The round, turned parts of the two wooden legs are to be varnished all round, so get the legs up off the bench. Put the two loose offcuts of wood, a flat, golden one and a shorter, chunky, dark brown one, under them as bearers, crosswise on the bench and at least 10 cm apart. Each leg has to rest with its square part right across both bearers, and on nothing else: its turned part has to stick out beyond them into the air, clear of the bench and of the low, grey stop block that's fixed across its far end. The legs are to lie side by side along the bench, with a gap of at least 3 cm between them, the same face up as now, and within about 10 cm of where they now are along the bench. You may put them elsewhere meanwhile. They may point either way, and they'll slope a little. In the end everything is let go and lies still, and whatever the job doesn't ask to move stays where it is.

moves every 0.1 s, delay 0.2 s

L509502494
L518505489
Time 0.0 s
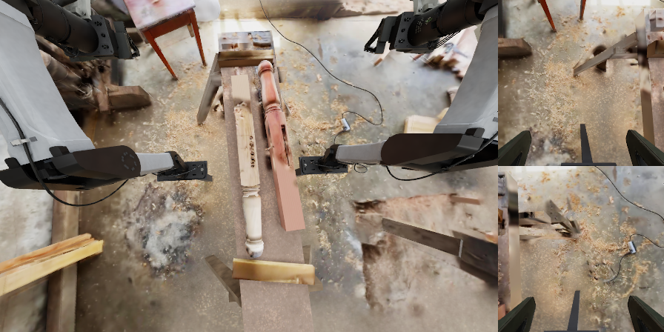C581 R598590348499589547600499504092 L417590337500588547600497506093

L535508478500499500500
L546508470501497500500
L554510464501495499500
L555512462501492499500
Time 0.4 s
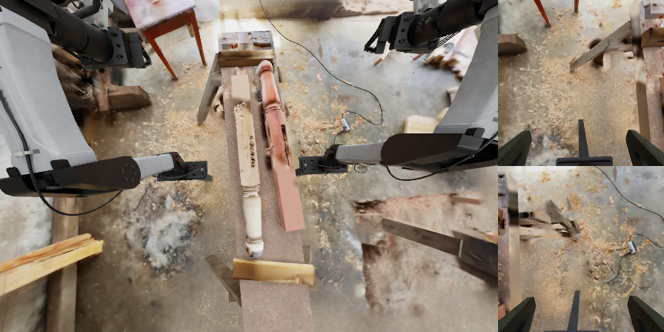C581 R598590348499589547600499504092 L426593333503590544600497501093

L554516462500489499500
L552517463500485499500
L551516465501482499500
L551514468503481498500
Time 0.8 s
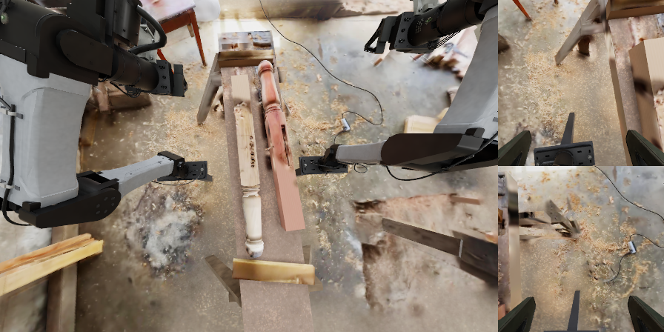C581 R598590348499589547600499504092 L450598318506591541600497493093

L553514470504480497500
L556516470504481496500
L558516470504483495500
L559513469504484494500
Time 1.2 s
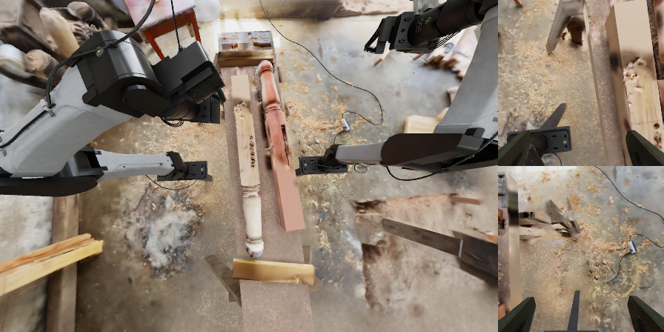C581 R598590348499589547600499504092 L470604304502592539600499496093

L556510472504486494500
L552511475504489494500
L542512480503491495500
L535513484503493497500
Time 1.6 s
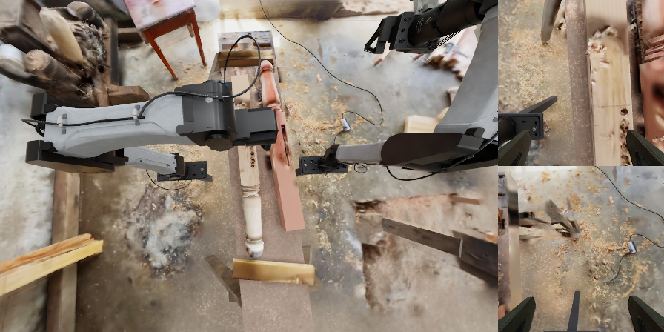C581 R598590348499589547600499504092 L489612292497592539600502504093

L527510490503495497500
L521508493503496498500
L513502497503497497500
L510497500502498496500
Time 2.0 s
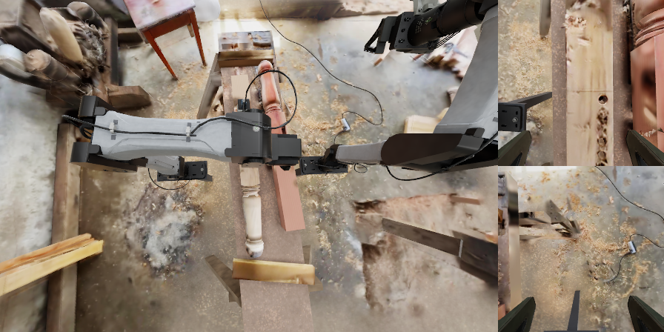C581 R598590348499589547600499504092 L498618286493592540600504509093

L508495501502499496500
L508495501502500496500
L508495501502500497500
L507495501502500497500
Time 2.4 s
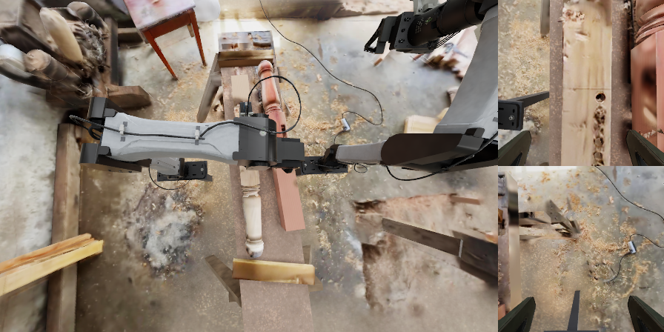C581 R598590348499589547600499504092 L499620285492591540599504511093

L507495501502500497500
L507495501502500497500
L507495501502500497500
L507495501502500497500
L507495501502500497500
L507495501502500497500
L507495501502500497500
L505497501502500498500
L504499501
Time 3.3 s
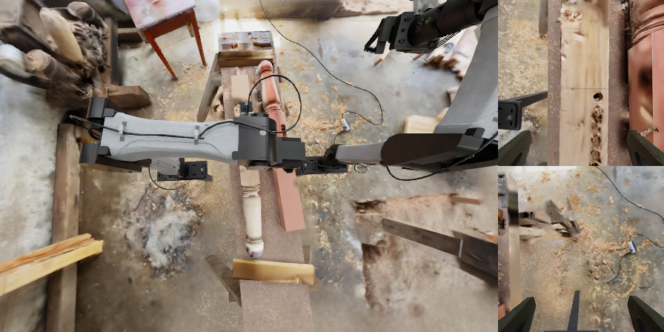C581 R598590348499589547600499504092 L500619286494591540599502511093

L502500501
hold
hold
hold
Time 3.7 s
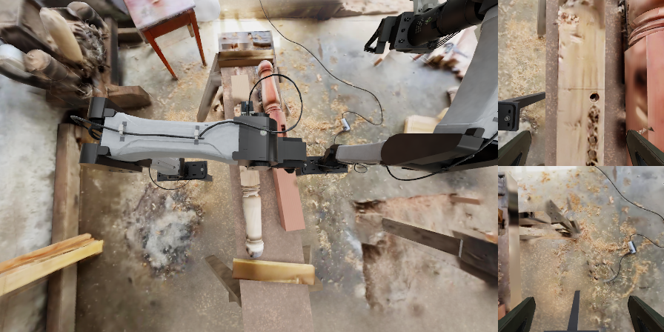C581 R598590348499589547600499504092 L501619286495591541599501511093

hold
L501503500497500499500
L501506499494500499500
L499513498487501500500
L496519497481502500500
L492531497479503501500
L490538494478504502500
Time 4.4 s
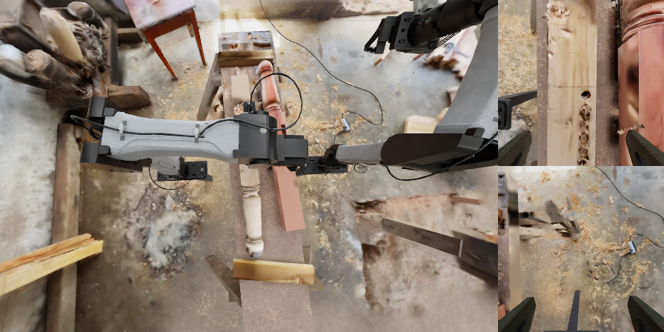C581 R598590348499589547600499504092 L504620286498593536599497511093

L489537492482504502500
L489535492485503501500
L490527493489503501500
L490519495491502501500
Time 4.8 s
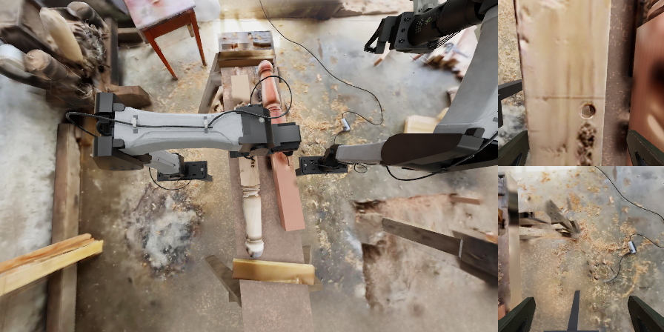C581 R598590348499589547600499504092 L504632286499598521599499510093

L492510496493501500500
L492505497495500500500
L492502498496500500500
L492501498496500500500
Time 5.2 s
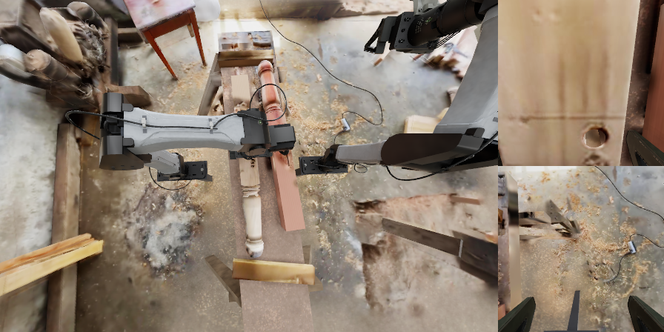C581 R598590348499589547600499504092 L503638285498599515600500508093

L492501498496500500500
L492501499497500500500
L492501499497500500500
L492501499497500500500
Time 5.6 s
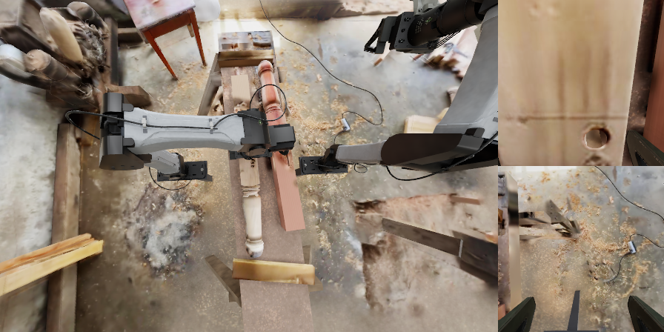C581 R598590348499589547600499504092 L503638285498599514600500508093

L493500499497500500500
L493500499497500500500
L493500499497500500500
L493500499497500500500
L493500499497500500500
L494500499
L496500499
L497500499
hold
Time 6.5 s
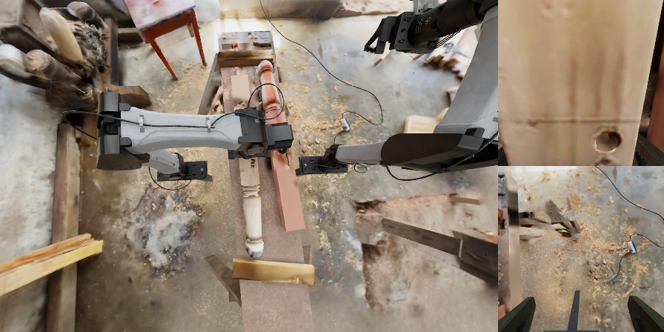C581 R598590348499589547600499504092 L502638285498599512600501508093

hold
hold
hold
L499500501500499500460
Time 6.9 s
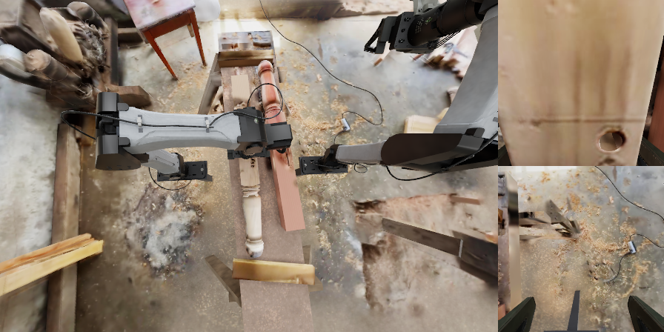C581 R598590348499589547600499504092 L502638284499599511600501508093

L500500501500500500460
L500500500500500500460
L502500500500500499460
L501500500500500500460
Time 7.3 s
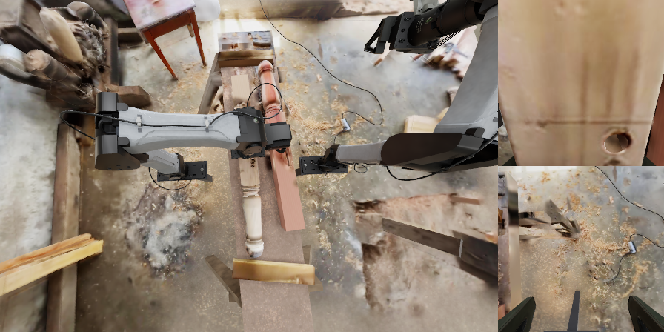C581 R598590348499589547600499504092 L501638284498599511600501508065

L501500500500500500460
R490503494 L503492501502500497490
R480506488 L504483502503500495490
R464509478500499500500 L505467503504500492490
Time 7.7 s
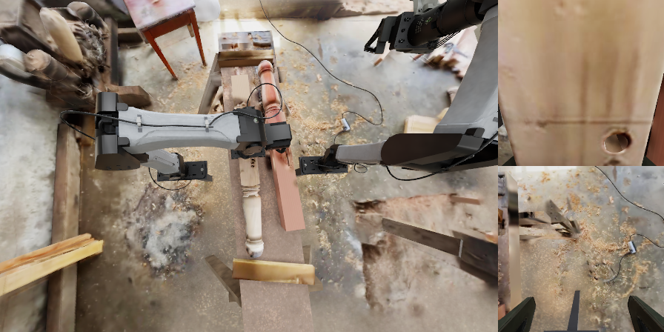C581 R598590347499589546600499504092 L501638284498599511600501508065

R455507472 L507451504506500489490
R452508469502502500500 L503431505506500487490
R454509469502504500500 L504413508507500482490
R456512469501506500500 L497408515508500475490
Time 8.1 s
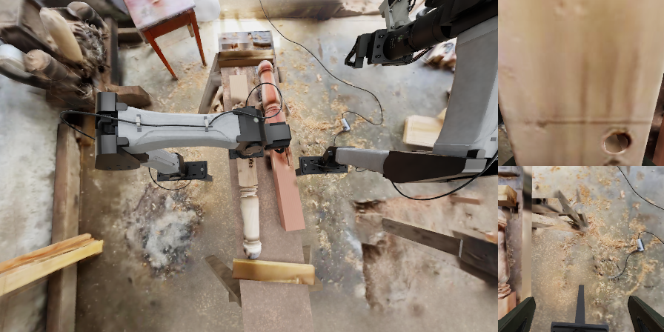C581 R584595340496590543599499512092 L498636284493599510599506508065

R459513468501508499500 L482413520509501474490
R462513466501510500500 L462426525509501477490
R466513464502511500500 L453437526509501480490
R469513461503511501500 L453444526509502481490
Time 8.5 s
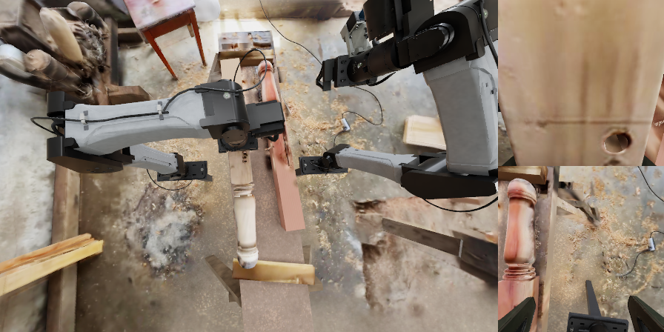C581 R564600328494591541598498519092 L492618286504599511599495509065

R470513460503511501500 L453451523509504483490
R472514460503511501500 L459459519508505486490
R471515460503511502500 L467463515508507486490
R472517459503511502500 L480467511507508488490
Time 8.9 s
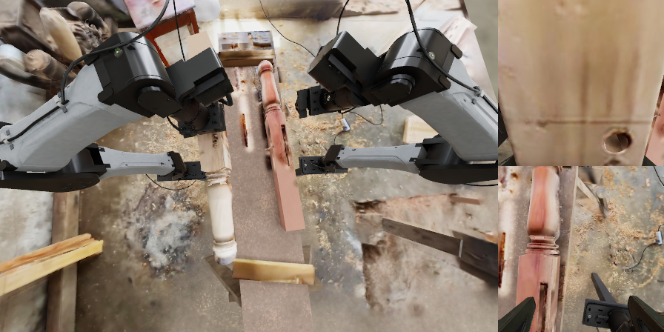C581 R551605312495592540598496521092 L473606294515598514597483514065

R472518459502510503500 L489469508507509488490
R477520465502510503500 L500471505508509489490
R481520470502509503500 L507471503509508488490
R487516480503507503500 L509471501509506489490
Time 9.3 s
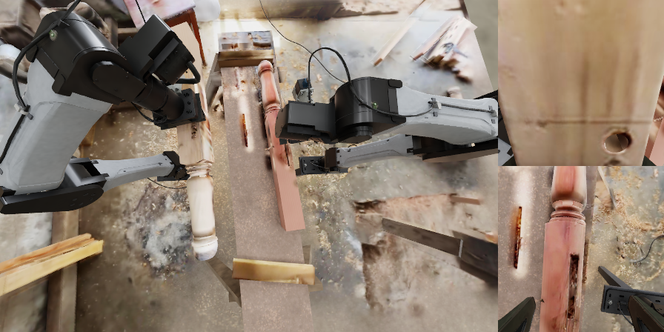C581 R540612296497592539598495520092 L463603297518598513597481514065

R488513487503506503500 L508471502509503489490
R494507496503504503500 L507471503509502489490
R496503500503503502500 L507471503509501489490
R498499502503502502500 L507471503509501489490
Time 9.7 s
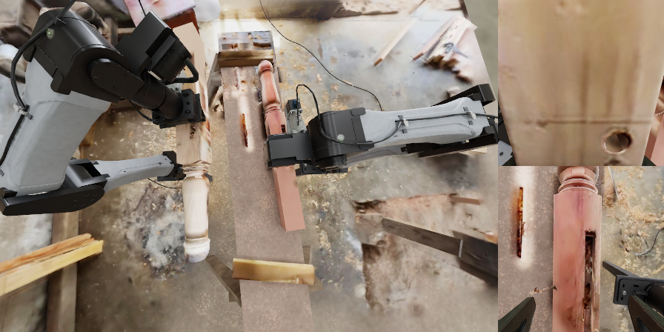C581 R535618289498592539599495516092 L463603297519598511598480509065

R498498502503501502500 L507471503509501489490
R498498502503500501500 L507471503509501489490
R498499502503500501500 L507471503509501489490
R498498502503500501500 L507471503509501489490
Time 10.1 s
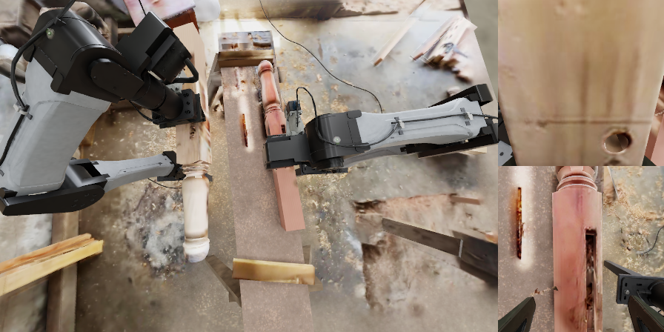C581 R535619288498592539599496513092 L463603297519598511598480509065

R498498502503500501500 L507471503509501489490
R498498502503500501500 L506474503508500490490
R498498502503500501500 L504480503506500493490
R498498502503500501500 L504488503504500496490
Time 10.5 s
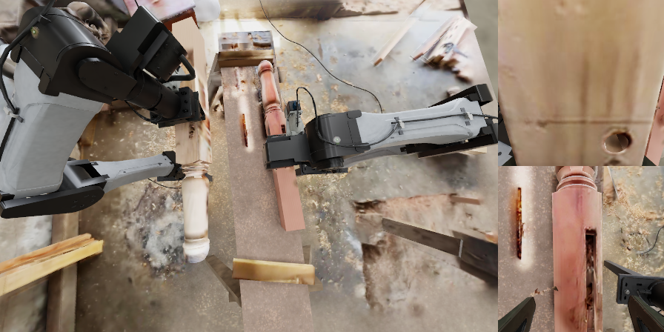C581 R535619288498592539599496513092 L464600297523596514597475508065

R498499502 L504492503502500497490
R499499501 L504493503502500497490
L504493503502500497490
L504493503502500498490
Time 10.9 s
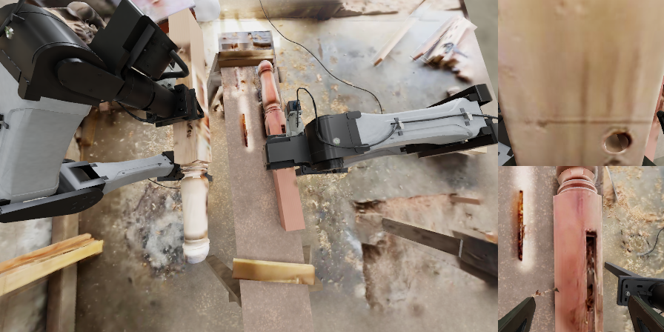C581 R535619289498591541599496513092 L464598297526595517596472507065

L504493503502500498490
L504493503502500498490
R499504499497499500500 L504493503502500497490
R499507498494499499500 L504493503502500497490
R500515496488499498500 L503494503
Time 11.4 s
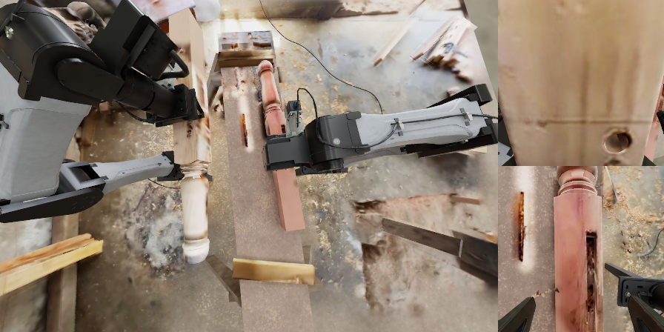C581 R535618289497591542599497513092 L464598297526595517596472507065

R501521495483499497500 L503494503
R502531494482499496500 L503494503
R503537492482498496500 L503494503
R504536492486497496500 L504494503
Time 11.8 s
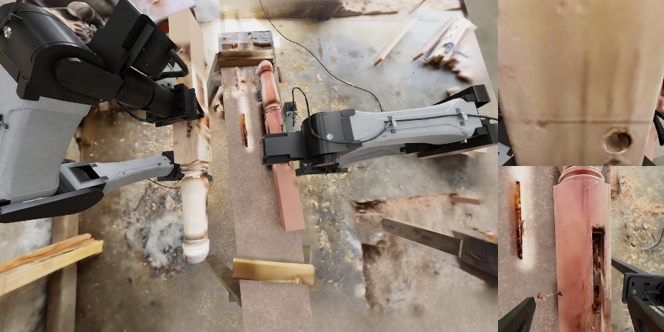C581 R533623288498594534599498512092 L464598297527595517596472507065

R505532494488497497500 L503495502
R504524495491498498500 L503496502
R504518497493498498500 L503496502
R502510497495499499500 L503496502
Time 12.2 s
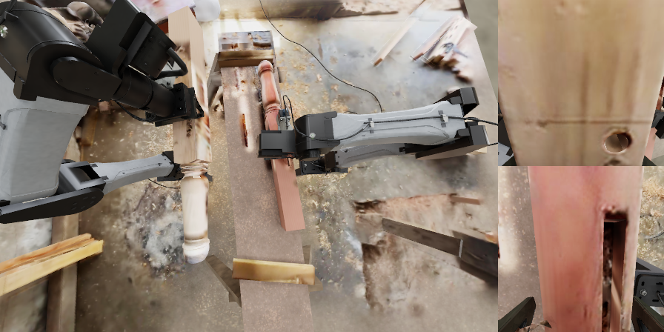C581 R534635287500597523599497513092 L464597297527595517596471507065

R502505498496499499500 L503496502
R501503499496499500500 L503497502
R501503499496499500500 L502499501
R502502499497500499500 L502500501
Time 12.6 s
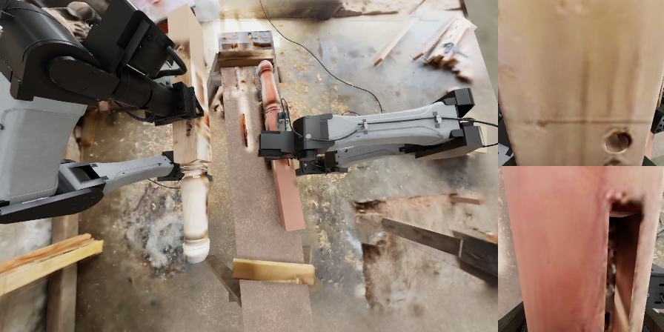C581 R534637287500598520599497514092 L464597298528594518595471507065

R502501499497500500500 L502500501
R501501499 L502500501
R501501499 L502500501
R501501499 L502500501
R501501499 L502500501
R501501499
hold
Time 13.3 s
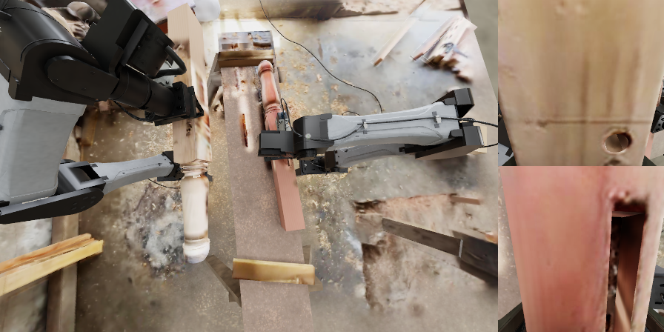C581 R534638287500598519599497514092 L464596298528594518595470506065

hold
hold
hold
hold
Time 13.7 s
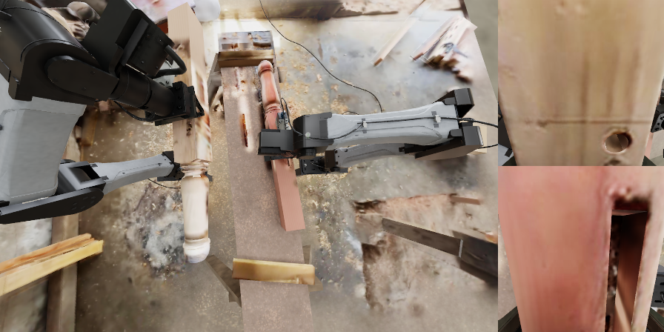C581 R534638287501598517599497514092 L464596298529594518595470506065

hold
R500499501500500500460
R500499501500500500460
R500499500500500500460
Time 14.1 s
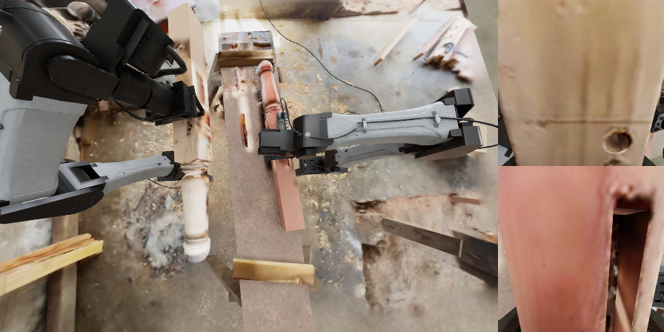C581 R534638286501599517599497515082 L464596298528594518595470506065

R500499500500500500460
R500499500500500500460
R500499500500500500460
R499492500502500503490
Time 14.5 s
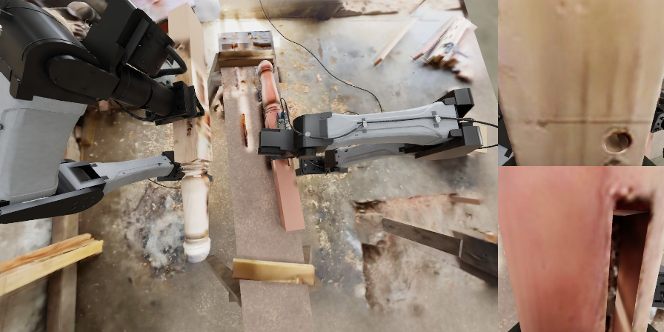C581 R534638287501599517599497515064 L464596298528594518595470506065

R497485500503500505490
R496468499505500508490
R493452500506501511490
R489432506506500511490
R477416515506500516490
R470427517507500519490
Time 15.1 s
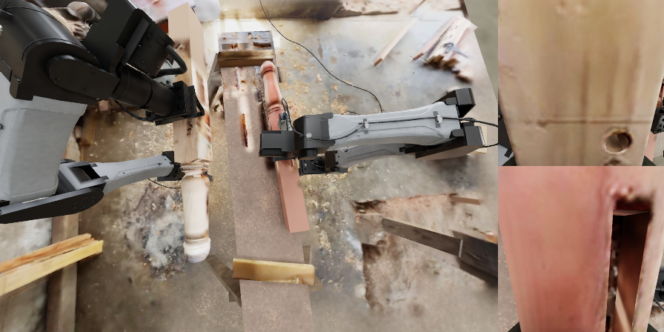C581 R538636285507598516598491515064 L464596298528594518595470506065

R472447529509499516490
R479464540509498509490
R480466548509497507490
R476465551509495508490
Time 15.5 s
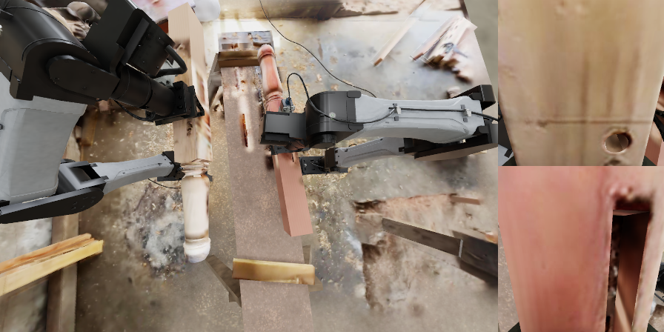C581 R533622289498599516599499514064 L464596298528594518595470506065

R474464550510493510490
R473466550510492510490
R472467550510492510490
R473467551510493510490
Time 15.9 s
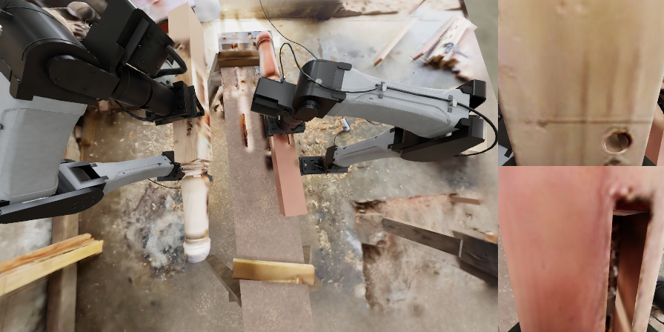C581 R530621303501599516599497514064 L464596298528594518595470506065

R473465551510493510490
R473464552511493510490
R472463552512494510490
R472462553512494510490
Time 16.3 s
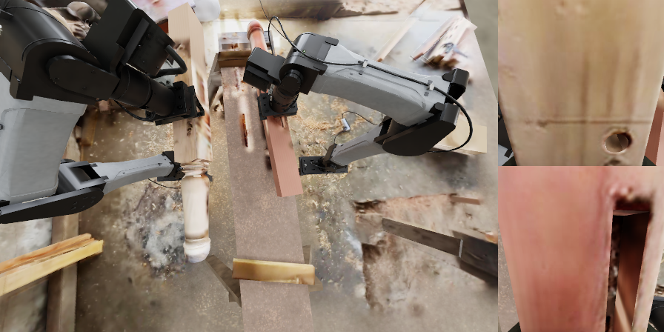C581 R525622316501599515598496518064 L464596298528594518595470506065

R473460553512494510490
R474459554512494511490
R475459553513494511490
R476458552513493510490
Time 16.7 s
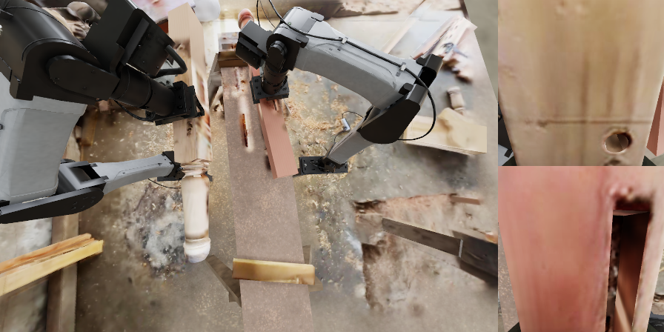C581 R519623331500599515598497522064 L464596298528594518595470506065

R476457552513492510490
R476456551513491510490
R479455546513486509490
R481454541514480509490
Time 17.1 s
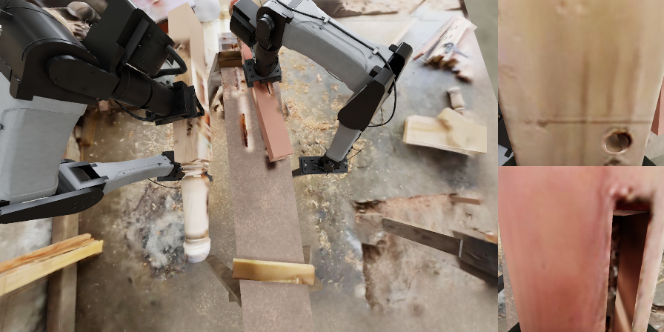C581 R514623345498599516596497527064 L464596298528594518595470506065

R484454530514476509490
R486453520513473509490
R486452513513472509490
R486451511513472510490
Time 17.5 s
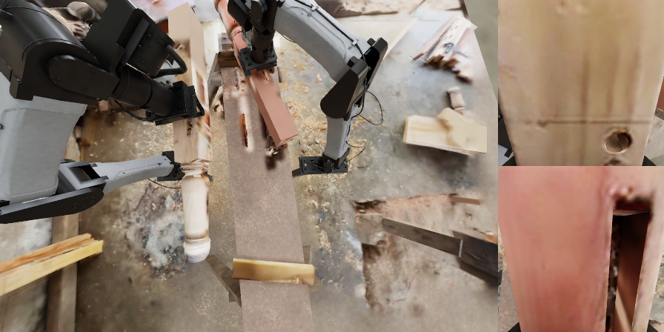C581 R511625356496599515591497542064 L464596298528594518595470506065

R488452510513473510490
R489452510513473510490
R491452509514474510490
R493453508514474510490
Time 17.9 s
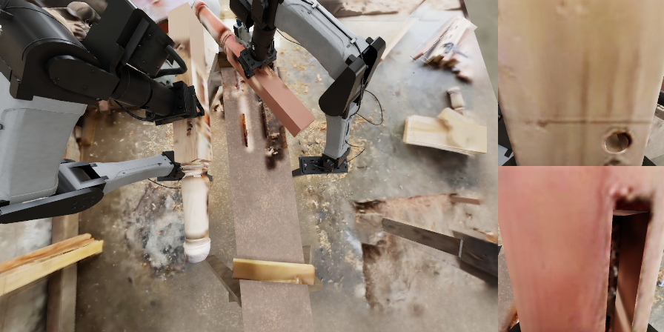C581 R510625358493599513576497565064 L464596298528594518595470506065

R494453505514474510490
R496454502514474510490
R498455499514474510490
R500451495514474510490
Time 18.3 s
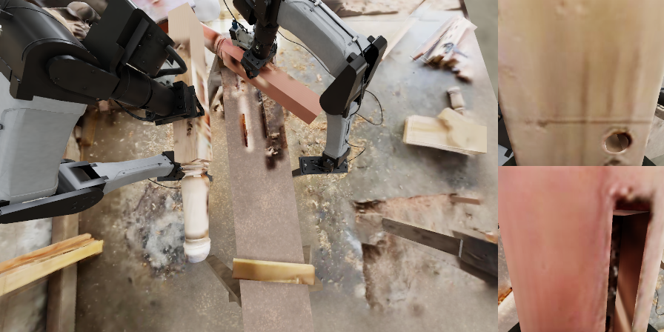C581 R510625360491599512558495581064 L464596298528594518595470506065

R501444495516474511490
R500444491515472512490
R498446491514471513490
R496448492513471514490
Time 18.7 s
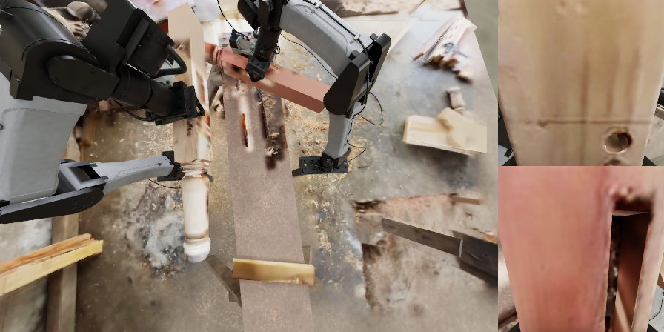C581 R513629360490599511538493592064 L464596298528594518595470506065

R493449496512471515490
R492448498511471516490
R490459499509474516490
R488473498506476515490
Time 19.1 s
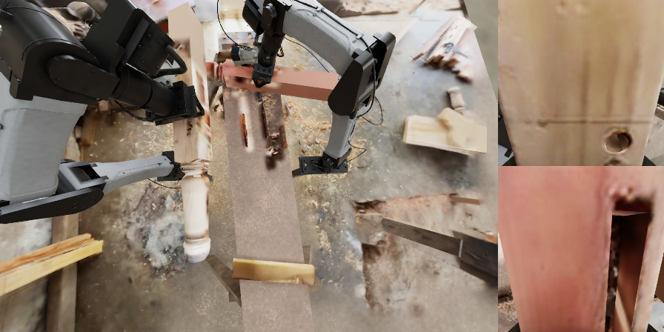C581 R514632358489599506512496599064 L464596298528594518595470506065

R487473496505483514490
R486476497504489512490
R484479500504494511490
R484482501503497510490
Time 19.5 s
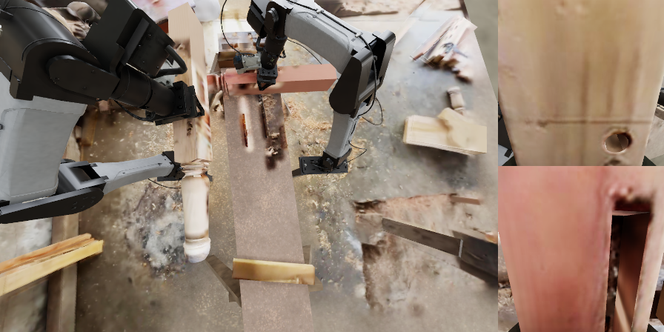C581 R515636357487599501492498600064 L464596298528594518595470506065

R486484500502498509490
R487488499501499508490
R488491498501499506490
R489490498501499506490
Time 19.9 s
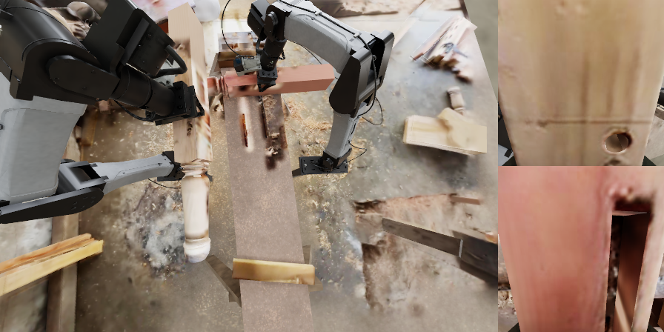C581 R515638358485599500489498599064 L464596298528594518595470506065

R490493498500499505490
R491496497500499504490
R491499497499499503490
R492501496
R493503496498500502490
R493503496
R493503496
R493503497
R493503497
R493503496
R493503496
R493503496
R493503496
R493503496
R494503497
R494503497
R494503497
R494503497
R494503497
R494503497498500502529
R494503497498500502529
R495503497498500502523
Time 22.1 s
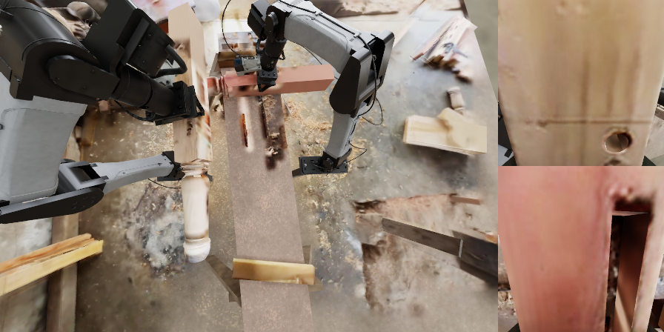C581 R515638358485599500489498599066 L464596298528594518595470506065

R499503497
R500503498
R500503499
R500491499501500501500
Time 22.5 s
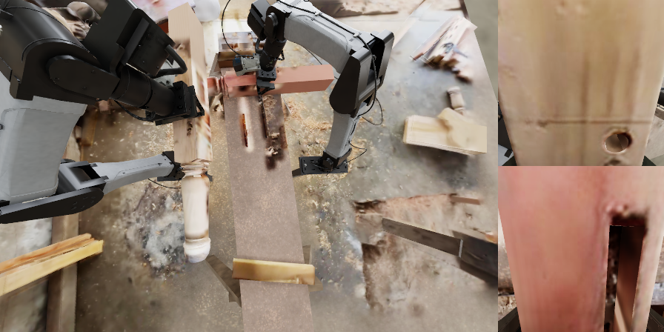C581 R513638357482598499489499599092 L464596298528594518595470506065

R500480499502500504500
R499459505505499511500
R498438511508499517500
R496435531514499522500
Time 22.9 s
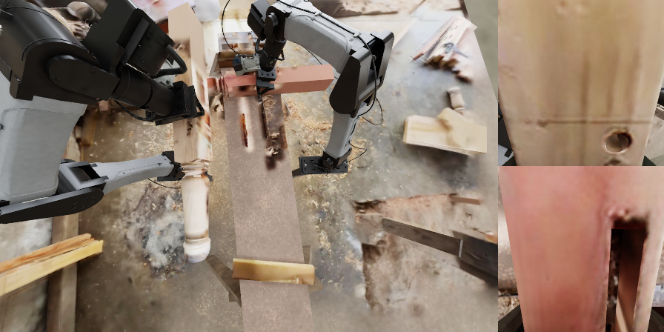C581 R512638357480598498489500599092 L464596298529594518595470506065

R495441547518499524500
R494465556517498520500
R493476570519500518500
R495486574518501513500
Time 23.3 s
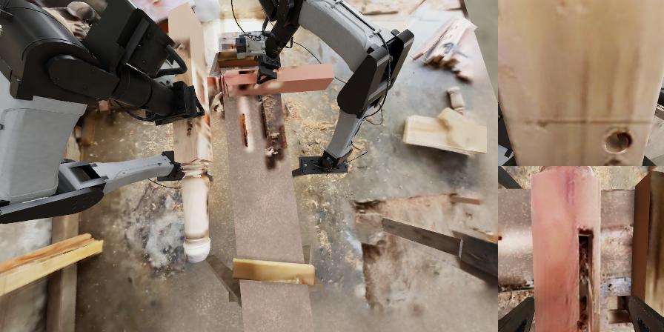C581 R511626363461592503489492599093 L464596298529594518595470506065

R500504567512502505500
R505518543504501498500
R502513527502500498500
R501500515503499499500
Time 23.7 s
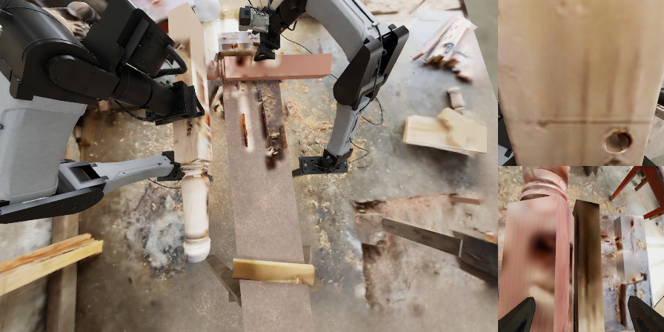C581 R508622383448583518494476597093 L464596298529594518595470506065

R502495510503499499500
R504498506
R504499506
R504499505
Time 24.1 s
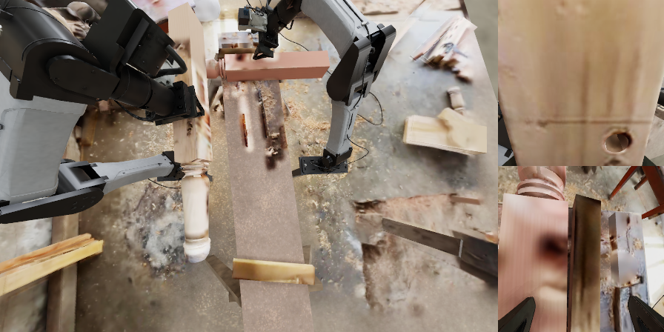C581 R508624387448583518493475596093 L464596298529594518595470506065

R504499505
R504499505
R504499505
R504499505
R504499505
R504499505
R504500505
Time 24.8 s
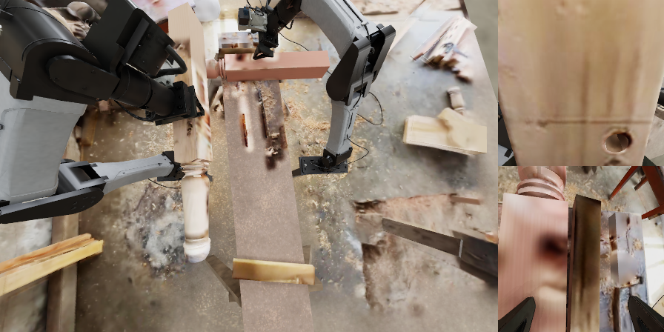C581 R508624387448583518492474596093 L464596298529594518595470506065

R503500504
R502501502
hold
hold
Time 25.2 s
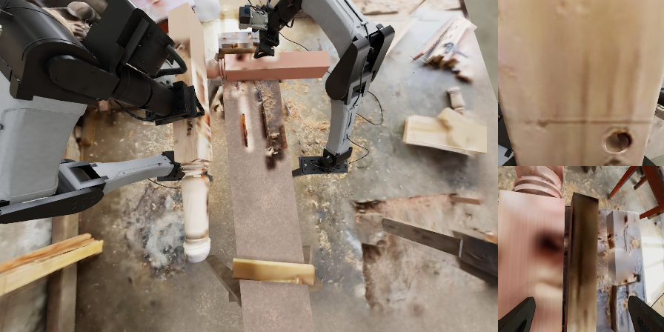C581 R508624388448583518492474596093 L464596298529594518595470506065

hold
R502492497
R502483494499501498500
R503481489497501497500
R502484487495501497500
R502494485493501495500
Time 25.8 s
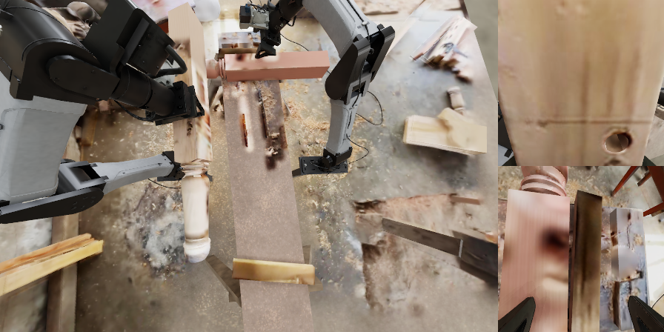C581 R510621387450585516492477597093 L464596298529594518595470506065

R501500485491502495500
R499503487493502496500
R497504487495502497500
R496503487496501498500
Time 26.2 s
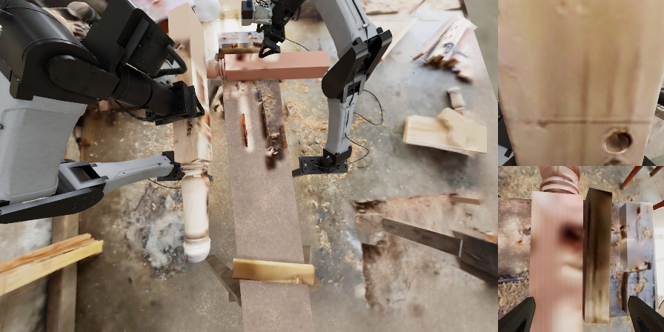C581 R513619382455589510492485599093 L464596298529594518595470506065

R496504485496501498500
R496506484496501498500
R496505484497500499500
R496498485
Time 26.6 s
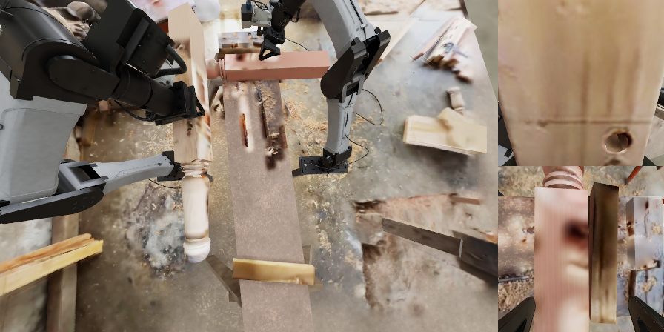C581 R513621381457590506493489599093 L464596298529594518595470506065

R496490487
R496484489503500502500
R495482491503500502500
R495484490502500502500
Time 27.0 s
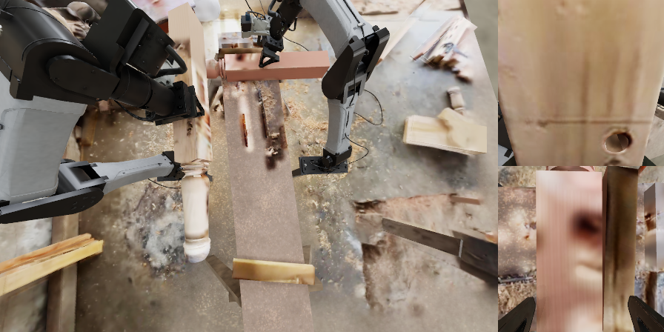C581 R514626379459591503493493600093 L464596298529594518595470506065

R495486491
R495486491
R495486491
R495486491
R495486491
R495486491
R495486491
R495486491
R495486491
R495486491
R495486491
R495488492
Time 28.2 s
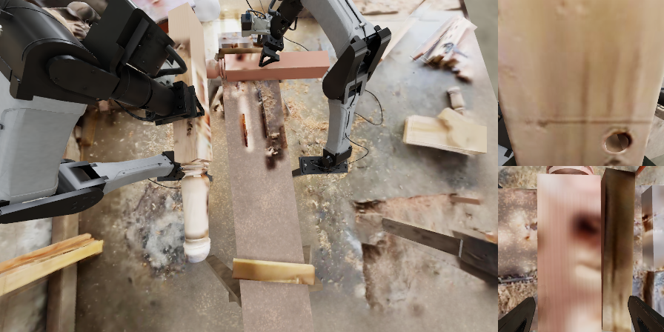C581 R513625379459591504493493599093 L465596298529594518595470506065

R497491493
R497492494
R497491494
R497491495
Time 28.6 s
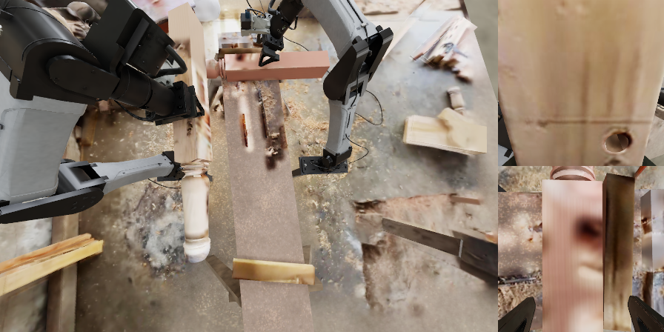C581 R513624378458591504493492599093 L465596298529594518595470506065

R497491495
R496491495
R497491495
R497491495
R496491495
R496491495
R497496494500500499500
R497502493498500497500
R497509493497500496500
R496514496496500496500
R496519498496501496500
R496520499496501496500
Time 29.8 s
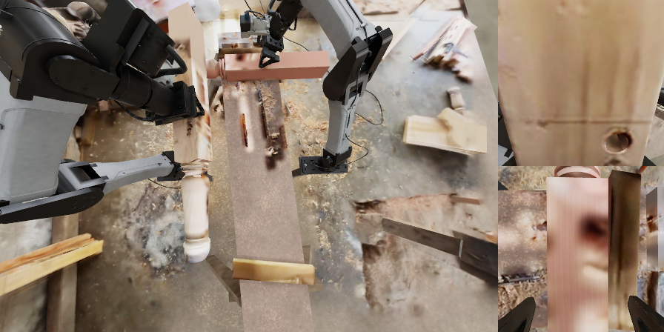C581 R513624377460592503493494600093 L465596298529594518595470506065

R497519497496500496500
R497518496497500496500
R497518496497500497500
R497520496497500497500
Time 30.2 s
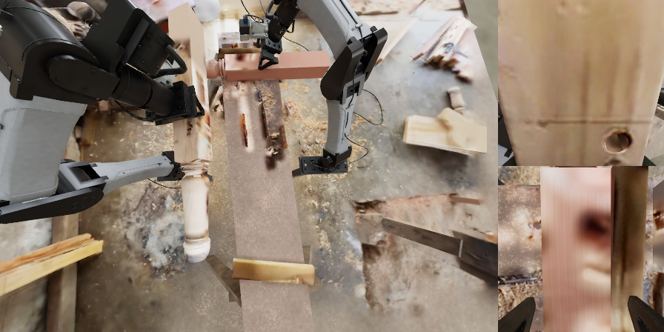C581 R513628377462593501493496600093 L465596298529594518595470506065

R497520497497500497500
R497519496497500497500
R497516496497499497500
R497515496497499497500
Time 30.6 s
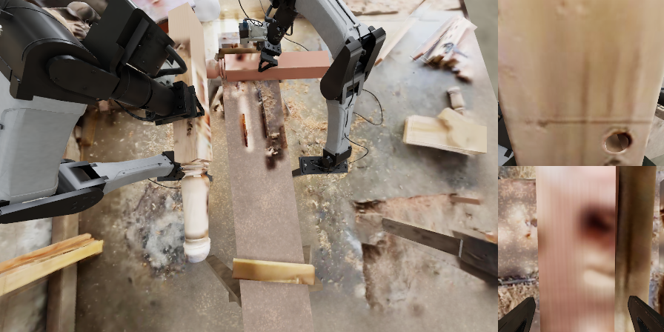C581 R513630377464593501493496600093 L465596298529594518595470506065

R497513496497500498500
R497512496497500498500
R497512496497499498500
R497511496497499498500
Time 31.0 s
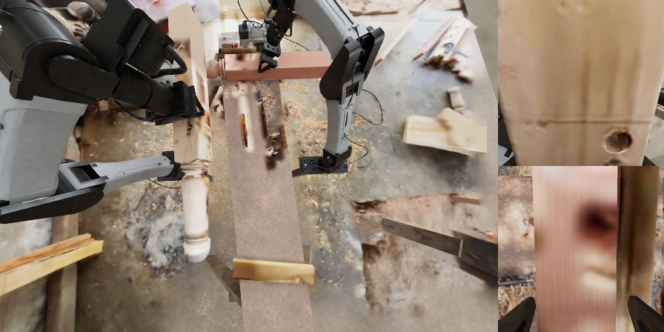C581 R513631377464593501493497600093 L465596298529594518595470506065

R497511496497500498500
R496510497
R497509496
R497509496
R497509496
R497509496
R497509496
R497509497
R498507498
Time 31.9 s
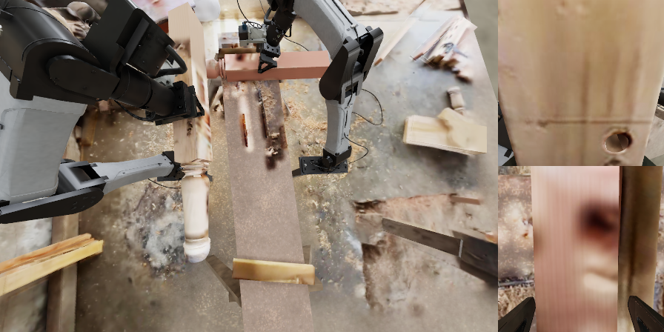C581 R513632377465594500493498600093 L465596298529594518595470506065

R500503499
hold
hold
R500500500500500500460
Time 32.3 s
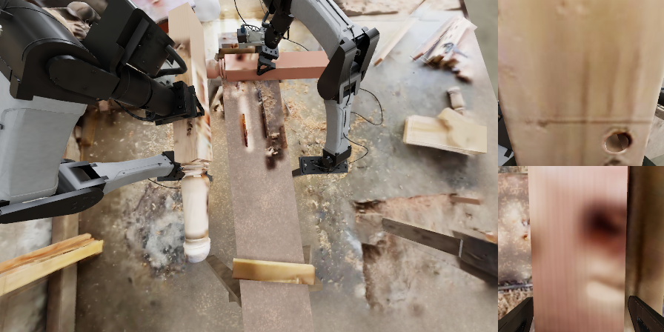C581 R512634376466594498493499600093 L465596298529594518595470506065

R500500500500500500460
R500500500501500500460
R500500502501500500460
R500500501501500500460
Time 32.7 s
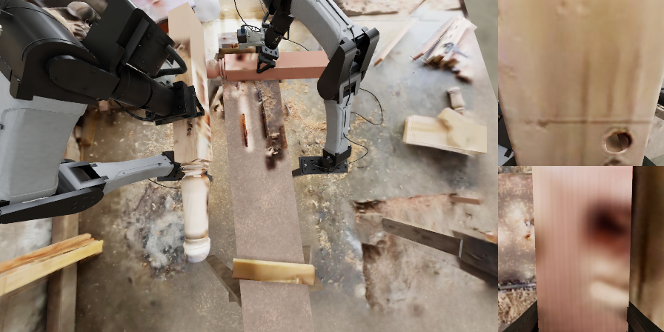C581 R512634376466594497493500600070 L465596298529594518595470506065

R500500502501500500460
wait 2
R500499501504500500490
R500499500506500500490
R501497497511500500490
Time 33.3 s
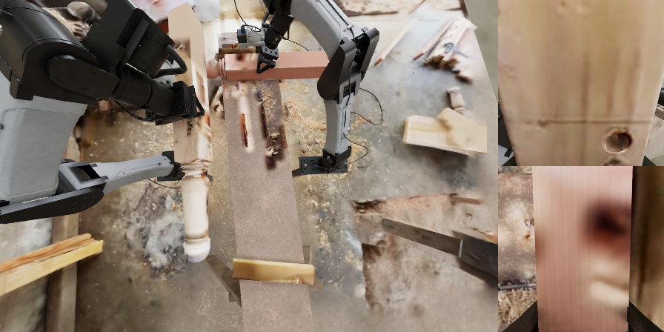C581 R512634376466594497493500600070 L465596298529594518595470506065

R501496494515500500490
R501494491519499499490
R501494490521500499490
R502495489523500499490
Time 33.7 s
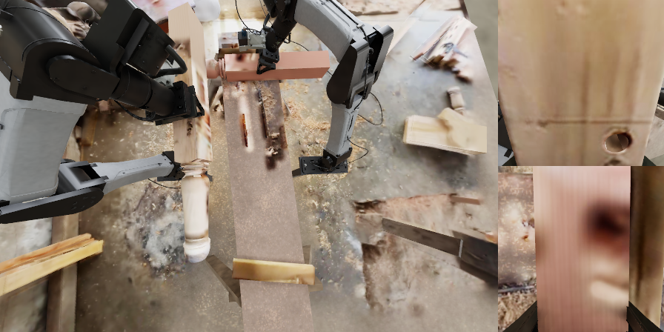C581 R512633374463593508493489599070 L465596298529594518595470506065

R502495488524500499490
R502496488525500499490
R503497487525500499490
R503498487525500499490
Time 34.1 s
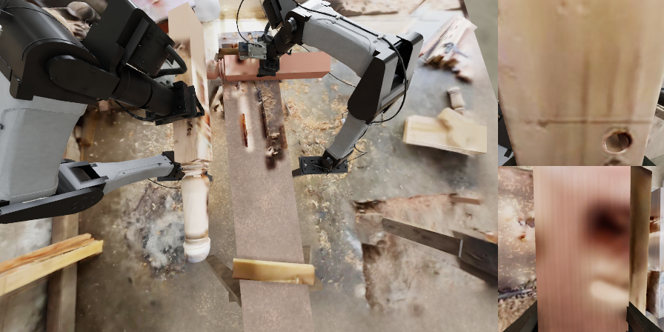C581 R512631371462587531494464593070 L465596298529594518595470506065

R503499487525500498490
R503499487524501498490
R503500487523500498490
R504501488521500498490
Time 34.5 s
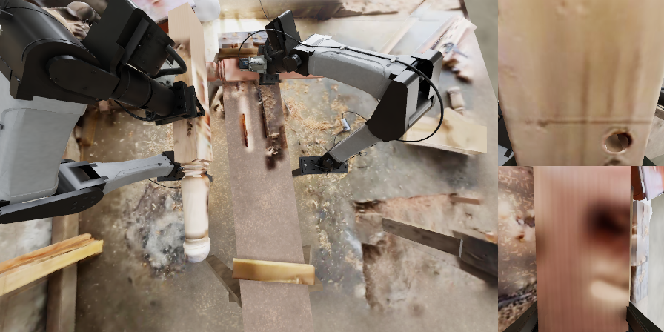C581 R512630367460574554495440580070 L465596298529594518595470506065

R504501489519500498490
R504501492513500498490
R504501493512500498490
R504501492513500498490
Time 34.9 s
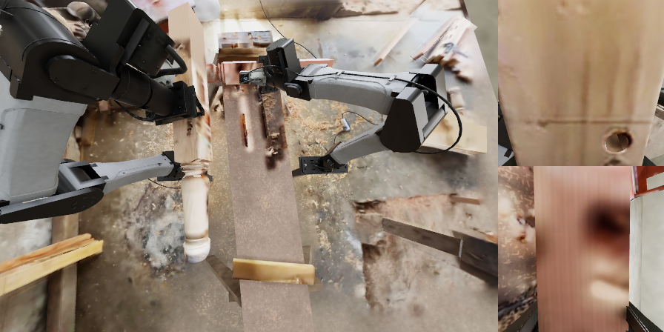C581 R512630363460560569496423564070 L465596298529594518595470506065

R504502491514500498490
R504502492513500498490
R504501494510500498490
R504501495507500497490
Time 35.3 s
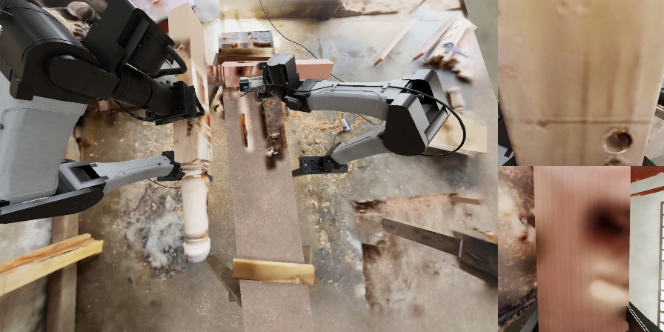C581 R512630361459550577497415553070 L465596298529594518595470506065

R504500496504500497490
R503500496503500498490
R503500496503500498490
R503500497502499498490
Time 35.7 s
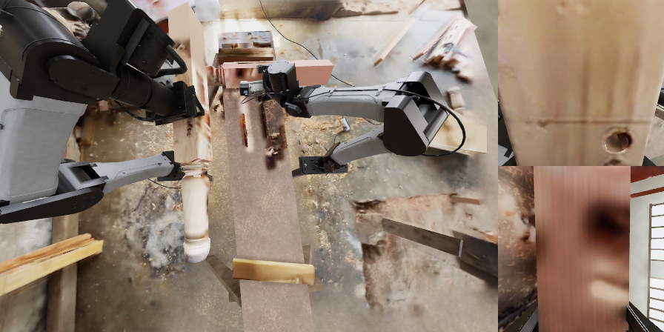C581 R512630360459545579497412548070 L465596298529594518595470506065

R503500497502499498490
R503500497502500498490
R503500497502500498490
R503500497502499498490
R503500497502499498523
R503500497502499498523
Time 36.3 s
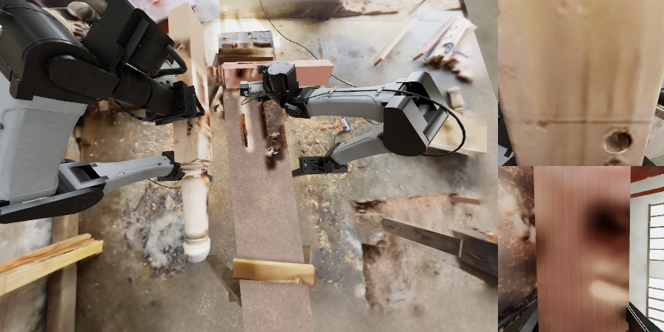C581 R512630360459544580497412547070 L465596298529594518595470506065

R503500497502500498519
R503497499
R502492502
R502492502
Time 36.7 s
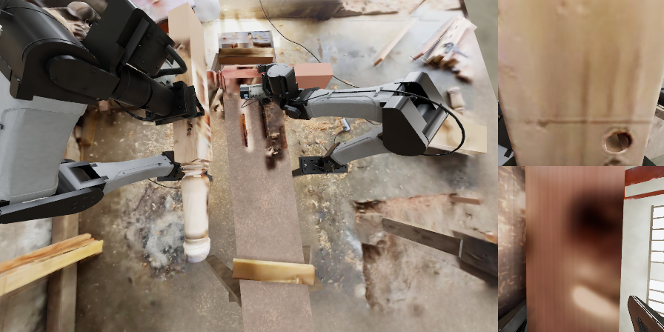C581 R513633359460546579494413548092 L465596298529594518595470506065

R502492502
R502492502
R503490499
R503489496
R503487492
R503485488
R503482486
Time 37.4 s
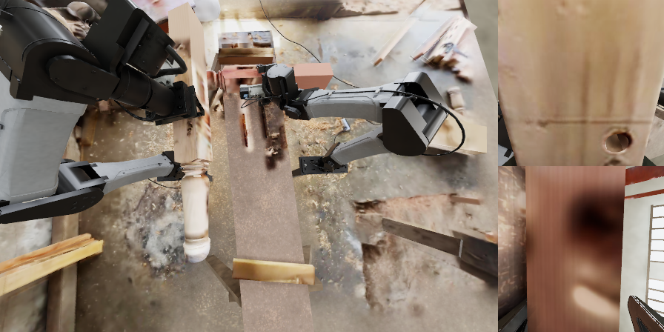C581 R513632358460546579494412548092 L465596298529594518595470506065

R503479485502500502500
R503476485503501503500
R504473484503502505500
R505476482499502503500
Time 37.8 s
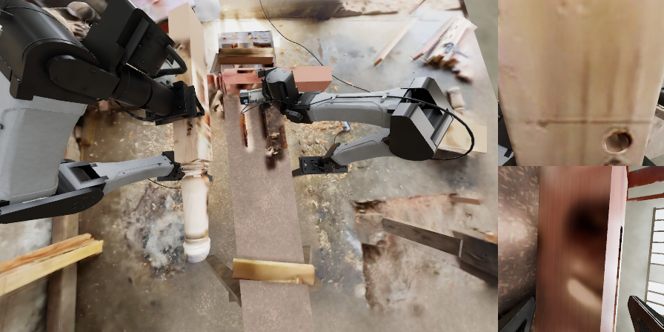C581 R513631353460547579491412547092 L465596298529594518595470506065

R505476482495502502500
R502458490490501505500
R496437500486500510500
R491428511484498514500
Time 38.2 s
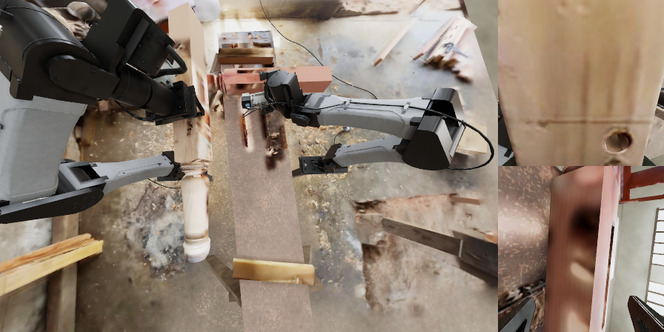C581 R515627347463552577487415551092 L465596298529594518595470506065

R490433519482497516500
R489456528482495515500
R486478534482493513500
R487493531483492509500
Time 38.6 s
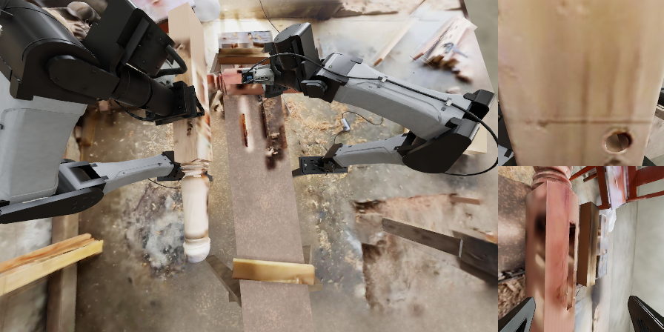C581 R515607352460561568493424564092 L465596298529594518595470506065

R487497531484491509500
R487494533487491510500
R489494536488491509500
R490500535488492508500
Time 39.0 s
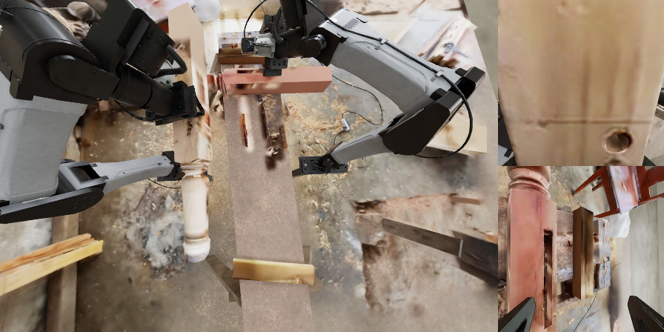C581 R513606365453569555496436576092 L465596298529594518595470506065

R490504536488492507500
R491506534489493506500
R492510533490495506500
R493511528491496506500
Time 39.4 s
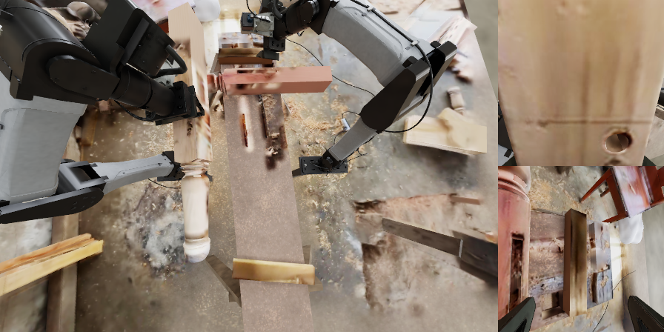C581 R510609378448573544496446584092 L465596298529594518595470506065

R495511524492497505500
R497507517493497504500
R499505513494498504500
R499505510495498504500
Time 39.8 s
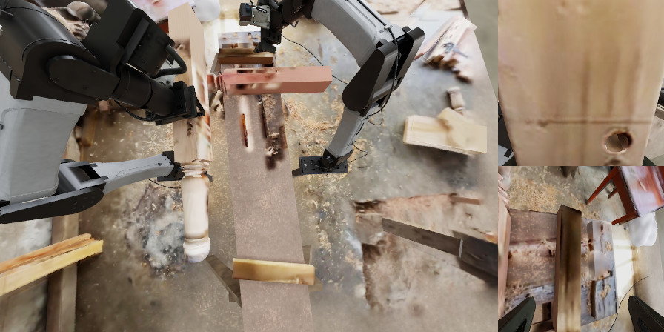C581 R508615388446576536495455589092 L465596298529594518595470506065

R500506509496499503500
R501506508496499503500
R502506507496500503500
R502503506496500503500
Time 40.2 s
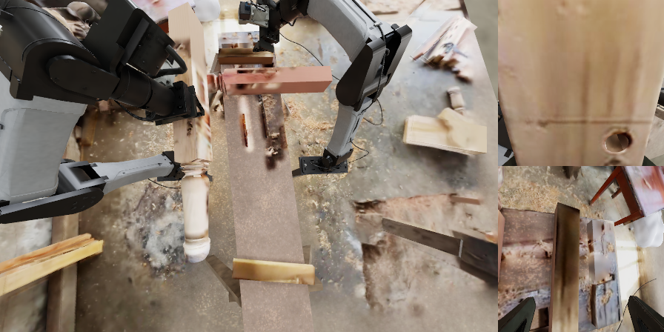C581 R508618390445577532495458591092 L465596298529594518595470506065

R502502505496500503500
R502503505496500503500
R502505505496500503500
R503504505496500502500
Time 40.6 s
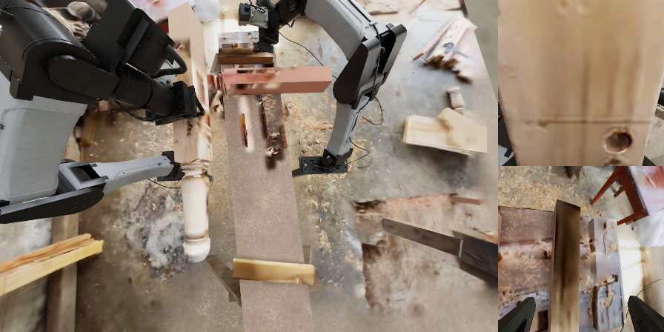C581 R507620391445577531495460592092 L465596298529594518595470506065

R503502504497500502500
R503499504498500503500
R503497503498500503500
R503498503498500503500
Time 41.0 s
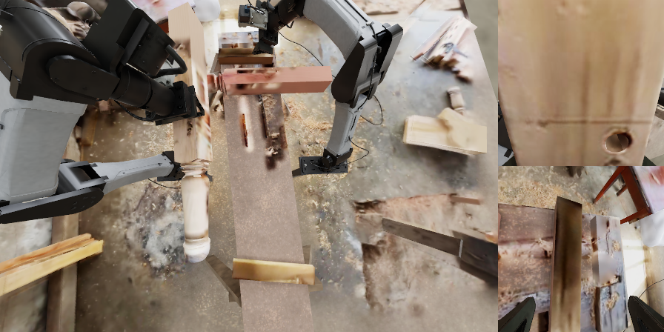C581 R507622392445578529495462592092 L465596298529594518595470506065

R502498503498500503500
R503498503498500503500
R502498503498500503500
R503498503498500503500
R503498503498500503500
R503498503498500503500
R502498503498500503500
R503498503498501503500
R502498503
R501498502
R501498502
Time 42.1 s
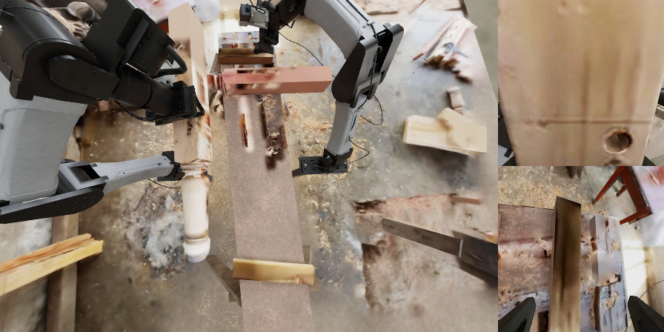C581 R508622392444578529495462592092 L465596298529594518595470506065

R501498502
R501498502
R501499502
hold
hold
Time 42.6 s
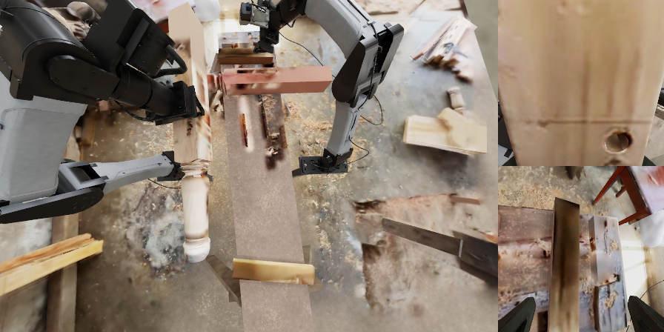C581 R508621393444577529496463593092 L465596298529594518595470506065

hold
hold
R500505500497500499480
R500510500495500499480
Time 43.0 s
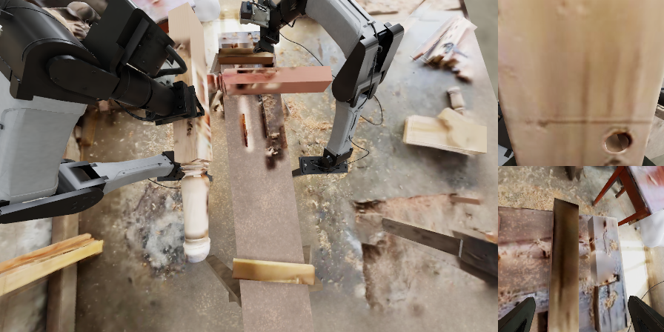C581 R508621393443577529497463593092 L465596298529594518595470506065

R500517500491500499490
R501523499487500499500
R500527500487500499500
R499526500489500500500
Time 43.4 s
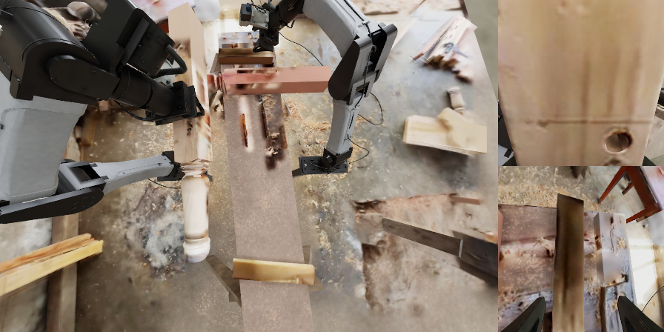C581 R508625392445580522496471596072 L465596298529594518595470506065

R499518499492500501500
R499513498494500501500
R499510499496500501500
R499511499496500501500
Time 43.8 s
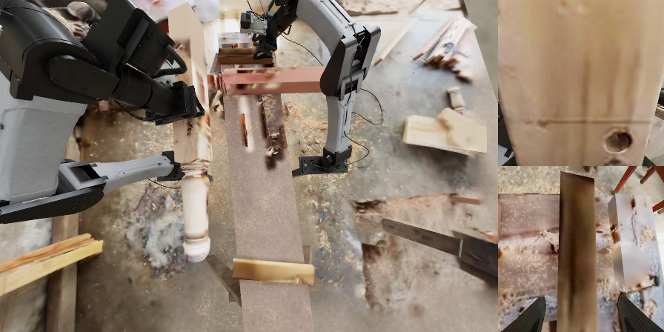C581 R509634393446583513497483598072 L465596298529594518595470506065

R499512499496500500500
R500510499497500500500
R500509499497500500500
R500508499
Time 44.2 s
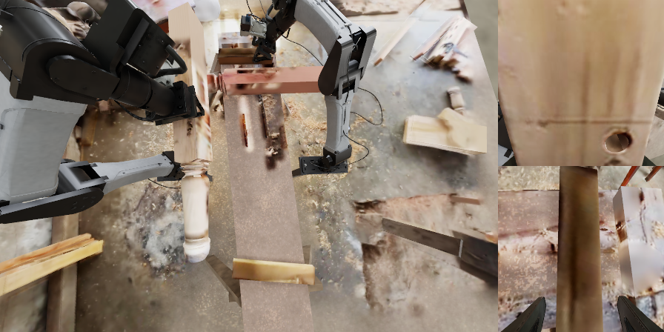C581 R508638392445583509497487599072 L465596298529594518595470506065

R500510499497500500500
R500510499
R500507499
R501504499
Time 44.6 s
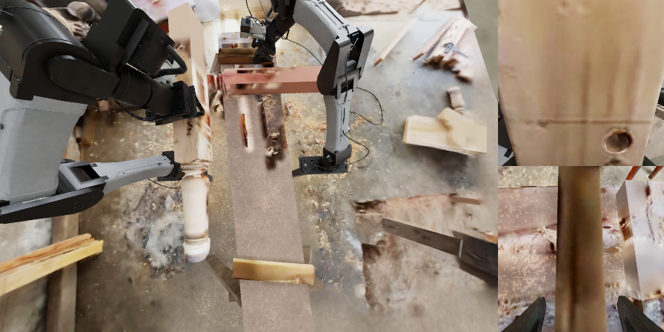C581 R508640392445583508497489599072 L465596298529594518595470506065

R501502499
R501502499
R500502499
R500502499
R500502499
R500502499
R500502499
R500502499
R500502499
R500502499
R500502499
R500502499
R500502499
R501502499
R500502499
R501502499
R500502499
R500503499
R500502499
R501502499
R500502499
R500502499
R500502499
R500502499500499500460
R500502499499499500460
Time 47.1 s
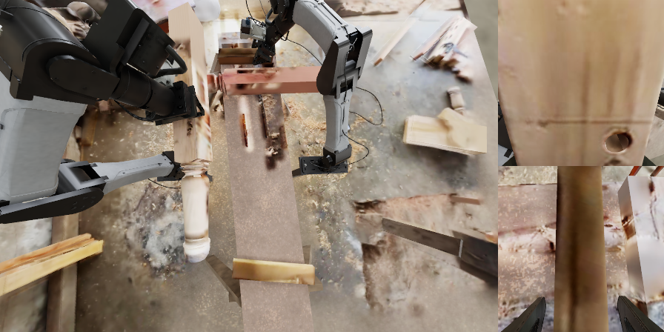C581 R508641392445583507497490599072 L465596298529594518595470506065

R500502499499499500460
R501502500500500500460
R501502500500500500460
R501502499500500499460
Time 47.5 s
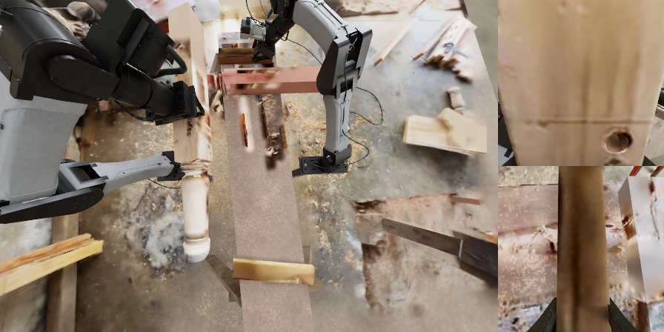C581 R508641392445583507497490599043 L465596298529594518595470506065

R501494499502499500490
R501485500505499500490
R503470500510500500490
R504455500515500500490
R508439500520500500490
R510423501526499501490
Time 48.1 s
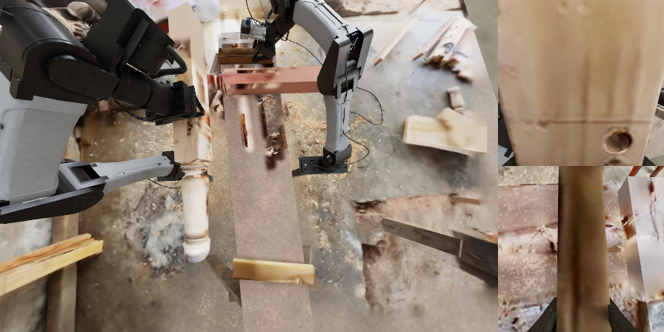C581 R509641392445583508497489599043 L465596298529594518595470506065

R511412498529498504490
R512409494529498504490
R514423469520497503490
R516438448511496501490
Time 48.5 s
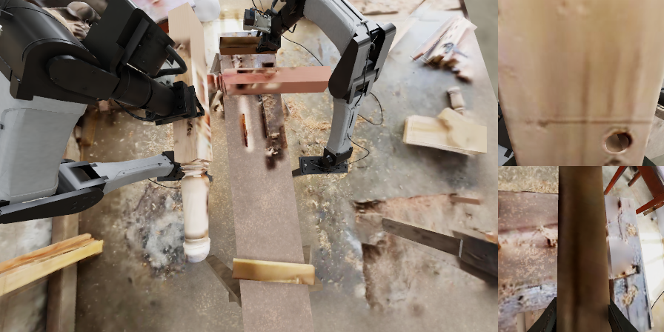C581 R512626393446581524498471596043 L465596298529594518595470506065

R515457430501496500490
R511468422495495500490
R506477417491495501490
R504481417489495502490
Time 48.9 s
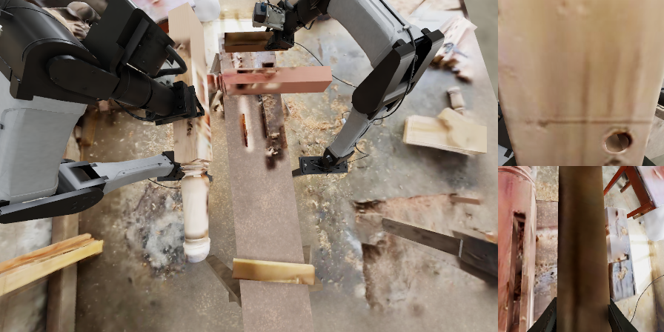C581 R519614377446580526496467594043 L465596298529594518595470506065

R503483417490496503490
R502485416491497504490
R500490416493498505490
R500495416494499505490
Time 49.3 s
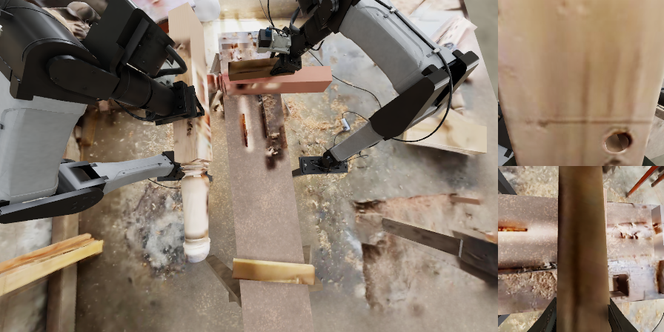C581 R522614351449585511491482598043 L465596298529594518595470506065

R499501418495500504490
R498503422496501504490
R500506425497503503490
R502509427497504503490
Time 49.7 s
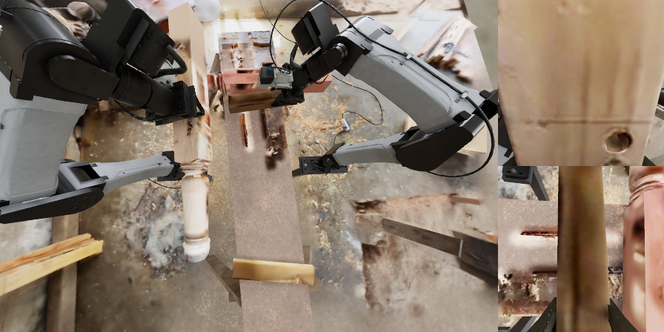C581 R522617323448585501487491599043 L465596298529594518595470506065

R503510428497505502490
R503510430497507502490
R502514437497508502490
R503518445497510502490
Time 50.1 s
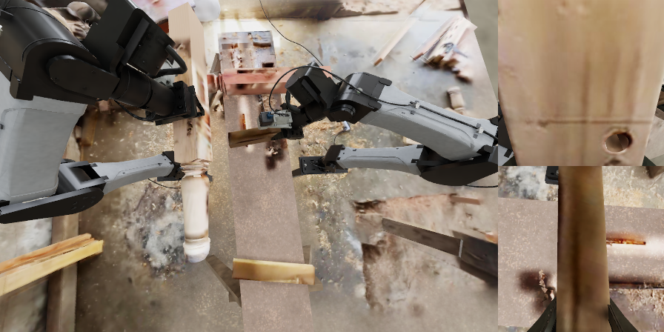C581 R522623296448585495482495598043 L465596298529594518595470506065

R503525462498512502490
R502529475499512502490
R500526489500511503490
R500521497501509504490
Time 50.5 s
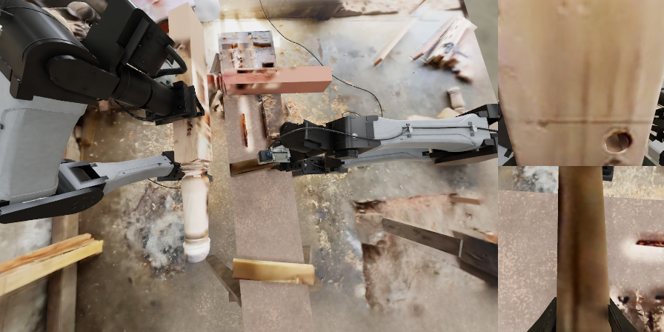C581 R523632275449586491481499598043 L465596298529594518595470506065

R498512501502506505490
R498507501503504504490
R500504502503503503490
R501502502503503502490
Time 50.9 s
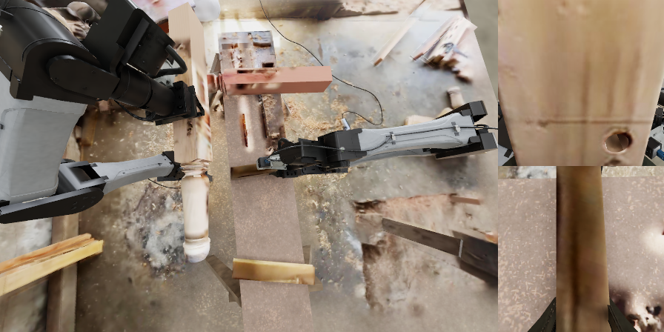C581 R523641272448585493487500599042 L465596298529594518595470506065

R501502502502502502490
R501502502502502501490
R502502502
R502502502
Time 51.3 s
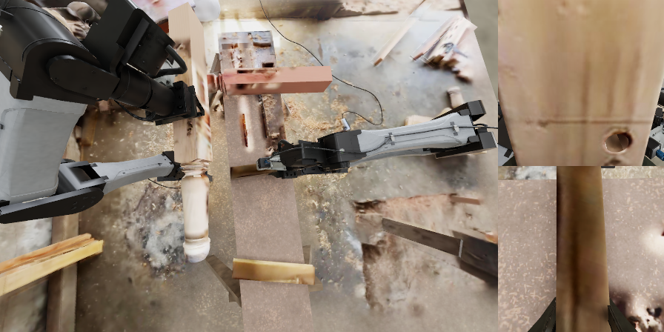C581 R523641272447584494488499599042 L465596298529594518595470506065

R502502502
R502502502
R501502502
R502502502
R502501502
R502501502
R502501502501501500540
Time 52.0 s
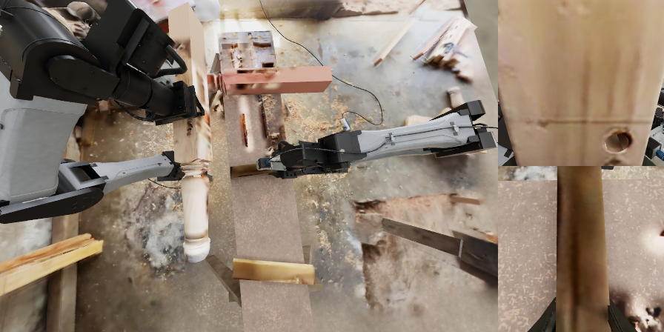C581 R522641272446584495489498599042 L465596298529594518595470506065

R502501501501501500540
R501501501501501500533
R500498501
R500498501
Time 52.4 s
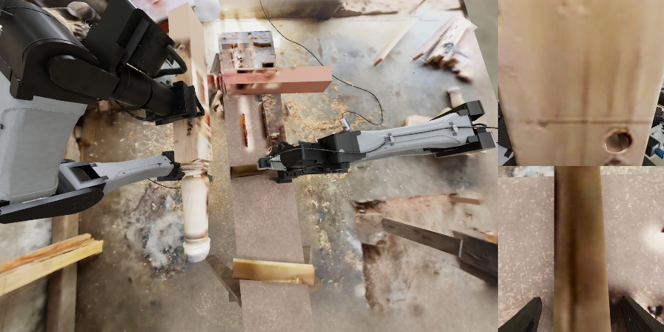C581 R523642272447584496490499599081 L465596298529594518595470506065

R500498501
R500498501
R500498501
R499486501
R499474500
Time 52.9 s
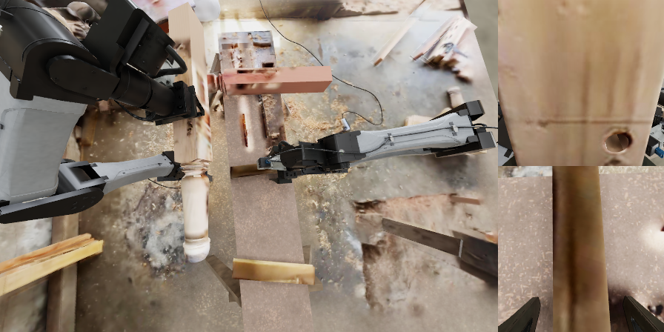C581 R523642272447584496491499600083 L465596298529594518595470506065

R497449495
R491426489500500506500
R491430466499502507500
R493446445499505505500
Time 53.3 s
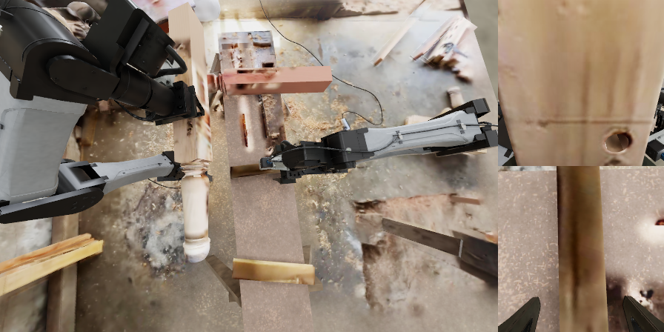C581 R526636271451587497489498599083 L465596298529594518595470506065

R498472432499509501500
R498484430499514501500
R497488430499517502500
R496488429498518504500
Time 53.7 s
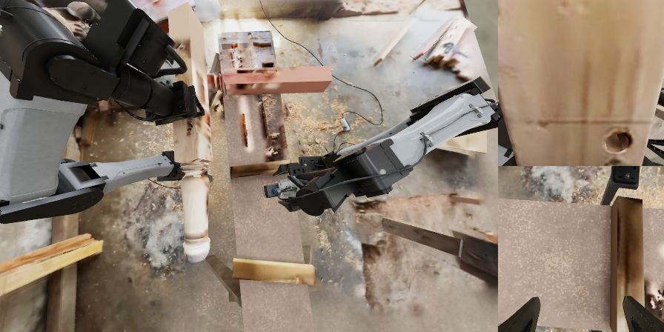C581 R526622250451587494482496598083 L465596298529594518595470506065

R495487426497518504500
R496488425496517504500
R496488423496516504500
R497490421496514503500
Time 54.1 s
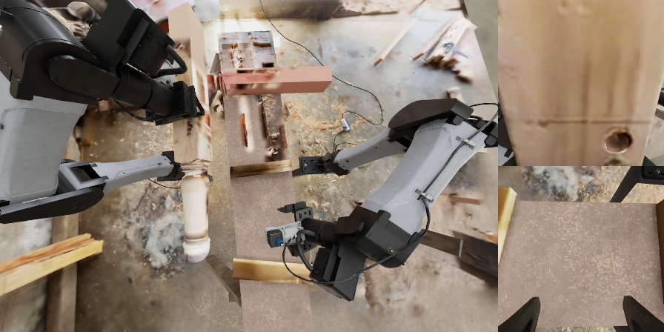C581 R528622223453588501490493599083 L465596298529594518595470506065

R496493425495513503500
R497497431495511503500
R497503445496509503500
R497508454497508503500
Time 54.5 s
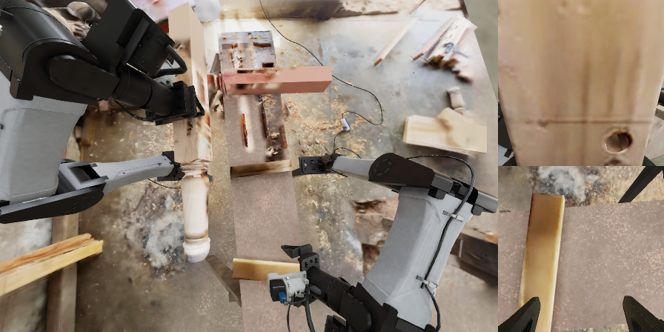C581 R529621197453588505499494600083 L465596298529594518595470506065

R496510470498506503500
R496510479498505503500
R496504490499503503500
R495499494499502503500
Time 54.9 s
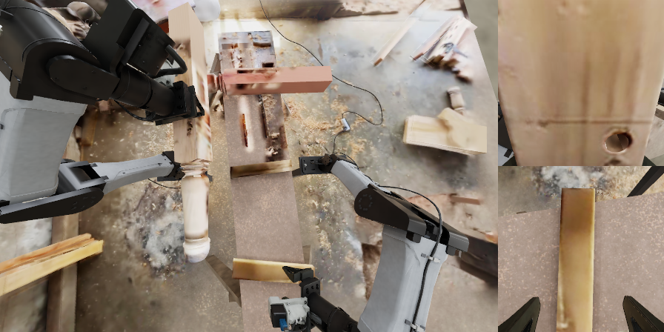C581 R530625183453588507505495600083 L465596298529594518595470506065

R495497495499501503500
R495496495
R495497496
R495497496
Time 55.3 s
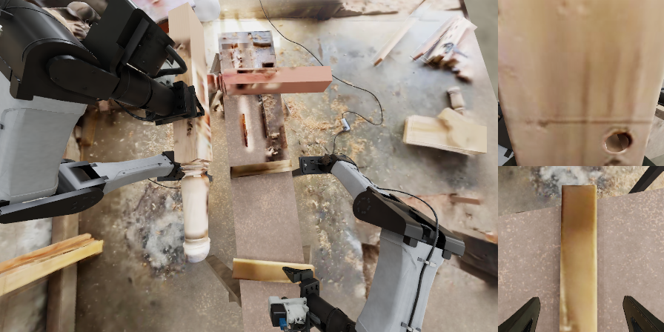C581 R530626182453588507507495600083 L465596298529594518595470506065

R496497496
R496497496
R496497496
R496497496
R496497496
R496498496
R497499497
R498500497
R498500497
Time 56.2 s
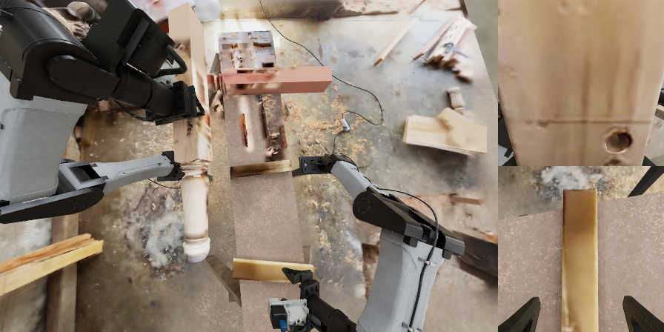C581 R529626181452587507507496600083 L465596298529594518595470506065

R498500498
R499501498
R499501498
R499501498
R498501498
R498501498
R499501498
hold
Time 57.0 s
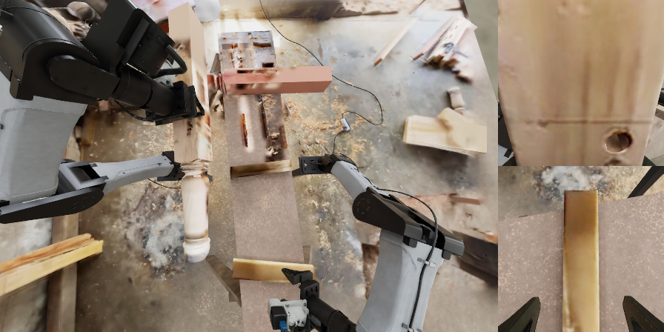C581 R529626181451587507507496600083 L465596298529594518595470506065

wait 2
R499506498500500497500
R500512499499500494500
R501522500499501489500
R502530501499501485500
R502538504501500482500
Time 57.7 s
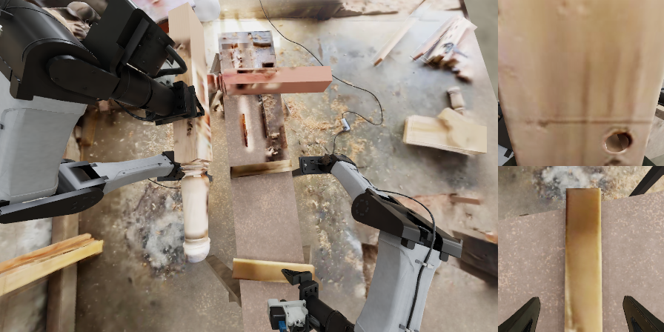C581 R529627180452588506507497600083 L465596298529594518595470506065

R501542507501500481500
R502539507501500482500
R504534507501499484500
R504529506501499486500
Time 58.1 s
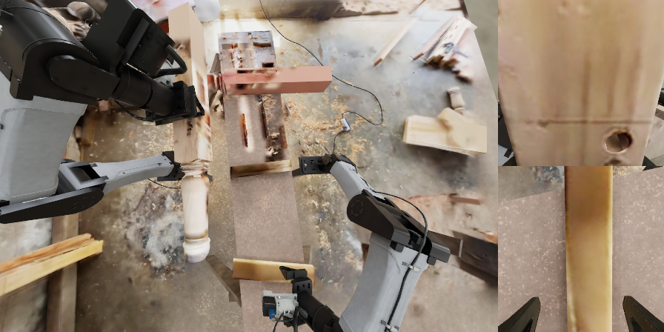C581 R529635179464593504508499600083 L465596298529594518595470506065

R504524506502498488500
R502519506502499491500
R501514506502499493500
R501510507501499495500
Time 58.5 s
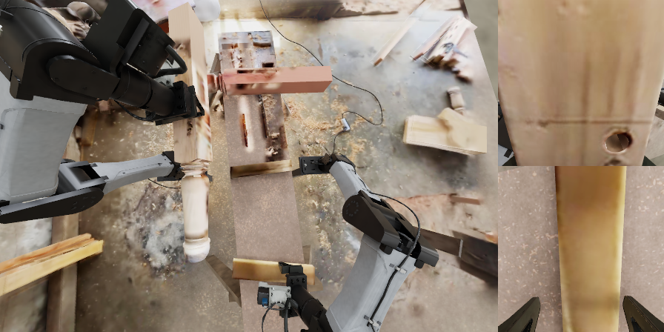C581 R530641179474596504508498600083 L465596298529594518595470506065

R500509507501499496500
R499508508502500496500
R499506508502500496500
R499505507501500496500
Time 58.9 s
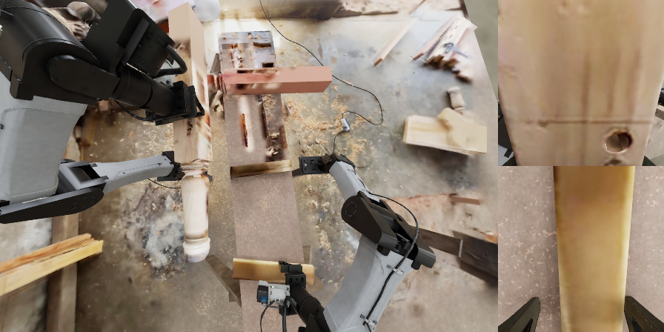C581 R530643179476597504507498600083 L465596298529594518595470506065

R499505507501500496500
R499505507501500496500
R498505507501500497500
R498505507502500497500
R499505507502500497500
R500505506502499497500
R500505506502499497500
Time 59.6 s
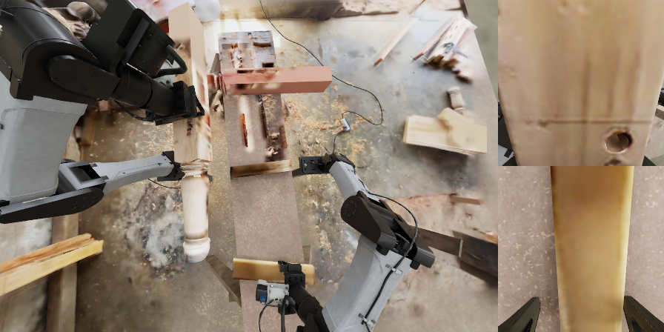C581 R530643179476597504508498600083 L465596298529594518595470506065

R500505506
R500505506
R500505506
R500504505
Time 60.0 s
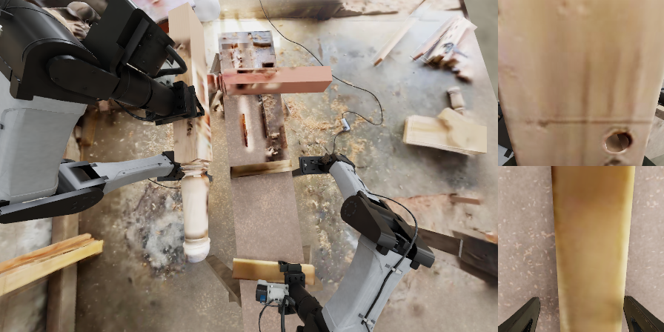C581 R530643179477597503507498600083 L465596298529594518595470506065

R501504504
R502504503
R502504503
R502503503
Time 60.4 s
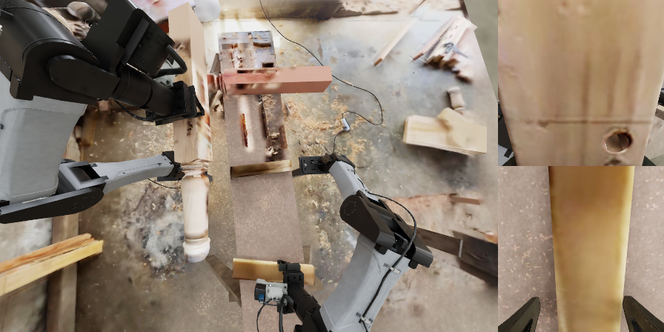C581 R530643179478597503507498600083 L465596298529594518595470506065

R501503503
R501503503
R501503503
R501503503501500500460
R501503503501500500460
R501502502501500500460
R501501501500500500460
R501501501500500500460
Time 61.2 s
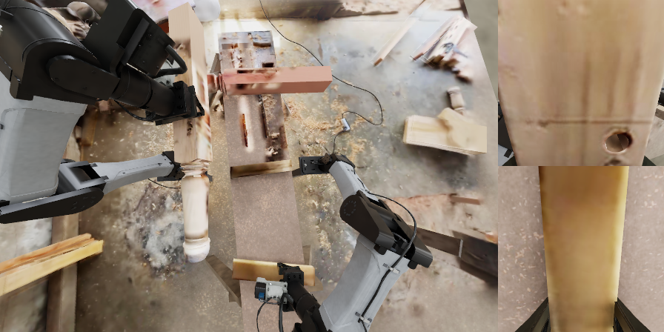C581 R530644180479598505507497600056 L465596298529594518595470506065

R501501501500500500460
R501490502499500500490
R501479502497500500490
R499458509494500501490
R498438517491500501490
R494433537489499502490
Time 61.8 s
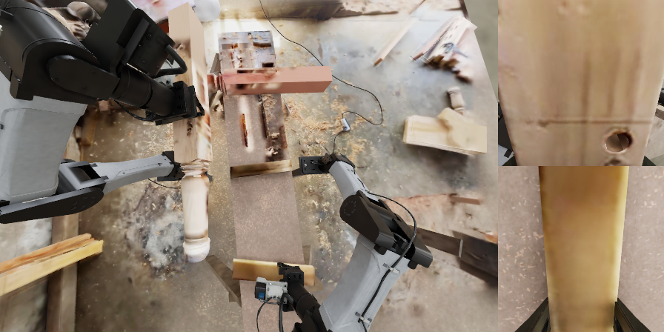C581 R530644181479598506506496600057 L465596298529594518595470506065

R489435554488497505490
R489451572492496505490
R489468576495494504490
R490479576498493503490
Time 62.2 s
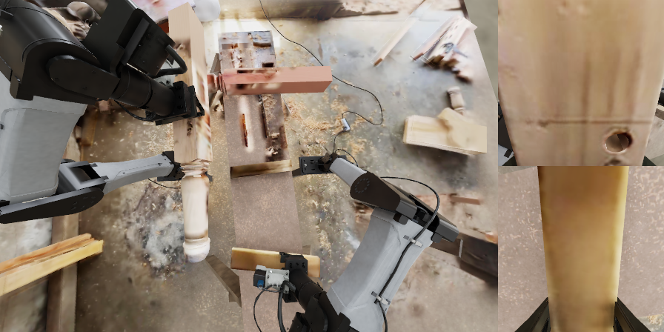C581 R529631197482598503507499600057 L465596298529594518595470506065

R491483575498491503490
R490481574498490505490
R491481574498490505490
R491482574498489505490
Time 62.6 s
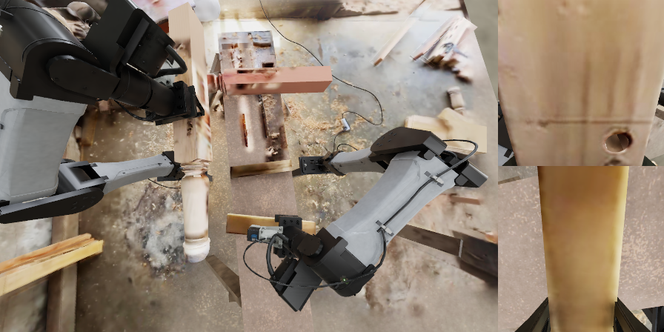C581 R526628225484599503506498600057 L465596298529594518595470506065

R490484574499488505490
R491486573499487505490
R491487572499486505490
R491489572499486505490
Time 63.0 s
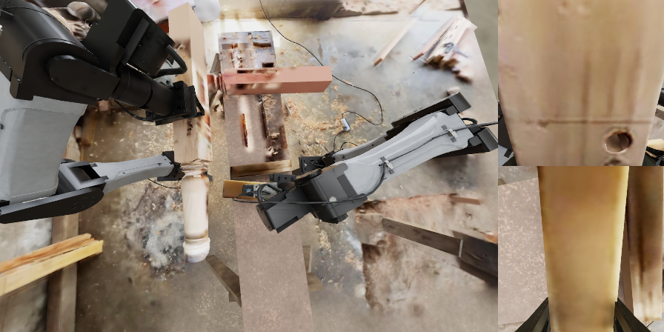C581 R522626253484599503504497600057 L465596298529594518595470506065

R491491571500486506490
R490494570499486506490
R489495570499486506490
R487497570499486506490
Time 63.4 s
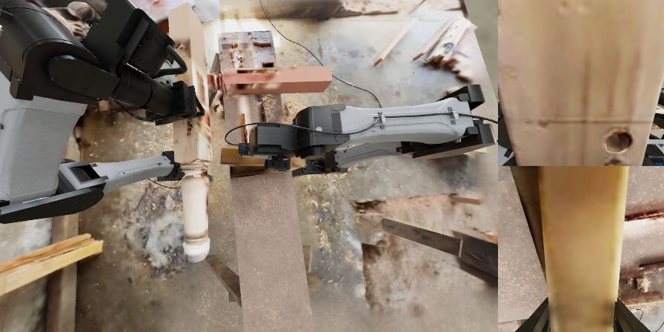C581 R520626282485599503503497600057 L465596298529594518595470506065

R483496571500486506490
R478494570501487509490
R477495569501487510490
R480507554501489509490
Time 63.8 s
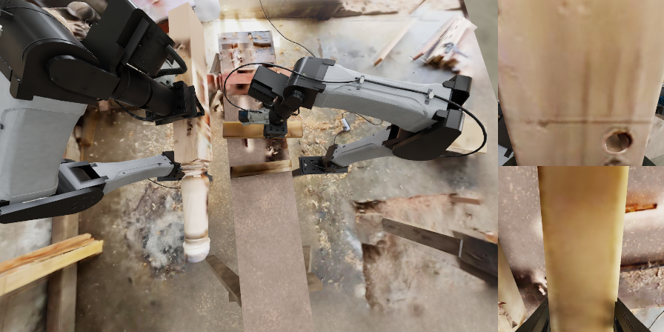C581 R520630308487599500499500600057 L465596298529594518595470506065

R482517541502490508490
R485520521501492507490
R489521509500494506490
R494517501499496504490
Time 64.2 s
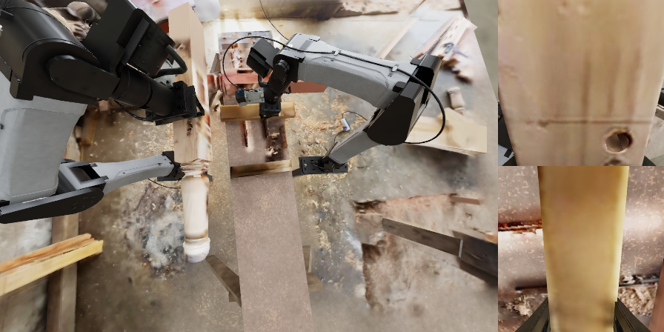C581 R516637327484599500493499600057 L465596298529594518595470506065

R495511499499497504490
R495504498499498503490
R497502497499499502490
R497501497
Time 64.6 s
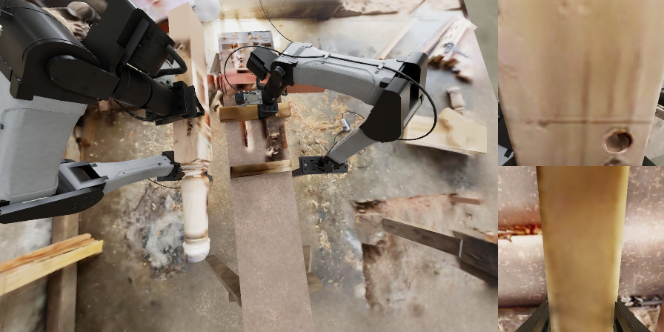C581 R515643329481598500490498599057 L465596298529594518595470506065

R497501497
R497501497
R497501497
R497501497
R498500497
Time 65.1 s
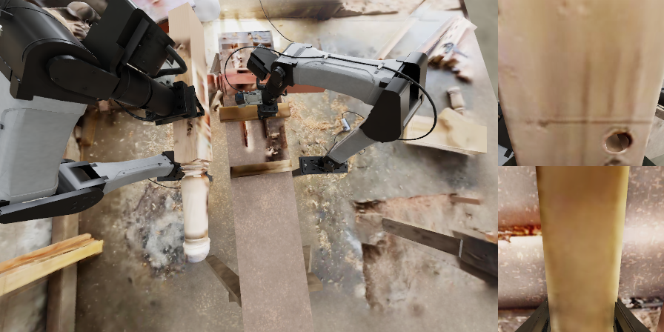C581 R515644330481598500490498599057 L465596298529594518595470506065

R498500497
R498500498
R498500498
R499500498
R499500498
R498500498
R498500498
R498500498
R498500498
R498500498
R499500498
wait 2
R499500498
R499500498
R499500498499499501536
R499500498499499501536
R499499499499499501527
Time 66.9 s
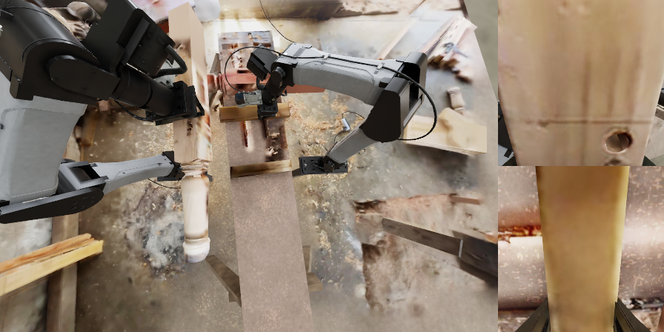C581 R515644329480598500490498599060 L465596298529594518595470506065

R498498502
R499498502
R499497502
R499497503
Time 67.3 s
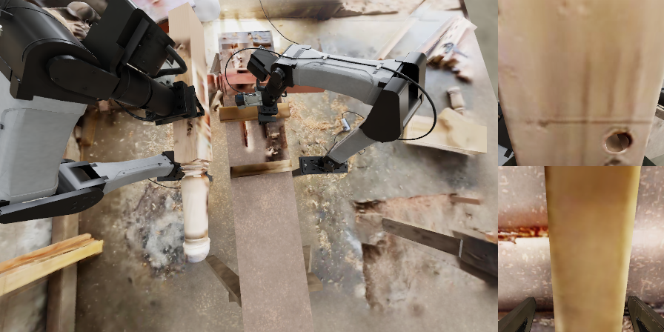C581 R514644328480598498489500599091 L465596298529594518595470506065

R499486503502500502500
R499475503503500504500
R498452503506500508500
R496429505508499513500
R492407513512500519500
R492399517513500521500
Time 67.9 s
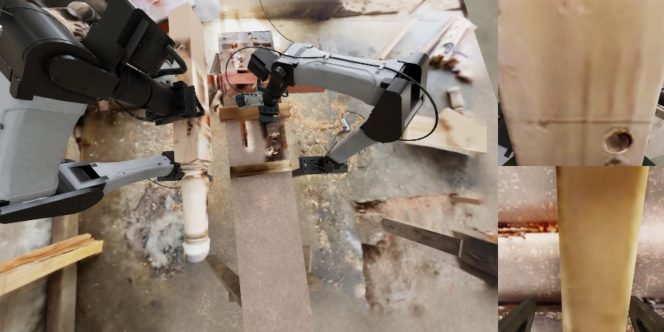C581 R515641327480598496488502599091 L465596298529594518595470506065

R495419537514502517500
R498441556514503513500
R501471564510504507500
R502495562506503501500
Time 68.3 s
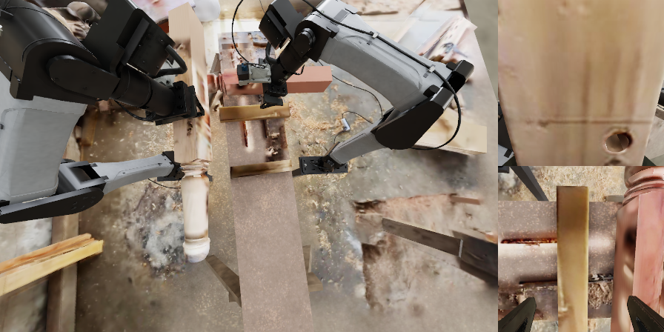C581 R513615335462592507491488599091 L465596298529594518595470506064

R500509549501501497500
R499510540500500497500
R499504527500499498500
R500500520500499499500
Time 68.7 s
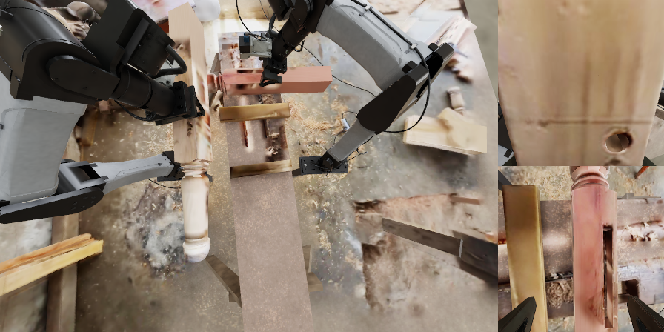C581 R513617353462592511495486599091 L465596298529594518595470506064

R500493512
R500489509503500501500
R501487506503500501500
R501486506503501501500
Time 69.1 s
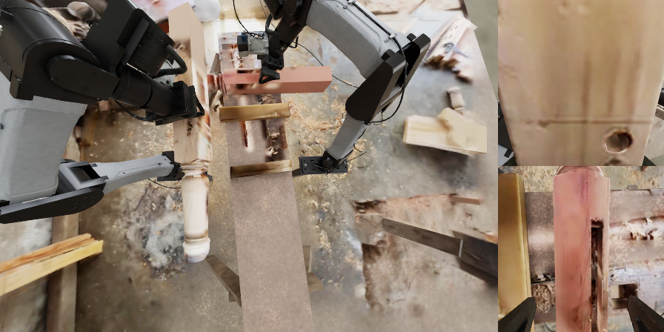C581 R513622358465593507494490599091 L465596298529594518595470506064

R501487506503501501500
R501489506503501501500
R501489505503501501500
R501489505503501501500
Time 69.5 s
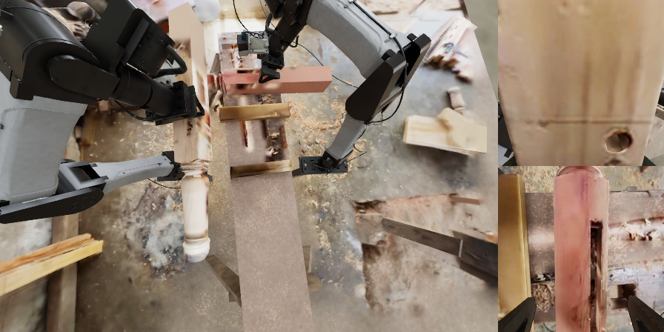C581 R513621358464593508493489599091 L465596298529594518595470506064

R501489505503501501500
R501489505
R501489505503501501500
R501489505
R502492504
R502496502
R502497501
R502497501
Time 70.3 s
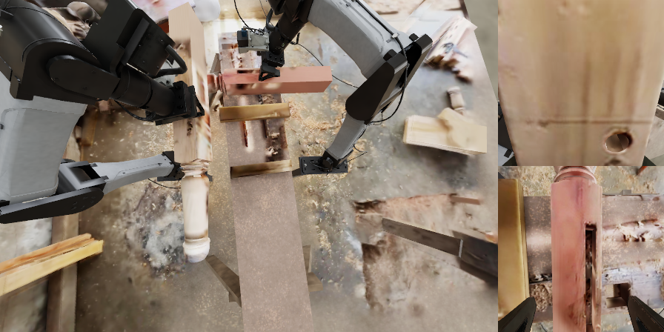C581 R513619359463593509494487599091 L465596298529594518595470506064

R502497501
R502497501
R502497501
R502497501
R502498501
R502498501
R501498501
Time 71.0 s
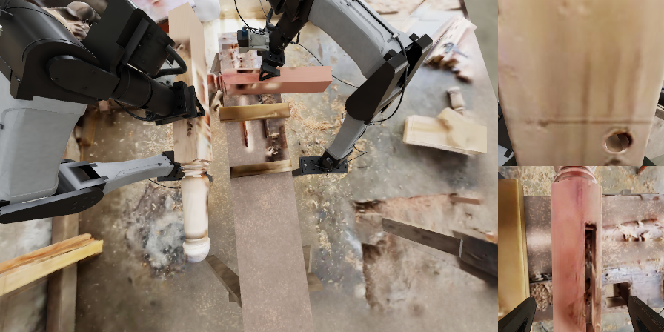C581 R513619359463593510494487599091 L465596298529594518595470506064

R501498501
R501498501
R501499501
R501499501
R501502500499500497500
R501504500498500494500
R499511501497500490500
R497519501495500486500
R496524501495501483500
R493526499495501482500
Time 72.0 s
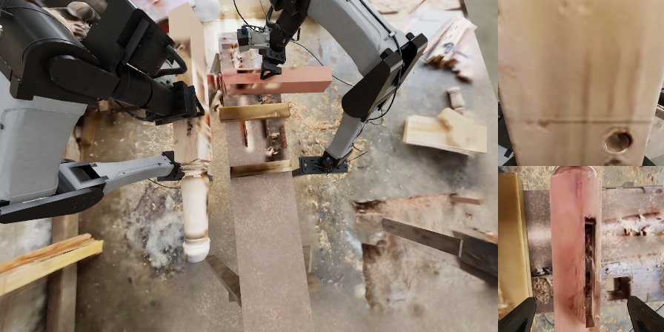C581 R514619360470595507494491599091 L465596298529594518595470506064

R494531499497501484500
R495536500498501486500
R498536499499501488500
R499534497500501490500
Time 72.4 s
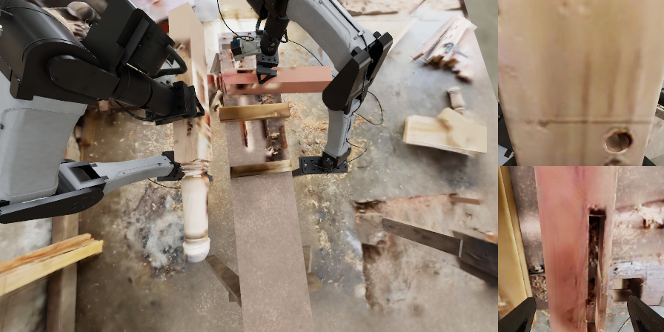C581 R513626360486599501493498600091 L465596298529594518595470506064

R499529496500501492500
R499528494499501492500
R498521495499500494500
R498518494498500495500
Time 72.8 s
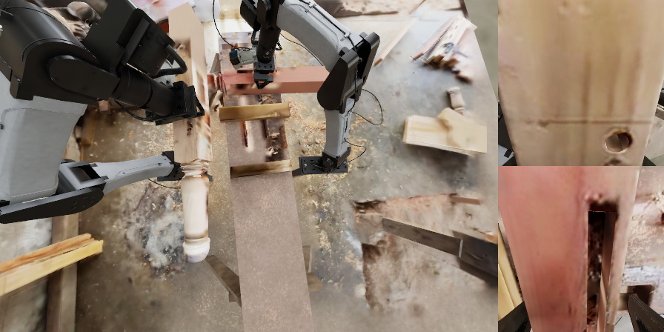C581 R514633361494600502494498600091 L465596298529594518595470506064

R498516494498500496500
R498514494498500497500
R498514494498500497500
R498514494498500497500
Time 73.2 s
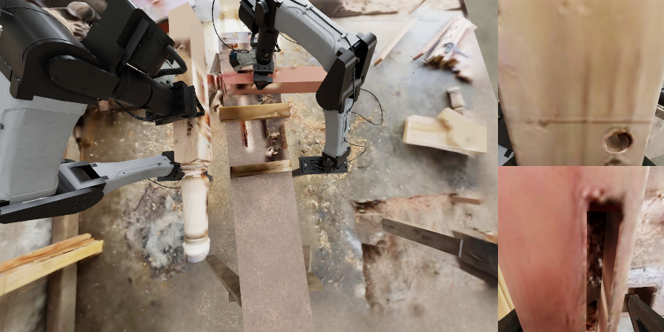C581 R514635361496600502494498600091 L465596298529594518595470506064

R498514494498500497500
R498514494498500497500
R498514494498500497500
R498511494
R498507496
R499503498
hold
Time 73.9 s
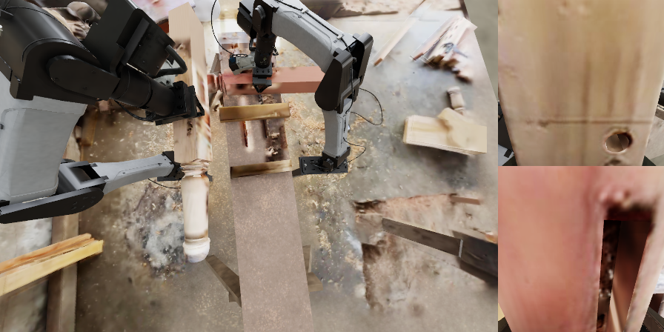C581 R513638360498600501494499600091 L465596298529594518595470506064

hold
hold
R500501500500500500460
R500501500500500500460
R499501500500500500460
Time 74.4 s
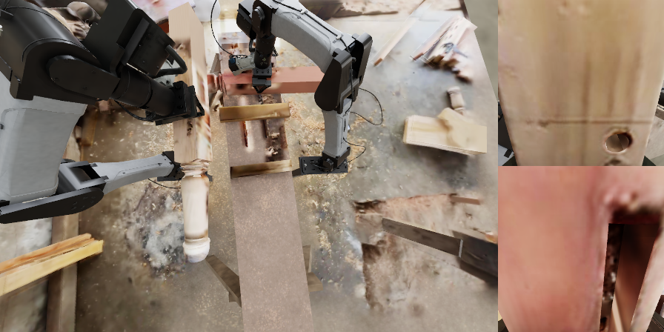C581 R513638359498600500494499600081 L465596298529594518595470506064

R499500501501500500460
R499500501501500500460
R499500501501500500460
R498491502502500503490
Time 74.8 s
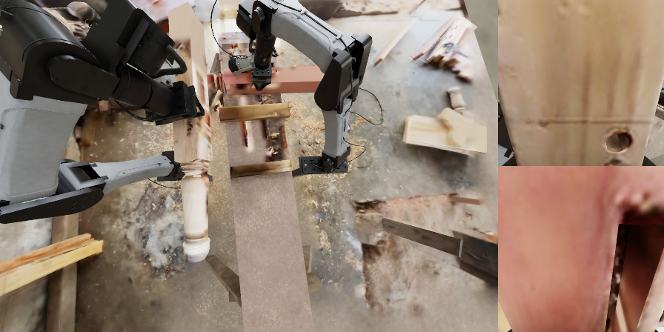C581 R513638359498600500494500600064 L465596298529594518595470506064

R497482503504500505490
R496466504508500507490
R496449505511500509490
R497431506514496509490
R498413507517492510490
R496415509518493511490
R491427512518494514490
R495440509515488513490
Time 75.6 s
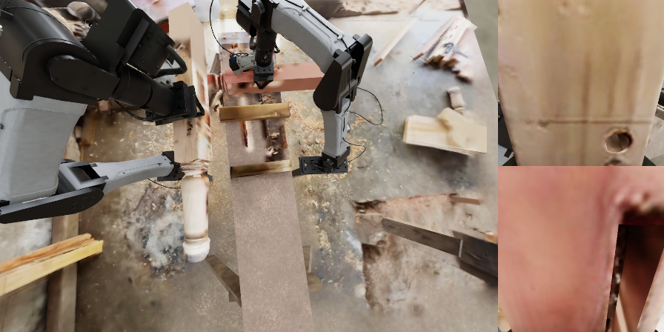C581 R515633358502600500492500600064 L465596298529594518595470506064

R500443506513482511490
R504444507514475511490
R506444508514472512490
R509444506513471512490
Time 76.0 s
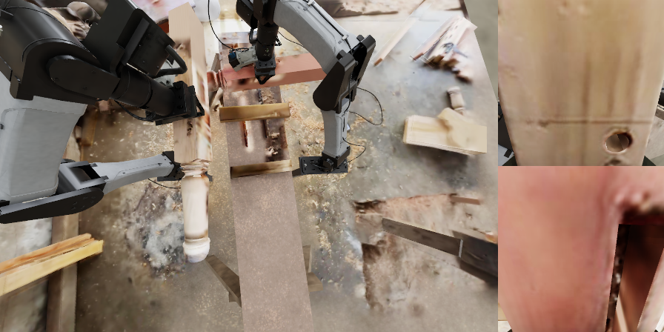C581 R514629360500600504481497598064 L465596298529594518595470506064

R512444506513471512490
R513443506513472512490
R512440505514471513490
R511438501514471514490
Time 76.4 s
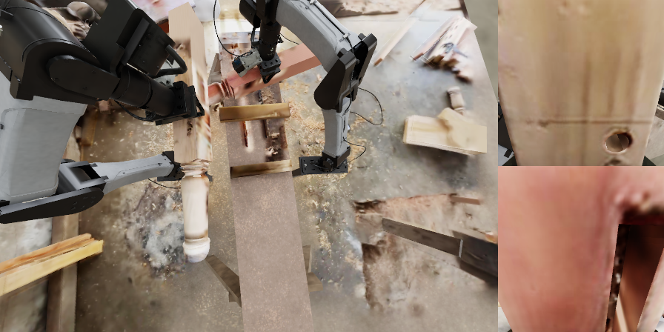C581 R516631361500600502456498590064 L465596298529594518595470506064

R510437496514470515490
R510433485514470515490
R506430486514478516490
R502430491514486516490
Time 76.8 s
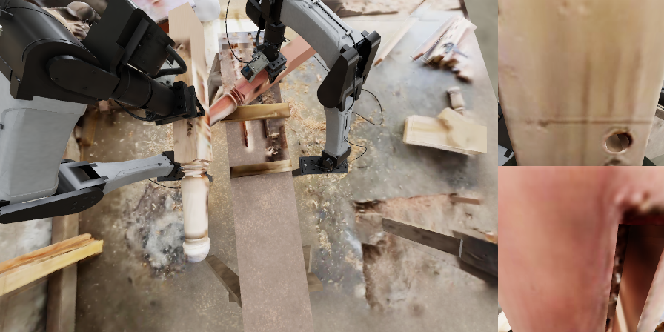C581 R520633361500600499434500575064 L465596298529594518595470506064

R501433486513485516490
R503438472512483514490
R505440460510479513490
R502439462511480513490
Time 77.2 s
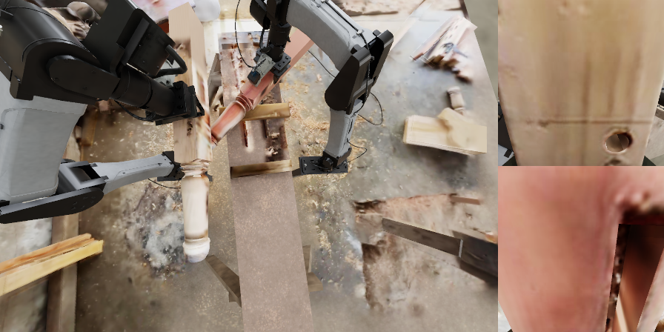C581 R521631357497600499423498563064 L465596298529594518595470506064

R498439460511479514490
R498443457510480514490
R499447458509481513490
R499450456508482514490
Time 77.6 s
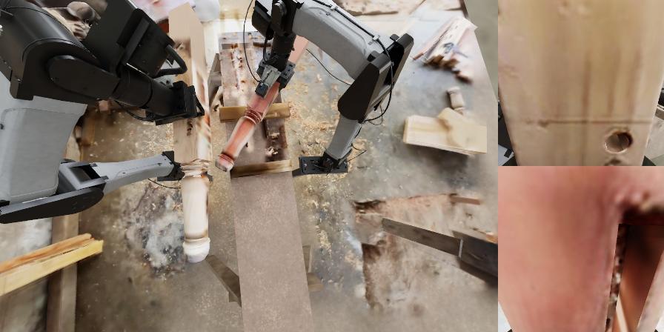C581 R523628345499600497412500548064 L465596298529594518595470506064

R499452455507482514490
R501454453505482513490
R499455467505487514490
R500457465504488514490
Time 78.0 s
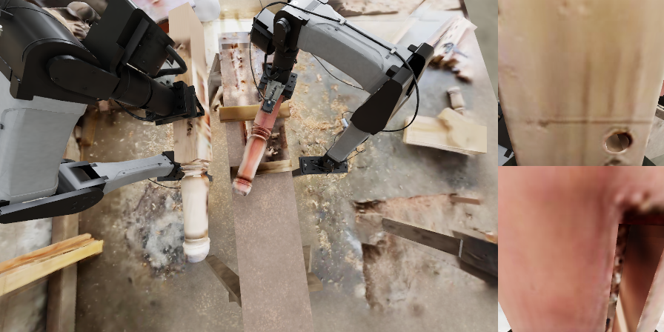C581 R524626331500600496405501532064 L465596298529594518595470506064

R502459461503488513490
R503460453502486513490
R501461463502489513490
R501462462501489513490
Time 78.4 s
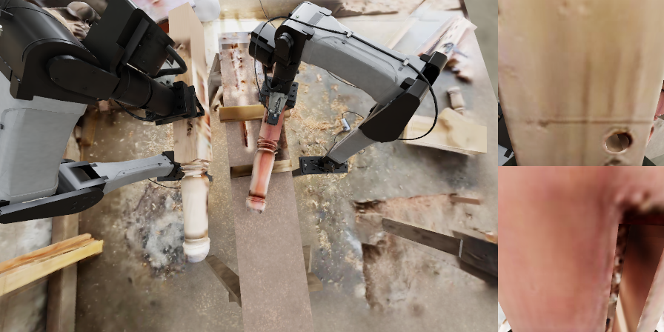C581 R524625320500600494402501519064 L465596298529594518595470506064

R502465460500489513490
R503466452499487512490
R503466462499490512490
R502470462498491512490
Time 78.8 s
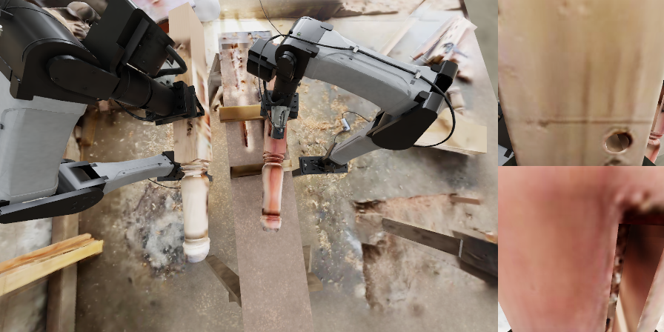C581 R524623309501600492400501506064 L465596298529594518595470506064

R502475460497491512490
R503479457497490511490
R501487465497492511490
R498492476497496511490
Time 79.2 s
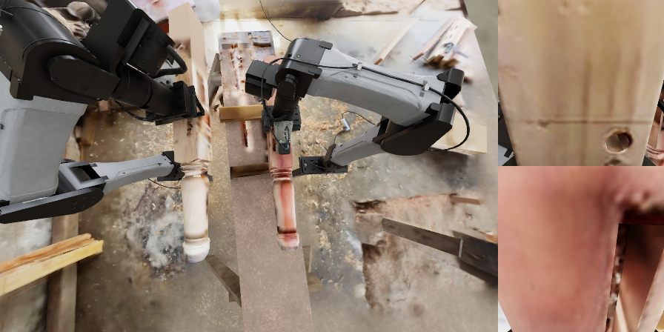C581 R525624297504599489400504494064 L465596298529594518595470506064

R498493485498499511490
R499491491499501510490
R499489492499501509490
R500488492498501508490
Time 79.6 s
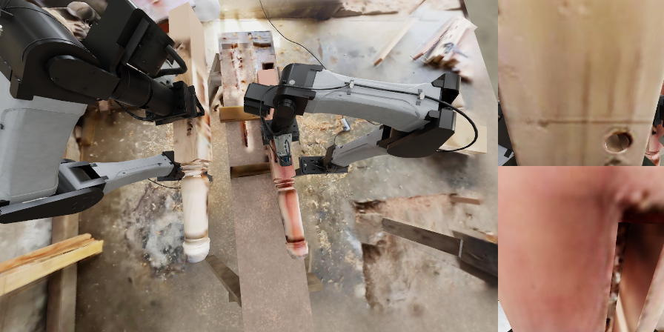C581 R526629291505599488401504487064 L465596298529594518595470506064

R500487493498501508490
R500490493498500507490
R501493494498500505490
R501495494498500504490
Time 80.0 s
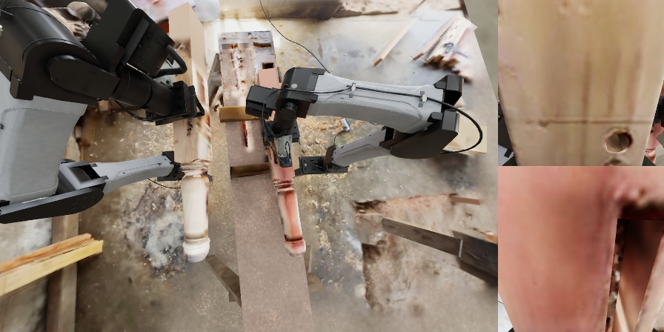C581 R526630291503599489401502487064 L465596298529594518595470506064

R502498495499500502490
R503499495
R503499495
R503499494
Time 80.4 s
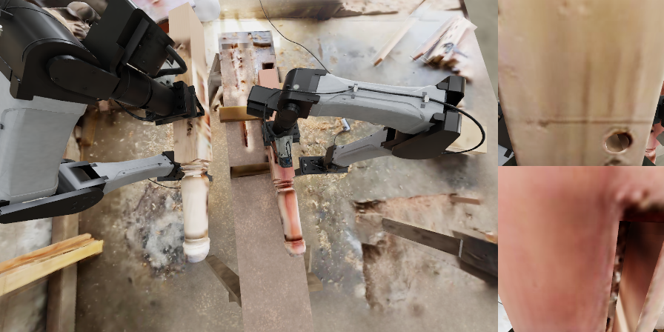C581 R526630291502599490401501487064 L465596298529594518595470506064

R503499494
R503499495
R503499495
R503499494
R503499495
R503499495
R503499494498500500529
R503499494498500500529
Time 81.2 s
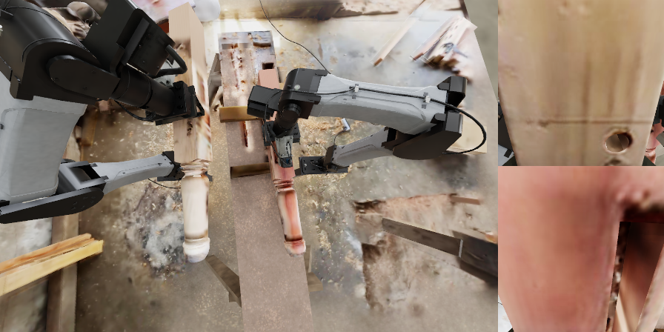C581 R526630291502599490401500487064 L465596298529594518595470506064

R503498495498500501523
R502497496
R501497496
R501496497
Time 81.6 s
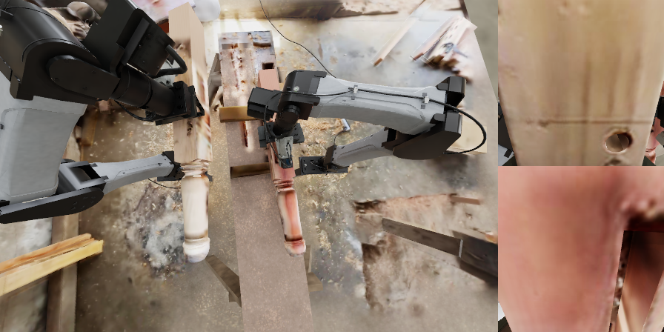C581 R526631290503599490401501487092 L465596298529594518595470506064

R501485497498501503500
R501473496497501504500
R498459493495502507500
R495450491494502511500
R495449489493503512500
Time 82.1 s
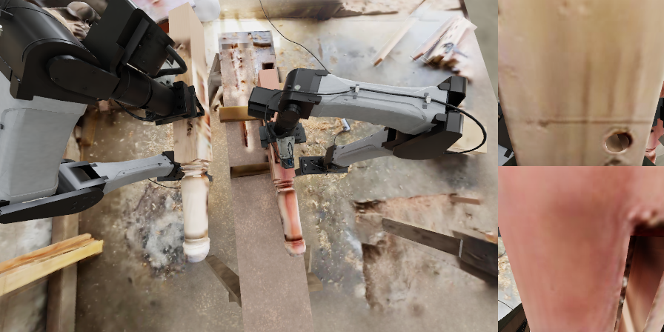C581 R528628290504599489401503487092 L465596298529594518595470506064

R498452480490504513500 L504503498500500502490
R500456471487506514500 L509507496499499504490
R502460468486507513500 L511509496498499505490
R504466461486506510500 L515514495497497506490
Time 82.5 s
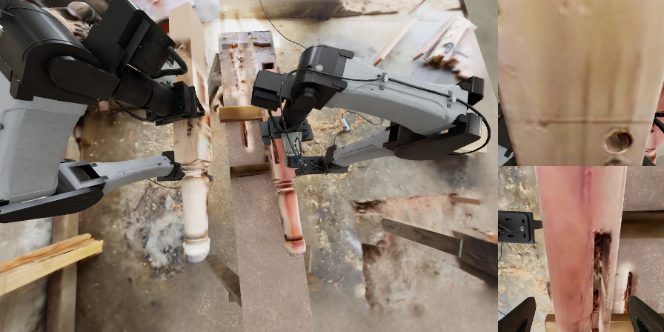C581 R527616286497598482401495489092 L465597297528594518595470506064

R506472455488505508500 L518518495497496508490
R509476451488506506500 L519521494498495510490
R509481465491506504500 L511517498498495509490
R511486466491506501500 L512519497499494510490
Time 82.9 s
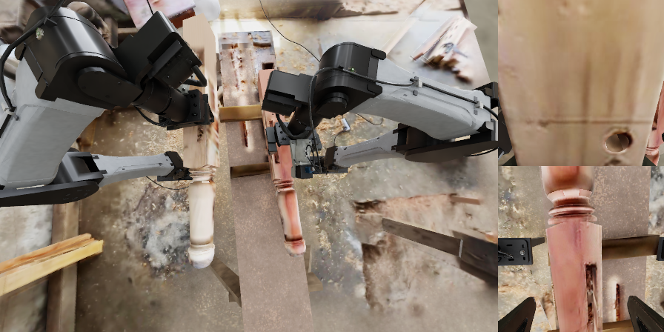C581 R528609275489596473401487494092 L471599294524596514597475504064

R511490462492506500500 L516521495499494511490
R513490455491506500500 L523526492499495514490
R512489469492506501500 L515521495499495511490
R513489469492507500500 L514521495499494511490
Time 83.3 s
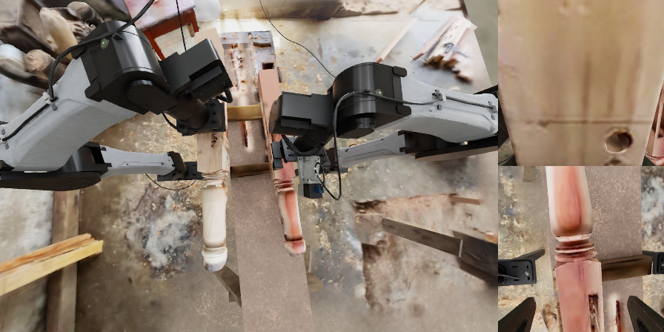C581 R530606263487594468401485496092 L479604291516598511598483506064

R512490464492506500500 L513521494500495512490
R515490457491506499500 L518525492500496514490
R513491471493506498500 L513518495501497511490
R513491472493507498500 L510517497502497508490
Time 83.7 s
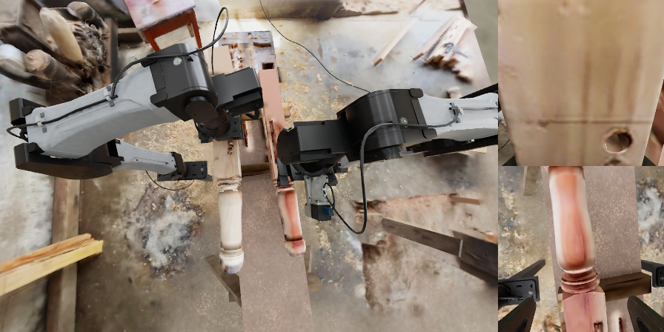C581 R532605252486592464401484499092 L486612288505600506599494509064

R513491466493506499500 L508516497502497507490
R515490462492506499500 L508521496502498509490
R512492477494507498500 L504518497502498509490
R510493482495508498500 L496519499502499508490
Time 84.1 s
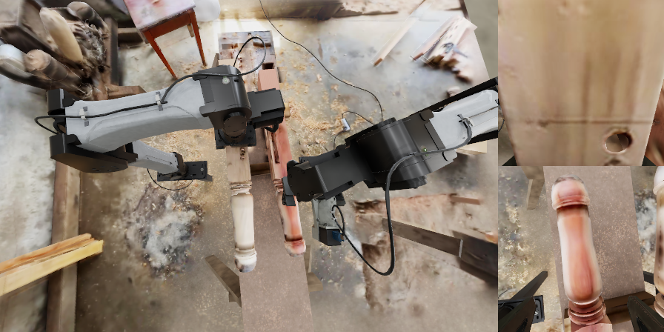C581 R535603240486590459401485501092 L493619286499600504599501510064

R509493482496506499500 L490518500502499506490
R510492481496505500500 L485521500502499507490
R507493490497505500500 L483520499502500508490
R504494498497504500500 L482517499502500508490
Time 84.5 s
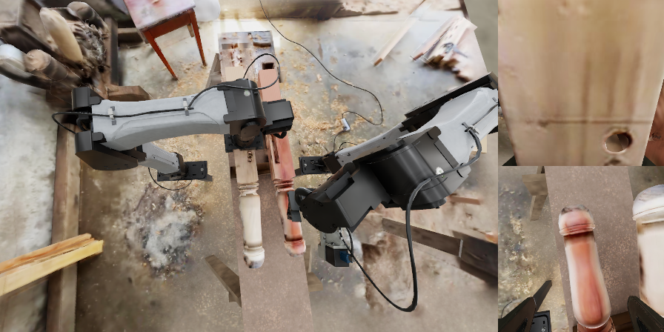C581 R538603231486589456401487505092 L498625285497600503599503511064

R503494502498503501500 L483514499502500507490
R503494502498501502500 L484510499502500507490
R502493502498501502500 L483509499501500508490
R503493501498500502500 L481511498501500508490
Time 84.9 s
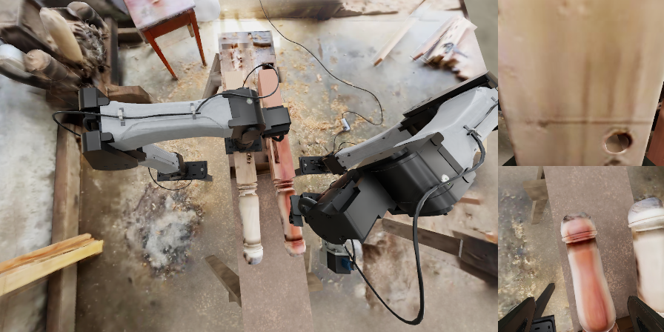C581 R539603229486588456401488508092 L497630285495600503599504511064

R503493501498500502500 L480514497501500509490
R503493501498500502500 L479517497500500510490
R503493501498500502500 L479517497500500511490
R503493501498500502500 L479517497500500511490
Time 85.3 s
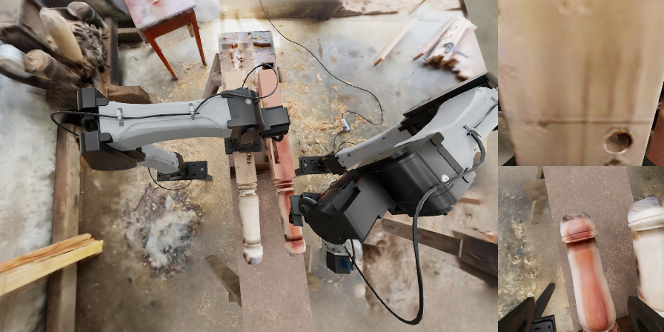C581 R539603229486589456401488509092 L497630285496600503599503511064

R503494501498500502500 L479516497500500511490
R502495501 L479516497500500512490
R501497500 L479516497500500512490
L479516497500500511490
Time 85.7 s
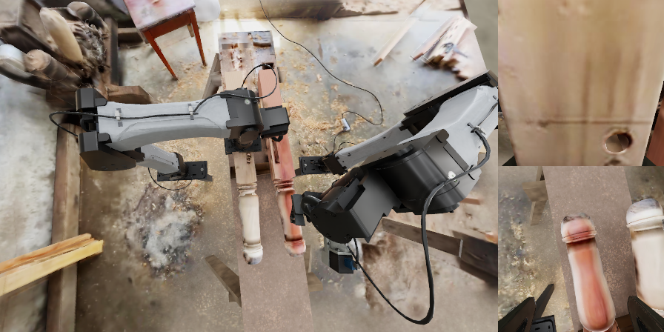C581 R539602230484588455401487509092 L497630285497600504599503511064

L479516497500500512490
L479516497500500512490
L479516497500500512490
L479516497500500512490
L479516497500500512490
L481516497500500511490
L481516498500500511490
L482515498500501511490
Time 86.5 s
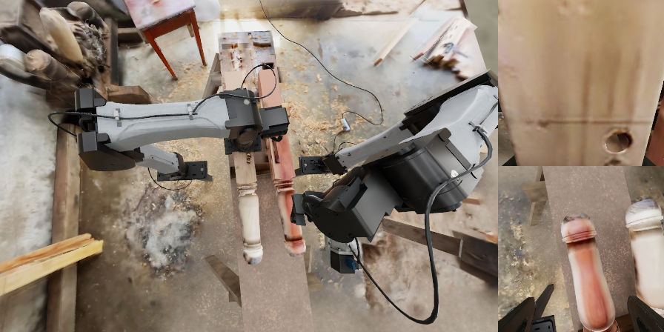C581 R539601230484588455401487509092 L497630285497600504599502512064

L483515498500501511490
L483515498500501511490
L483515498500501511490
L487513499500501509529
L491511500500501508529
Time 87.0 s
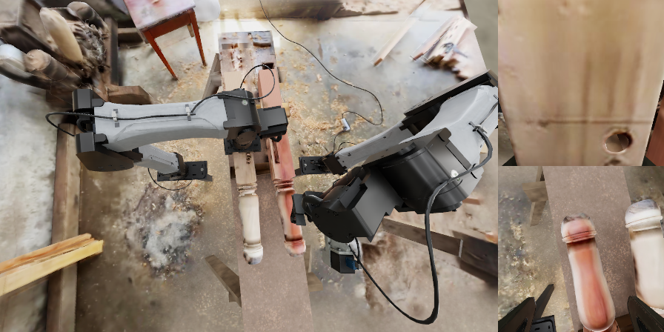C581 R539601230484588455401487509092 L497630285498600504599501512064

L495508500500501505523
L504502502
L503491503501500499500
L504481503502500499500
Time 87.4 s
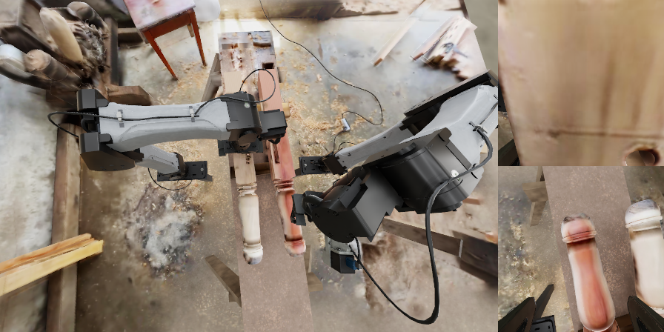C581 R539601230484588455401487509092 L494632284493600504599506512092

L504460506505501497500
L505446509507501494500
L501439520513502490500
L495438530519502488500
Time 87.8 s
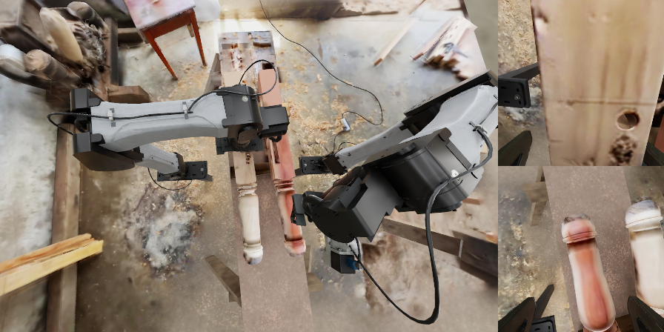C581 R539601230484588454401487509092 L494624285493600505599506511092

L475452541521503490500
L459466550521503493500
L450481551518502498500
L451492546515504502500
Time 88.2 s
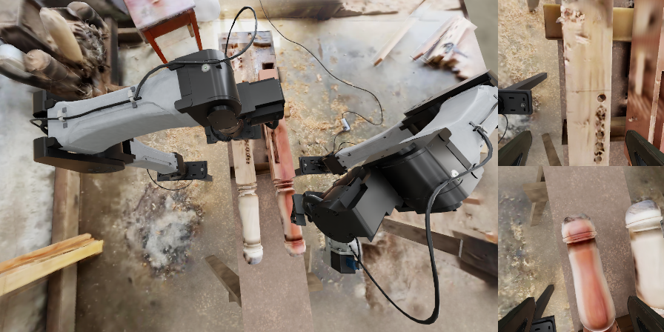C581 R539601230484588454401487509092 L490607292505598521599492511092

L460498537512505505500
L466500531509506506500
L475500523507505505500
L481500518505505504500
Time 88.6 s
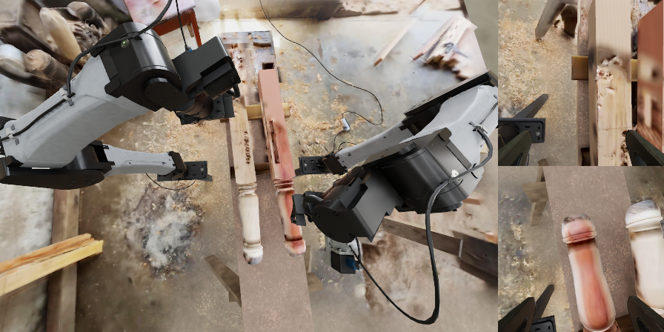C581 R539601230484588454401487509092 L475603306508593535599487511092

L489500511503504503500
L494500507502503503500
L497501505501502503500
L497501505
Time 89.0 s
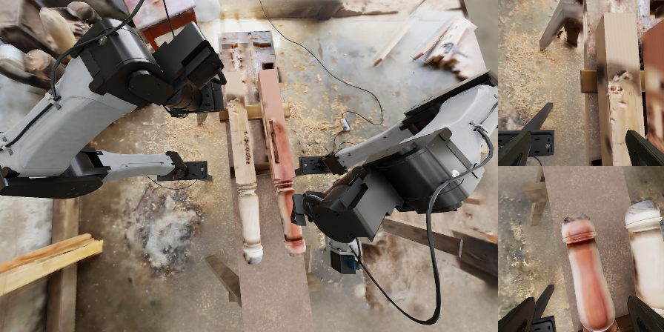C581 R539601230484587454401487509092 L470603310508592539599488507092

L497501505
L497501505
L497501505
L497501505
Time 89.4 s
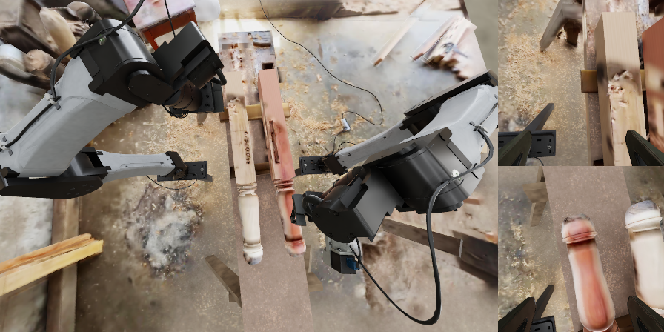C581 R539601230484587454401487509092 L470603310508592539599489506092

L499501504
L500501503
L500501502
L500501501
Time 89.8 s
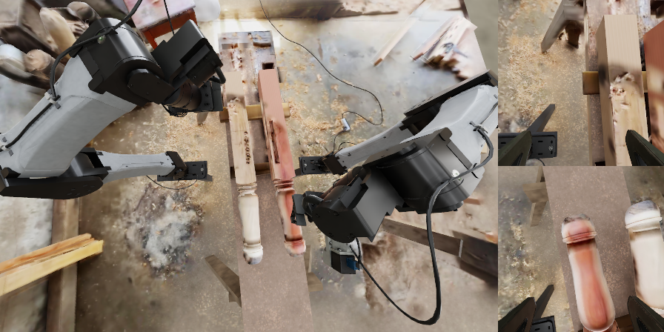C581 R539601230484587454401487509092 L469603311507592540599490506092

L500502501
L501502501
hold
hold
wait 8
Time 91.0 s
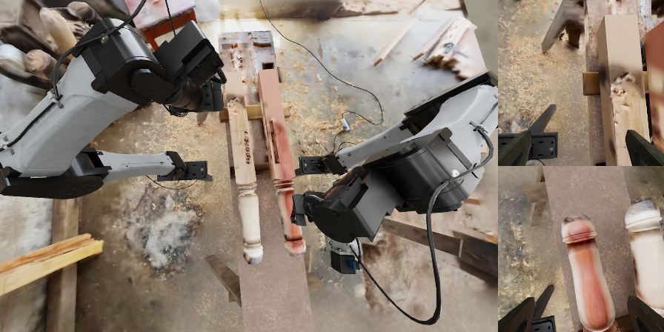C581 R539601230484587454401487509092 L469603311506592540599491506092

hold
hold
hold
hold
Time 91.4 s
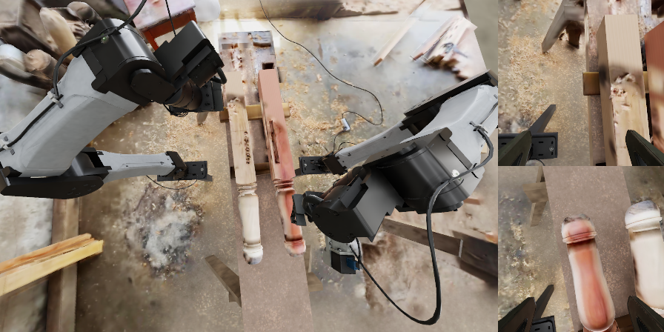C581 R539601230484587454401487509092 L469603311506592540599491506092

done
